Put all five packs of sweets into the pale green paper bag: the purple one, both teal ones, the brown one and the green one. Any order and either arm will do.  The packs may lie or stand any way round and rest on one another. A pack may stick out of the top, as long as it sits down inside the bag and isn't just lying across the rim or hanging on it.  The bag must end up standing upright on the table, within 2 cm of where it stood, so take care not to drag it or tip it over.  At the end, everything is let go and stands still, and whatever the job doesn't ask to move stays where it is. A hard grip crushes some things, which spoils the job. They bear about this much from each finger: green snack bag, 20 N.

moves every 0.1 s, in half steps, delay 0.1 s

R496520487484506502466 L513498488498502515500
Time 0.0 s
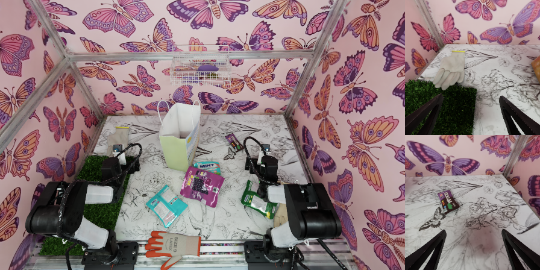C551 R565699379510544589599499490093 L407698381490539591599505509093

R493540475468512505466 L528496475496506530500
R483536469460516507482 L550490463497512540500
R472514473461518509500 L561482458498516544500
R476500480471516506500 L544486465498512538500
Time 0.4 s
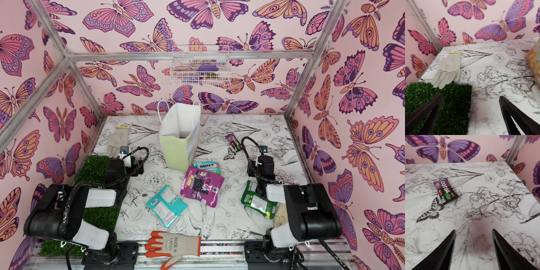C551 R562705375511558580599499487060 L416696377492538592598519501093

R473490477469518507500 L544490463498510538500
R465490472465518508500 L547496460496512538500
R466484474471516506500 L541496461497510534500
R461476471471518506500 L545494460498512536500
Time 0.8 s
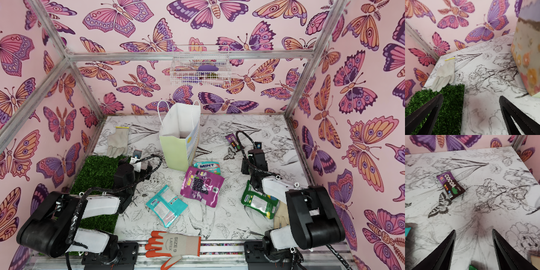C551 R555702374511569571599501484060 L427694371497536593593534490093

R460476461466520505500 L546494458498512538500
R465478464468518505500 L537498463497510534500
R460474461466520505500 L541496460498512536500
R457482452459522503500 L540498458499514540500
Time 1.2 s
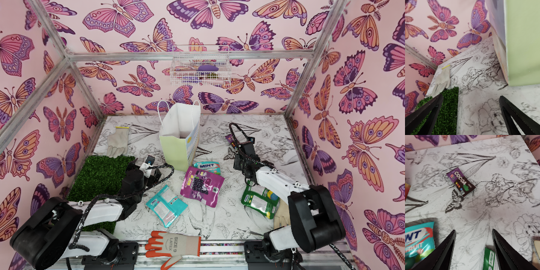C551 R546696372511577562598503479060 L436692366500534594586548482093

R462490454461520501500 L535500461500512535500
R456488454463520502500 L535500461500512535500
R457488450461520501500 L535500461500512535500
R454486453463518502500 L533498464501512535500
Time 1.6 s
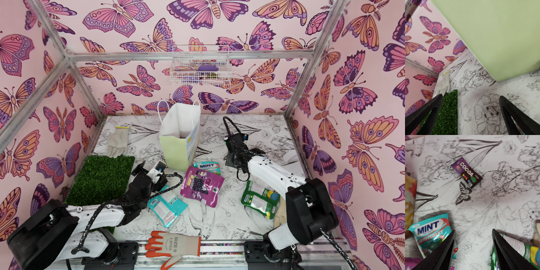C551 R536693369511587548596503473060 L446691360506534594575560474093

R442488464469516502500 L540494464503512532500
R437498468472516506500 L536492467503512532500
R428504474472514506500 L542490465505512532500
R430520486481510505500 L547486466505514532500
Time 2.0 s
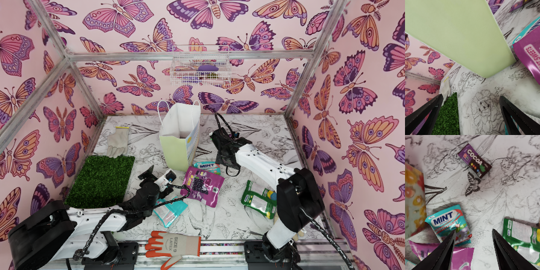C551 R524691367510592538595503469060 L454692353512534593562571466093

R432534496487508506500 L549486466507514533500
R444542499491506505500 L543490469507512531500
R466556489490504501500 L539496470505512534500
R486562481491504498500 L539500470505512534500
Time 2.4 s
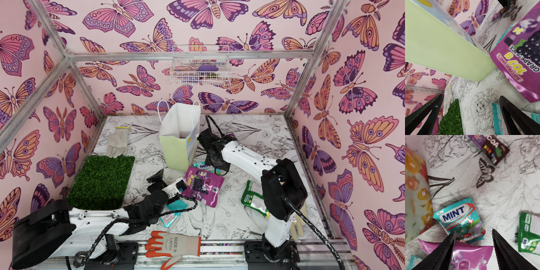C551 R515697367509594532594503467060 L464690347518533592547579462093

R502574468490502493500 L543500469505514534500
R506562469490502493500 L528500482505508526500
R502540479492502494500 L533504478506510528500
R500514492 L546508471507512531500
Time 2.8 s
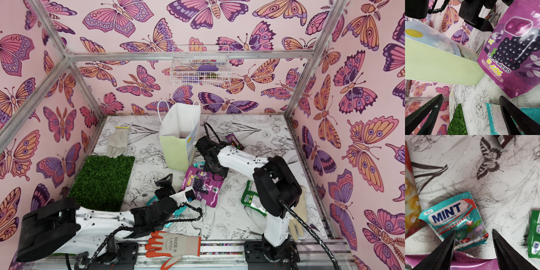C551 R515706363511595529594500467060 L470691342522534591534585460093

R500506494 L546506472506512528500
R504506491 L552514471507514531500
R504506491 L550520471507514533500
R504506491 L543522476507512531500
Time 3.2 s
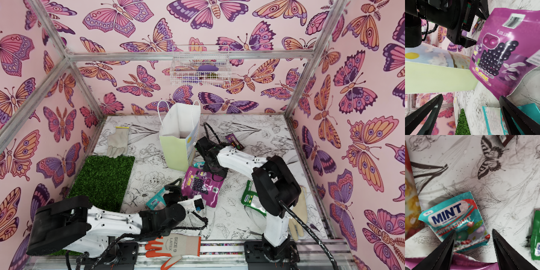C551 R515706364510595529594501466060 L480694336527536589517590459093

R506506490 L546528472507514533500
R506506492 L547532476508514535500
R507506494 L544530479507512533500
R505504496 L542530480506512528500
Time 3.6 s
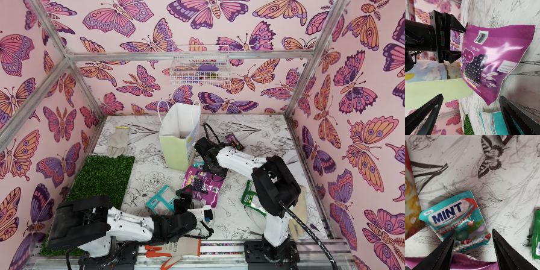C551 R514706364510595529594501466060 L489700331531538587499592460093

R505504496 L534526482506508523500
R505502496 L531526485505506519500
R504500499 L525522487505506517500
L515512494506502513500
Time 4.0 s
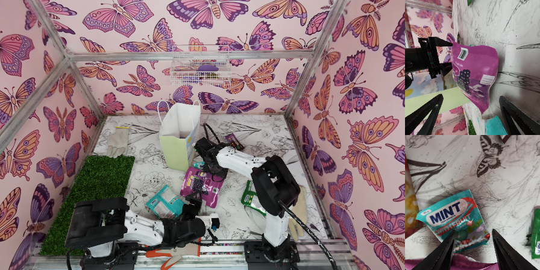C551 R515706363511595528594499466060 L494704328532540586488591461093

L506512500505500509500
L502514501504498505500
L501514502503496503500
L499514502
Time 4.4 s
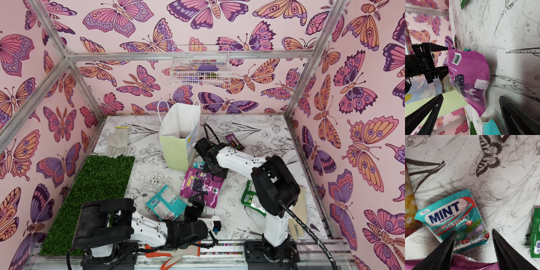C551 R515706363511595528594499466060 L495707328532541585485591462093

L499514502
L499510502
L499512502
L496518501
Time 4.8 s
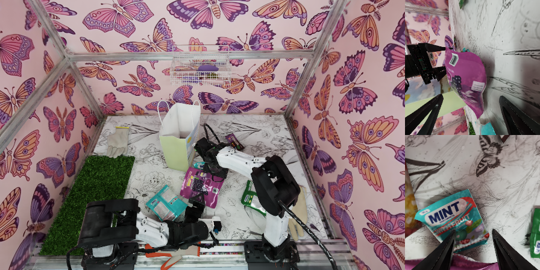C551 R515706363511595528594499466060 L496708328532540586486592463093

L496518501
L494518500500500506500
L493518498500500508500
L493518498498500509500
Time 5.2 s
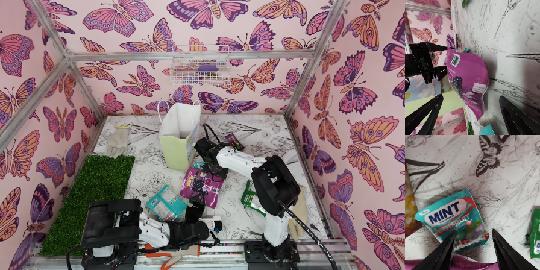C551 R515706363511595528594499466060 L496708328532538587488592464093

L493518498498500509500
L493518498498500509500
L493518498498500509500
L493518498498500509500
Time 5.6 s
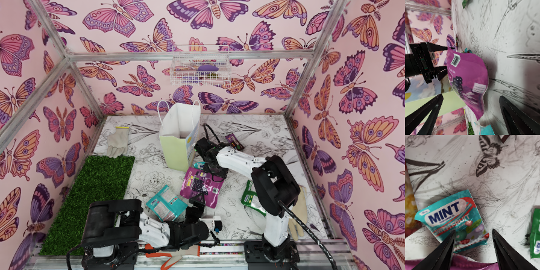C551 R515706363511595528594499466060 L496708328532538587489593464093

L493518498498502509500
L493516498498502507500
L493516498496502507500
L493518496496502507500
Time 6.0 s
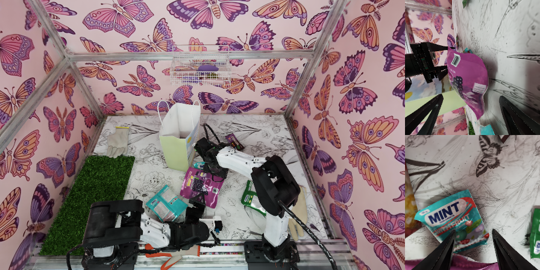C551 R515706363511595528594499466060 L496708328531537588488593465093

R498500499 L497506503496502507500
R496500495 L499492511496502507500
R498500492 L503496520496502507500
R495500491 L506500528497502505500
R495500489 L509500541
R496500487 L515498548
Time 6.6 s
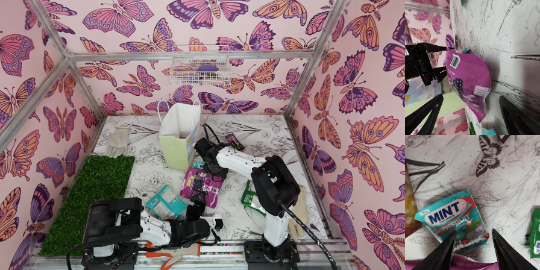C551 R515706363511595528594499466060 L497708331530539587486592464093

R496500487 L515500548
R499500488 L513500532
R497498490 L511500526
R497498490 L511500524
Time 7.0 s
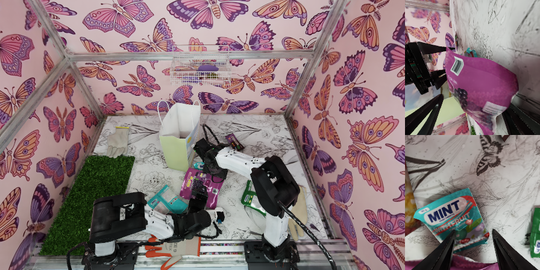C551 R515707362512595528594498466060 L499708337530539587486592464093

R497498490 L512500528
R495500489 L510500528
R496500487 L508500529
R496500485495498504500 L507500531
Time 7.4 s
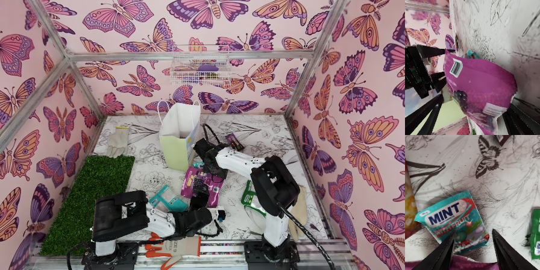C551 R515706363513594531594498465060 L500708339531539587485592464093

R495500483495498504500 L507500533
R493502483492496502500 L504500530
R493506481492496502500 L501500525
R495508481490496503500 L500500521
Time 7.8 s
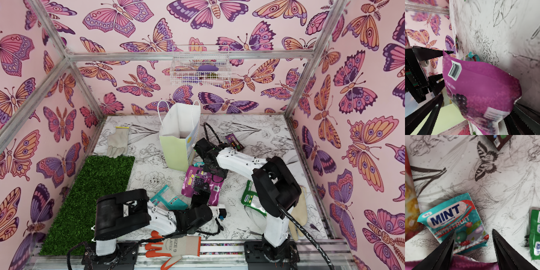C551 R515705364513594532593499464060 L501708340532539586485592464093

R495508481490496503500 L498500521
R495508481490496503500 L498500521
R493508481490496503500 L498500521
R495508481490496503500 L498500521
R493508481490496503500 L498500521
R493508481490496503500 L498500521
R496508487490496503500 L495470512513498496500
R498508492490496503500 L493440504526498491500
R498508494490496503500 L490432503530498488500
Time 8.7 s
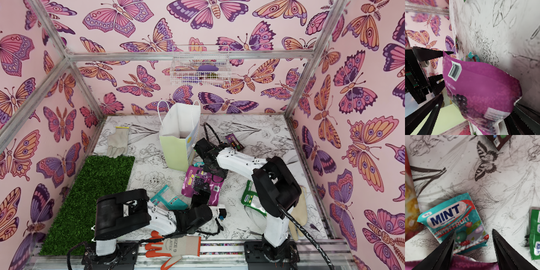C551 R515705364512594532593500464060 L501708340533538586483592465093

R498508494492496500500 L491408498540496480500
R504504499495496497500 L493386498549492474500
R505504503 L499384502545490469500
R506502507 L503390512535486463500
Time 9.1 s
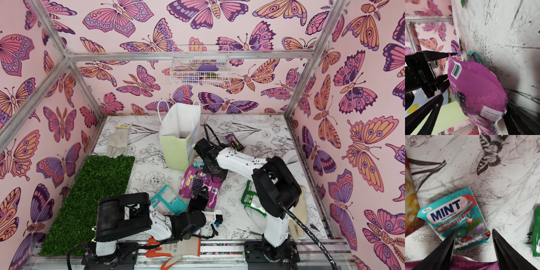C551 R514706362510595528594501465060 L499706336537528588477595479093

R506502507 L502398520525484462500
R504502507 L501416525519482464500
R504502507 L501438525515484465500
R502500508 L502460529506486471500
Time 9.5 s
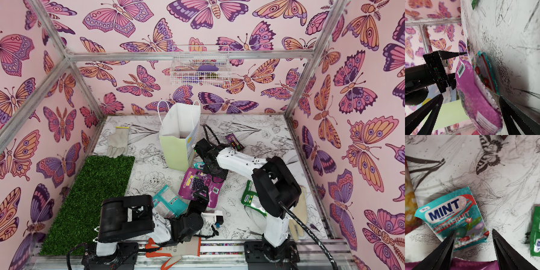C551 R515707361511596527594498467060 L500702336537521590481597485093

R499496513 L504474530500486477500
R496492516507504504500 L507474531496488478500
R495492518507504504500 L510476528495490481500
R496492516507504502500 L509480524495492483500
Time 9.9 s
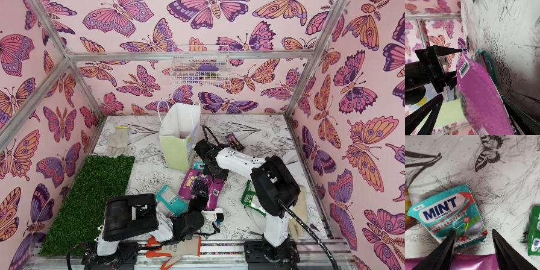C551 R515707361512596525595497468060 L500705339534524591483597481093

R497494511505504503500 L510482520495494483500
R498496509 L510482520495494483500
R499500504 L512482520496494485500
L512484520496494485500
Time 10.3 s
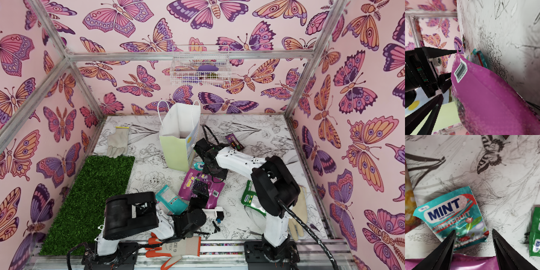C551 R514706362511596527595498467060 L500707340533528590483596477093

L509482518498494486500
L506480515501494487500
L504478513501496489500
L504478513501496489500
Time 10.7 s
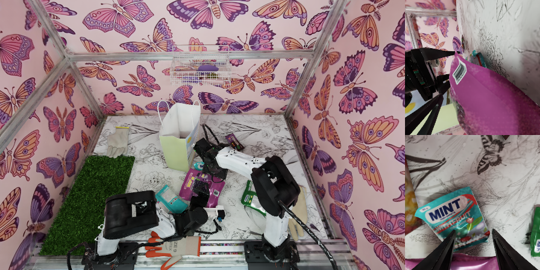C551 R514706362511596527594499466060 L501707341533529590484596475093

L504478513503496489500
L503478512504494491500
L503478512504496491500
L503478510504496491500
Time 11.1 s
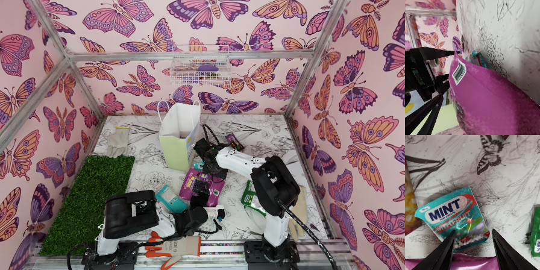C551 R514706362511596527594499466060 L501707341533529590485595475093

L504478507504496491500
L505480505504496491500
L505480503504498491500
L502484501502498493500
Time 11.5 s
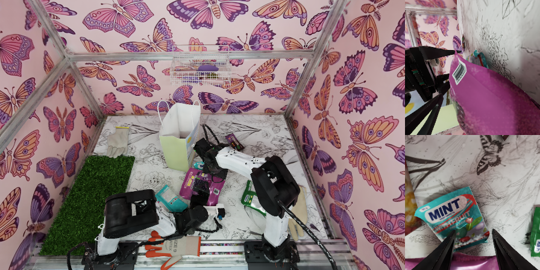C551 R514706362511595528594499466060 L501706342533528590486596475093

L500486500503498495500
L500490500
L500490500
L500492500
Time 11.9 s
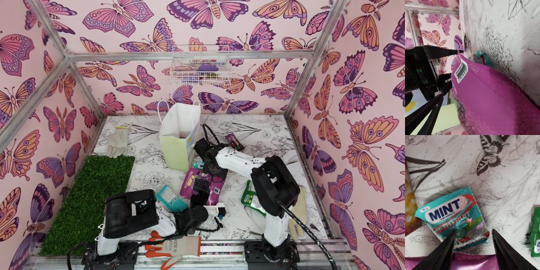C551 R514706362511595528594499466060 L501705343533527591488596476093

L502494499
L501494498
L501496498
L501496498
L501496498
hold
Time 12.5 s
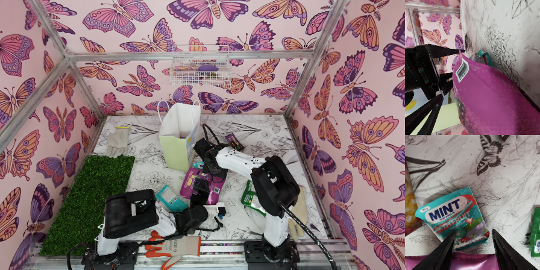C551 R514706362511595528594499466060 L501705343532526591489596476093

hold
hold
hold
hold
R500500500 L500506500498500501460
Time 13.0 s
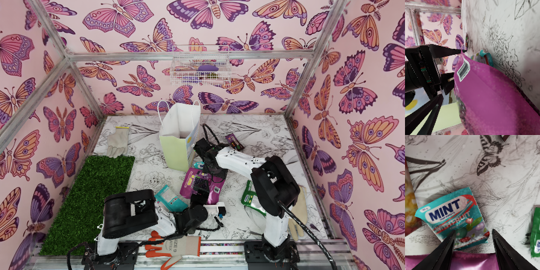C551 R514706362511595528594499466060 L501704343532526591489597476093

L500508500498500501460
R502500499 L500510500500500500460
R502500499 L500514500500500500460
R502498501 L500516500498500501460
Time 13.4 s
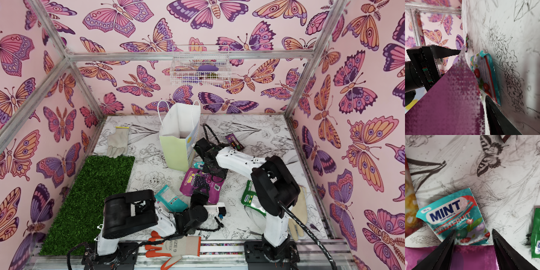C551 R515706363511595528594499466060 L501704342533526591490597476046

R501496502 L498516501499500502460
R502478506 L498516501499502502460
R500460508 L498514501499502502460
R500432508 L498502499
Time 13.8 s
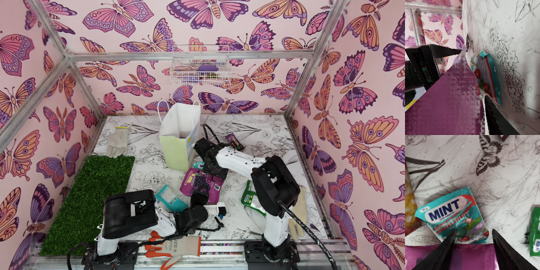C551 R515705363511595527594499466060 L501704342533526591490597476046

R502414506 L496492495
R506408498 L496484493
R509382495 L493450481
R512358490 L486422473
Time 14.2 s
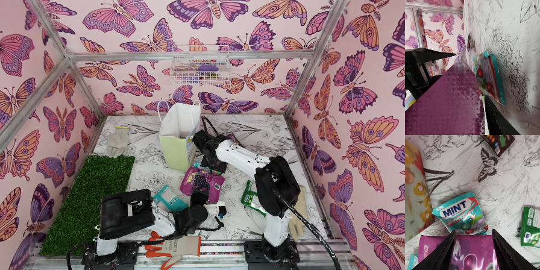C551 R513694365511596527594499466060 L501700342533525591491597476046

R512384490 L485442475
R515428486 L486478485498498507490
R520476476495498495500 L486524496496498514490
R517490481496498495500 L489538499497498518490
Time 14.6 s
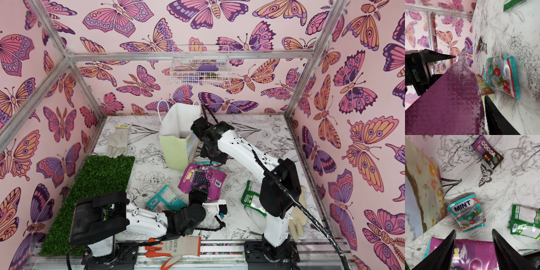C551 R513680365511595528594499466060 L501689339535524591494597477046

R512488490 L494530500497498513490
R507488494 L496526499498498509490
R503490497 L496522499498500507490
R502492499 L498516501
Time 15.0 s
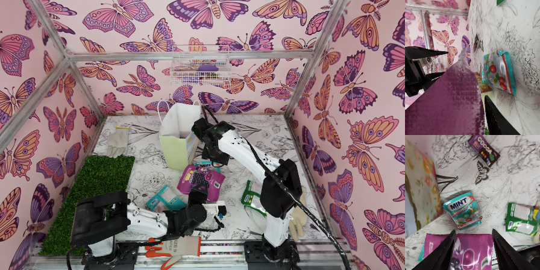C551 R514679364511595527594498466060 L500691339533526591490597476046

L500506500
L500504500
hold
hold
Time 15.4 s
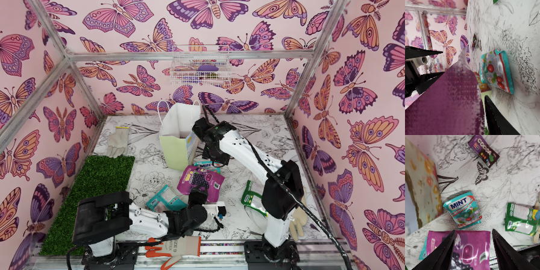C551 R514679363511595528594499467060 L500692339533526591489596476046

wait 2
R500504506497490511470 L508498485496500485490
R499506511495482520470 L514494469489500468490
R501510518492476531483 L521490455485500454490
R495512526492472538500 L524484445484502449490
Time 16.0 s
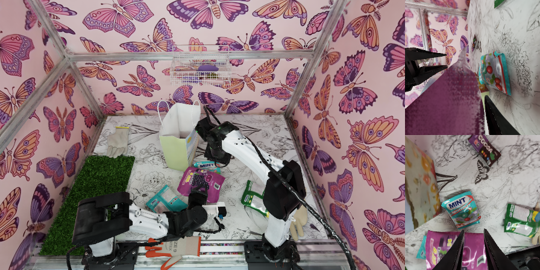C551 R517681364506597525596502470030 L501693336536527590498596472046

R482528540490470540500 L521478448483500447490
R475546553487470541500 L515470456484498444490
R469544546488476532500 L508466471487496452490
R462562550485478527500 L504462478489496453490
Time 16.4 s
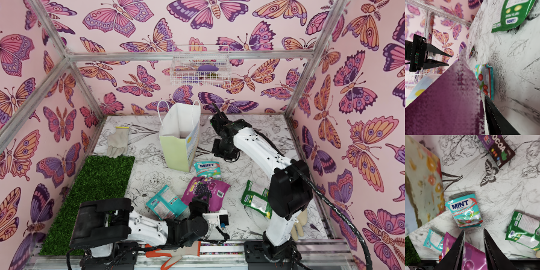C551 R520685370489597520596515478030 L504693327543527586516592464046

R456568552486480525500 L505458480489496453490
R454562557489480526500 L504456478489496453490
R450562560489482526500 L504454476487498452490
R449562562490486524500 L502454479487498452490
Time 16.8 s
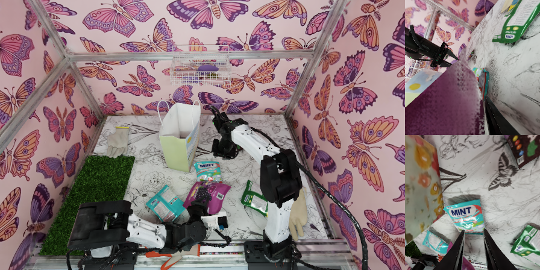C551 R517696376481598510597520484030 L505692324547524585531585458045

R448558558491488521500 L499456482487496454490
R441562550491488519500 L501456481485498452490
R438564546492488517500 L501458481484498450490
R445554540494490514500 L500458485485498454490
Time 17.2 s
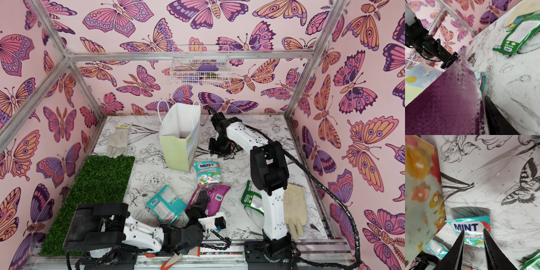C551 R511705384475597505596525487030 L505690321551522583546575452045

R459536526495494512500 L500458484484498450490
R470518512496496509500 L500458484481498445490
R475506507498496509500 L497458482477498440490
R477506506498496509500 L498458484474498437490
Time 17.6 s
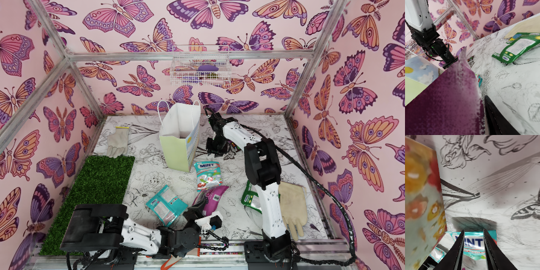C551 R509709387474597503596526488030 L504689319554519582560560447045

R478508504498496509500 L497460488473498435490
R478510502498496507500 L497464490473500435490
R480510503498496507500 L496472495471500435490
R486510502 L495480497470502436490
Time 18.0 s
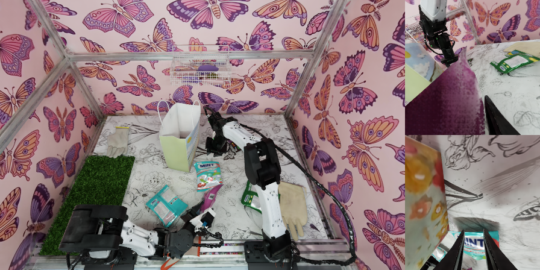C551 R507709387472596503595528489030 L503687318556514581574535443045

R492506500 L495494504469502440490
L494506508470502446490
L497506511478502458490
L499502511484502471490
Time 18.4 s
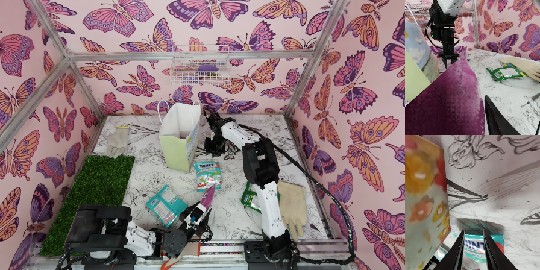C551 R506710387470595502595530490030 L501689319559512580580509440045

L500498506490502480490
L500500506494500487490
L498506507496500493490
L496510507496500495490
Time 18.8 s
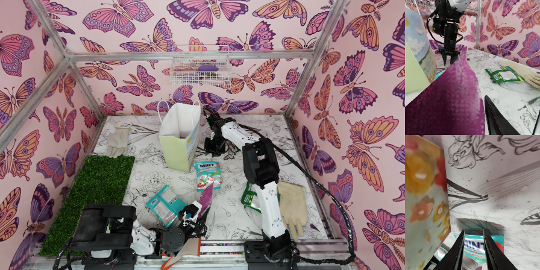C551 R506710387470595502595530490030 L500690319559512580580501440045

L494508510
L496506507497500497490
L499500504
hold
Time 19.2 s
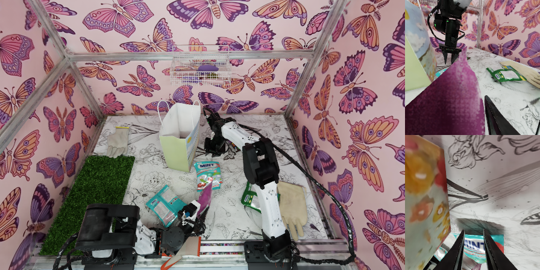C551 R506710387470595502595530490030 L499692320559512580581499441045

hold
hold
L501498502500502500524
L501498502500502500524
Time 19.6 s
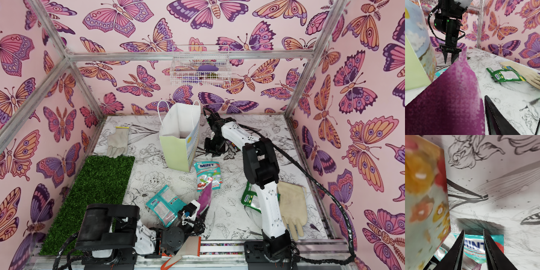C551 R506710387470595502595530490030 L499692320559512580581498441046

L501498502500502500522
hold
hold
hold
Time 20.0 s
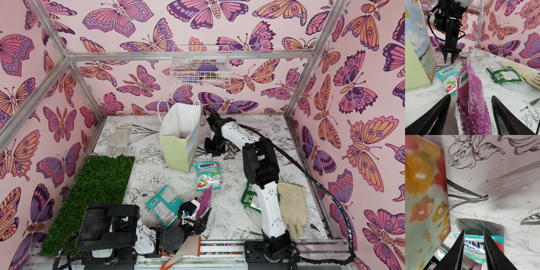C551 R506710387470595502595530490030 L500692321559512580580498441068

hold
L493494491490500509500
L487490485478498519500
L483490478468498526500
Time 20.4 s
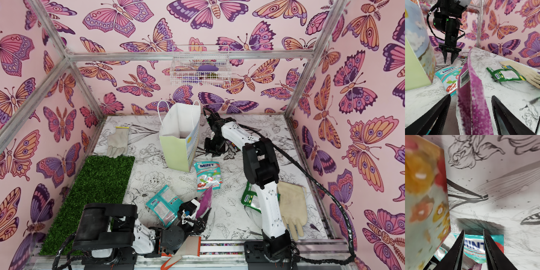C551 R506710387470595502595530490030 L499689320559515579580496440068

L485506475462500536500
L485532475459500547500
L481550476457502556500
L478550479457502556500
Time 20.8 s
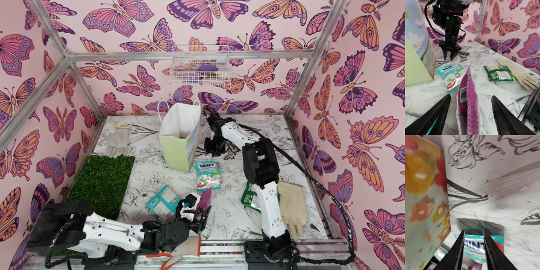C551 R506710387470595502595530490030 L499683318557534575581492442068

L477544484456502552500
L476538490458500549500
L478530496457500545500
L482528497457500545500
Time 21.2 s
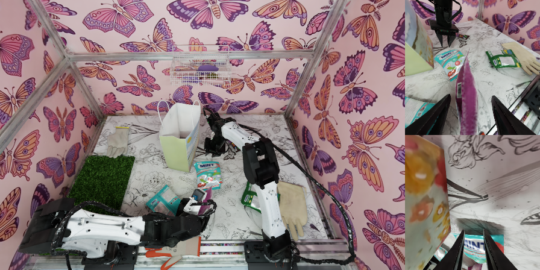C551 R506710387470595502595530490030 L499685317550557565581496442068

L485534498457500545500
L486538496457502547500
L486536496457502545500
L485530492467502536500
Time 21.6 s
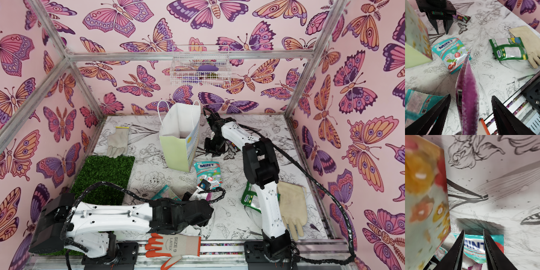C551 R506710387470595502595530490030 L500686319539576552582497443068

L482526488478502525500
L479526485488502518500
L485520490494500514500
L490514494497500511500
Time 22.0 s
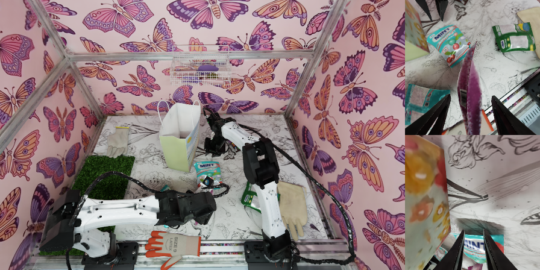C551 R506710387470595502595530490030 L499688318534583545581498442068

L491512496498500509500
L496508499500500506500
hold
hold
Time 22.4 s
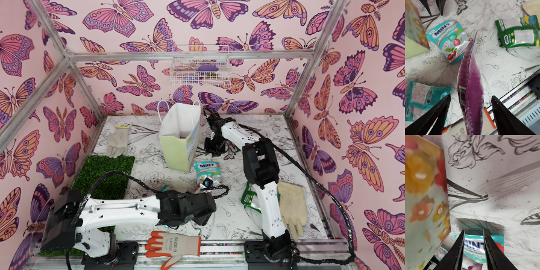C551 R506710387470595502595530490030 L497689318530585544581501442068

hold
hold
hold
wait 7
L501498502500498500460
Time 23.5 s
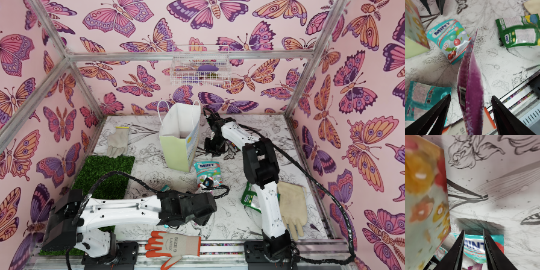C551 R506710387470595502595530490030 L497689318530585544581501442068

L501498502500498500460
L500500500500500500460
L498502499501500502460
L498500499501500502460
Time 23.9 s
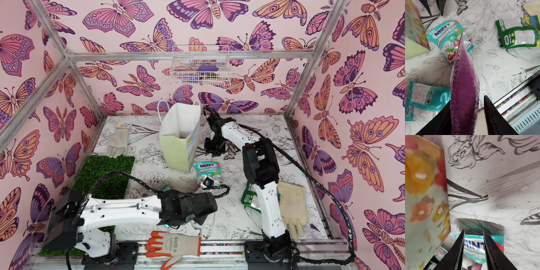C551 R506710387470595502595530490030 L498689318530585544582501442043

L498500501501500502460
hold
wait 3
L498472499
L498442499
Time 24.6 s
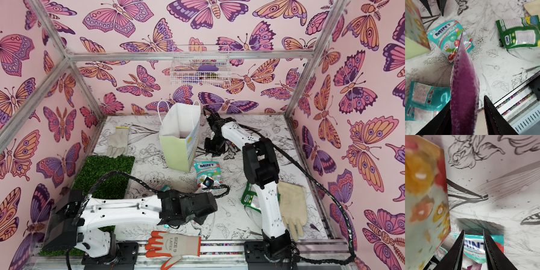C551 R506710387470595502595530490030 L497689318529585544582502443043

L500444500
L500462500
L493488498
L493494498
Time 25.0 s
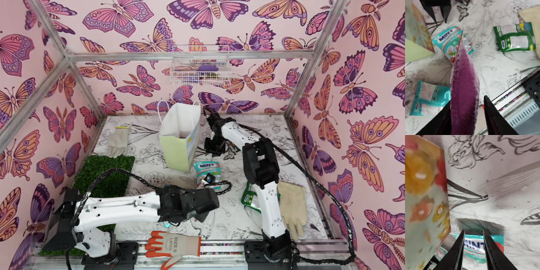C551 R506710387470595502595530490030 L498683318528585544582502443043

L498492499
L500490500
L502490499
L502490499
L502492499
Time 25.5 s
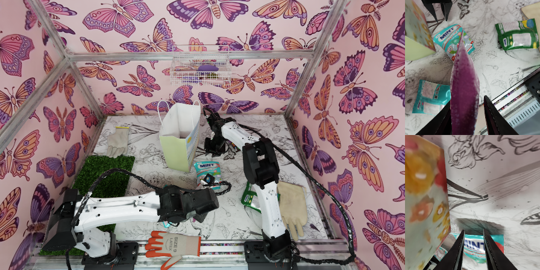C551 R506710387470595502595530490030 L497683318528585544582503443043

L502494499
hold
hold
hold
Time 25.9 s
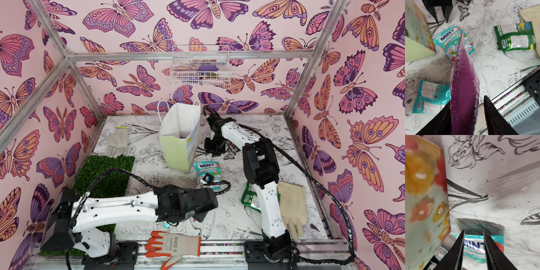C551 R506710387470595502595530490030 L497682318529585544582502443043

hold
hold
hold
hold
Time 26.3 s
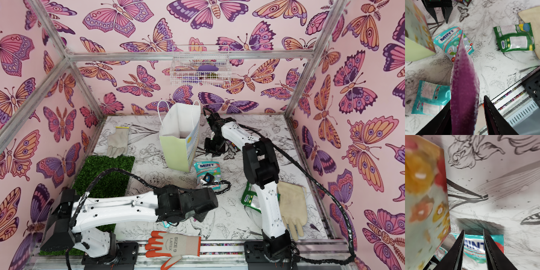C551 R506710387470595502595530490030 L498682318530585544582501443043

hold
L483468507504498505490
L468432513509498510490
L461388525518496505490
L463354537526494497490
L456348543529494494490
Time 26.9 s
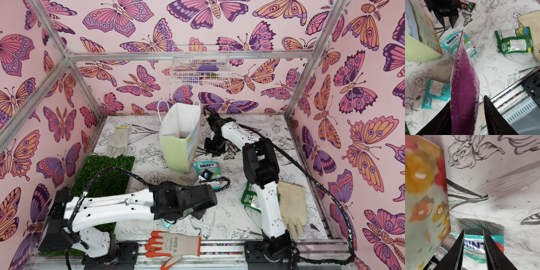C551 R506710387470595502595530490030 L495669320530582549583504444043

L453356546530492496490
L446364551531490498490
L444368553533490499490
L441368556533490499490
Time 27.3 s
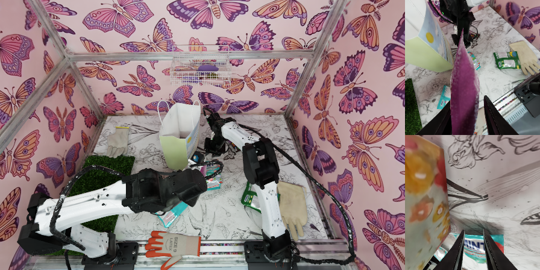C551 R506710387470595502595530490030 L490646326534571561585505448043

L440364558534488497490
L436364561534486497490
L435368564534486497490
L435374570532484497490
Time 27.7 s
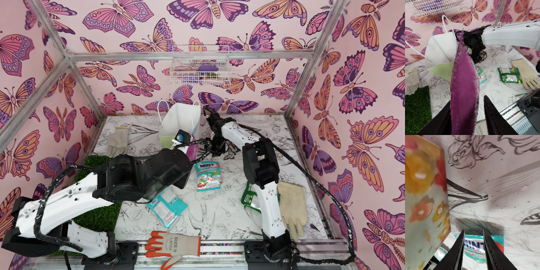C551 R506710387470595502595530490030 L483625335533559574589507455043

L436378576532482497490
L441390587530480496490
L450404597528478494490
L472436601520478497490
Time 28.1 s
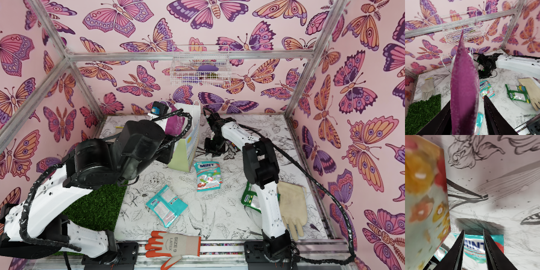C551 R506710387470595502595530490030 L471607347527545585594507467043

L493460602514482498490
L513488598508488498490
L523502597505490495490
L532520591500496494490
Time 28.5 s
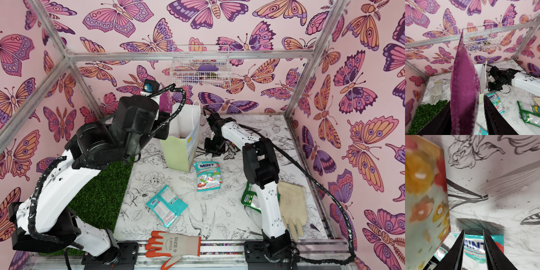C551 R506710387470595502595530490030 L467605362515541590598508480043

L541528586498498492490
L539530572496502493490
L537542566492502492490
L534550563490502493490
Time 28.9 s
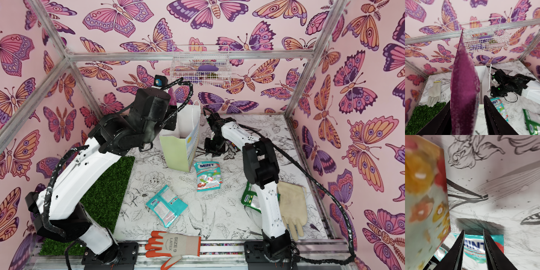C551 R506710387470595502595530490030 L471612372512545588598508483043

L530560564488500493490
L527546551490500493490
L523560545484502494490
L518572543480502495490
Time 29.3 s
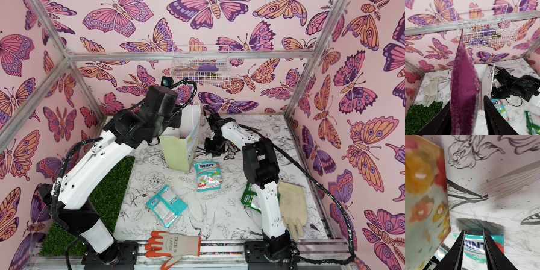C551 R506710387470595502595530490030 L473619379511551586598506484043

L514580542476500496490
L512596542469500500490
L511606539465500500490
L508586529471502500490
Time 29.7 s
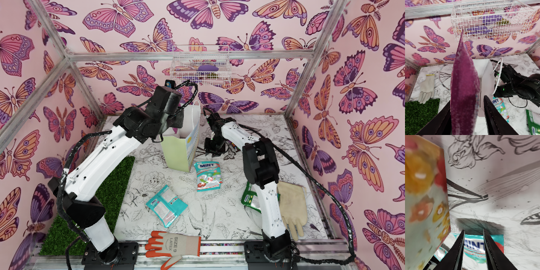C551 R506710387470595502595530490030 L472632384509561579599505485043

L506576529470502498490
L509574531470504496490
L511590530464506498490
L511606524457506502490
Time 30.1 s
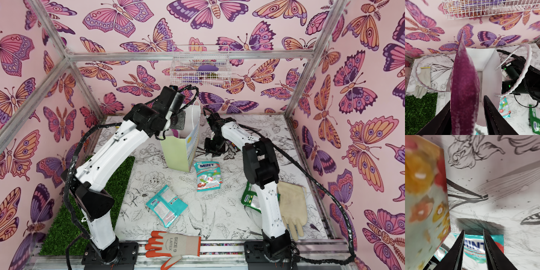C551 R506710387470595502595530490030 L472642388508571570599504485043

L510580512465506501490
L514568506464510498490
L515562500461514494490
L515568517463514494490
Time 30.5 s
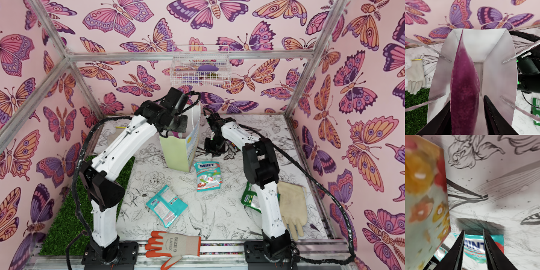C551 R506710387470595502595530490030 L473653390509582556598502482043

L516586527463512494490
L512598521464512498490
L510592514468510498490
L508576506475510499490
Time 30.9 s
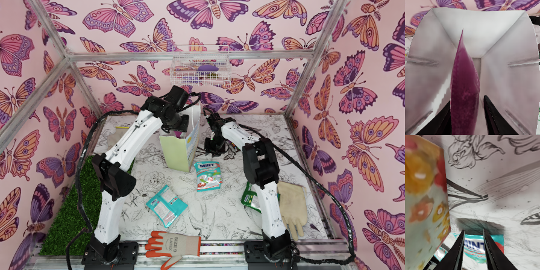C551 R506710387470595502595530490030 L475665394511590543598498480043

L508550506482508497490
L506540507487506497490
L505540509487506497490
L503542510487504499490
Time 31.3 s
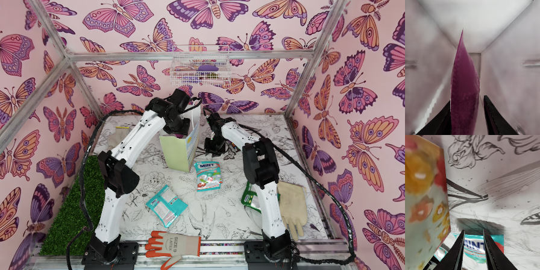C551 R506710387470595502595530490030 L475669394512592538598496478043

L501542510487504499490
L500542506487504499490
L500538506489504499490
L500538506489504499490
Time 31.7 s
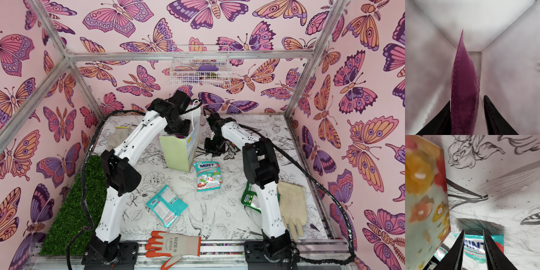C551 R506710387470595502595530490030 L475672395512593536598496478043

L500540506490504501490
L500540506490504501490
L500538506490504501490
L500536506490504501490
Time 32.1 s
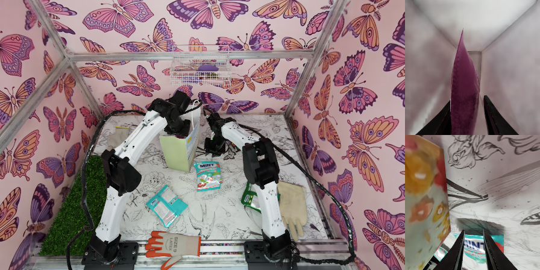C551 R506710387470595502595530490030 L475673395511593535597496478043

L500534506489504499490
L500530506491502498490
L499522502494502500490
L500508500
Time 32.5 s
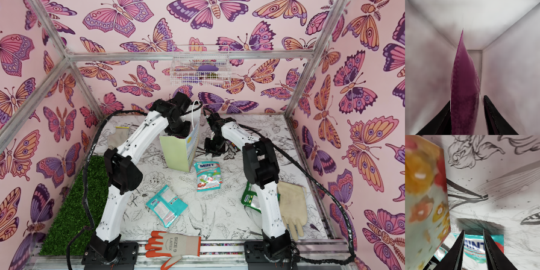C551 R506710387470595502595530490030 L475677396511594532597496478043

hold
hold
hold
hold
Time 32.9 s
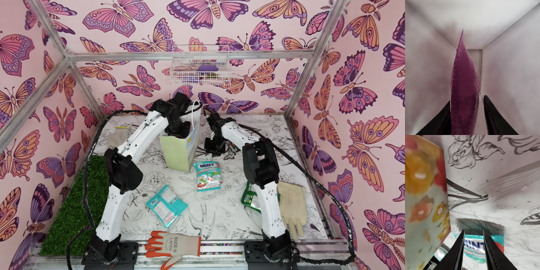C551 R506710387470595502595530490030 L475678396512594531597495477043

hold
L500498500500500500517
L500498500500500500517
L500498500500500500516
L499504498
L499508496
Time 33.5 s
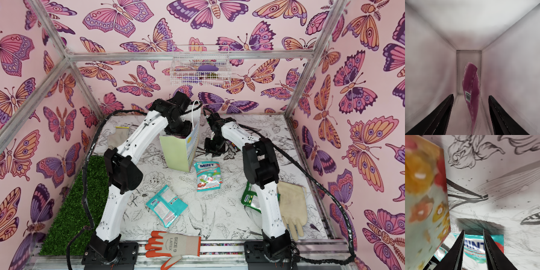C551 R506710387470595502595530490030 L475676396513594532597495477059

L499508496
L497508497
L499508496
L499506496
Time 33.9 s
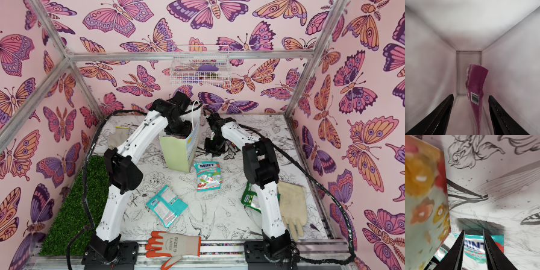C551 R506710387470595502595530490030 L475677396512594532597495477059

L499506498
L499506498
L499506498
L499506498
L499504498
L499504498
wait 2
R499514498 L493482490501502504500
R501530496 L487460477504502505500
R500540494 L485432467510504506500
R498542499 L478406458514506506500
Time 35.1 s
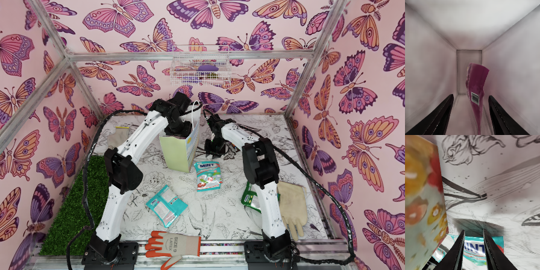C551 R507714385471596500595529489030 L475677395511594531597496477059

R495528505 L479400460516506504500
R493516510 L479384462521506502500
R493508510 L481378462525506501500
R494504510 L483390467525506499500
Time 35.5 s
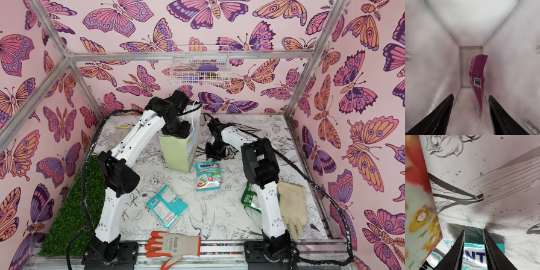C551 R507717385471596501595529489030 L473668389509594534596500474059

R496504507 L483384463527506499500
R495504505 L482380459529508500500
R495504505 L483398463525506501500
R497504503 L484396459528508503500
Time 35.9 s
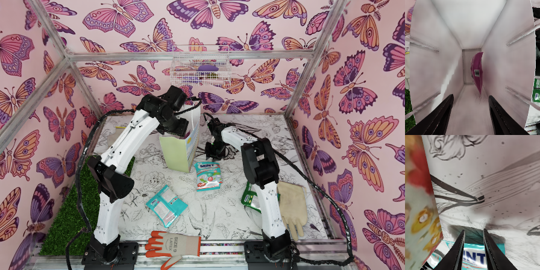C551 R507717386470596502595530490030 L472655384510590542595503470059

R497504503 L481394455530510504500
R498504501 L483404461528508505500
R498506499 L486394456535512505500
R499506498 L488392456539514506500
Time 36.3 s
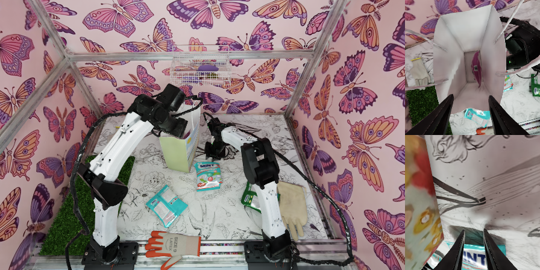C551 R506717386470595503595530490030 L472646378510587549593509465059

R499504498 L489402460537514506500
R502506499 L497404459541516507500
R501504498 L503410460546518508500
R502504499 L513428459547524514500
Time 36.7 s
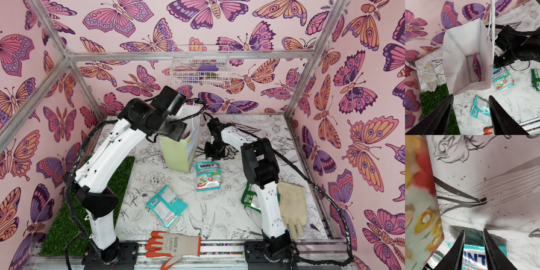C551 R506717386470595503595530490030 L472638370510581558588520457059

R501504498 L522436461549526513500
R501504498 L529452469550526515500
L532468474550526515500
L538486479549526518500
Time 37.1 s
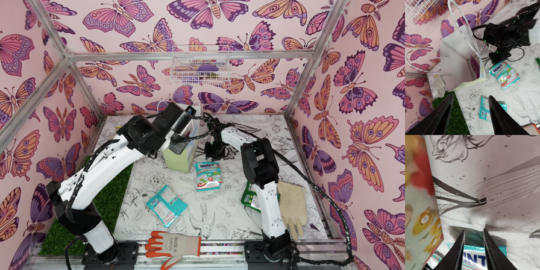C551 R506717386470595502595530490030 L478640361511573567575539446059

L540496480548526516500
L528474494541516505500
L527478499538514502500
L531480498540514501500
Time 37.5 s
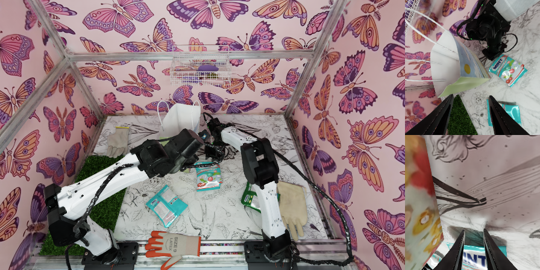C551 R506717386470595502595530490030 L484648356512566574559555441059

L523490494536512502500
L530500489535516505500
L534500495534516503500
L530500496534514501500
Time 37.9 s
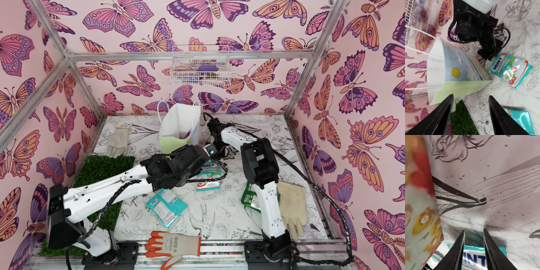C551 R506717386470595502595530490030 L487659353512561578545567441059

L532504497534516501500
L534506497534516501500
L533508499534516501500
L537512498532516502500
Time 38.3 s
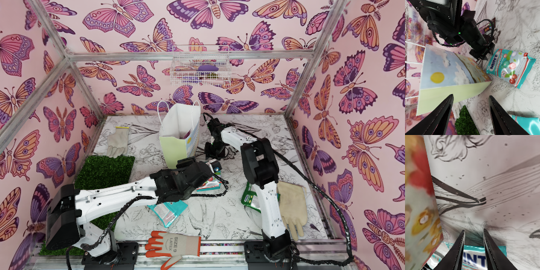C551 R506717386470595502595530490030 L491670351515555582531576443059

L539520499532516503500
L539528499530514504500
L536536496531514506500
L536534496531514506500
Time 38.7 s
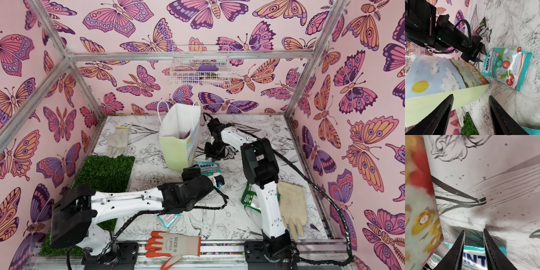C551 R506717386470595502595530490030 L494682348518549585516584448059

L534530497530516504500
L532530495528516505500
L529532494526514503500
L529528492524514504500
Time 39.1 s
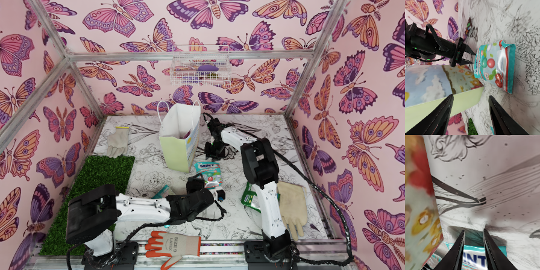C551 R506717386470595502595530490030 L496696346521545587500589454059

L526504497520508497500
L518496499515506496500
L513490501512502492500
L508500498511502495500
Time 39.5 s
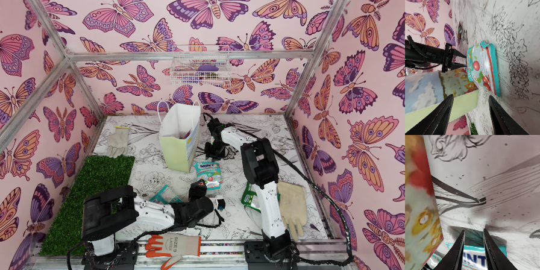C551 R506717386470595502595530490030 L498702344524542588492591459059

L505506495508502498500
L505500496507500496500
L508492500507500494500
L508490500506500492500
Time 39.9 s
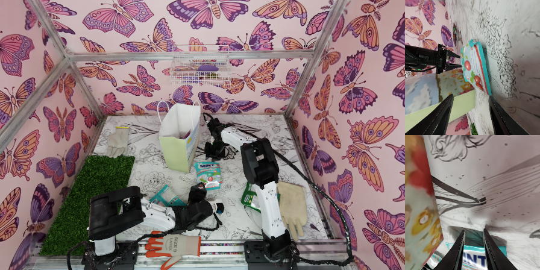C551 R506717386470595502595530490030 L497707343523543587486590459059

L506492500507500494500
L506494498507500494500
L508494500507500494500
L508488500506498492500
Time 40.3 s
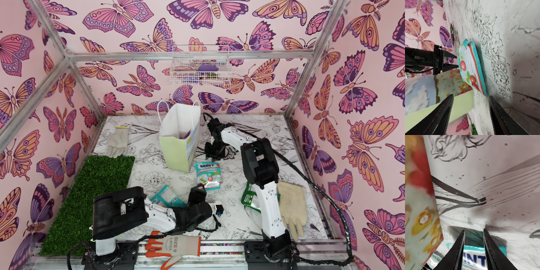C551 R506717386470595502595530490030 L496710342523543587483590460059

L509480502506498490500
L509476504506496490500
L509476504506496490500
L509476504505498488500
L509476504505498488500
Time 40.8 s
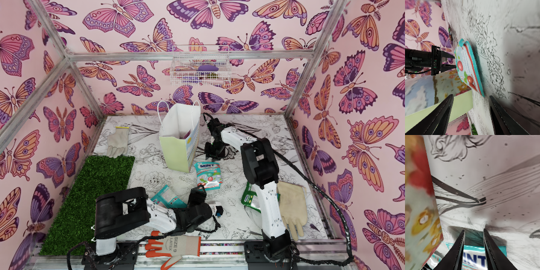C551 R506717386470595502595530490030 L496711342523543587483590460059

L509476504505498488500
L507480502504498491500
L507484502502498493500
L505488503
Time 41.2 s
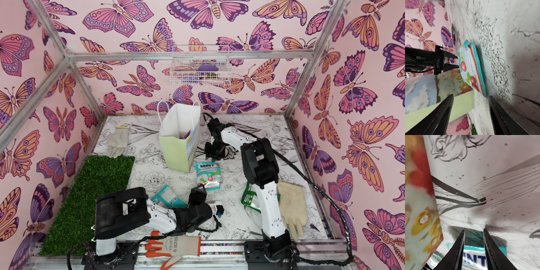C551 R506717386470595502595530490030 L497709342524541588485591462059

L505488503
L504490501
L504490501
L504490501
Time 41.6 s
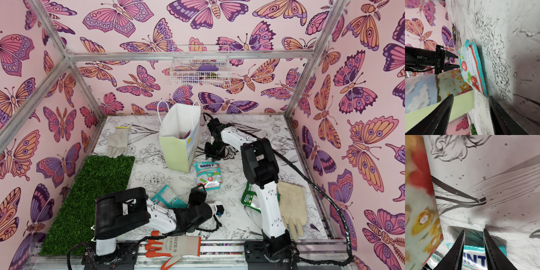C551 R506717386470595502595530490030 L497709342523541588486591462059

L504492501
L504496501
hold
hold
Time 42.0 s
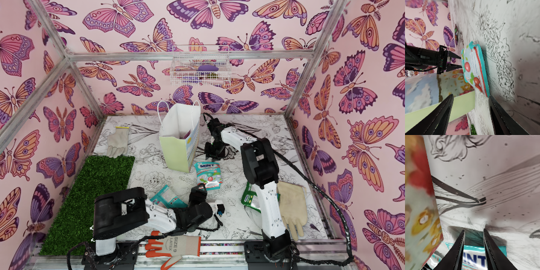C551 R506717386470595502595530490030 L498707343524540589488592462059

L498504499
L498504499
L498504499
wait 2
L498504499
hold
R500500494 L501512502501500502506
R501500487 L503520503501500502506
R501498483 L506526507
R498494480 L507534509
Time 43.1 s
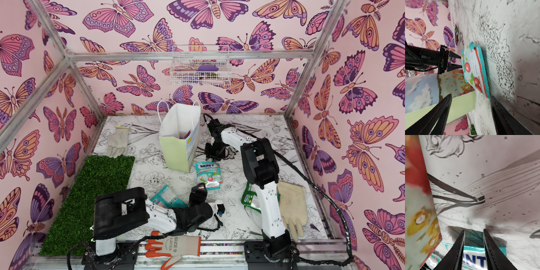C551 R506718385470595502595530490030 L498708343524540589488592462064

R500494477 L509530516
R500494471 L510522522
R499494473 L516512541
R498494478 L518510555
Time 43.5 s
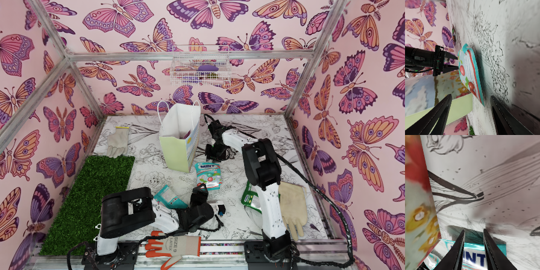C551 R507718384470595504595531490030 L499710345524539589488592462064

R496494485 L519512559
R496494487 L515516539499506502500
R496494487 L515516531499506502500
R496494487 L514514527499506502500
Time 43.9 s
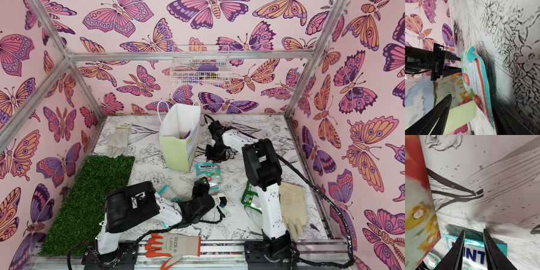C551 R507718383470595504595531490030 L500710351523539589489592462064

R496494487 L515514531
R499494488 L512514530
R500494492 L512514528
R501494498 L511514526
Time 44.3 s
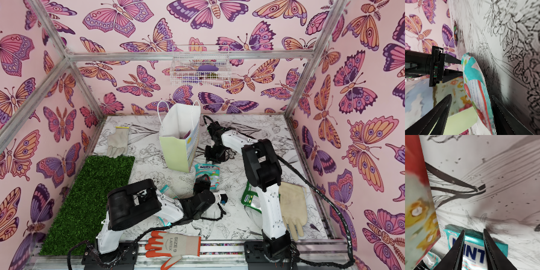C551 R506718382470595503595530490030 L502710355523539589489592462064

R502494501 L509514526
R501494502 L509514524
R501494504 L507514519
R499494504 L508514514
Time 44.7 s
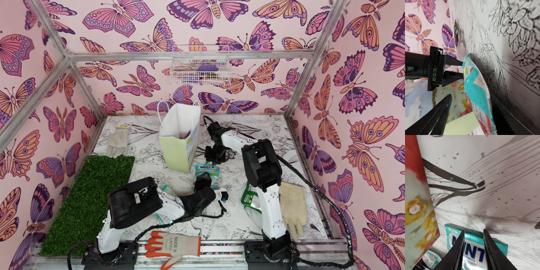C551 R506718381471596502595529490030 L502710358523539589489592462064

R500494506 L505514511
R500494506 L505516509
R498496507 L503516510
R498496507 L503516510
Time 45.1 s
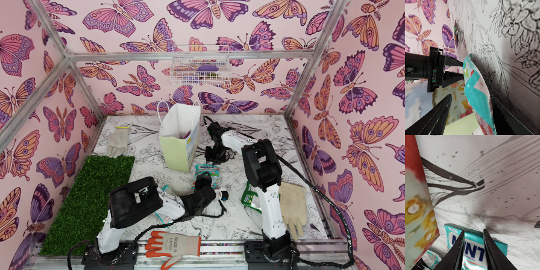C551 R507718381471596501595529490030 L503711358524539589488592462064

R498496507 L502512508
R498496507 L503508503
R498496507 L502506499
R498496507 L500506500
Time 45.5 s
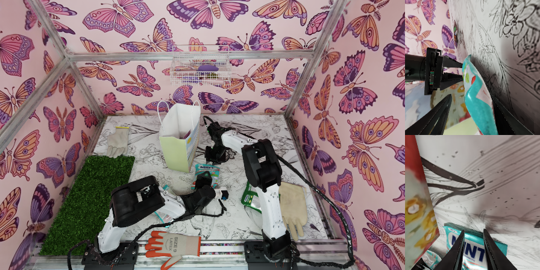C551 R507718381471596501595529490030 L503711359524539589488592463064

R500496506 L499508498
R499496504 L498506499
R499496504 L498506499
R499496502 L498506499
L498506499
L498506499
L496506499
R499498504 L496508499499500502460
R500500506 L498510499499500502460
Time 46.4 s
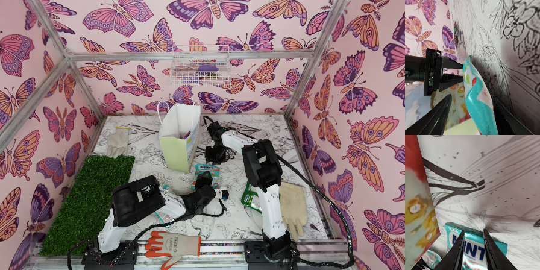C551 R507718381471596502595529490030 L504712359525540588487592462047

R499500511 L498506501500500500460
R498500515 L498506499500500500473
R496498522 L498506499500500500475
R498502521 L498506499500500500476
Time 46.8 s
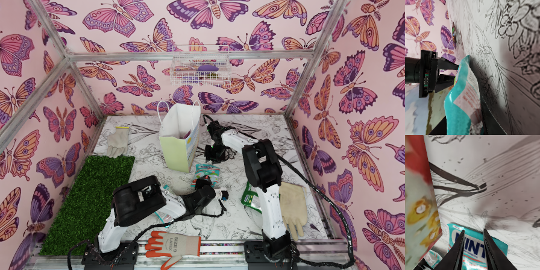C551 R506715383470595504595531491030 L504713359525540588488592462026

R499494519 L498504499499500502476
R504492515491500496500 L497502497
R506476507488500495500 L496488495
R508464498486498496500 L495476491
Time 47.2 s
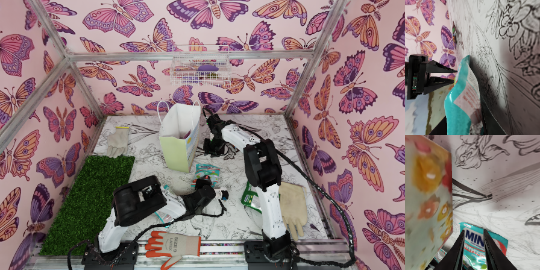C551 R504707388468594508594533491030 L504713359525539588488592462026

R509462489486498494500 L495466489
R510486485486498494500 L495466489
R509466481486498494500 L494432479
R509436481486498494500 L493398469
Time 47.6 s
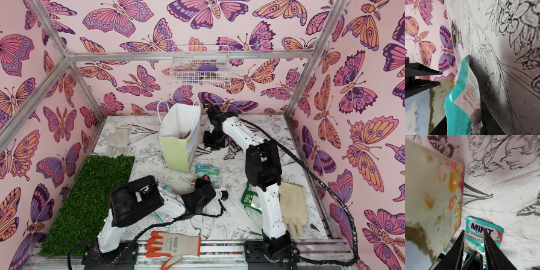C551 R504697389469595507594532491030 L502711359523542588485591461026

R507444488488498495500 L494402472503500495490
R505480488488498495500 L499422482506498490490
R510536476479498491500 L495458491506496492490
R510552476479498491500 L495476495505496495490
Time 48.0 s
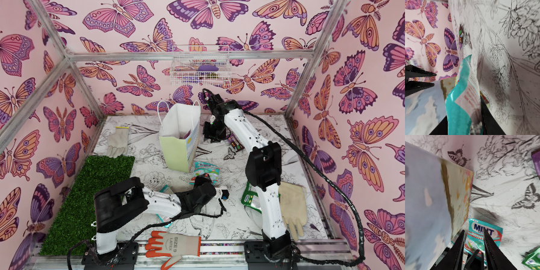C551 R505684389468594509594533491030 L502703356525543587483590460025

R505548488484498494500 L497472497506496492490
R502544493488498495500 L499468498506496490490
R501540496488498495500 L499468498506494490490
R501526498493498498500 L502468499506496490490
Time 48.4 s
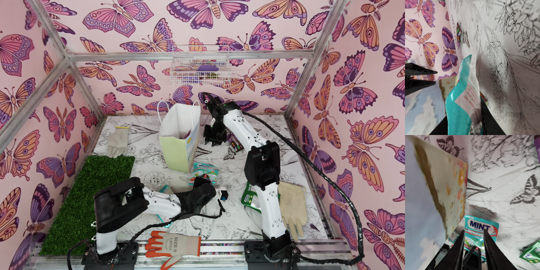C551 R505688388470595503595530490030 L502702356523543587483590460025

R501510498 L502472499506498490490
R500494500 L501484502503498495490
R501492502 L501494502
R500492500
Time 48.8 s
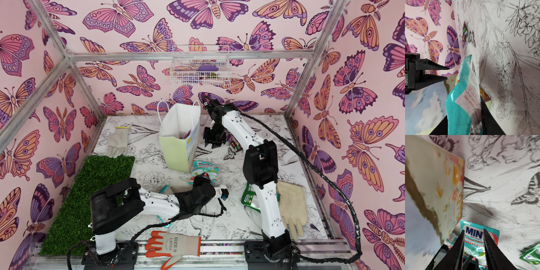C551 R505691387471596501595529490030 L502699355524540588487591462025

R500492500
R500492500
R502494499
R502494499
R502494499
R500492500
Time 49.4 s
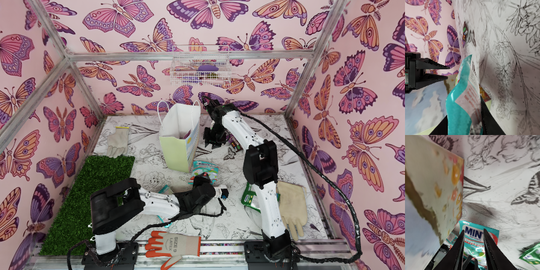C551 R505691387471596501595529490030 L501699355523540588487591462024

R498490501
R498490501
R498490501
R498492501
R498492501
R498496501
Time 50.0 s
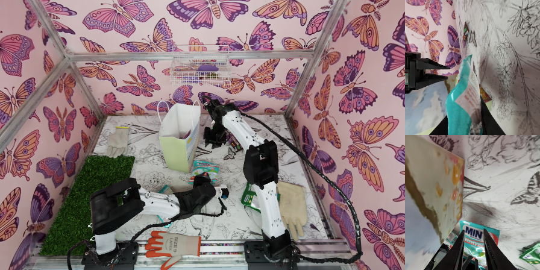C551 R505690387471596501595529490030 L502699356524540589488592462024

hold
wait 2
L504490493492500494490
L508476485484498488490
L521448480480498472490
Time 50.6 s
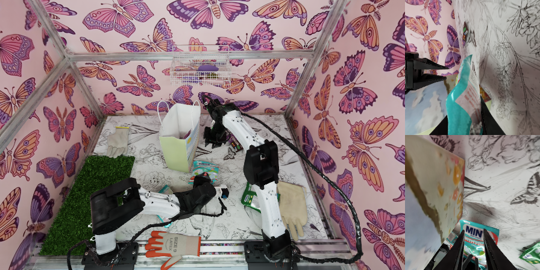C551 R505690387470596502595530490030 L502699355523542588488591459024

L532424474478498458490
L525440478484498465490
L515446479480496464490
L507452479476494465490
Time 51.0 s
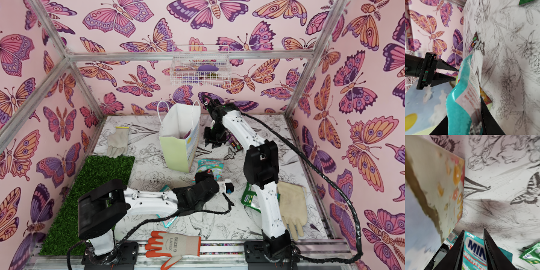C551 R505690387470596502595530490030 L507687353530543585507588453024

L498438480474492459490
L497418482474490453490
L486412481474488451490
L479414483472486454490
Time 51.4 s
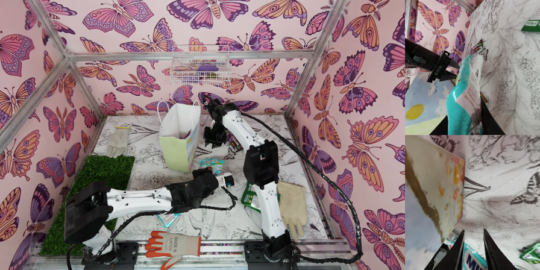C551 R505690387470595502595530490030 L507675351535545582527579445024

L481446485477488469490
L478448488478488473490
L471448487478486473490
L471450487479486477490
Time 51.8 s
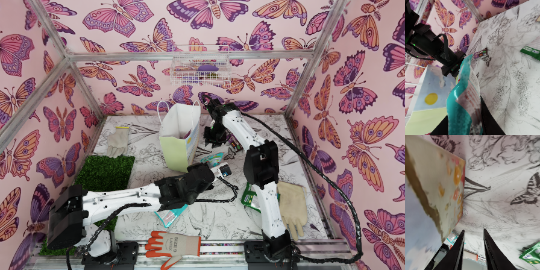C551 R505690387470595502595530490030 L504665348537547580544567440024

L470432488482484472490
L470424488482482472490
L469428486482484474490
L465426485483484476490
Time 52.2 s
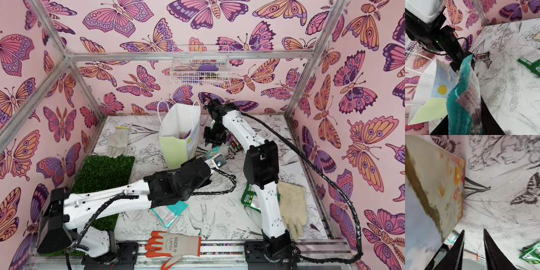C551 R505690387470595502595530490030 L501652347537547580558555440024

L462428484485484477490
L460426484485484477490
L468448488487488485490
L461448494490488486490
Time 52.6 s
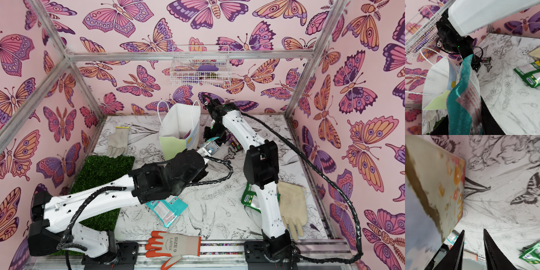C551 R505690387470595502595530490030 L497638346538546580570543442024

L456448500488488487490
L452434501489486484490
L459444503492488486490
R509500493508498498500 L454448513492488488490
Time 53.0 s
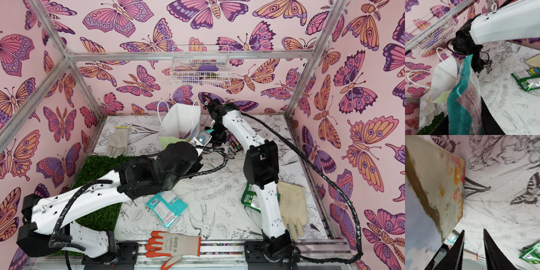C551 R505690387470595502595530490030 L492628345537546581576534445024

R515498487516494498500 L449458525491486490490
R524494483522492498500 L444450537489484489490
R519480495525492499500 L458464526492488492490
R515476487531492498500 L464478533490488494490
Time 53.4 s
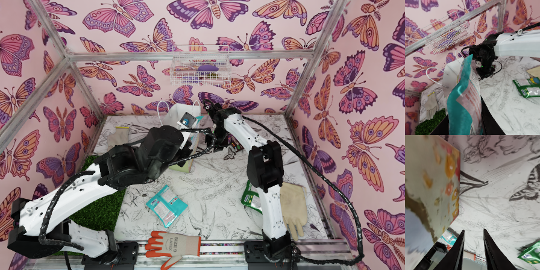C551 R508691382471596503595529493030 L483616350534544583584526452024

R516484468529494494500 L467496545489486497490
R522496452524494491500 L465496553487486497490
R508494446526494491500 L470500556489486497490
R495496443531492491500 L477506552489488499490
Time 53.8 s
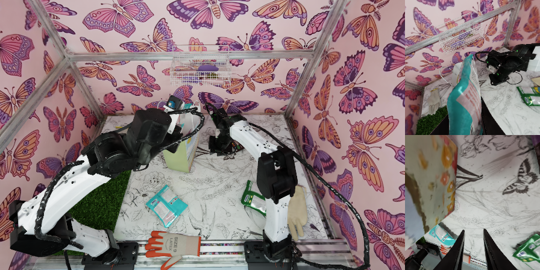C551 R511690375473596511596527497030 L476612357528545585589521460024

R489502432528492490500 L482514555487488499490
R493500454525496493500 L491518542488492501490
R487500460525498493500 L496524545488492501490
R484506457527498492500 L496530547488494501490
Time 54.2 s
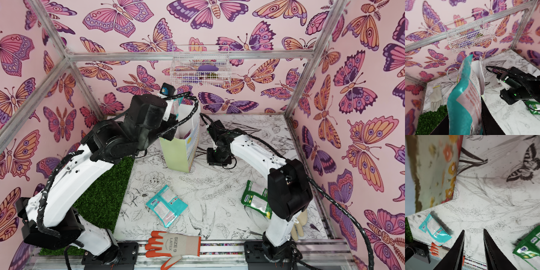C551 R509691363476595518597523505030 L473611364523548585592518465024

R478514438526496491500 L495532557487490499490
R482506451523498494500 L497530549490492501490
R477504461526500497500 L505540546486494502490
R471506462530500496500 L507548548484494502490
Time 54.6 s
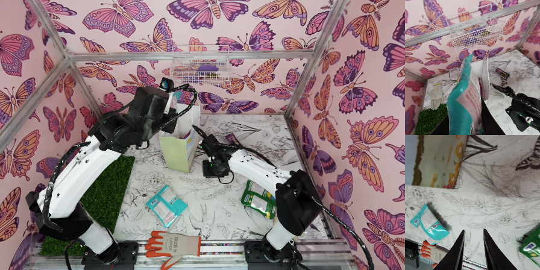C551 R505693352478595525597519513030 L471614371518551584594516470024

R466514447531496493500 L507556556480492503490
R470510461526498495500 L507554546482494503490
R467508470526498497500 L506564542481496505490
R461510473529498498500 L503568541479496506490
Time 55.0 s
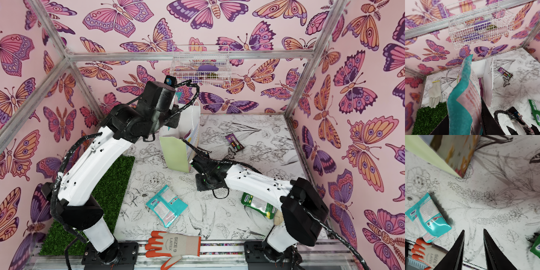C551 R499695342480593532597514521030 L472620379514557581595515473024

R454516463531494498500 L501574549477494506490
R459512466527494499500 L502566543479494506490
R458510475527496499500 L502572537477496506490
R454514476529496498500 L500570531474498505490
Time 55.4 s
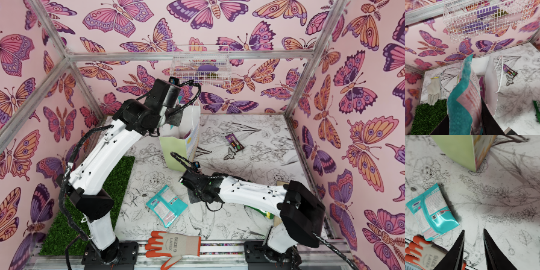C551 R491697334478589539595510530030 L472628385509564576596515476024

R447524465530494496500 L499572534474498503490
R457528473523494494500 L497566528478498504490
R465534472519494493500 L501570525478498504490
R467534470517492493500 L505566526480500503490
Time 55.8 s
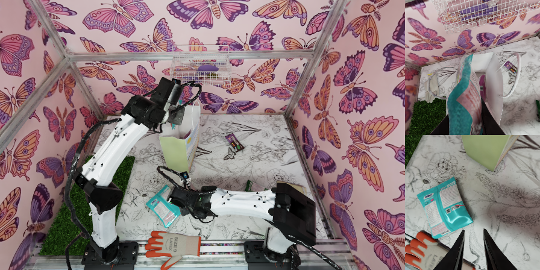C551 R482700326476586544592505539030 L471635389507570571596513477024

R457536458517488493500 L509564533482500501490
R462530461515490494500 L504560530484500500490
R477516486512496499500 L501576525478500502490
R488500510511504503500 L500592521472500504490
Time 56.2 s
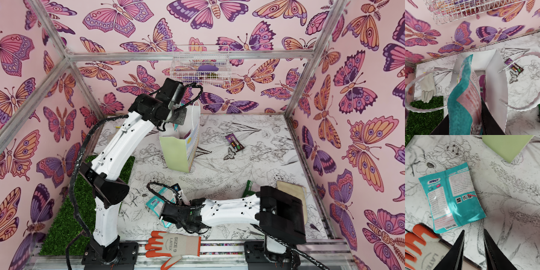C551 R477706317477586545588499547030 L472641393507574566597512477024

R490492517512506505500 L500580516476500505490
R494494516511506503500 L503592520476498505490
R494496516509506502500 L504588522478498504490
R496496516509506502500 L502578520482500503490
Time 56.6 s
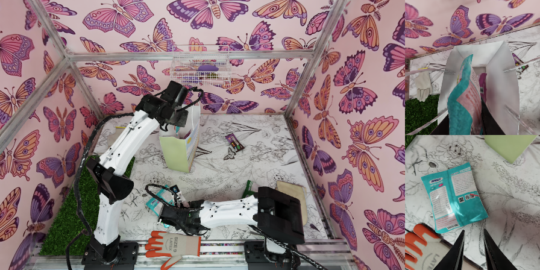C551 R476705318476585547589499546030 L473650395506580560597511476024

R497498511507504502500 L500582521481498505490
R500500506 L499576517483498505490
R501502504 L500572515483500505490
R502504501 L499566513484500502490
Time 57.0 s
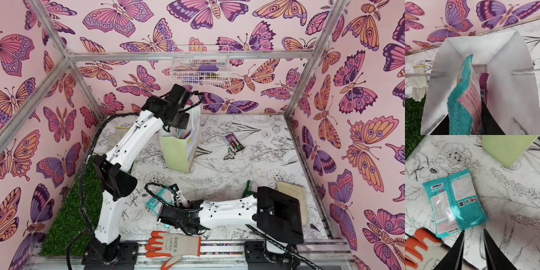C551 R475704320476583550589499545030 L473659398504583555597511477024

R504506499 L497558511484500502490
R504506499 L496552509486500502490
R503506497 L496552507486500502490
R503504497 L495550505486500502490
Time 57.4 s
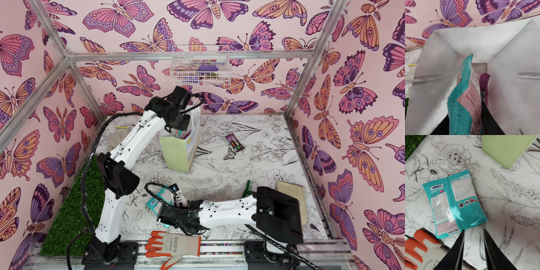C551 R475705320476583550589499545030 L474663399504585552597510477024

R503504497 L495550504486498502490
R504504499 L495554504485498504490
R504504499 L495552504487500504490
R504504499 L495544504488500503490
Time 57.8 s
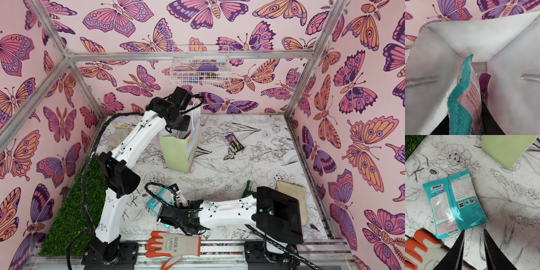C551 R475705320476583550589499545030 L474665399504586550597509477024

R503504497 L492538502488500503490
R503504497 L492536502490500503490
L492536502490500503490
L492536502490500503490
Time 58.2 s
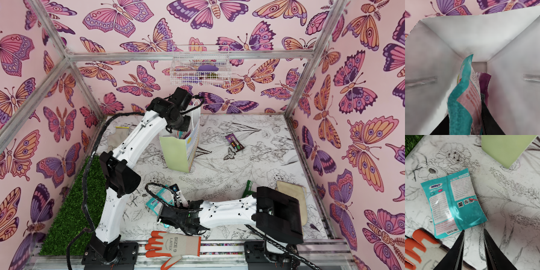C551 R476705320477583550589498545030 L474666399504587550597509477024

L494532502490500503490
L498526501493500504490
L499516498
hold
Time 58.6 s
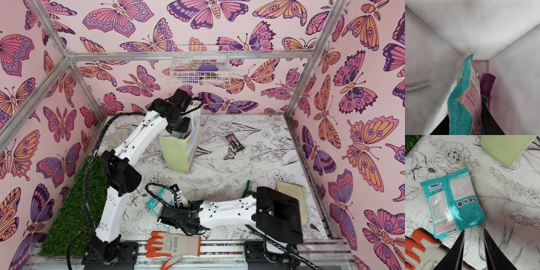C551 R476705320477583550589498545030 L473671400502589546597509477024

L501490496
L501490496
L501488498
L502488499
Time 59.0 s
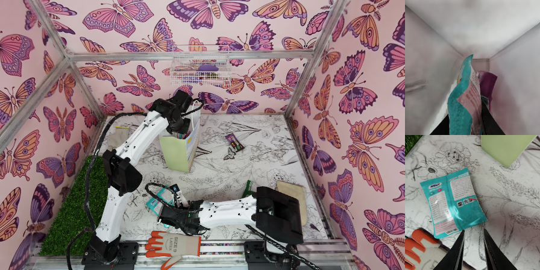C551 R476705320477583550589498545030 L472671399502589545597510477024

L502488499
L502496499
hold
hold
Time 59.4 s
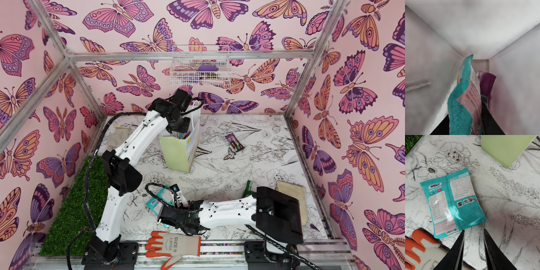C551 R476705320477583550589498545030 L473670400502589546597509477024

L499502498500500500518
L499502498500500500518
L500500500500500500515
L499498498
L498496499
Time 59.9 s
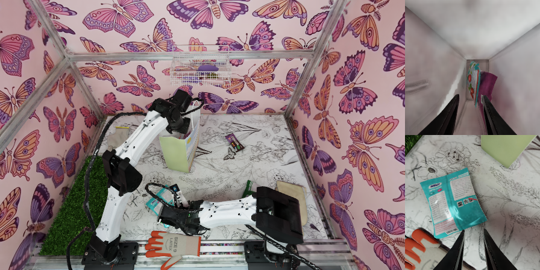C551 R476705320477584550589498545030 L473670400502589546597509477040

hold
L498496499
L499494498
L499492498
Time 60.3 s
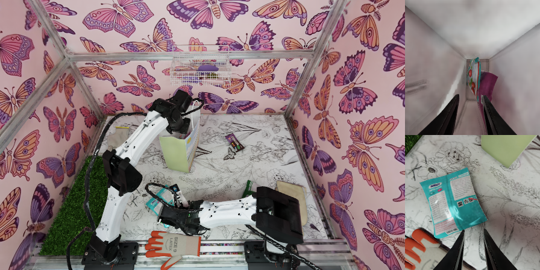C551 R476705320477584550589499545030 L473671399502589546597509477040

L499494498
L499494498
L500494500
hold
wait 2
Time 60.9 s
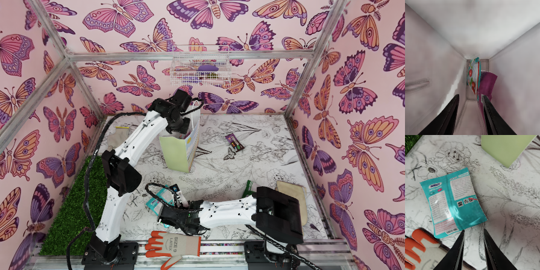C551 R476705320477584550589499545030 L472670399502589546597509477040

R496498501 L499480482497502497500
R494498502 L500464463496504495500
R494514502 L499442446495506491500
R494528502 L499424436497506488500
R496534501 L502440441497506488500
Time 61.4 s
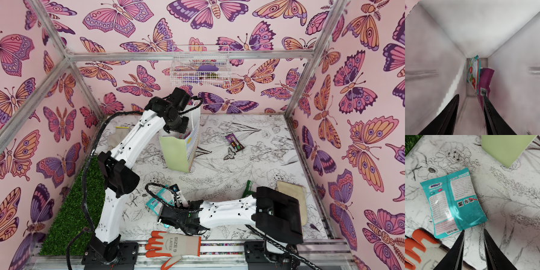C551 R475706320476583550589499545030 L472662394506588547597507476040

R498540501 L502448441494506487500
R496538501 L504452439492508488500
R492532502 L503466443490506488500
R492528502 L501464437490510486500
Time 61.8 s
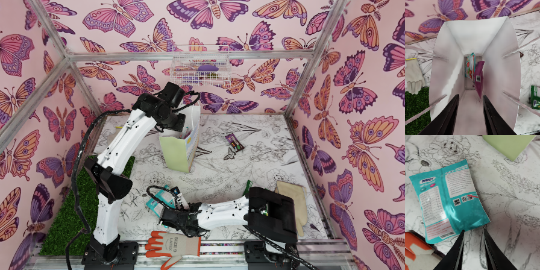C551 R476712320477584549589498545030 L472651387513587547596501473040

R492522502 L500456434489512482500
R494518502 L499464438489512482500
R496514501 L494464435488514479500
R496510501 L489466430485518475500
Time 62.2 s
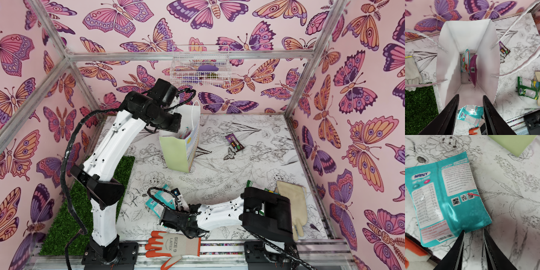C551 R476715320476584550589499545030 L471642378523586546594492468040

R498506501 L490478443486518479500
R498506501 L478482444483520476500
R498506501 L471492442478524473500
R498506501 L456510440473526470500
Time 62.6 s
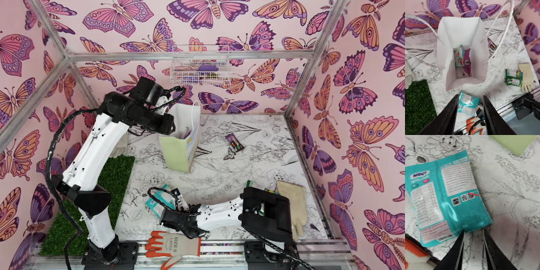C551 R475715320476583550589499545030 L466636369536585539590479463040

R498506501 L450516439472528468500
L451536443472530468500
L459548451474534466500
L480546464480530472500
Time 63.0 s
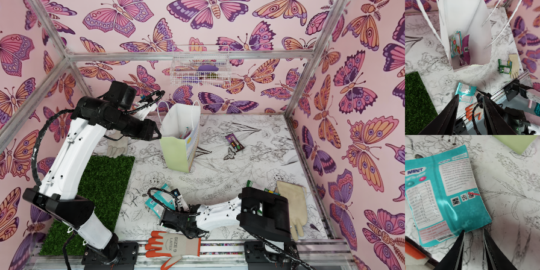C551 R475716320476584549589499545030 L454640360549583525584463460040

L484550473482526474500
L485556475483524476500
L474566474480520474500
L478552481486516479500
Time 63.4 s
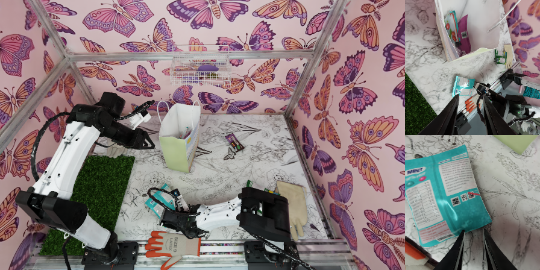C551 R475716320476584549589499545030 L448650357558581512577451459040

L486554481488516479500
L488558479487516477500
L481572476483514476500
L484558482486512479500
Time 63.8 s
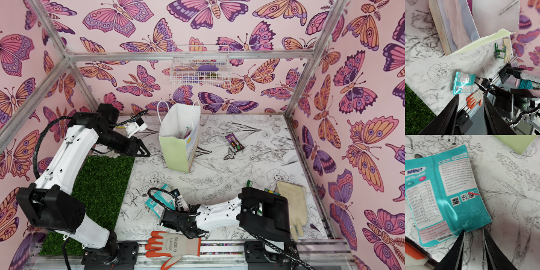C551 R475716320477584549589499545030 L443660354563578503572444459040

L493560483485512477500
L497570482483514476500
L494588479477512475500
L495574483480510479500
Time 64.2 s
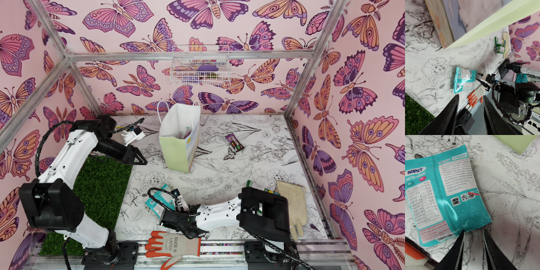C551 R475716320477584549589499545030 L440670350567574495567437460040

L499572482481510478500
L502572479483510476500
L502586470478510475500
L504572476479508477500
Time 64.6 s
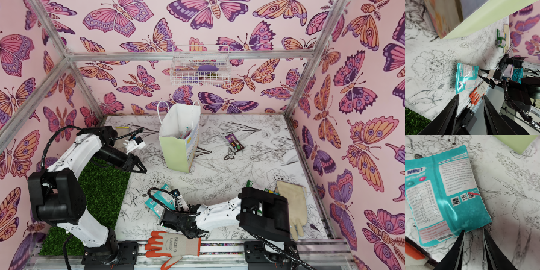C551 R475716320477584549589499545030 L438682347571570486561431462040

L505568474481508476500
L505568472481508476500
L504576463478506475500
L505568467479506477500
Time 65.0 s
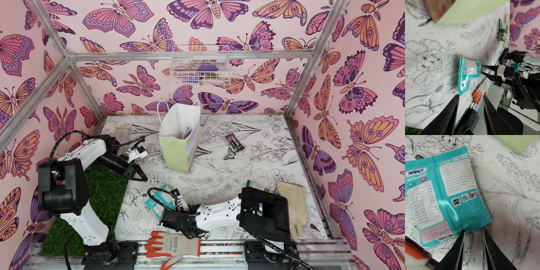C551 R475716320476584549589499545030 L437694343573564477555424464040

L508554469478502479500
L509540473478500481500
L510532468476496482500
L508528469475496484500
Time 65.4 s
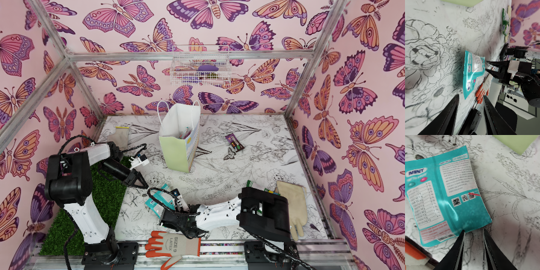C551 R475716320476584549589499545030 L437702340575560471551420467040

L508522471475494484500
L509518475477494486500
L509514475477494486500
L509512475477494486500
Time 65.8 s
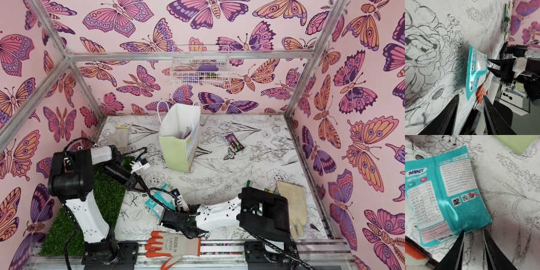C551 R475716320476584549589499545030 L437706338576557468550418471040

L509514475477494486500
L509512475477494486500
L511506478480494487500
L509500481480494487500
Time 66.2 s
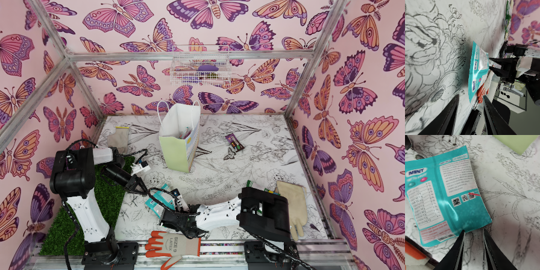C551 R475716320476584549589499545030 L437708337576556466549417473040

L510498483482494486500
L510496483482494486500
L510496483482492488500
L508492483483494490500
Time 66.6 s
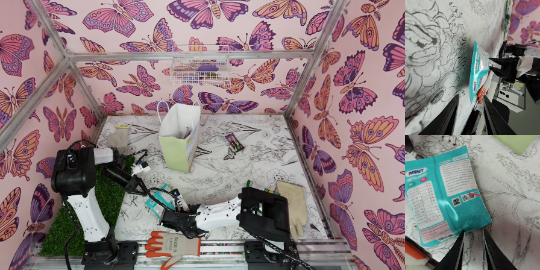C551 R475716320476584549589499545030 L437709336578553466547415475040

L506492486486496494500
L504492491491498496500
L503496495
L501498498
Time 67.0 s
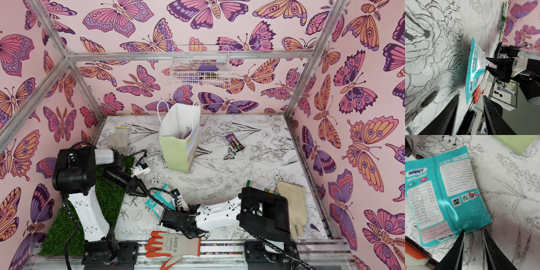C551 R475716320476584549589499545030 L438708335580549465545413481040

hold
hold
hold
L501512498500500500525
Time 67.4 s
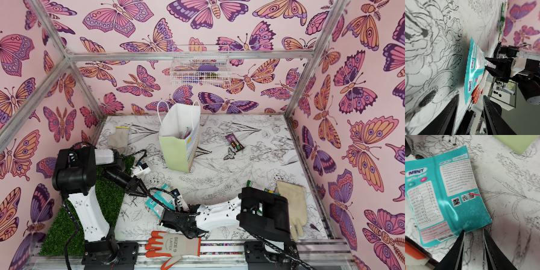C551 R475716320476584549589499545030 L438707334580548465545413481040

L505524496500500500525
L508530498500500500514
L511534501
L516526504507500502500
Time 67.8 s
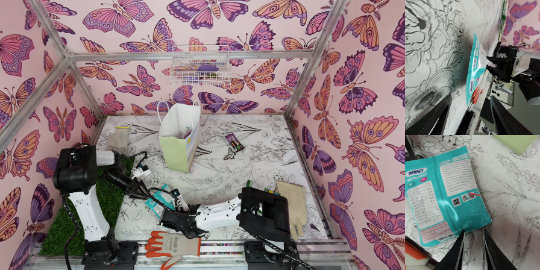C551 R475716320476584549589499545030 L439710333581547464544412484064

L521520502507500502500
L540514495507500502500
L552508492507500502500
L552506494509500504500
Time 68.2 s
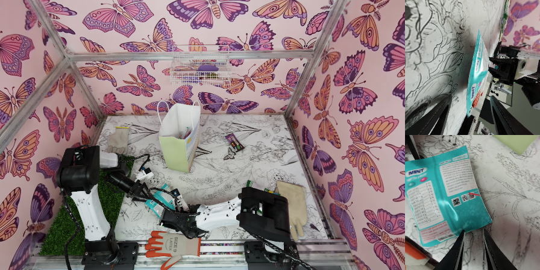C551 R475716320476584549589499545030 L444712329581545462543411487064

L535508507514500504500
L529506513516496504500
L527506513513496503500
L525506509515498502500
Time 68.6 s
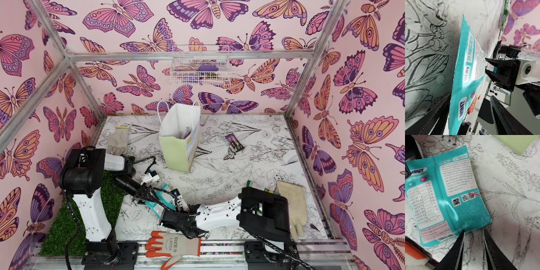C551 R475716320476584549589499545030 L449712327581546462544411487064

L526506511513500503500
L522506511513500503500
L520506511515500502500
L520506511515500502500
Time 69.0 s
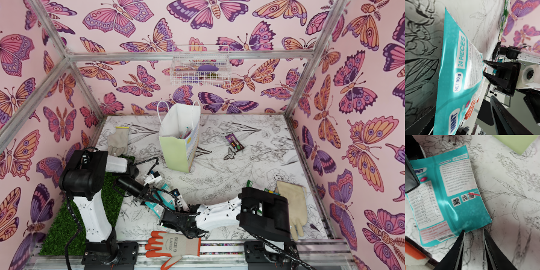C551 R475716320476584549589499545030 L453711326581545462544411487064

L520506511516500504500
L516506512516502504500
L510506514515502502500
L505506517513500503500
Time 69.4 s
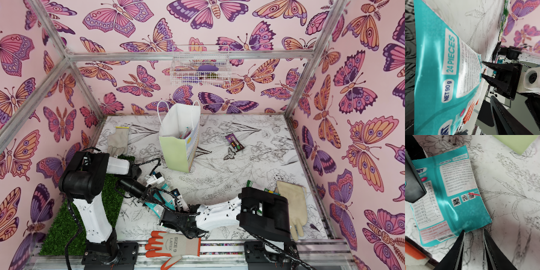C551 R475716320476584549589499545030 L455712325581546463544411487064

L502506516513500503500
L502506516513502503500
L502506516515502502500
L502506514515502502500
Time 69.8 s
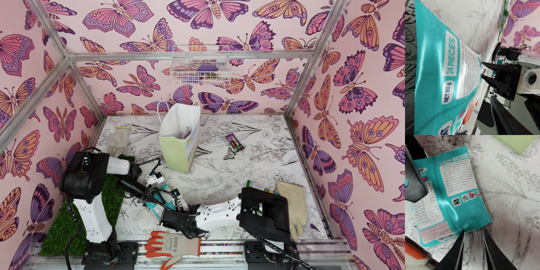C551 R475716320476584549589499545030 L455712326581546463544411487064

L501506512513502503500
L500506506507502502500
L499506502
L498504501
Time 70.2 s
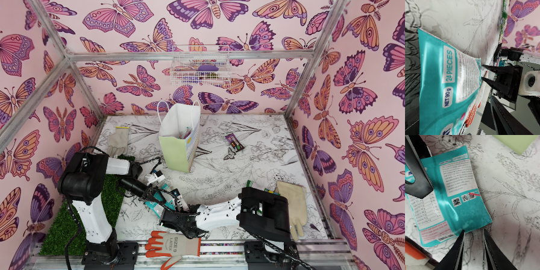C551 R475716320476584549589499545030 L456712327581548466544412482064

L498504501
L498506501501502502460
L498508501501502502460
L499506498498500501460
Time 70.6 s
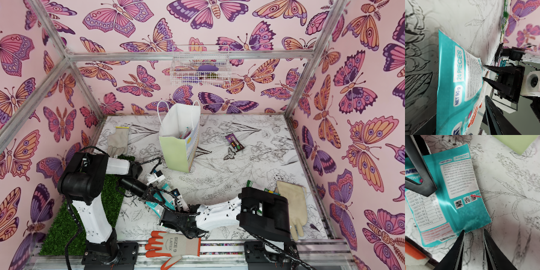C551 R475716320476584549589499545030 L455713328580550466545413479028

L501506496496500499473
R503488497 L501504496494500500477
R507478494 L500504494494500500477
R523460479 L500502492491500498477
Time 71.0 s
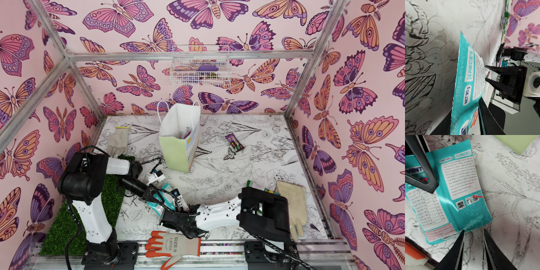C551 R476716320478584549589498545030 L455713328580550466545414478024

R536440467 L500500492493500498490
R531446469 L500500492493500498490
R536438471 L496480495494500500490
R544436477501504496500 L493462496494498500490
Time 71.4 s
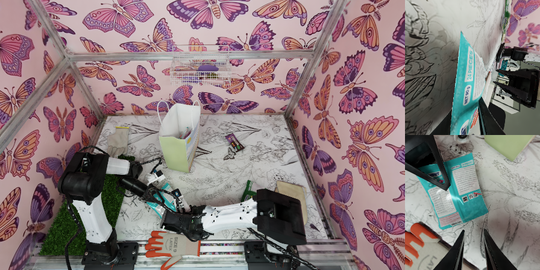C551 R478706316474583549589501546030 L455713328580550466545413478024

R539402483500504494500 L484426500494500500490
R522364490 L474392505
R512392497 L477402508
R520444497 L486430496495498495490
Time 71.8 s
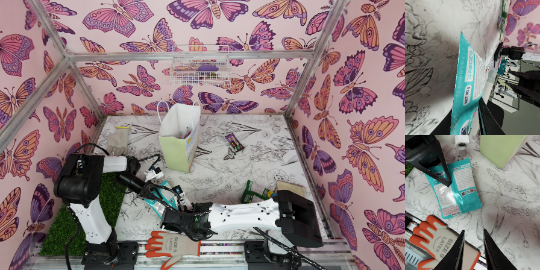C551 R478688314472582550589502546030 L452704331579552467546415477024

R532498495499504490500 L495464481489498497490
R528512494499504490500 L499476482489498497490
R517508495 L499478488493498496490
R512506497 L500480492495498495490
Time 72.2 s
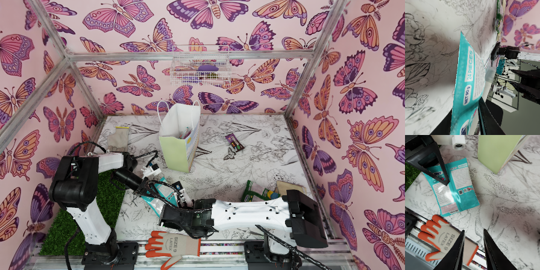C551 R481688314476583550589499545030 L452702329579551465546414479024

R510504497 L500482494496498495490
R508504500 L501484498
R506502498 L502488501
L503492503
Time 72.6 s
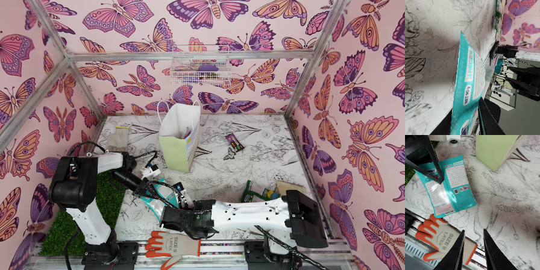C551 R482689313477584550590498544030 L451700328579550464546413480024

R498496501 L503496503
R498496501 L503498503
R498496501 L503498503
hold
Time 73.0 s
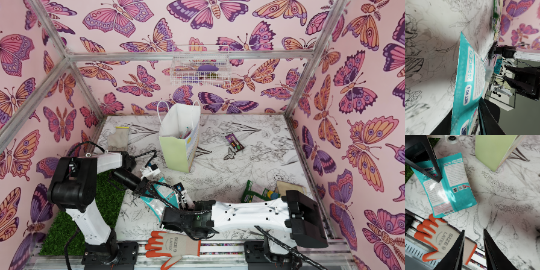C551 R482688313477584550590498544030 L452699328580549464545413481024

hold
hold
hold
hold
R504502530501492502540 L499474502500496506490
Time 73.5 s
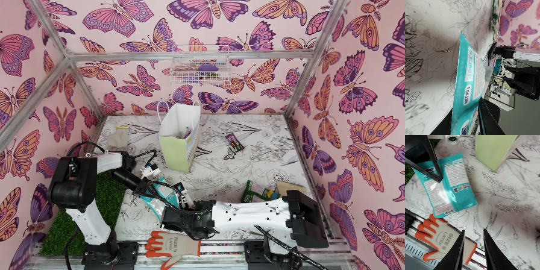C551 R482688313477583550590498544030 L452699329580548465544412481024

R512504559501486504540 L497444503501492510490
R513506569502482506532 L497430503499490513490
R516506570502482506511 L497424505508488514490
R511508563502482506506 L495432505511488516490
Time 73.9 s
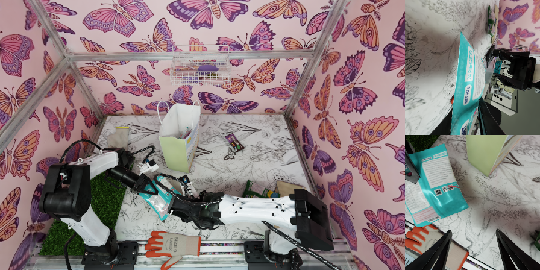C551 R488689324476582552589498545079 L452689330581552471547414479024

R516510564502484506500 L496434507515488517490
R508508550500486506500 L494454510513490515490
R508506552500486508500 L497458511515490517490
R511506555502486508500 L495458512517490518490
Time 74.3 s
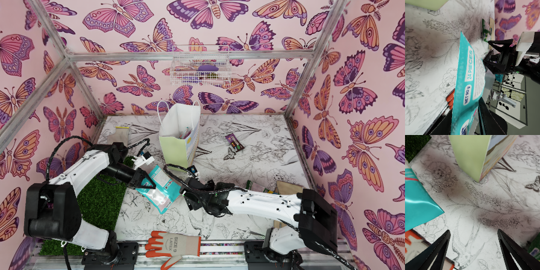C551 R493691334475582552589497546079 L452679331580557481552418474024

R520508565502486508500 L497446518524488520490
R513506553502488508500 L495454520523490516490
R510504551503486510500 L496456524523488516490
R512504557505486509500 L495458528523488516490
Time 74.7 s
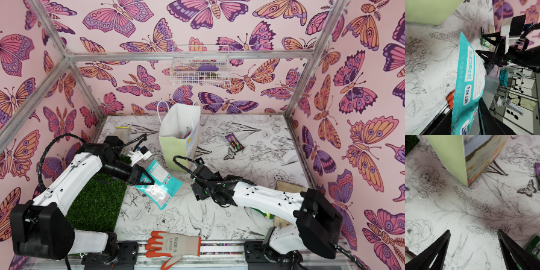C551 R500693343475581553589497546079 L452670332578562492557424468024

R520506565505488509500 L497448534528486519490
R514502556505488509500 L497454534527488515490
R509504556505486509500 L496452537530486517490
R512510559505486509500 L495452541532484516490
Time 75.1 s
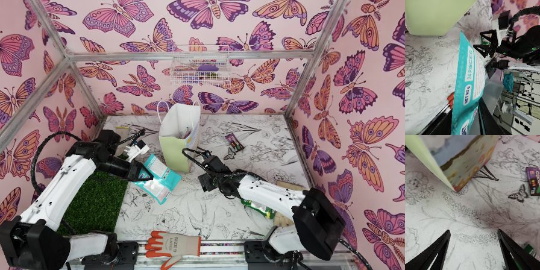C551 R507694353475579556589497545079 L452662333575566501562430464024

R521516569504488507500 L496442547538484516490
R516520558504488505500 L496448547535484513490
R514520556504486505500 L497446549535484515490
R515518560506486507500 L497444555537482514490
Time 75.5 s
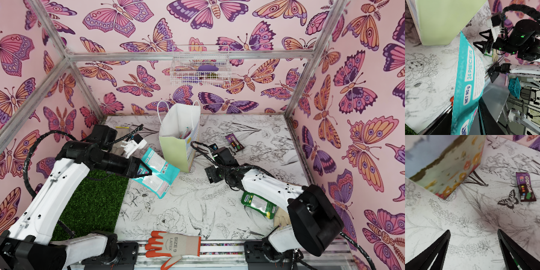C551 R514696363475578557590497544079 L452655335571570511567438460024

R522518571507486509500 L498432559542480515490
R517516560507488509500 L497440555539482512490
R515512560507486509500 L496436559541480513490
R514508567509484510500 L497434563541480513490
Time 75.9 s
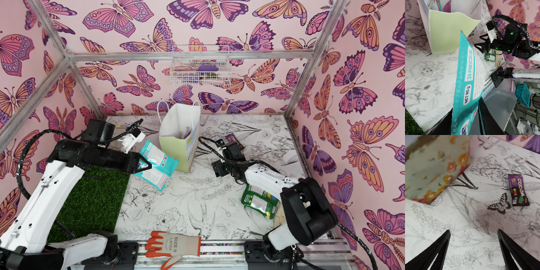C551 R521699372475577558590497543079 L452647338566571523573446457024

R522510577509486510500 L499424569546478514490
R513502569511488509500 L498432567543480511490
R510496572513486511500 L497434571543478511490
R513494577514484513500 L497432578543476511490
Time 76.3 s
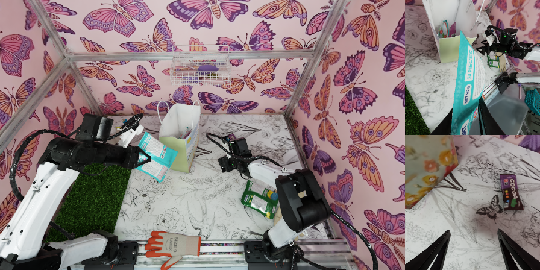C551 R528703379475577559590497543079 L452640341561572534577456454024

R522500587514484513500 L500420583547476512490
R518500572513488511500 L501428579542478509490
R517500568513486511500 L500430583543476511490
R520502571515484510500 L501428587543474511490
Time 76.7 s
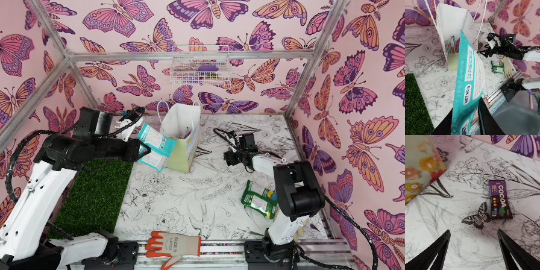C551 R535705389473575561590498543079 L453633346555570546582467453024

R528504584515484510500 L506418594547472512490
R524502570513488511500 L503426584544474508490
R524506564511490509500 L503424586544474508490
R528510563511492509500 L504422590546472510490
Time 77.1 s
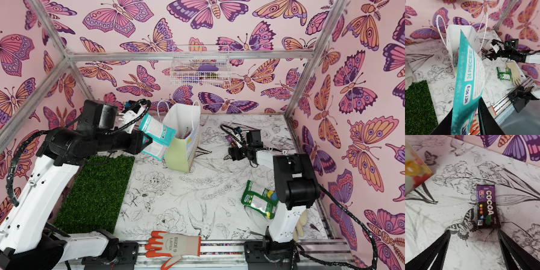C551 R542707398472572563590498543079 L454627352547568556586478454024

R537518573509494510500 L513412598551472511490
R531516558508494508500 L510424587544474508490
R513508538508492506500 L516424593546472510490
R491498521508490506500 L522422602549470511490
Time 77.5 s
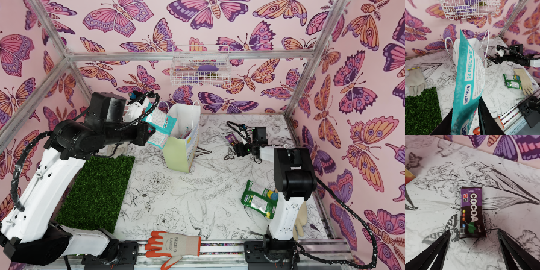C551 R550711405473572564592499540079 L457622360539565565590489458024

R480494518508488506500 L524426593546474508490
R480494516506488507500 L528440598544474510490
R482496516506488507500 L528448598544472515490
R482496516506488507500 L533464603543472519490
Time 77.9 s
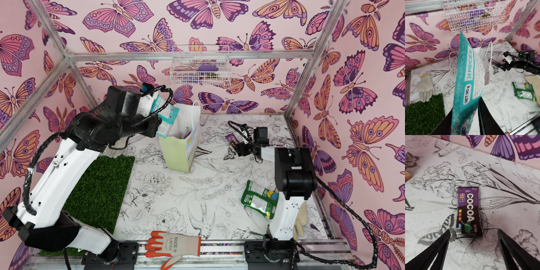C551 R550710405472571565591499541079 L462620369529561573592502462024

R483498513506490507500 L537482604539472522490
R490500507504494505500 L523506597533470528490
R495500504 L511516590529468529490
L502502574527472523490
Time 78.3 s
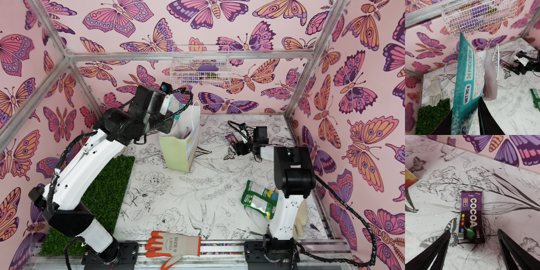C551 R547710407467569565590500545079 L467628379514562577592520467024

L498508567522474521490
L497518563518476520490
L500524560516478518490
L505538557508482514490
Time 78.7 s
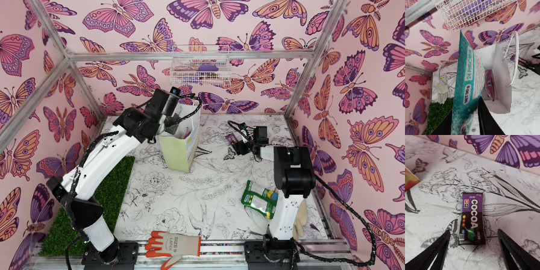C551 R547710407467568565589500545079 L467637384502565576591531472023

L509544554503482512490
L509534545502484508490
L505540546497482503490
L498542544496480499490
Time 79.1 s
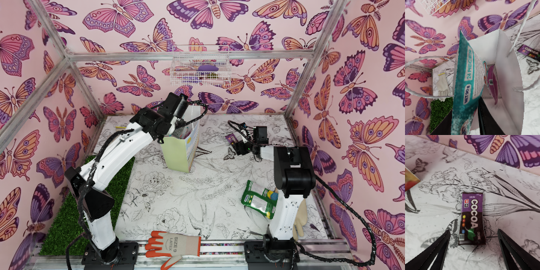C551 R547710407467568565589500545079 L469648387495572570588535469023

L495530541497480497490
L493534543496480495490
L497528542496480495490
L498526544498482494490
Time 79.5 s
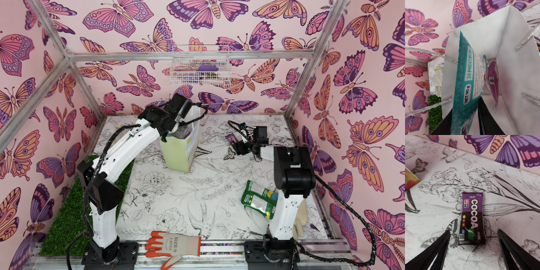C551 R547710407467568565589500545079 L468655389492579561590532470023

L499516540503484497490
L499512540508486498490
L502504543512486499490
L505502546514486498490
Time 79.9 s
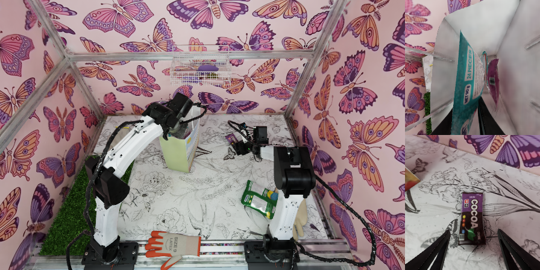C551 R547710407467568565589500545079 L468659390491582556591530471023

L503504549514486498490
L503506549514488498490
L501504549514488498490
L501502549515488500490
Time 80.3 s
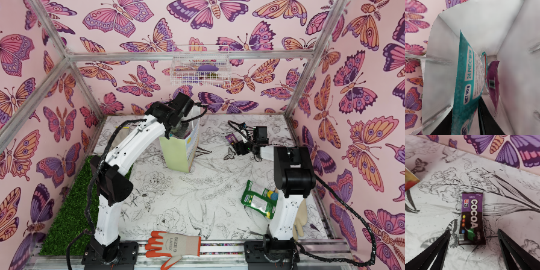C551 R547710407467568565589500545079 L469662392490583554591529472023

L503498547516488500490
L501494541516488500490
L500492537516488500490
L500490537516490500490
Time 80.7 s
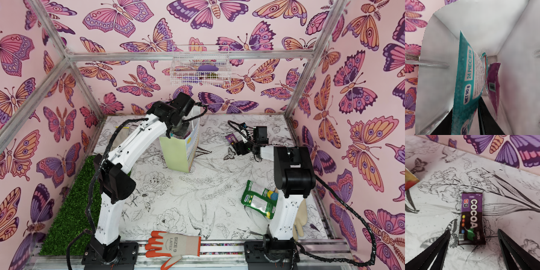C551 R547710407467568565589500545079 L469663394490584554592529472023

L500490537516490500490
L500492537516490500490
L499492534516490500490
L497490528515492500490
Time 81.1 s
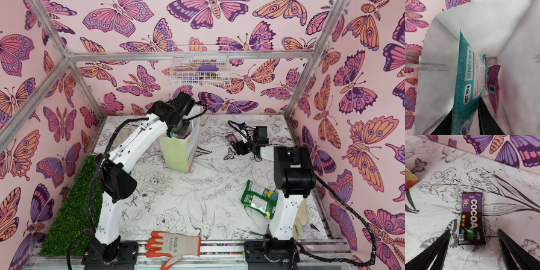C551 R547710407467568565589500545079 L469663396489583555592529475023

L497488519513494501490
L497492511509496502490
L497496505
hold
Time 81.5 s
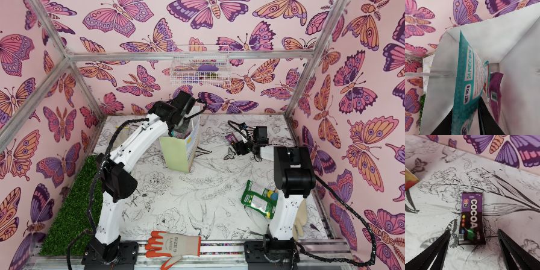C551 R547710407467568565589500545079 L469661399488579560593530479023

L499504496
L501504496
L501504496
L501504496
L501504496
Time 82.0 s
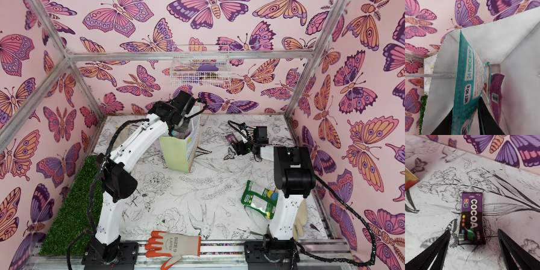C551 R547710407467568565589500545079 L469662399487579560593531480023

L501502496
L501498498
L501498498
L501496498
L501496498
L501496498
L501496498
L501496498
L501496498
R495510504 L501496498499502498518
R490520509 L501496498499502498518
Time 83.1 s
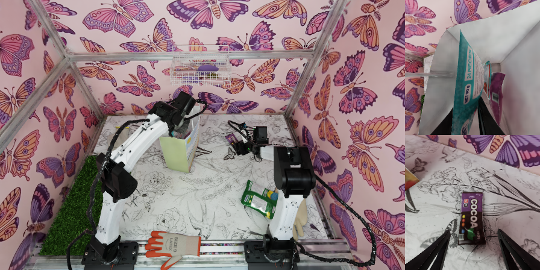C551 R547710407467568565589500545079 L469662398487579560593531479024

R489528513 L501496498499502498516
R488526516 L501496498
R488518516 L502496499
R488508518506500500500 L501496498
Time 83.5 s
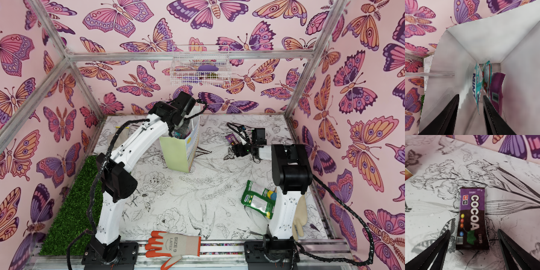C551 R547716407467571563589501545079 L469662398487579559593531479040

R491504519508500500500 L502496499
R491504519506500500500 L500496500
R490506517506500500500 L500496500
R490506515 L500496500
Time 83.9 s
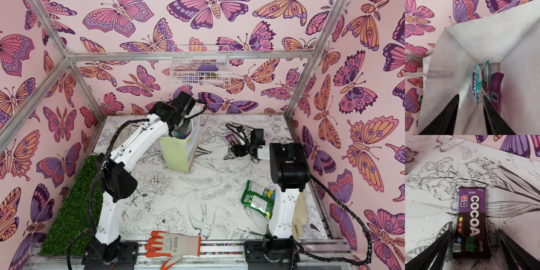C551 R546718409468570564589501545079 L469663398488580559593530479040

R491502511 L498496501
R491502507 L498496501
R492502502 L498496501
R494502502 L498496501
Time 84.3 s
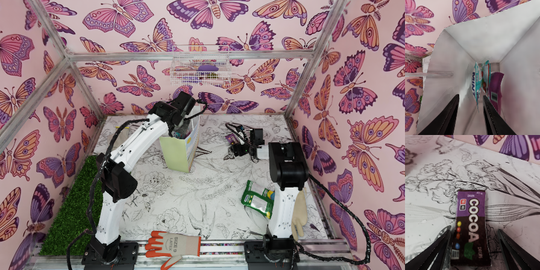C551 R546718411467569565589500545079 L469662398488580559593530478040

R494502500 L498496501
R492502500
R494504500
R496502499
hold
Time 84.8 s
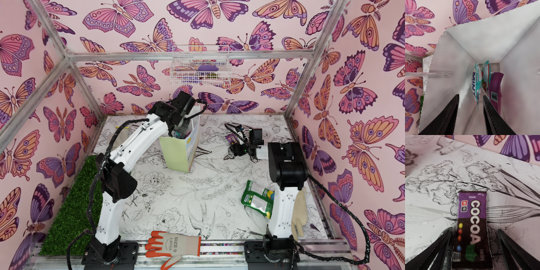C551 R545718411467568565589500545079 L469662398488580559593530478040

R501504498
R501504498
R501504498
R501504496
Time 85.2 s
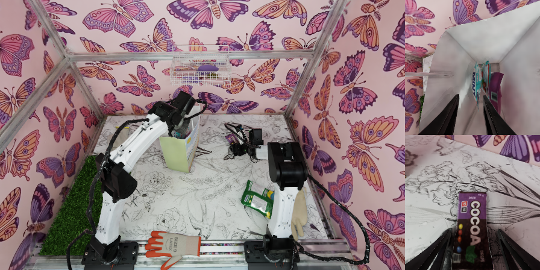C551 R545718411467568566589500545079 L469662398488580559593530479040

R501504496
R501504496
R501504496
R501504496
R501504496
R501504496
R501504496
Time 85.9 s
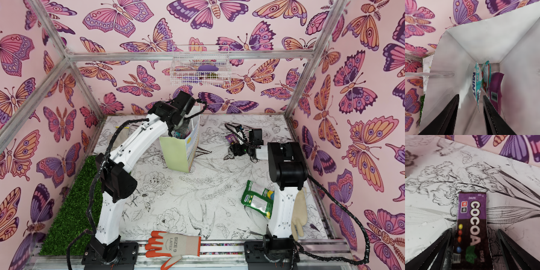C551 R545718411467568566589499545079 L469662398488580559593530479040

R501502496
R501504496
R501504496
R501504496
R499504496
R501504496498500501495 L502486479496500495500
R499502498498500501495 L505472457492502488500
R501502498498500501493 L507452438493504481500
R502502499498500499493 L513438428493504475500
R502502499499502498493 L516452437494504479500
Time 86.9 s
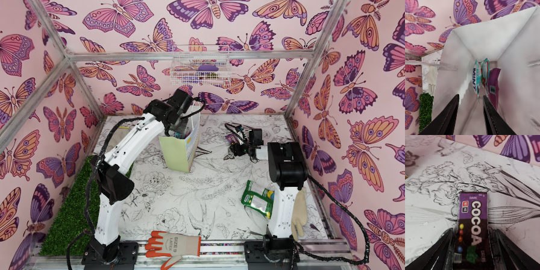C551 R544718411466568565589500545070 L468654393494580559595523478040

R502502499499502498493 L523468433490504480500
R504502499499502498493 L533478431488506479500
R502502499499500498493 L531486439488506480500
R503490497499500498493 L536478434489506474500
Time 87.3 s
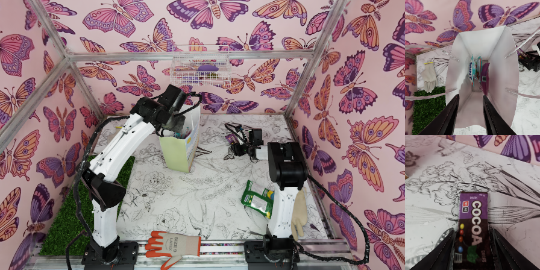C551 R544718411466568565589501545061 L470645384505581559596513475040

R504478493500500500493 L540476429489506470500
R504474493500500500493 L540488437488506472500
R508448485500500500493 L551492436488508470500
R509418481502500499493 L559496442487508468500
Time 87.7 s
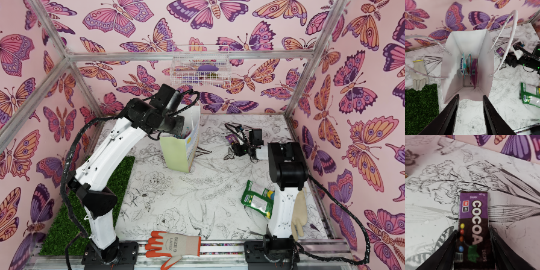C551 R545718409467570564589501545054 L474638375518580557596498472040

R509402481504500501493 L562500445486508471500
R506408498511498501493 L576500445486510466500
R505424511515498502495 L584502445485510463500
R502448516513498503506 L578506451486508464500
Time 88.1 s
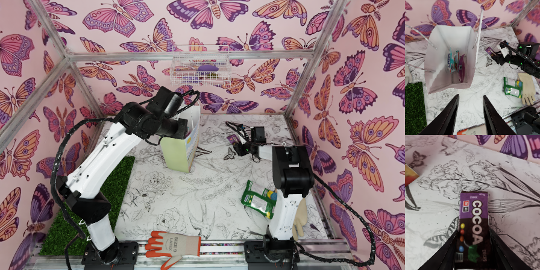C551 R546712405468573561590502544051 L482636366532579553593483469040

R501454518513498503500 L585508453485508463500
R498450523517498501500 L592512458485510461500
R499448525519498501500 L591514460483510463500
R499448525519498501500 L595524461483512463500
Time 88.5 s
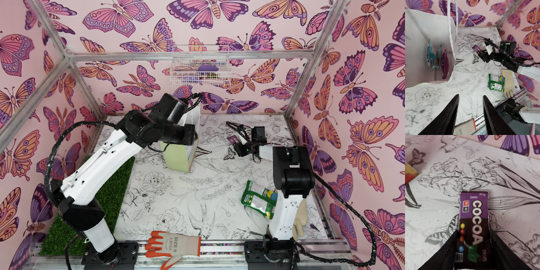C551 R546712404468574560590503544051 L492637359546576546588466467040

R499452525517498501500 L597532462482512464500
R498462521513498503500 L597538462482512466500
R496478516509498502500 L599544466480512466500
R496490507 L595550469480512466500
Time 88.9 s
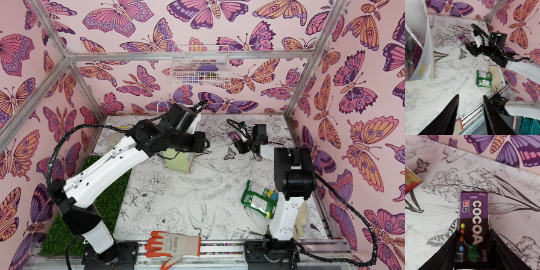C551 R546707407468569565590500544051 L503643354558572537581452466040

R497496503 L593556468480514466500
L570536476486510473500
L568534477486510473500
L571540480484510471500
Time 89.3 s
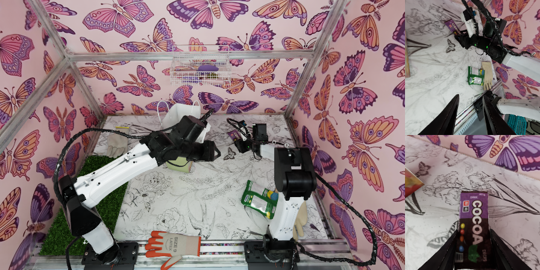C551 R546706407467569565589500545051 L512651350567568529574441468040

L576564475480512472500
L577578472478514473500
L580584473477514471500
L581592477475514472500
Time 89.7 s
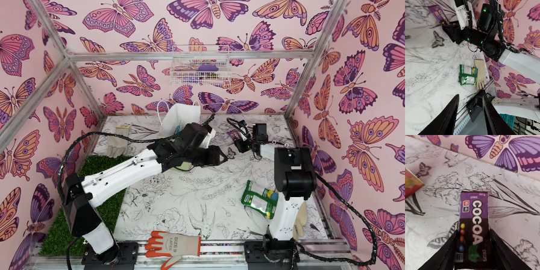C551 R546706407467568565589500545051 L519659348576561522565430471040

R499504498 L576598477474514474500
R499504498 L574598475475516472500
R499504498 L571594472475516472500
R499504498 L566594469475516472500
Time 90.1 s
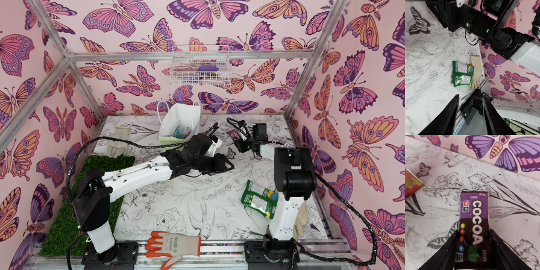C551 R546706407467568565589500545051 L527672346583555512556420477040

R499504498 L564594468475516472500
R499504498 L559596465476516473500
R499504498 L543570469482512480500
R499504498 L536572467483512482500
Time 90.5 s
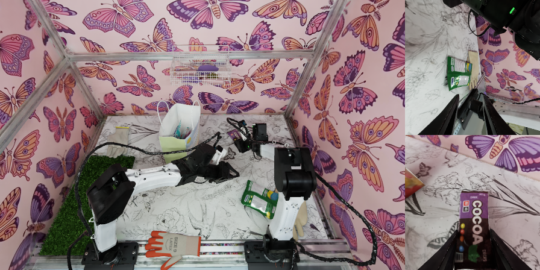C551 R546706407467568565589500545051 L534685344588547503547413484040

R499504498 L532576466483512482500
R501504498 L530592465479512485500
L521592465481512491500
L513582465482510497500
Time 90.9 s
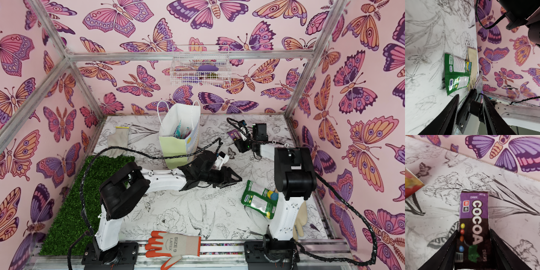C551 R546706407467568565589500545051 L537694342591541498540409490040

L510564468487510497500
L508564469489508499500
L503572466488508503500
L501574466487508506500
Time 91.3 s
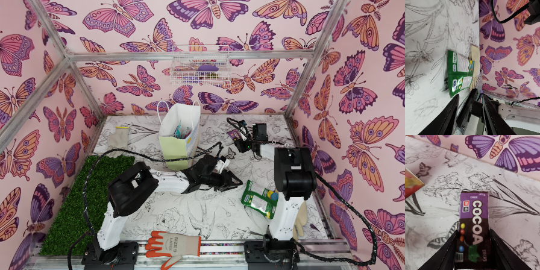C551 R546706407467568565589500545051 L539698341592538496538408492040

L499568467487508506500
L500564469489508505500
L498562469489508505500
L498564469489508505500
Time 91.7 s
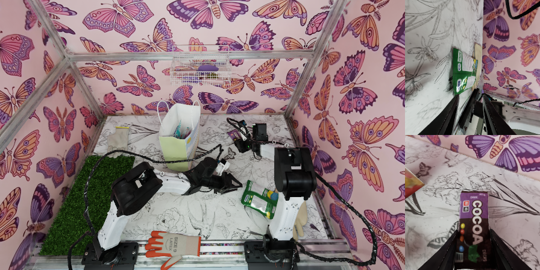C551 R546706407467569565589500545051 L539701340592539495539408493040

L497564468489508505500
L498560469491508505500
L496554470491508505500
L496548470491508505500
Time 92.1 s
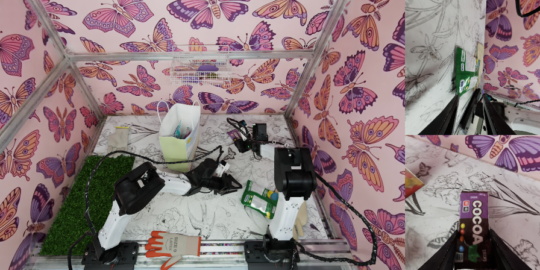C551 R546706407467569565589500545051 L539704340592539494539408494040

L496546470491506505500
L496548470491506505500
L496548470491506505500
L495542474493506504500
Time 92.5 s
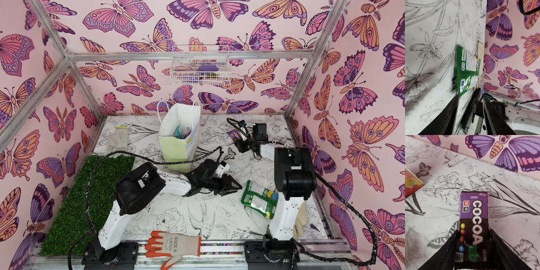C551 R546706407467569565589500545051 L539706338592539493539408496040

L498526484495504504500
L501504496
L502494501
L502494501
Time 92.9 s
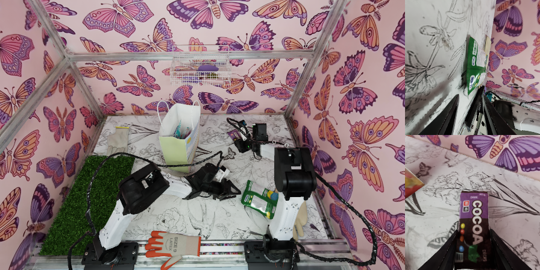C551 R546706407467569565589500545051 L538710336591541490541409497040

L502496501
L501496502
L501496502
L501496502
L501496502
hold
L501496502
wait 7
R498470486494504502500 L502496501
R496442470488510503500 L502496501
R487398460491514505500
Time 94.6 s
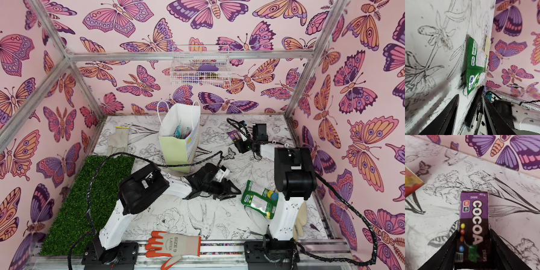C551 R546706405468571562590502544051 L538710336591541490541409497040

R479356462502518506500
R466338462508518506500
R464340460508518506500
R467350455508520506500
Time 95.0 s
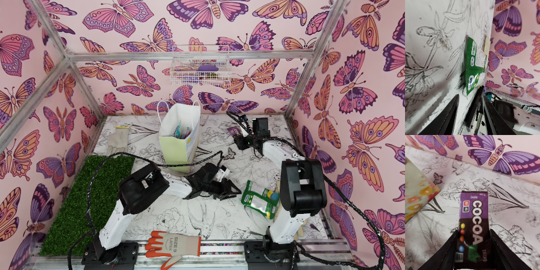C551 R541684398470569566592503539051 L538710336591541490541409497040

R472358452506522507500
R471360448506524507500
R471358448508526508500
R470356446513526509500
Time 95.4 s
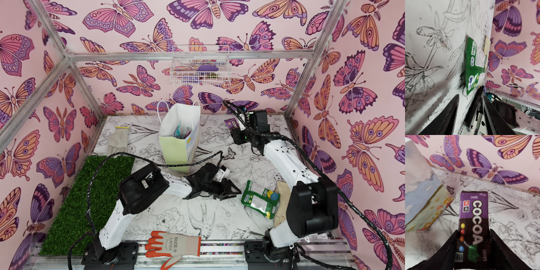C551 R534663391472565571594504533051 L538710336591541490541409497040

R472356444513528509500
R472356445515528510500
R473354447517530510500
R468358451518532512500
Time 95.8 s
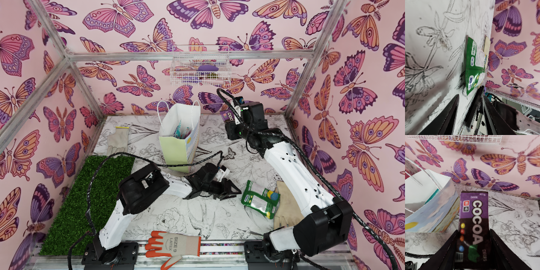C551 R526642382474558578596506527051 L538710336591541490541409497040

R462358454520532513500
R446368463521532515500
R433382475521530515500
R429420493514530513500
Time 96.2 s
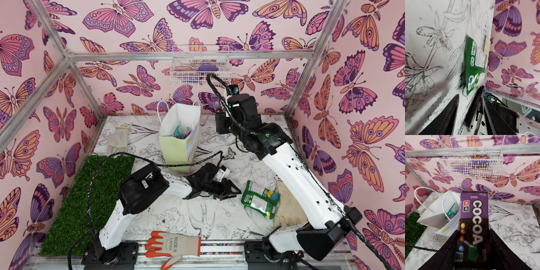C551 R513619374476546585597511522051 L538710336591541490541409497040

R435452506509530510500
R451470512507528509500
R450474514508528508500
R444474514511526509500
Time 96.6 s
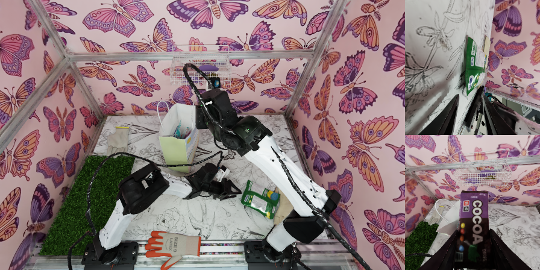C551 R499614374480543588598513516051 L538710336591541490541409497040

R438474515511524509500
R435488518509524510500
R434500523508524508500
R444506522508524508500
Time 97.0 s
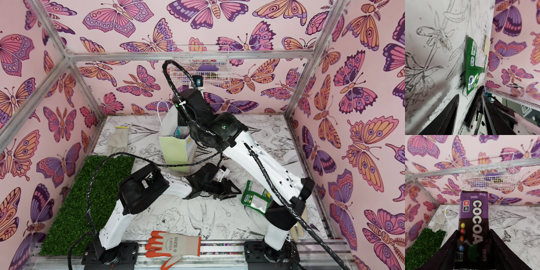C551 R486613376484539591598516510051 L538710336591541490541409497040

R446518523506524507500
R449526527506524507500
R465518522506522507500
R475534523503524503500
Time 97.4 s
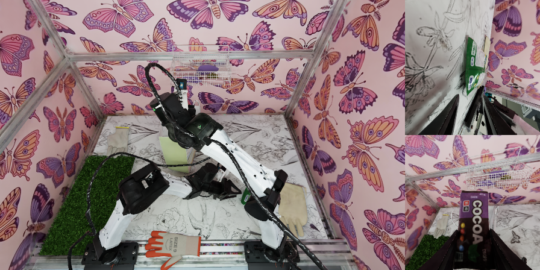C551 R475619380489539592598518504051 L538710336591541490541409497040

R483546528501526502500
R488560524500530500500
R490578515497530497500
R493586506495528491500
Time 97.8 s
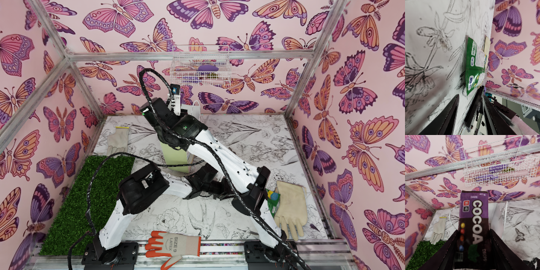C551 R471628384498541591598517494051 L538710336591541490541409497040

R495584504494524487500
R498578515496518485500
R502570529498514484500
R507558542495510491500
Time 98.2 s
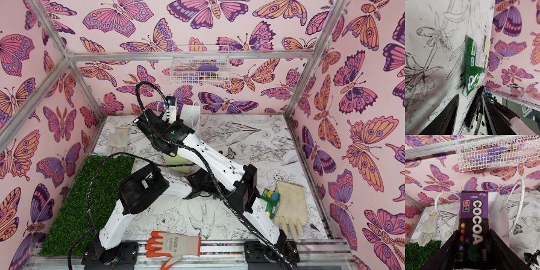C551 R469641384506546588599510488051 L538710336591541490541409497040

R508554552495510497500
R499554554490502509500
R482552549485494521500
R478548541480490526500
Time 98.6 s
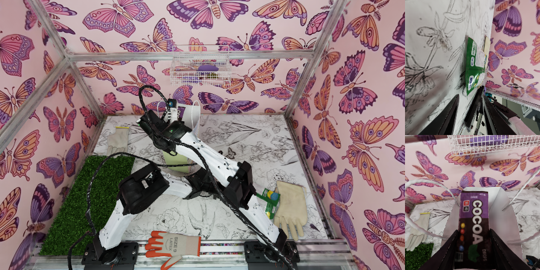C551 R470650391507552585599509486051 L538710336591541490541409497040

R480552541478488525500
R484546532482492517500
R492546529485494513500
R492538523487496512500
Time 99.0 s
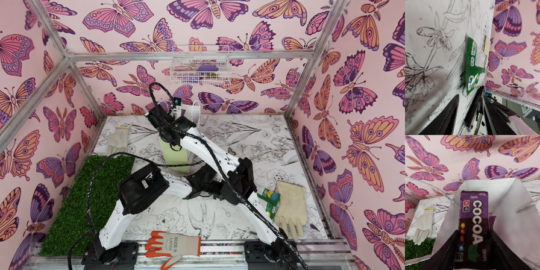C551 R470657396499561579598516489051 L538710336591541490541409497040

R496534522488498510500
R495538520490498507500
R497534519491500505500
R496530516493500504500
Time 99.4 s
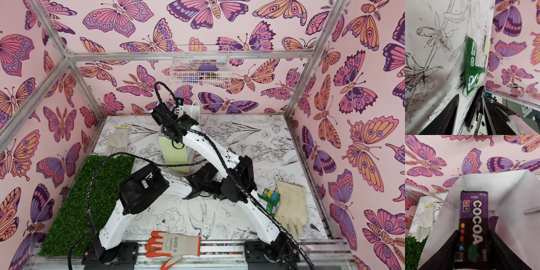C551 R471660398495565576598519490051 L538710336591541490541409497040

R496530514493502504500
R497534511492502502500
R499538513492502502500
R502538514492502502500
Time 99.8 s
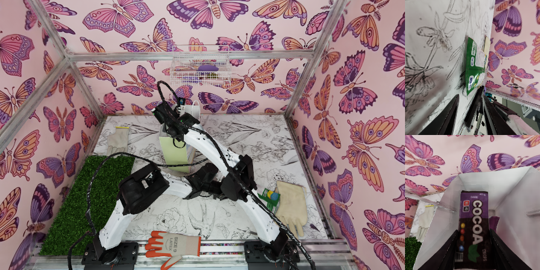C551 R471663399494567574597521489051 L538710336591541490541409497040

R501530512494502502500
R501524510
R499520511
R499518511
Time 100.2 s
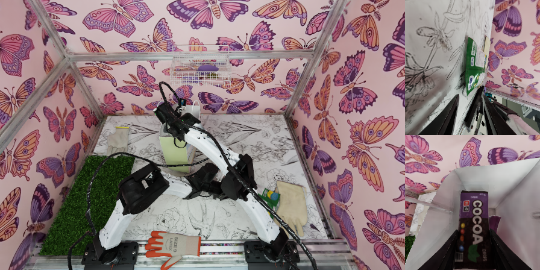C551 R471665399493569572597521490051 L538710336591541490541409497040

R499516511
R499516511
R500510508
R500500508
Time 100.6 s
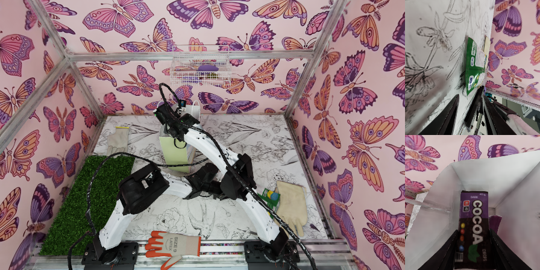C551 R471668400494570571597520489051 L538710336591541490541409497040

R502492506
R501488504
R501490504
R501492502
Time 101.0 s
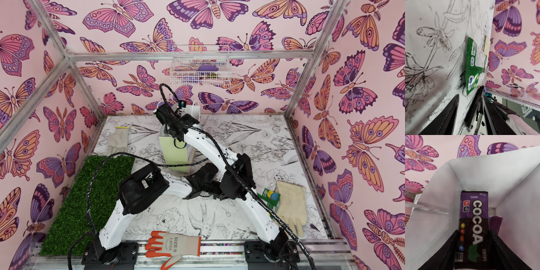C551 R471668400494570571597521488051 L538710336591541490541409497040

R501492502
R500494500
R500496500
hold
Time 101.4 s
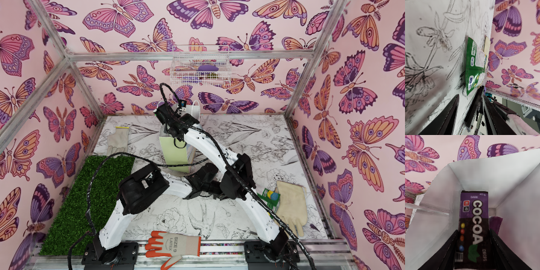C551 R471667401494570572597521488051 L538710336591541490541409497040

hold
hold
hold
hold
R502500499500500500514
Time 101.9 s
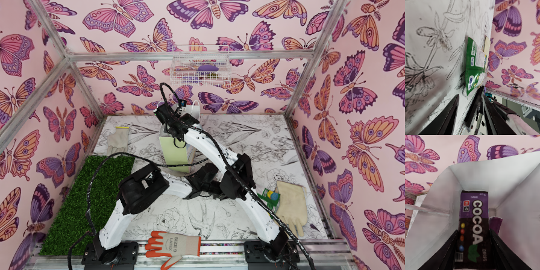C551 R471667401494569572597521488051 L538710336591541490541409497040

R502500499500500500512
R501500498498500499507
R503502495
R503504495
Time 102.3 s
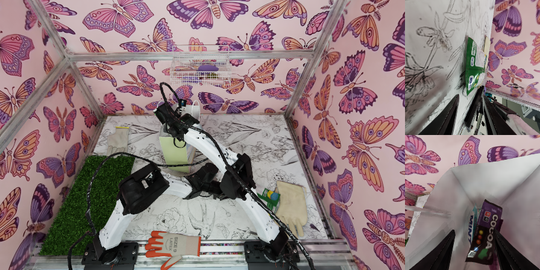C551 R471665401493568573597523488063 L538710336591541490541409497040

R503512497
R503514495
R501512498
R499510498
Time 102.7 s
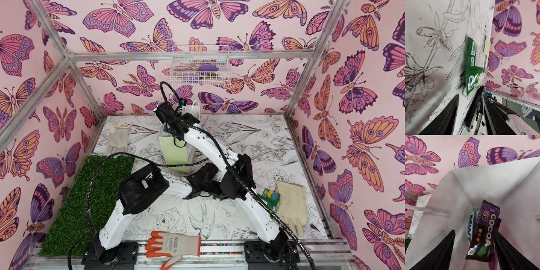C551 R471666401494569572597521488063 L538710336591541490541409497040

R498508501
R498504501
hold
hold
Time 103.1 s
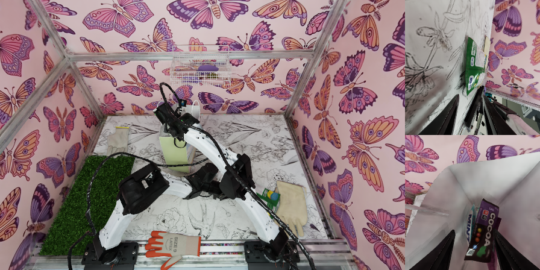C551 R471667401495570571597520487063 L538710336591541490541409497040

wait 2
R496480485504496499500
R493462469505492495500
R490438451507488494500
R488410435510484493500
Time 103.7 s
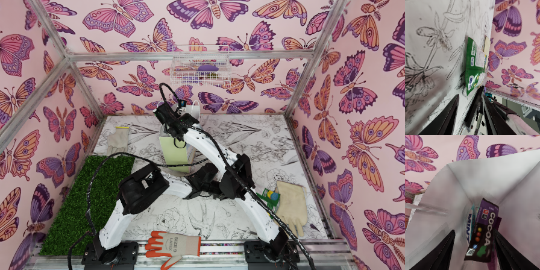C551 R471667399495570571598518488063 L538710336591541490541409497040

R491382422515480496500
R492360413518476497500
R501352408518474499500
R511360412516474498500
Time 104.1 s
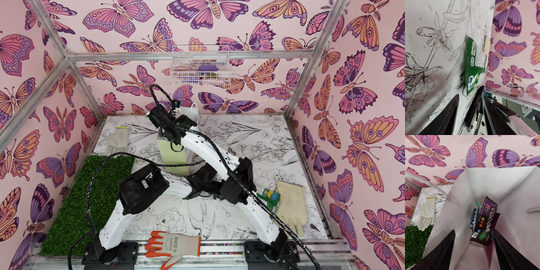C551 R466654388488567573598517500063 L538710336591541490541409497040

R526386416512476492500
R535406417509474487500
R546424419504474484500
R555430420502472485500
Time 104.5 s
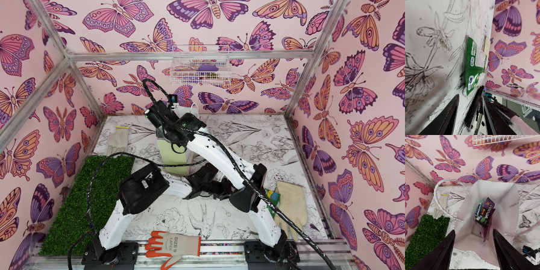C551 R469639377481564575598515512063 L538710336591541490541409497040

R545448440499478490500
R555462443497478488500
R561472443495476489500
R555484451493480490500
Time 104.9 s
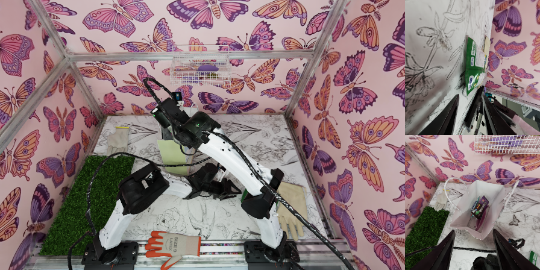C551 R476633369478566572597510521063 L538710336591541490541409497040

R564480453493480491500
R576482460493480491500
R571494464493482490500
R575498464493482490500
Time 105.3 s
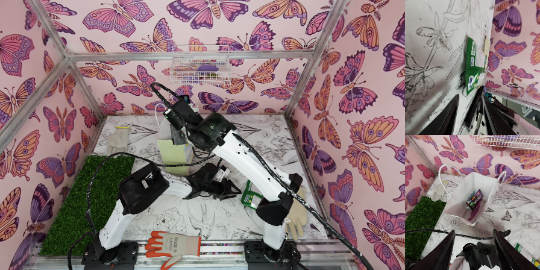C551 R487633364477570567596506526063 L538710336591541490541409497040

R575502462493482491500
R571508464491482490500
R576510466493482491500
R576512466493480491500
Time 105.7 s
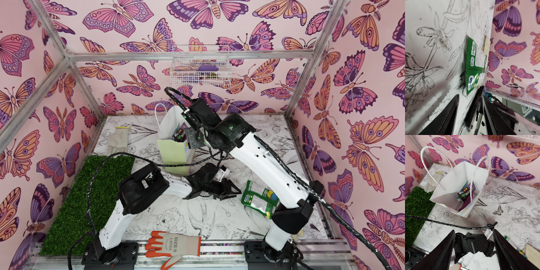C551 R498634361478575563595502531063 L538710336591541490541409497040

R580520465491480490500
R578518468493482491500
R576522466493482491500
R577530464491482490500
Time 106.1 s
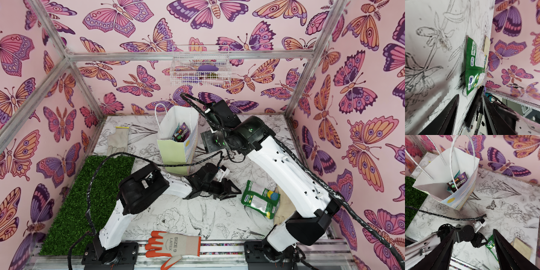C551 R512639358481579558594498534063 L538710336591541490541409497040

R554518470494482493500
R552520471494482493500
R557528467494482493500
R571538464493484490500
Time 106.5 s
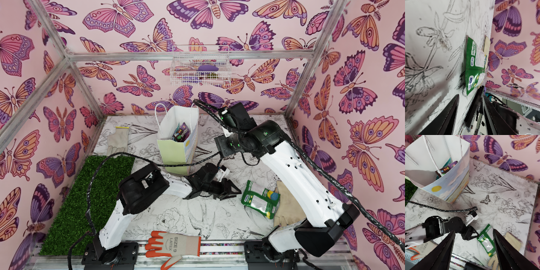C551 R522643355482583554593496538063 L538710336591541490541409497040

R554524470496486493500
R550522469496484495500
R554528470496482493500
R567542467493484491500
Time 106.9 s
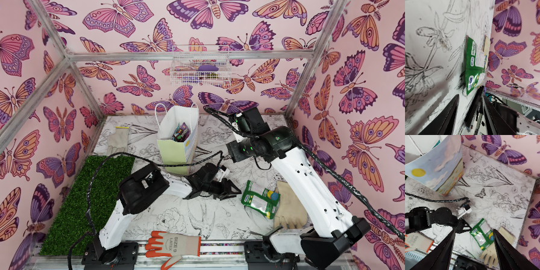C551 R533648353486585550592492539063 L538710336591541490541409497040

R548528472496484495500
R544528471496482495500
R546532471496482495500
R559544467495484491500
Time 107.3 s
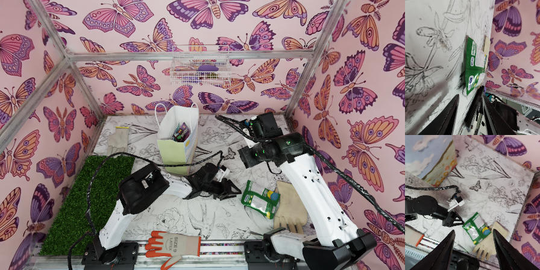C551 R544653350489588547591489541063 L538710336591541490541409497040

R542532472498486494500
R538530473500482494500
R545534475500482494500
R558544471498484492500
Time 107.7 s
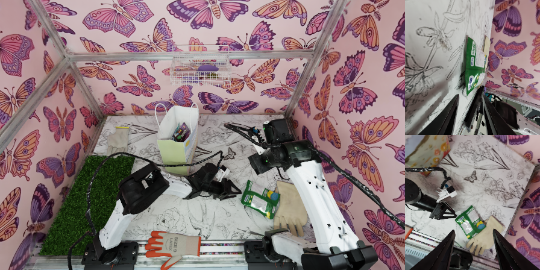C551 R554659346493590543589486543063 L538710336591541490541409497040

R542532478500486494500
R536532480501484496500
R538536481502482493500
R553546475500486494500
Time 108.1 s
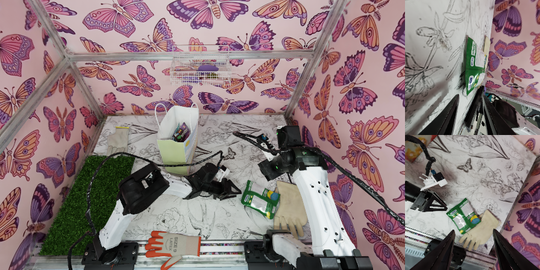C551 R564665343497592540589484543063 L538710336591541490541409497040

R536536480502486493500
R534534482502484493500
R539538483504484493500
R552548477502486491500
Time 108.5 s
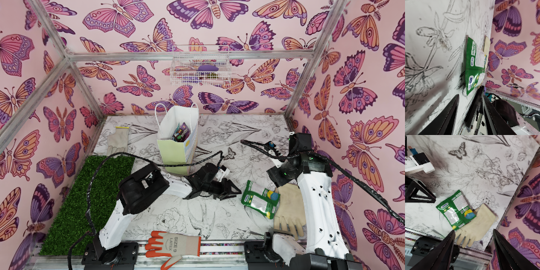C551 R573672340502593537588480544063 L538710336591541490541409497040

R536538482502486493500
R532538487504484493500
R538542487504486493500
R549554482504488491500
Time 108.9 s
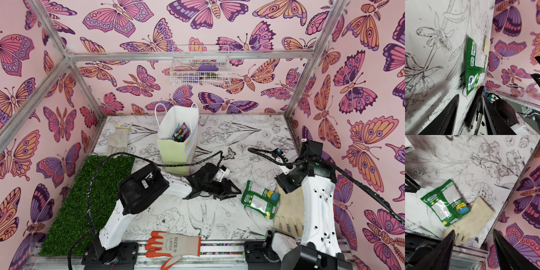C551 R582679337506594535586478545063 L538710336591541490541409497040

R534542488504488493500
R531544493506488492500
R534548495506490492500
R545564490506494492500
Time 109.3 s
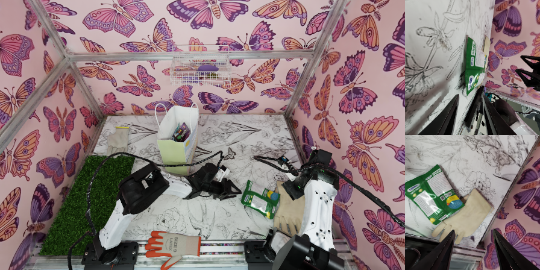C551 R590686334511594533586474545063 L538710336591541490541409497040

R533550493507494494500
R523556500507494494500
R518564503507496496500
R515578500506500498500
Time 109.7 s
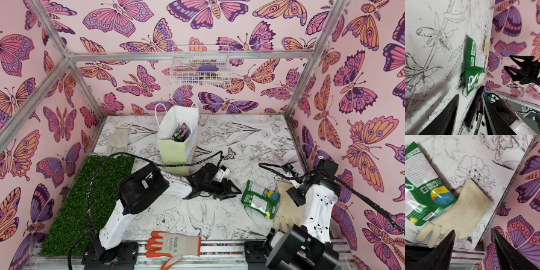C551 R596696331515593533586472543063 L538710336591541490541409497040

R512560499
R498544501504496501500
R488534501502494501500
R478540494500494506500
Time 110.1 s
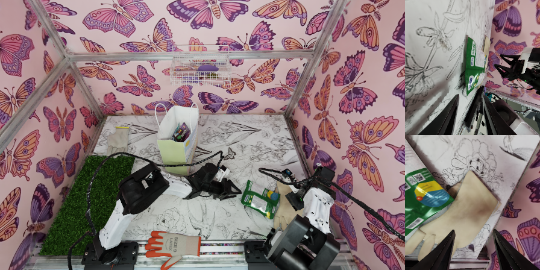C551 R598704330515594532587472541063 L538710336591541490541409497040

R474542489498494507500
R474536489498494507500
R477528492500494506500
R478526494500494506500
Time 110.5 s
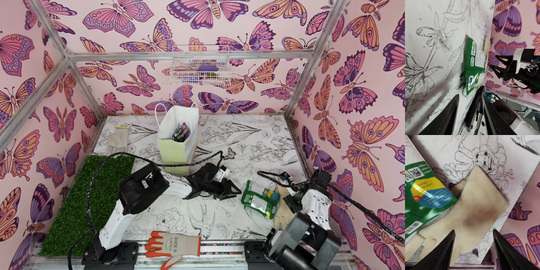C551 R597709329513595529587475542063 L538710336591541490541409497040

R477526492498494507500
R475526491498494507500
R475526491498494507500
R475522492500494506500
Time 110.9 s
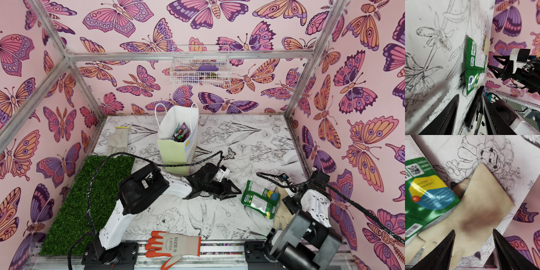C551 R596711328512595528587477543063 L538710336591541490541409497040

R479516493500496506500
R482512495501496504500
R482510495501496504500
R482510495501496504500
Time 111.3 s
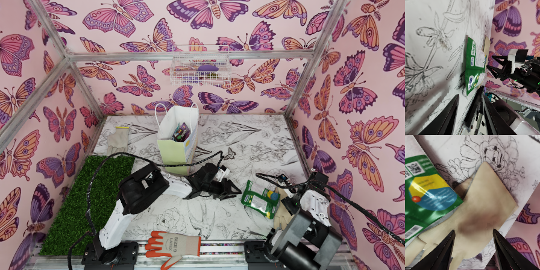C551 R595712328512595528587477543063 L538710336591541490541409497040

R481510493500496506500
R484508494501496504500
R487502499
R492498500
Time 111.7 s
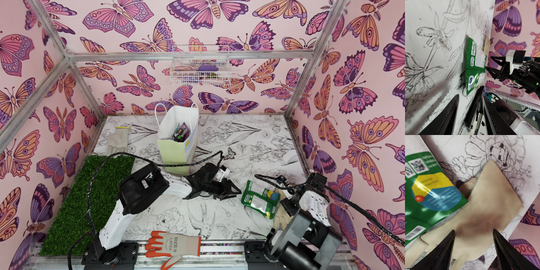C551 R593714327510596527587479544063 L538710336591541490541409497040

R495496504
hold
hold
hold
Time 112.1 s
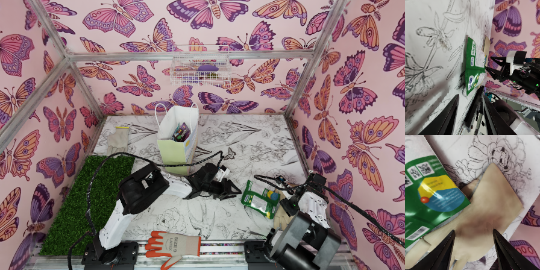C551 R593714327509595529587478544063 L538710336591541490541409497040

hold
R491500505 L504506501500500500514
R484500509 L508512500500500500514
R476500511 L514518498500500500508
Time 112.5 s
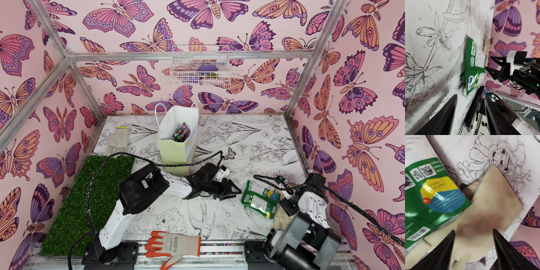C551 R591713328508595529586478547063 L539710336591541490541409497053

R477502508498506501500 L518526499
R479502506498508501500 L523530502
R481504505496510499500 L528534503
R489504499496510499500 L539532499
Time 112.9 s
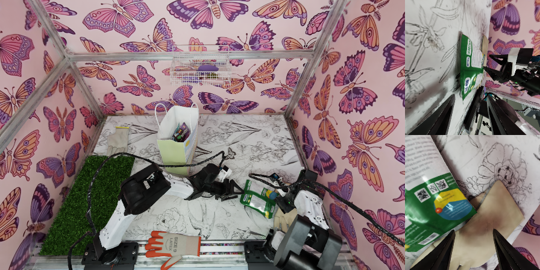C551 R586713331507595530585479548063 L541710336591539490539408495054

R499504496495510497500 L549528499
R508504492495512497500 L551528496497498505500
R508504492495510497500 L531534500494498508500
R508504492497508497500 L521540500494496508500
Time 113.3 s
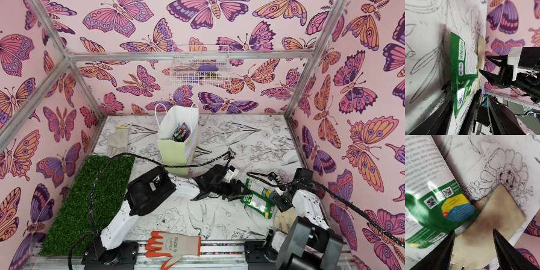C551 R585713332507595530586479547063 L549708334592538490537407493054

R508504492497506497500 L519540501492496508500
R506504492497504497500 L521538502494496508500
R505502495 L521536502494498508500
R503502497 L520534498494498508500
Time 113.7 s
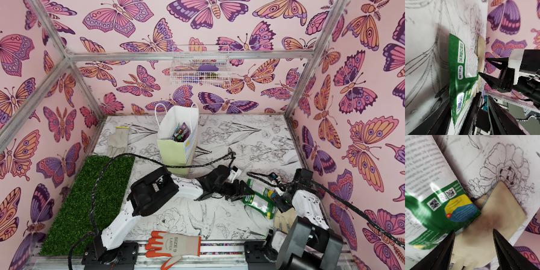C551 R586713331509595529587479545063 L552709335592538490538408494054

L520534498494498508500
L520532498493498506500
L516532500495498505500
L512530499495498505500
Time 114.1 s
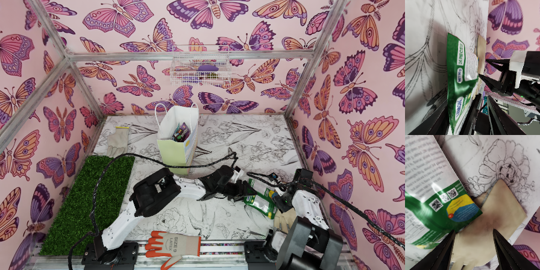C551 R586713330510596528587478545063 L555710335592539490539408494054

L506530500495498505500
L504528501495498505500
L504528501495498505500
L504528501495500505500
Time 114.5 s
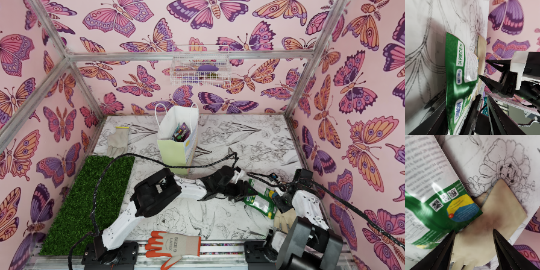C551 R586714330509596528587478545063 L555710335592539490539408495054

L502528499
L498524499
L496516499
L498508499
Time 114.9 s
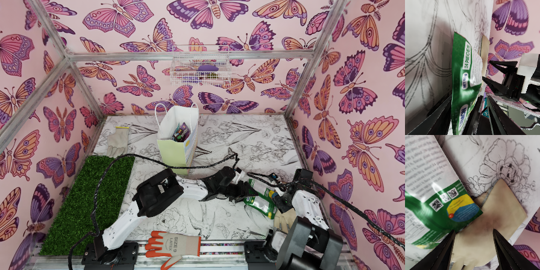C551 R586714330509596528587478545063 L556712335591540490540408496054

L498508499
L498508499
L498508499
L498508499
L498508499498500501495
L498508499498500501495
L498508499498500501494
L498504499500500500494
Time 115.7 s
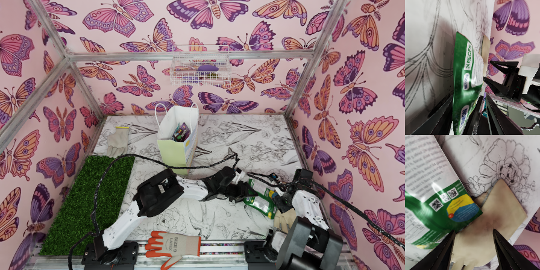C551 R586714330509596528587478545063 L556713335591540490540409496048

L498504499500500500494
L499504498500500500494
L499502498500500500494
L499500498500500500494
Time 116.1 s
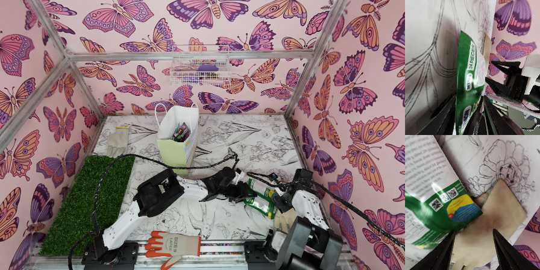C551 R586714331509595528587478545063 L556714334591541490541409497039

L498498501502500499494
L500498500502500499494
L500498500502500499494
L498498501502500499494
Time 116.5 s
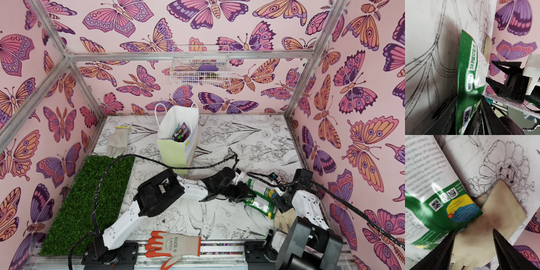C551 R586713331509595528587478545063 L556714334591541490541409497031

L498500501500500500494
L498502501500500500494
L498502501500500500494
L500500500500500500494
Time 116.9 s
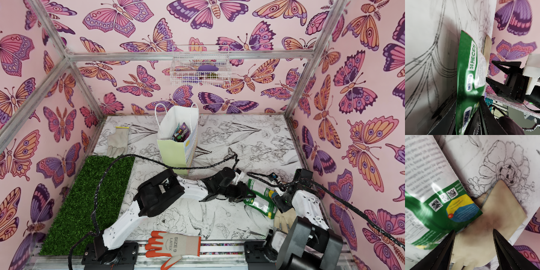C551 R586713331509595528587478545063 L556714334591541490541409497026

L500500500502500499494
L500500500502500499494
L500498500502500499495
R525486487 L496482501500500500506
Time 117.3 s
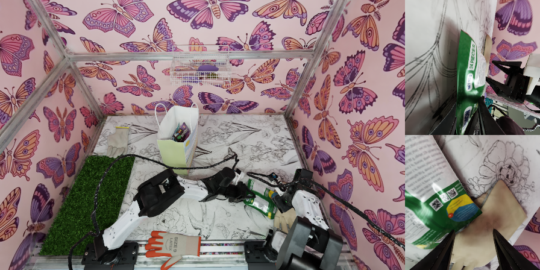C551 R586713331509595528587478545063 L556714334591541490541409497023

R549474476 L494468502
R553470475 L492462500
R540424489502494499500 L481424499
R524384495502488499500 L473388501
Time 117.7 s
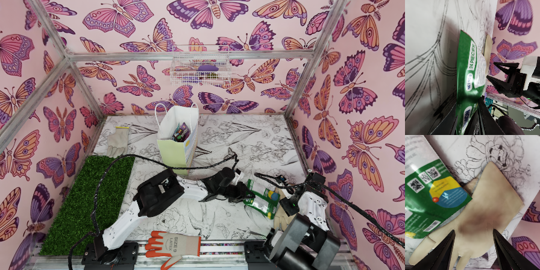C551 R594711326510596527589479541063 L555714334590542489542409498023

R510380499502490499500 L480390503
R498406492499492502500 L493402510506500490500
R481448483492494508500 L501424512507500488500
R480468481490496509500 L501444510506502490500
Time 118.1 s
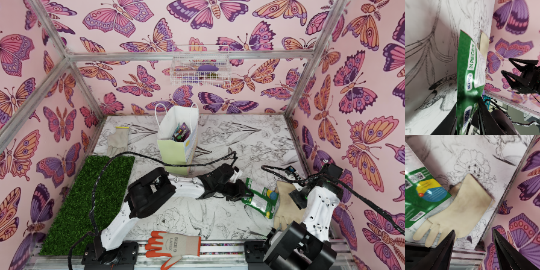C551 R597694328512594531587475543063 L552707333589545489545411499023

R487468489493498506500 L503444512505502488500
R493466496 L506438513506502486500
R495468497 L508438512508500485500
R498470499 L509442510506500486500
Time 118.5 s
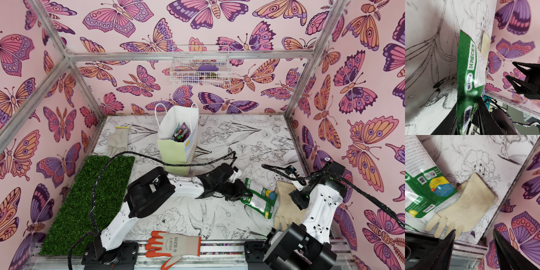C551 R595691326509595528587478544063 L551705334589545489545411499023

R498472499 L509460504506502490500
R500470500 L507484502503502495500
R500474500 L504500501
R500480500 L505502503
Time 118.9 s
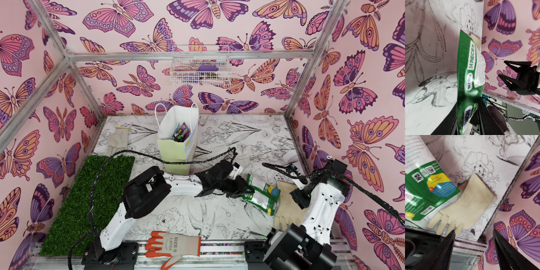C551 R595688326509596528587479544063 L552700334590541489541409497023

R500486500 L503502503
R500488500 L503504503
R501488502 L501508502
R501488504 L500510500
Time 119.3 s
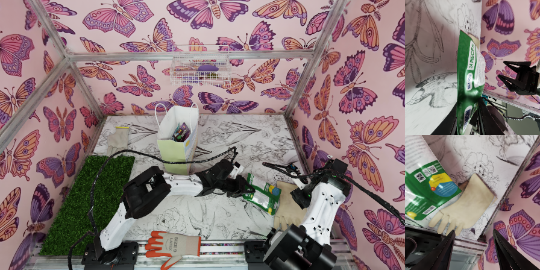C551 R595687326509596527587479544063 L552699334591540489540409496023

R501488504 L500510500
R501494502 L500510500
L500510500
L498512499
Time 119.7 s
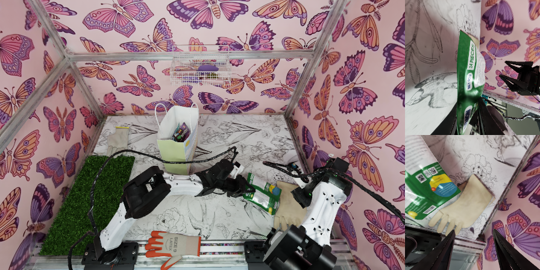C551 R595686326509596528587478544063 L552699334591540489540408496023

L498512499
L498512499
L498512499
L498512499
L498512499
L498510499
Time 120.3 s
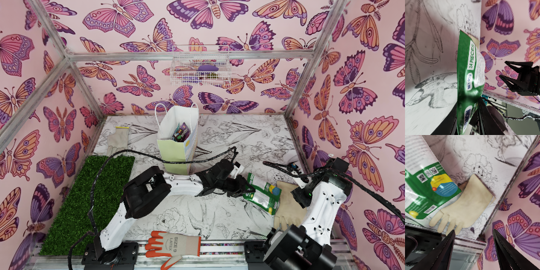C551 R595686326509596528587479544063 L552699334591541489540409496023

L498506499
L498504501
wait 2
L498504501
hold
R500500500500500500495 L480484503505496511500
R500500500500500500495 L460466507510492522500
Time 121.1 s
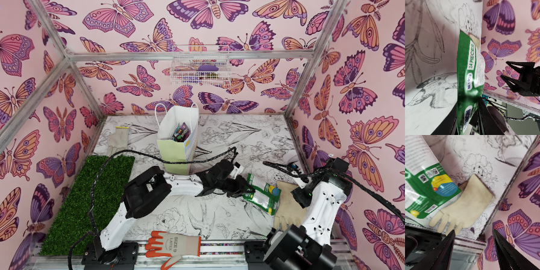C551 R595686326509596528587479544061 L552700334590542489542409496023

R500500500500500500493 L447436513517490524500
R500500500500500500493 L443396518523490516500
R500500500500500500493 L445376519527490509500
R500500500500500500493 L455402517522492506500
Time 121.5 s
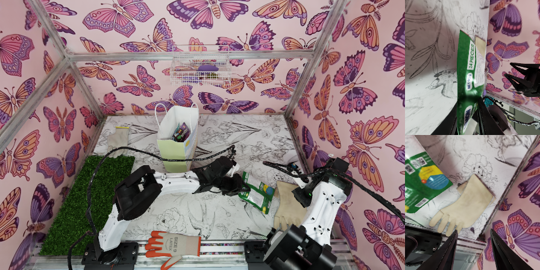C551 R595686326509596528587479544051 L545692336586552496551415491023

R500500500500500500493 L451422512521492509500
R500500500500500500493 L444432509520490513500
R500500500500500500493 L437420511522490512500
R500500500500500500493 L447418511521490509500
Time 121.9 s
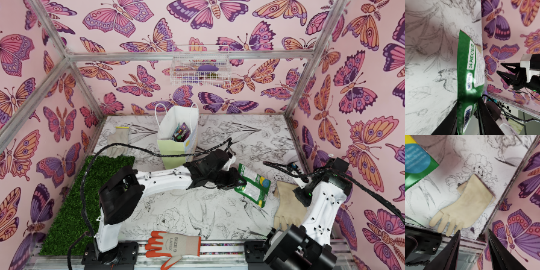C551 R595686326509596528587479544041 L539684338582557503556419486022

R500500500500500500493 L445412511522490506500
R500500500500500500493 L441414512523490508500
R500500500500500500493 L435410512525490509500
R500500500500500500493 L445416511522490506500
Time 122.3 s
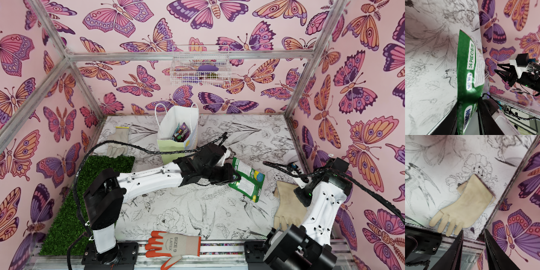C551 R595686326509596528587479544031 L531674339579560510561423480022

R482500511501502496493 L444408514524490506500
R465502524502504491493 L442404514526490505500
R453504532502508485493 L433396514529490506500
R470506519502514485493 L444402514526490503500
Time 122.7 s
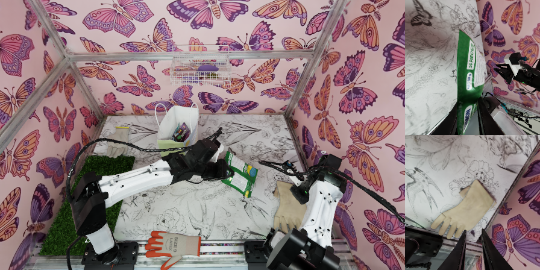C551 R589686331509595529584477549021 L524666340576563518565428476022

R471508514504514484493 L441398512526490503500
R466508518504508484493 L439402511526490505500
R451508524506502484495 L429402512529490506500
R464506520506504486500 L436412510524490504500
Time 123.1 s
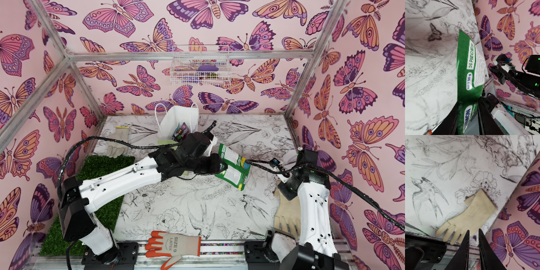C551 R580687335513594531581472552012 L517656342573563526568433470022

R466506520508506485500 L434408510526490503500
R462506521510504485500 L432408509526490505500
R447506525512498484500 L424402511529488506500
R462506521511504487500 L434412508526490505500
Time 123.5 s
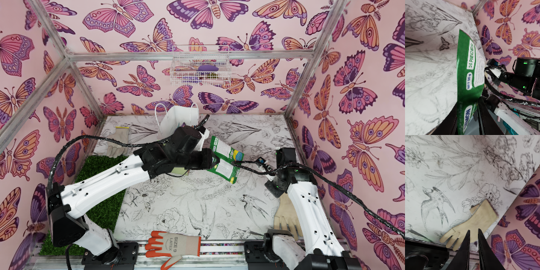C551 R569687338514593534575468557012 L509647344570563534572439466022

R462508521513504486500 L429410507528488505500
R455510523512502484500 L426414508529488506500
R439512526512496484500 L417410509529488508500
R456510523513500486500 L428416510526488505500
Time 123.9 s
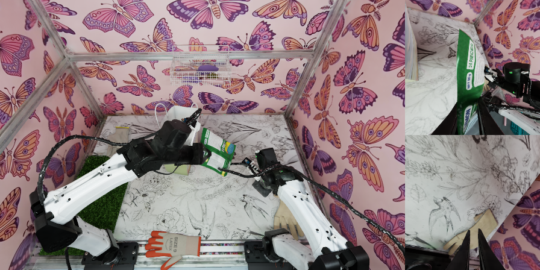C551 R558689341515591538568463563012 L501638345566562543575446463022

R458508522515504487500 L426414508529488506500
R450504522517502487500 L423418507529488508500
R434508523517496485500 L413416510530486512500
R450504522517500487500 L423422507527488509500
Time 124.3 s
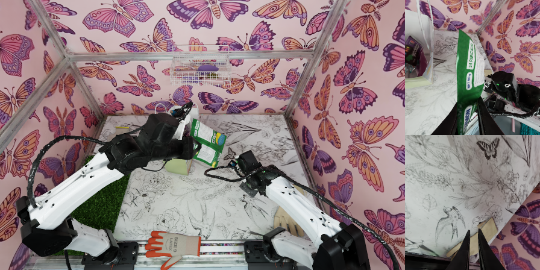C551 R547692342517590541561458567012 L492629348561560552579454460022

R451496526521500488500 L422420509529486508500
R442490531524500489500 L418420511530486510500
R426492531524494489500 L411416517532484512500
R444492528523498492500 L422424511527486509500
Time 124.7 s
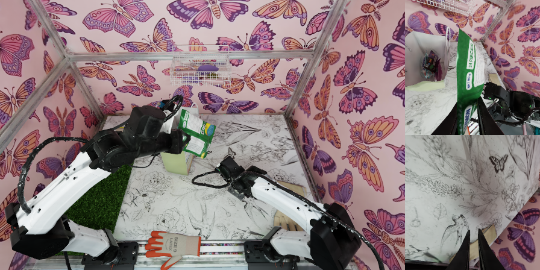C551 R536694343519587545553453570012 L483621351555557561583463459022

R445494526523500492500 L427430512527486509500
R441494525524498491500 L429436514527486509500
R424496525526494489500 L427436520528484511500
R442494524523498492500 L438442515525486508500
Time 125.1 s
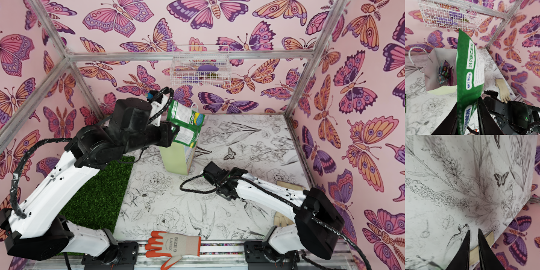C551 R524697343520584550545447572012 L475615355549554569587472460022

R444494528524500491500 L445444518523486508500
R440494529524498491500 L448454523522484511500
R423500528526494489500 L446456530522482512500
R444498522523496492500 L458466526519484509500
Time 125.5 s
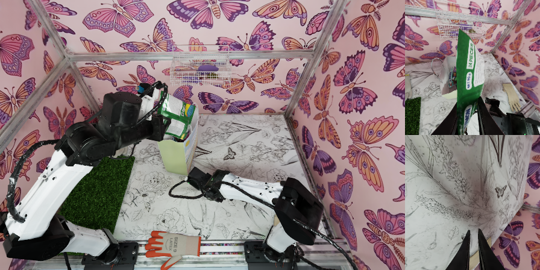C551 R513699345521581555538442572012 L469609358542549576590480462022

R445498526524498491500 L465480533516484512500
R442498529526498489500 L471486539514484515500
R424502532527494486500 L472488549517482516500
R445500526522496490500 L478482539516484512500
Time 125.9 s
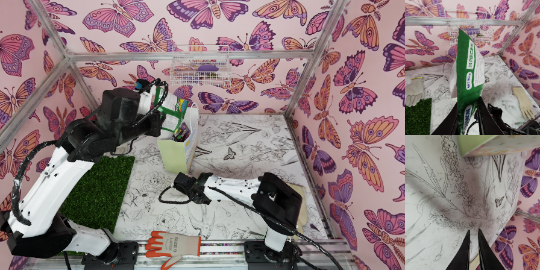C551 R501702347521577560531436570012 L466611364534551579594489467022

R448500529524498489500 L480484539516484512500
R445498534526498489500 L483490542516484514500
R427504537527494486500 L484496552517482518500
R449504527523496487500 L485492542516484514500
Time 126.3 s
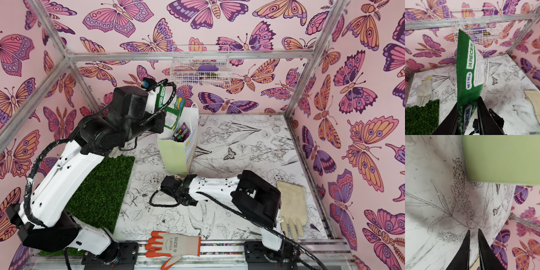C551 R490705350522572566525431568012 L465614370526551582596499471022

R452504528523496487500 L488506539511484518500
R447502532525496487500 L491520536508484523500
R430508538527492484500 L495536541506484529500
R452506528522494483500 L494528531505486524500
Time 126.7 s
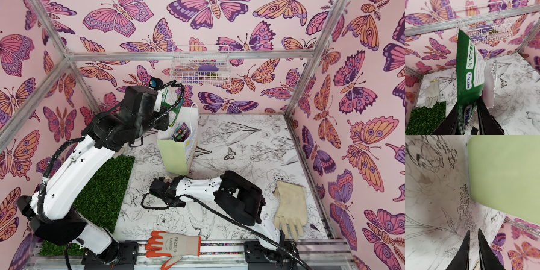C551 R480708353521567571521426564012 L465619376516552584596510475022

R453510526521494486500 L493532527503486524500
R449510527520496488500 L489534526500486523500
R431516530521496492500 L489542526499486527500
R456512521518496491500 L494562524492486529500
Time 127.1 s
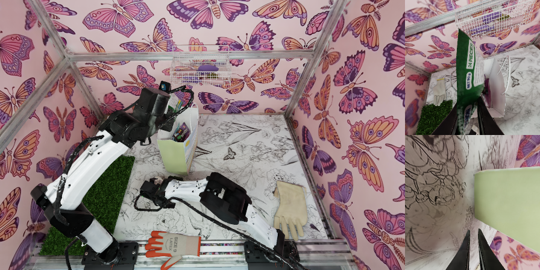C551 R469712356520564575518423561012 L465627381506556582595521478022

R487504512514498490500 L499574519488486530500
R507492510512500490500 L497562511489488526500
R510488512512502490500 L497558503481490522500
R510488512512502492500 L498550499476492519500
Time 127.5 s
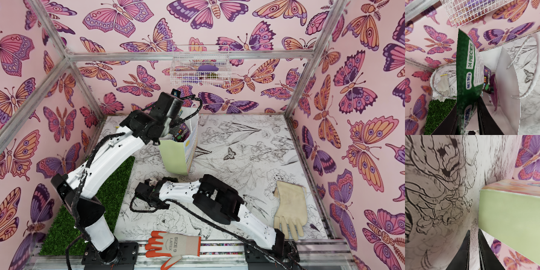C551 R466714356519563575516422561012 L466641385496565576592532478022

R510488512512502492500 L495528495483494515500
R509492510510502493500 L498520509490492503500
R506496507509502493500 L500510515495492495500
R505500503505500496500 L505502526499490490500
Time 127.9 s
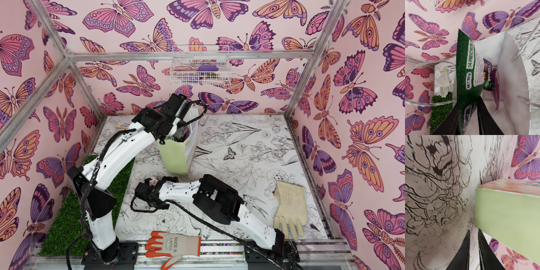C551 R467712358521559578514419557012 L468646387492570571590535476022

L499508519497490490500
L493516506496490495500
L493514498495492497500
L493516496495494497500
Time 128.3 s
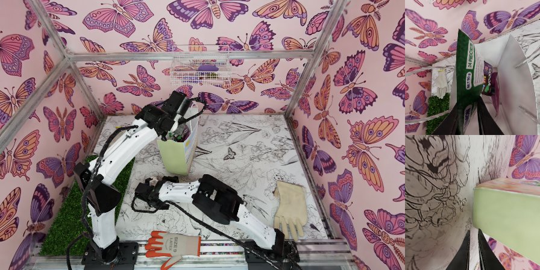C551 R467712358522557579513418556012 L468648390492571569592533478022

L493522496494494500500
L493526496494494500500
L493528496494494500500
R496496499 L495528495494494500500
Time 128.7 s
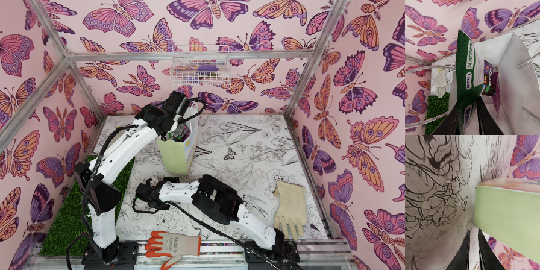C551 R468713358523557579512418556012 L467650391491572568592532478022

R496496499 L496522493494494500500
R498496501 L498516492494496500500
R498496499 L497516490494496500500
R498496499 L497514490494496502500
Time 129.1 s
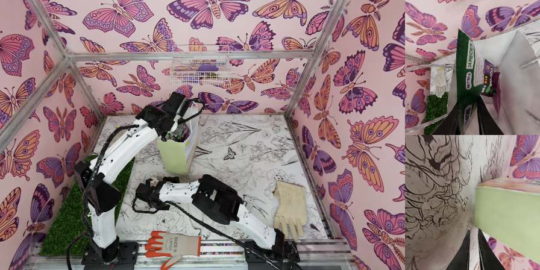C551 R468713358522557579513418556012 L467651391490573568592532479022

R498496501 L497514490494496502500
R498496501 L497514490494498502500
R498496501 L500510492
R498496499 L500506494
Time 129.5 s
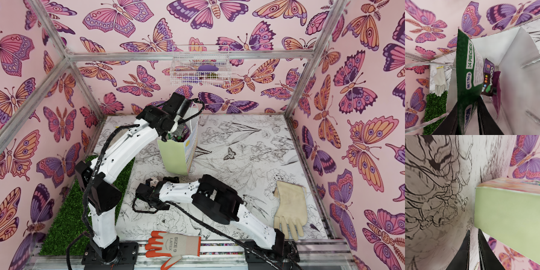C551 R468713358522557579513418556012 L466652390489574566593532480022

R498496499 L501502496
R498496499
L502496501
L502496501
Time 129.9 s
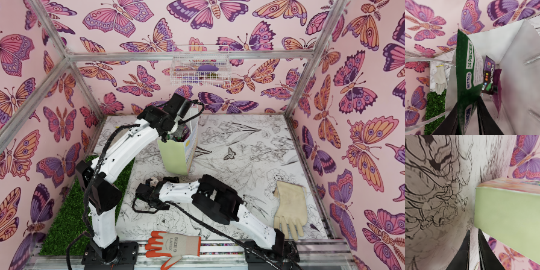C551 R467713358522557579512418556012 L466654390488575565592532480022

L502496501
R498496501 L501496502
R498496501 L501494502
R498496501 L501492502
R498496501 L502492501
R498496501 L501492502
R499496502 L501492502
R498496501 L501492502
R498496501 L502492501
R501496502 L501492502
R498496501 L501494502
L501494502
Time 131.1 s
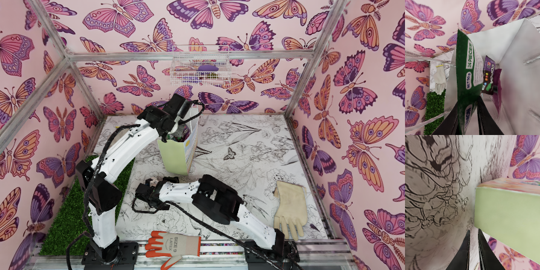C551 R467712358522558579513418556012 L466654390488575565593532480022

L501494502
L500494500
L500494500
L500496500502500499518
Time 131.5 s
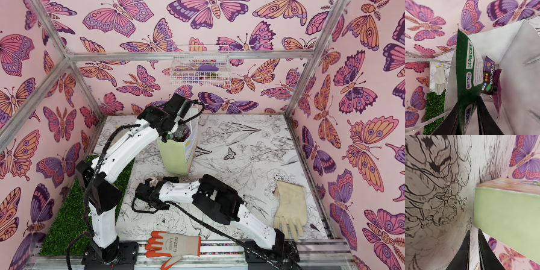C551 R467712358522558579513418556012 L466654390489575565593532480022

L498496501502500499518
L498496499500498500511
L494500493
L493502491
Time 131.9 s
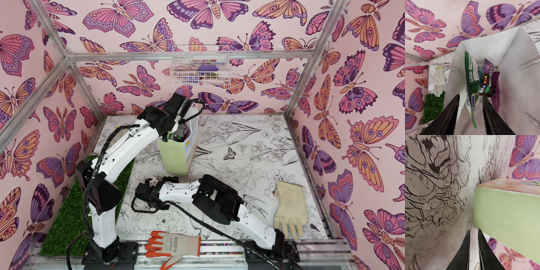C551 R467712358522558579513418556012 L467653391490574567593531480039

L492502494
L495500495
L495498497
L503482481501502496500
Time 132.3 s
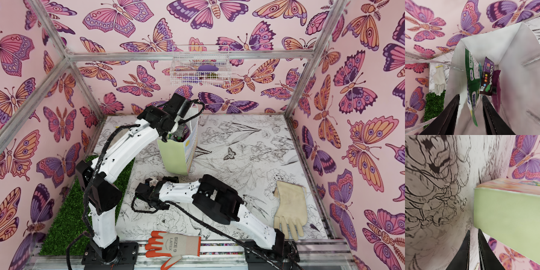C551 R467712358522558579513418556012 L466653390489575566593531480039

L509470464501504489500
L513444444505510482500
L518430431508514475500
L517424427512518468500
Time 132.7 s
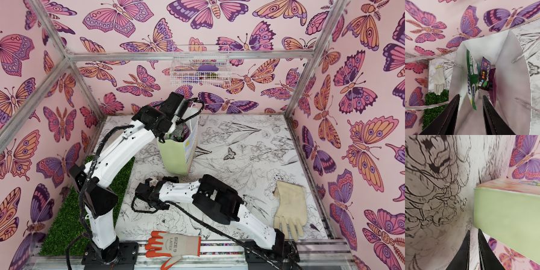C551 R467712358522558579513418556012 L468644383497572569594526477039

L516424431512522461500
L506432438511522459500
L499436444513520459500
L500460463510516470500
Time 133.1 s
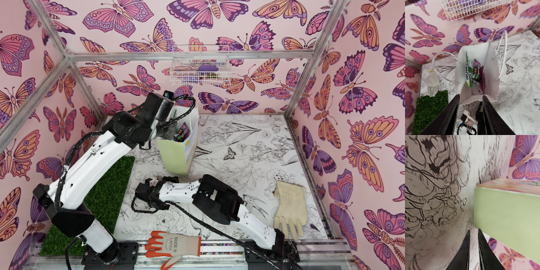C551 R467712358522558579513418556012 L466630371517566573595510469039

L501482481507510481500
L504498501503506489500
L504512507500504494500
L499510504
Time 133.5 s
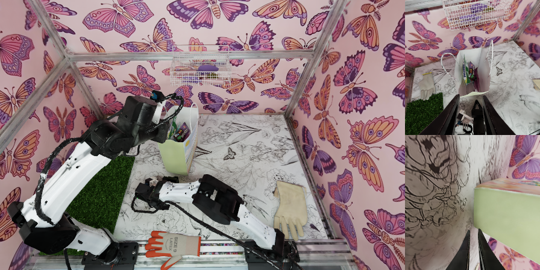C551 R467712358522558579513418556012 L465626366525562575594503466039

L496502501502502493500
L494498502504502493500
L497500505
L503506510
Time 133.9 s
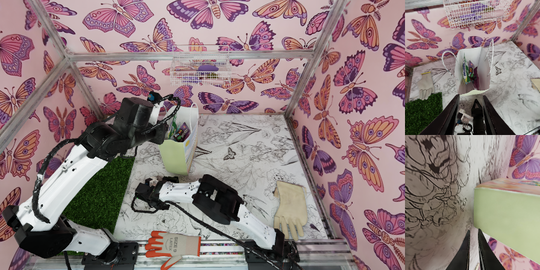C551 R467712358522558579513418556012 L463626365527560575594501466039

L508508512
L508512512
L508510512
L508512512
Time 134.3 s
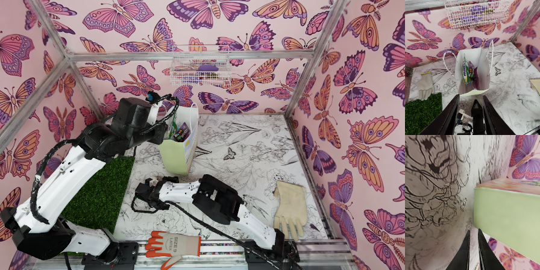C551 R467712358522558579513418556012 L463626365527560575594501465039

L505508511
L505506509
L504504505
L503506503
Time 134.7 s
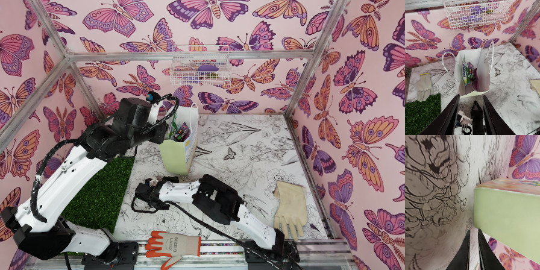C551 R467712358522558579513418556012 L464626366528559576594500465039

L502506501
L502506501
L502504501
L502504501
hold
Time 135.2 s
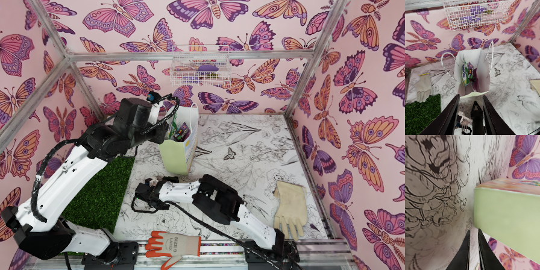C551 R467712358522558579513418556012 L464627366528560575594500465039

hold
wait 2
R506502523
R510502545
R514502556
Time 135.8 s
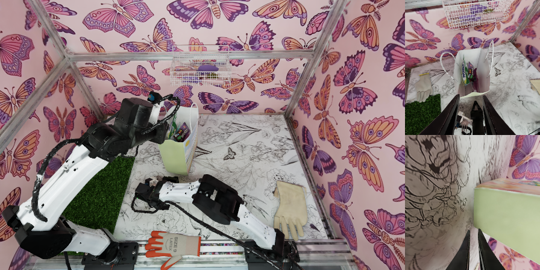C551 R467712359521557579513418556012 L464627367528560575594500465039

R517502560
R515504552
R509506541
R507506533
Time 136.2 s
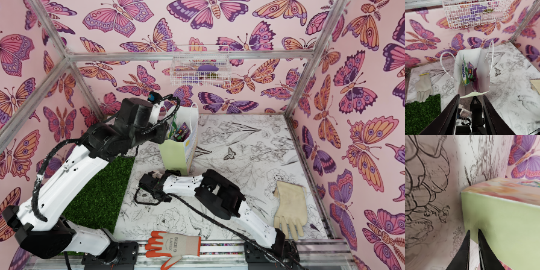C551 R469712366522557579514418556012 L464627366528560575594500465039

R508506535
R512506534
R514506529
R512506521
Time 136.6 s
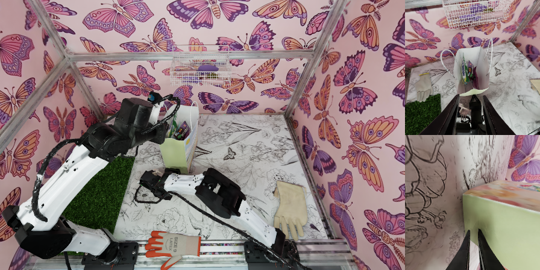C551 R468712369521558579513419557012 L464627366528560575594500465039

R511506516
R505502488
R501498466
R500498463
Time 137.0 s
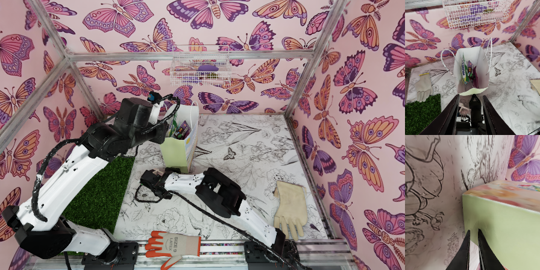C551 R469712369521558579513419557012 L464627366528560575594500465039

R500492454
R497484451
R500478454
R500474465
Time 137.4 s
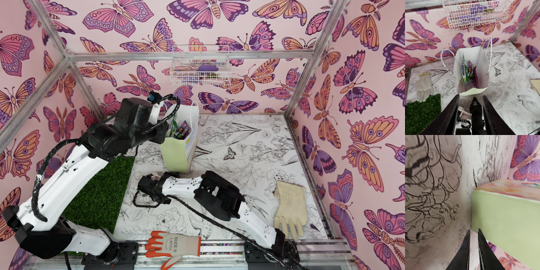C551 R467713361521559578512419558012 L464627366528560575594500465039

R501470473
R501468481504504501500
R501468483504504501500
R501466483506504500500
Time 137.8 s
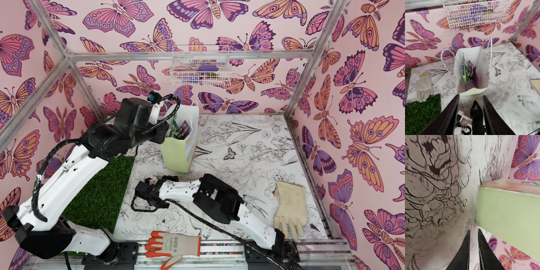C551 R467712358521560577513420558012 L464627366528560575594500465039

R501468481
R501470481
R503474487
R502476493
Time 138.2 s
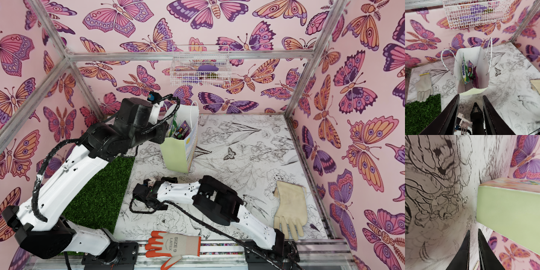C551 R466710355522560577513420558012 L464627366528560575594500465039

R504476499
R504476499
R502478499
R502478499
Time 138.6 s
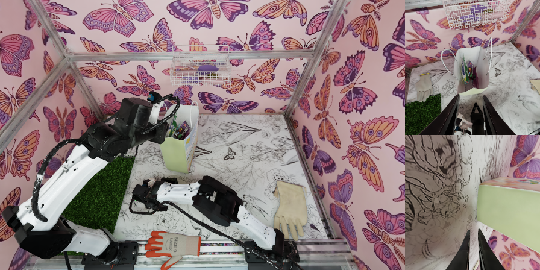C551 R466710355522559577513419558012 L464627366528560575594500465039

R502478499
R500482500
R498484501
R498490501
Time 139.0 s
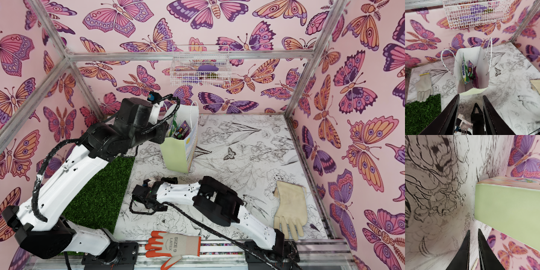C551 R467708355523558579513418556012 L464627366528560575594500465039

hold
hold
hold
hold
R526486489498498501540
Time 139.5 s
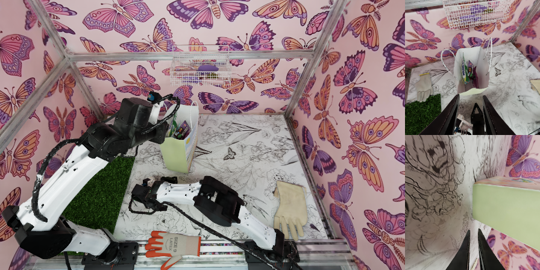C551 R466707355523557579514418556012 L464627366528560575594500465039

R550468480498498501540
R573456471498498501530
R572450469498500501509
R572458469498500501505
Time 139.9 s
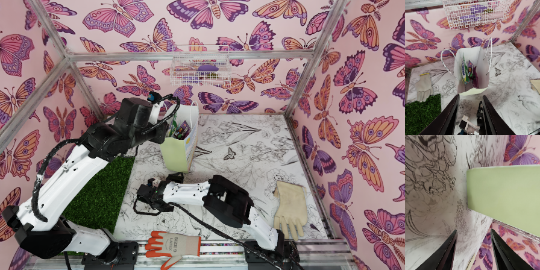C551 R476699352522557579514418555059 L464627366528560575594500465039

R574470467
R556492476496500495500
R531506485496500495500
R511518495496500495500
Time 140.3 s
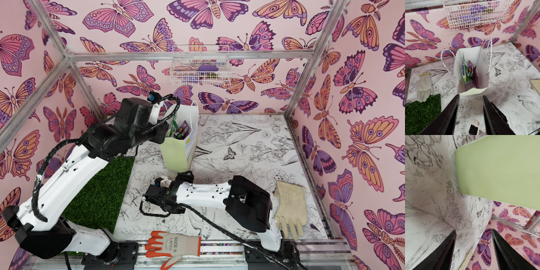C551 R484691348521557580516418555059 L464627366528560575594500465039

R509526495496500493500
R509526495496500495500
R509526495496500495500
R507522496496500495500
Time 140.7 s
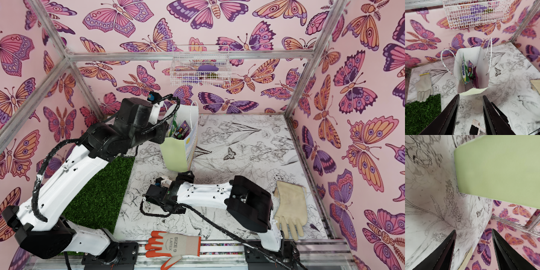C551 R485692348522557579514418555059 L464627366528560575594500465039

R501516498
R498512499
R498512499
R498512499
R498510499
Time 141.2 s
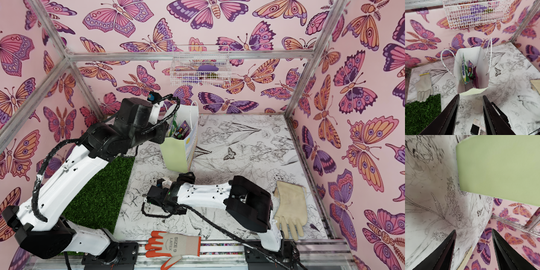C551 R485693348522557579514418555059 L464627366528560575594500465039

R498506501
hold
hold
hold
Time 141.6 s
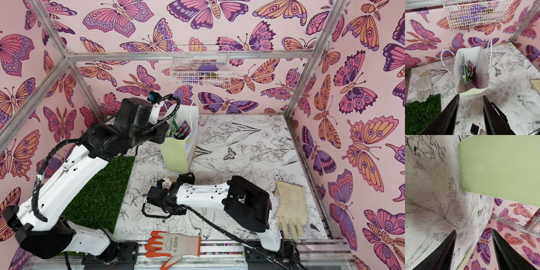C551 R485694347523557579513418556059 L464627366528560575594500465039

hold
hold
hold
hold
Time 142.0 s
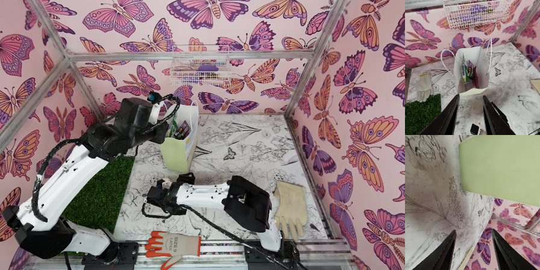C551 R485694347523557579513418556059 L464627366528560575594500465039

hold
hold
hold
hold
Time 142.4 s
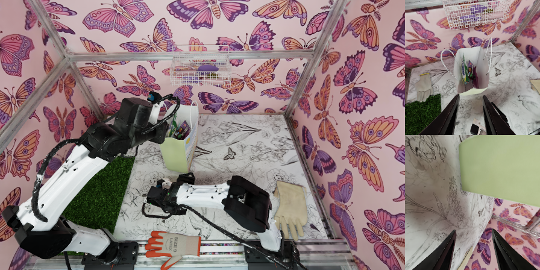C551 R485694347523557579513418556059 L464627366528560575594500465039

hold
hold
hold
hold
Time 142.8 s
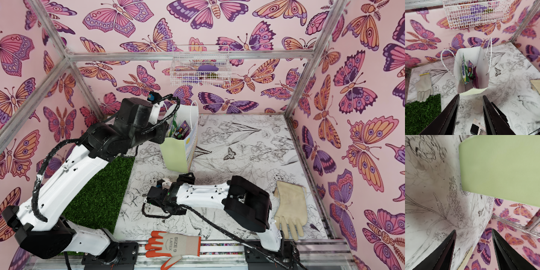C551 R485694347523557579513418556059 L464627366528560575594500465039

done
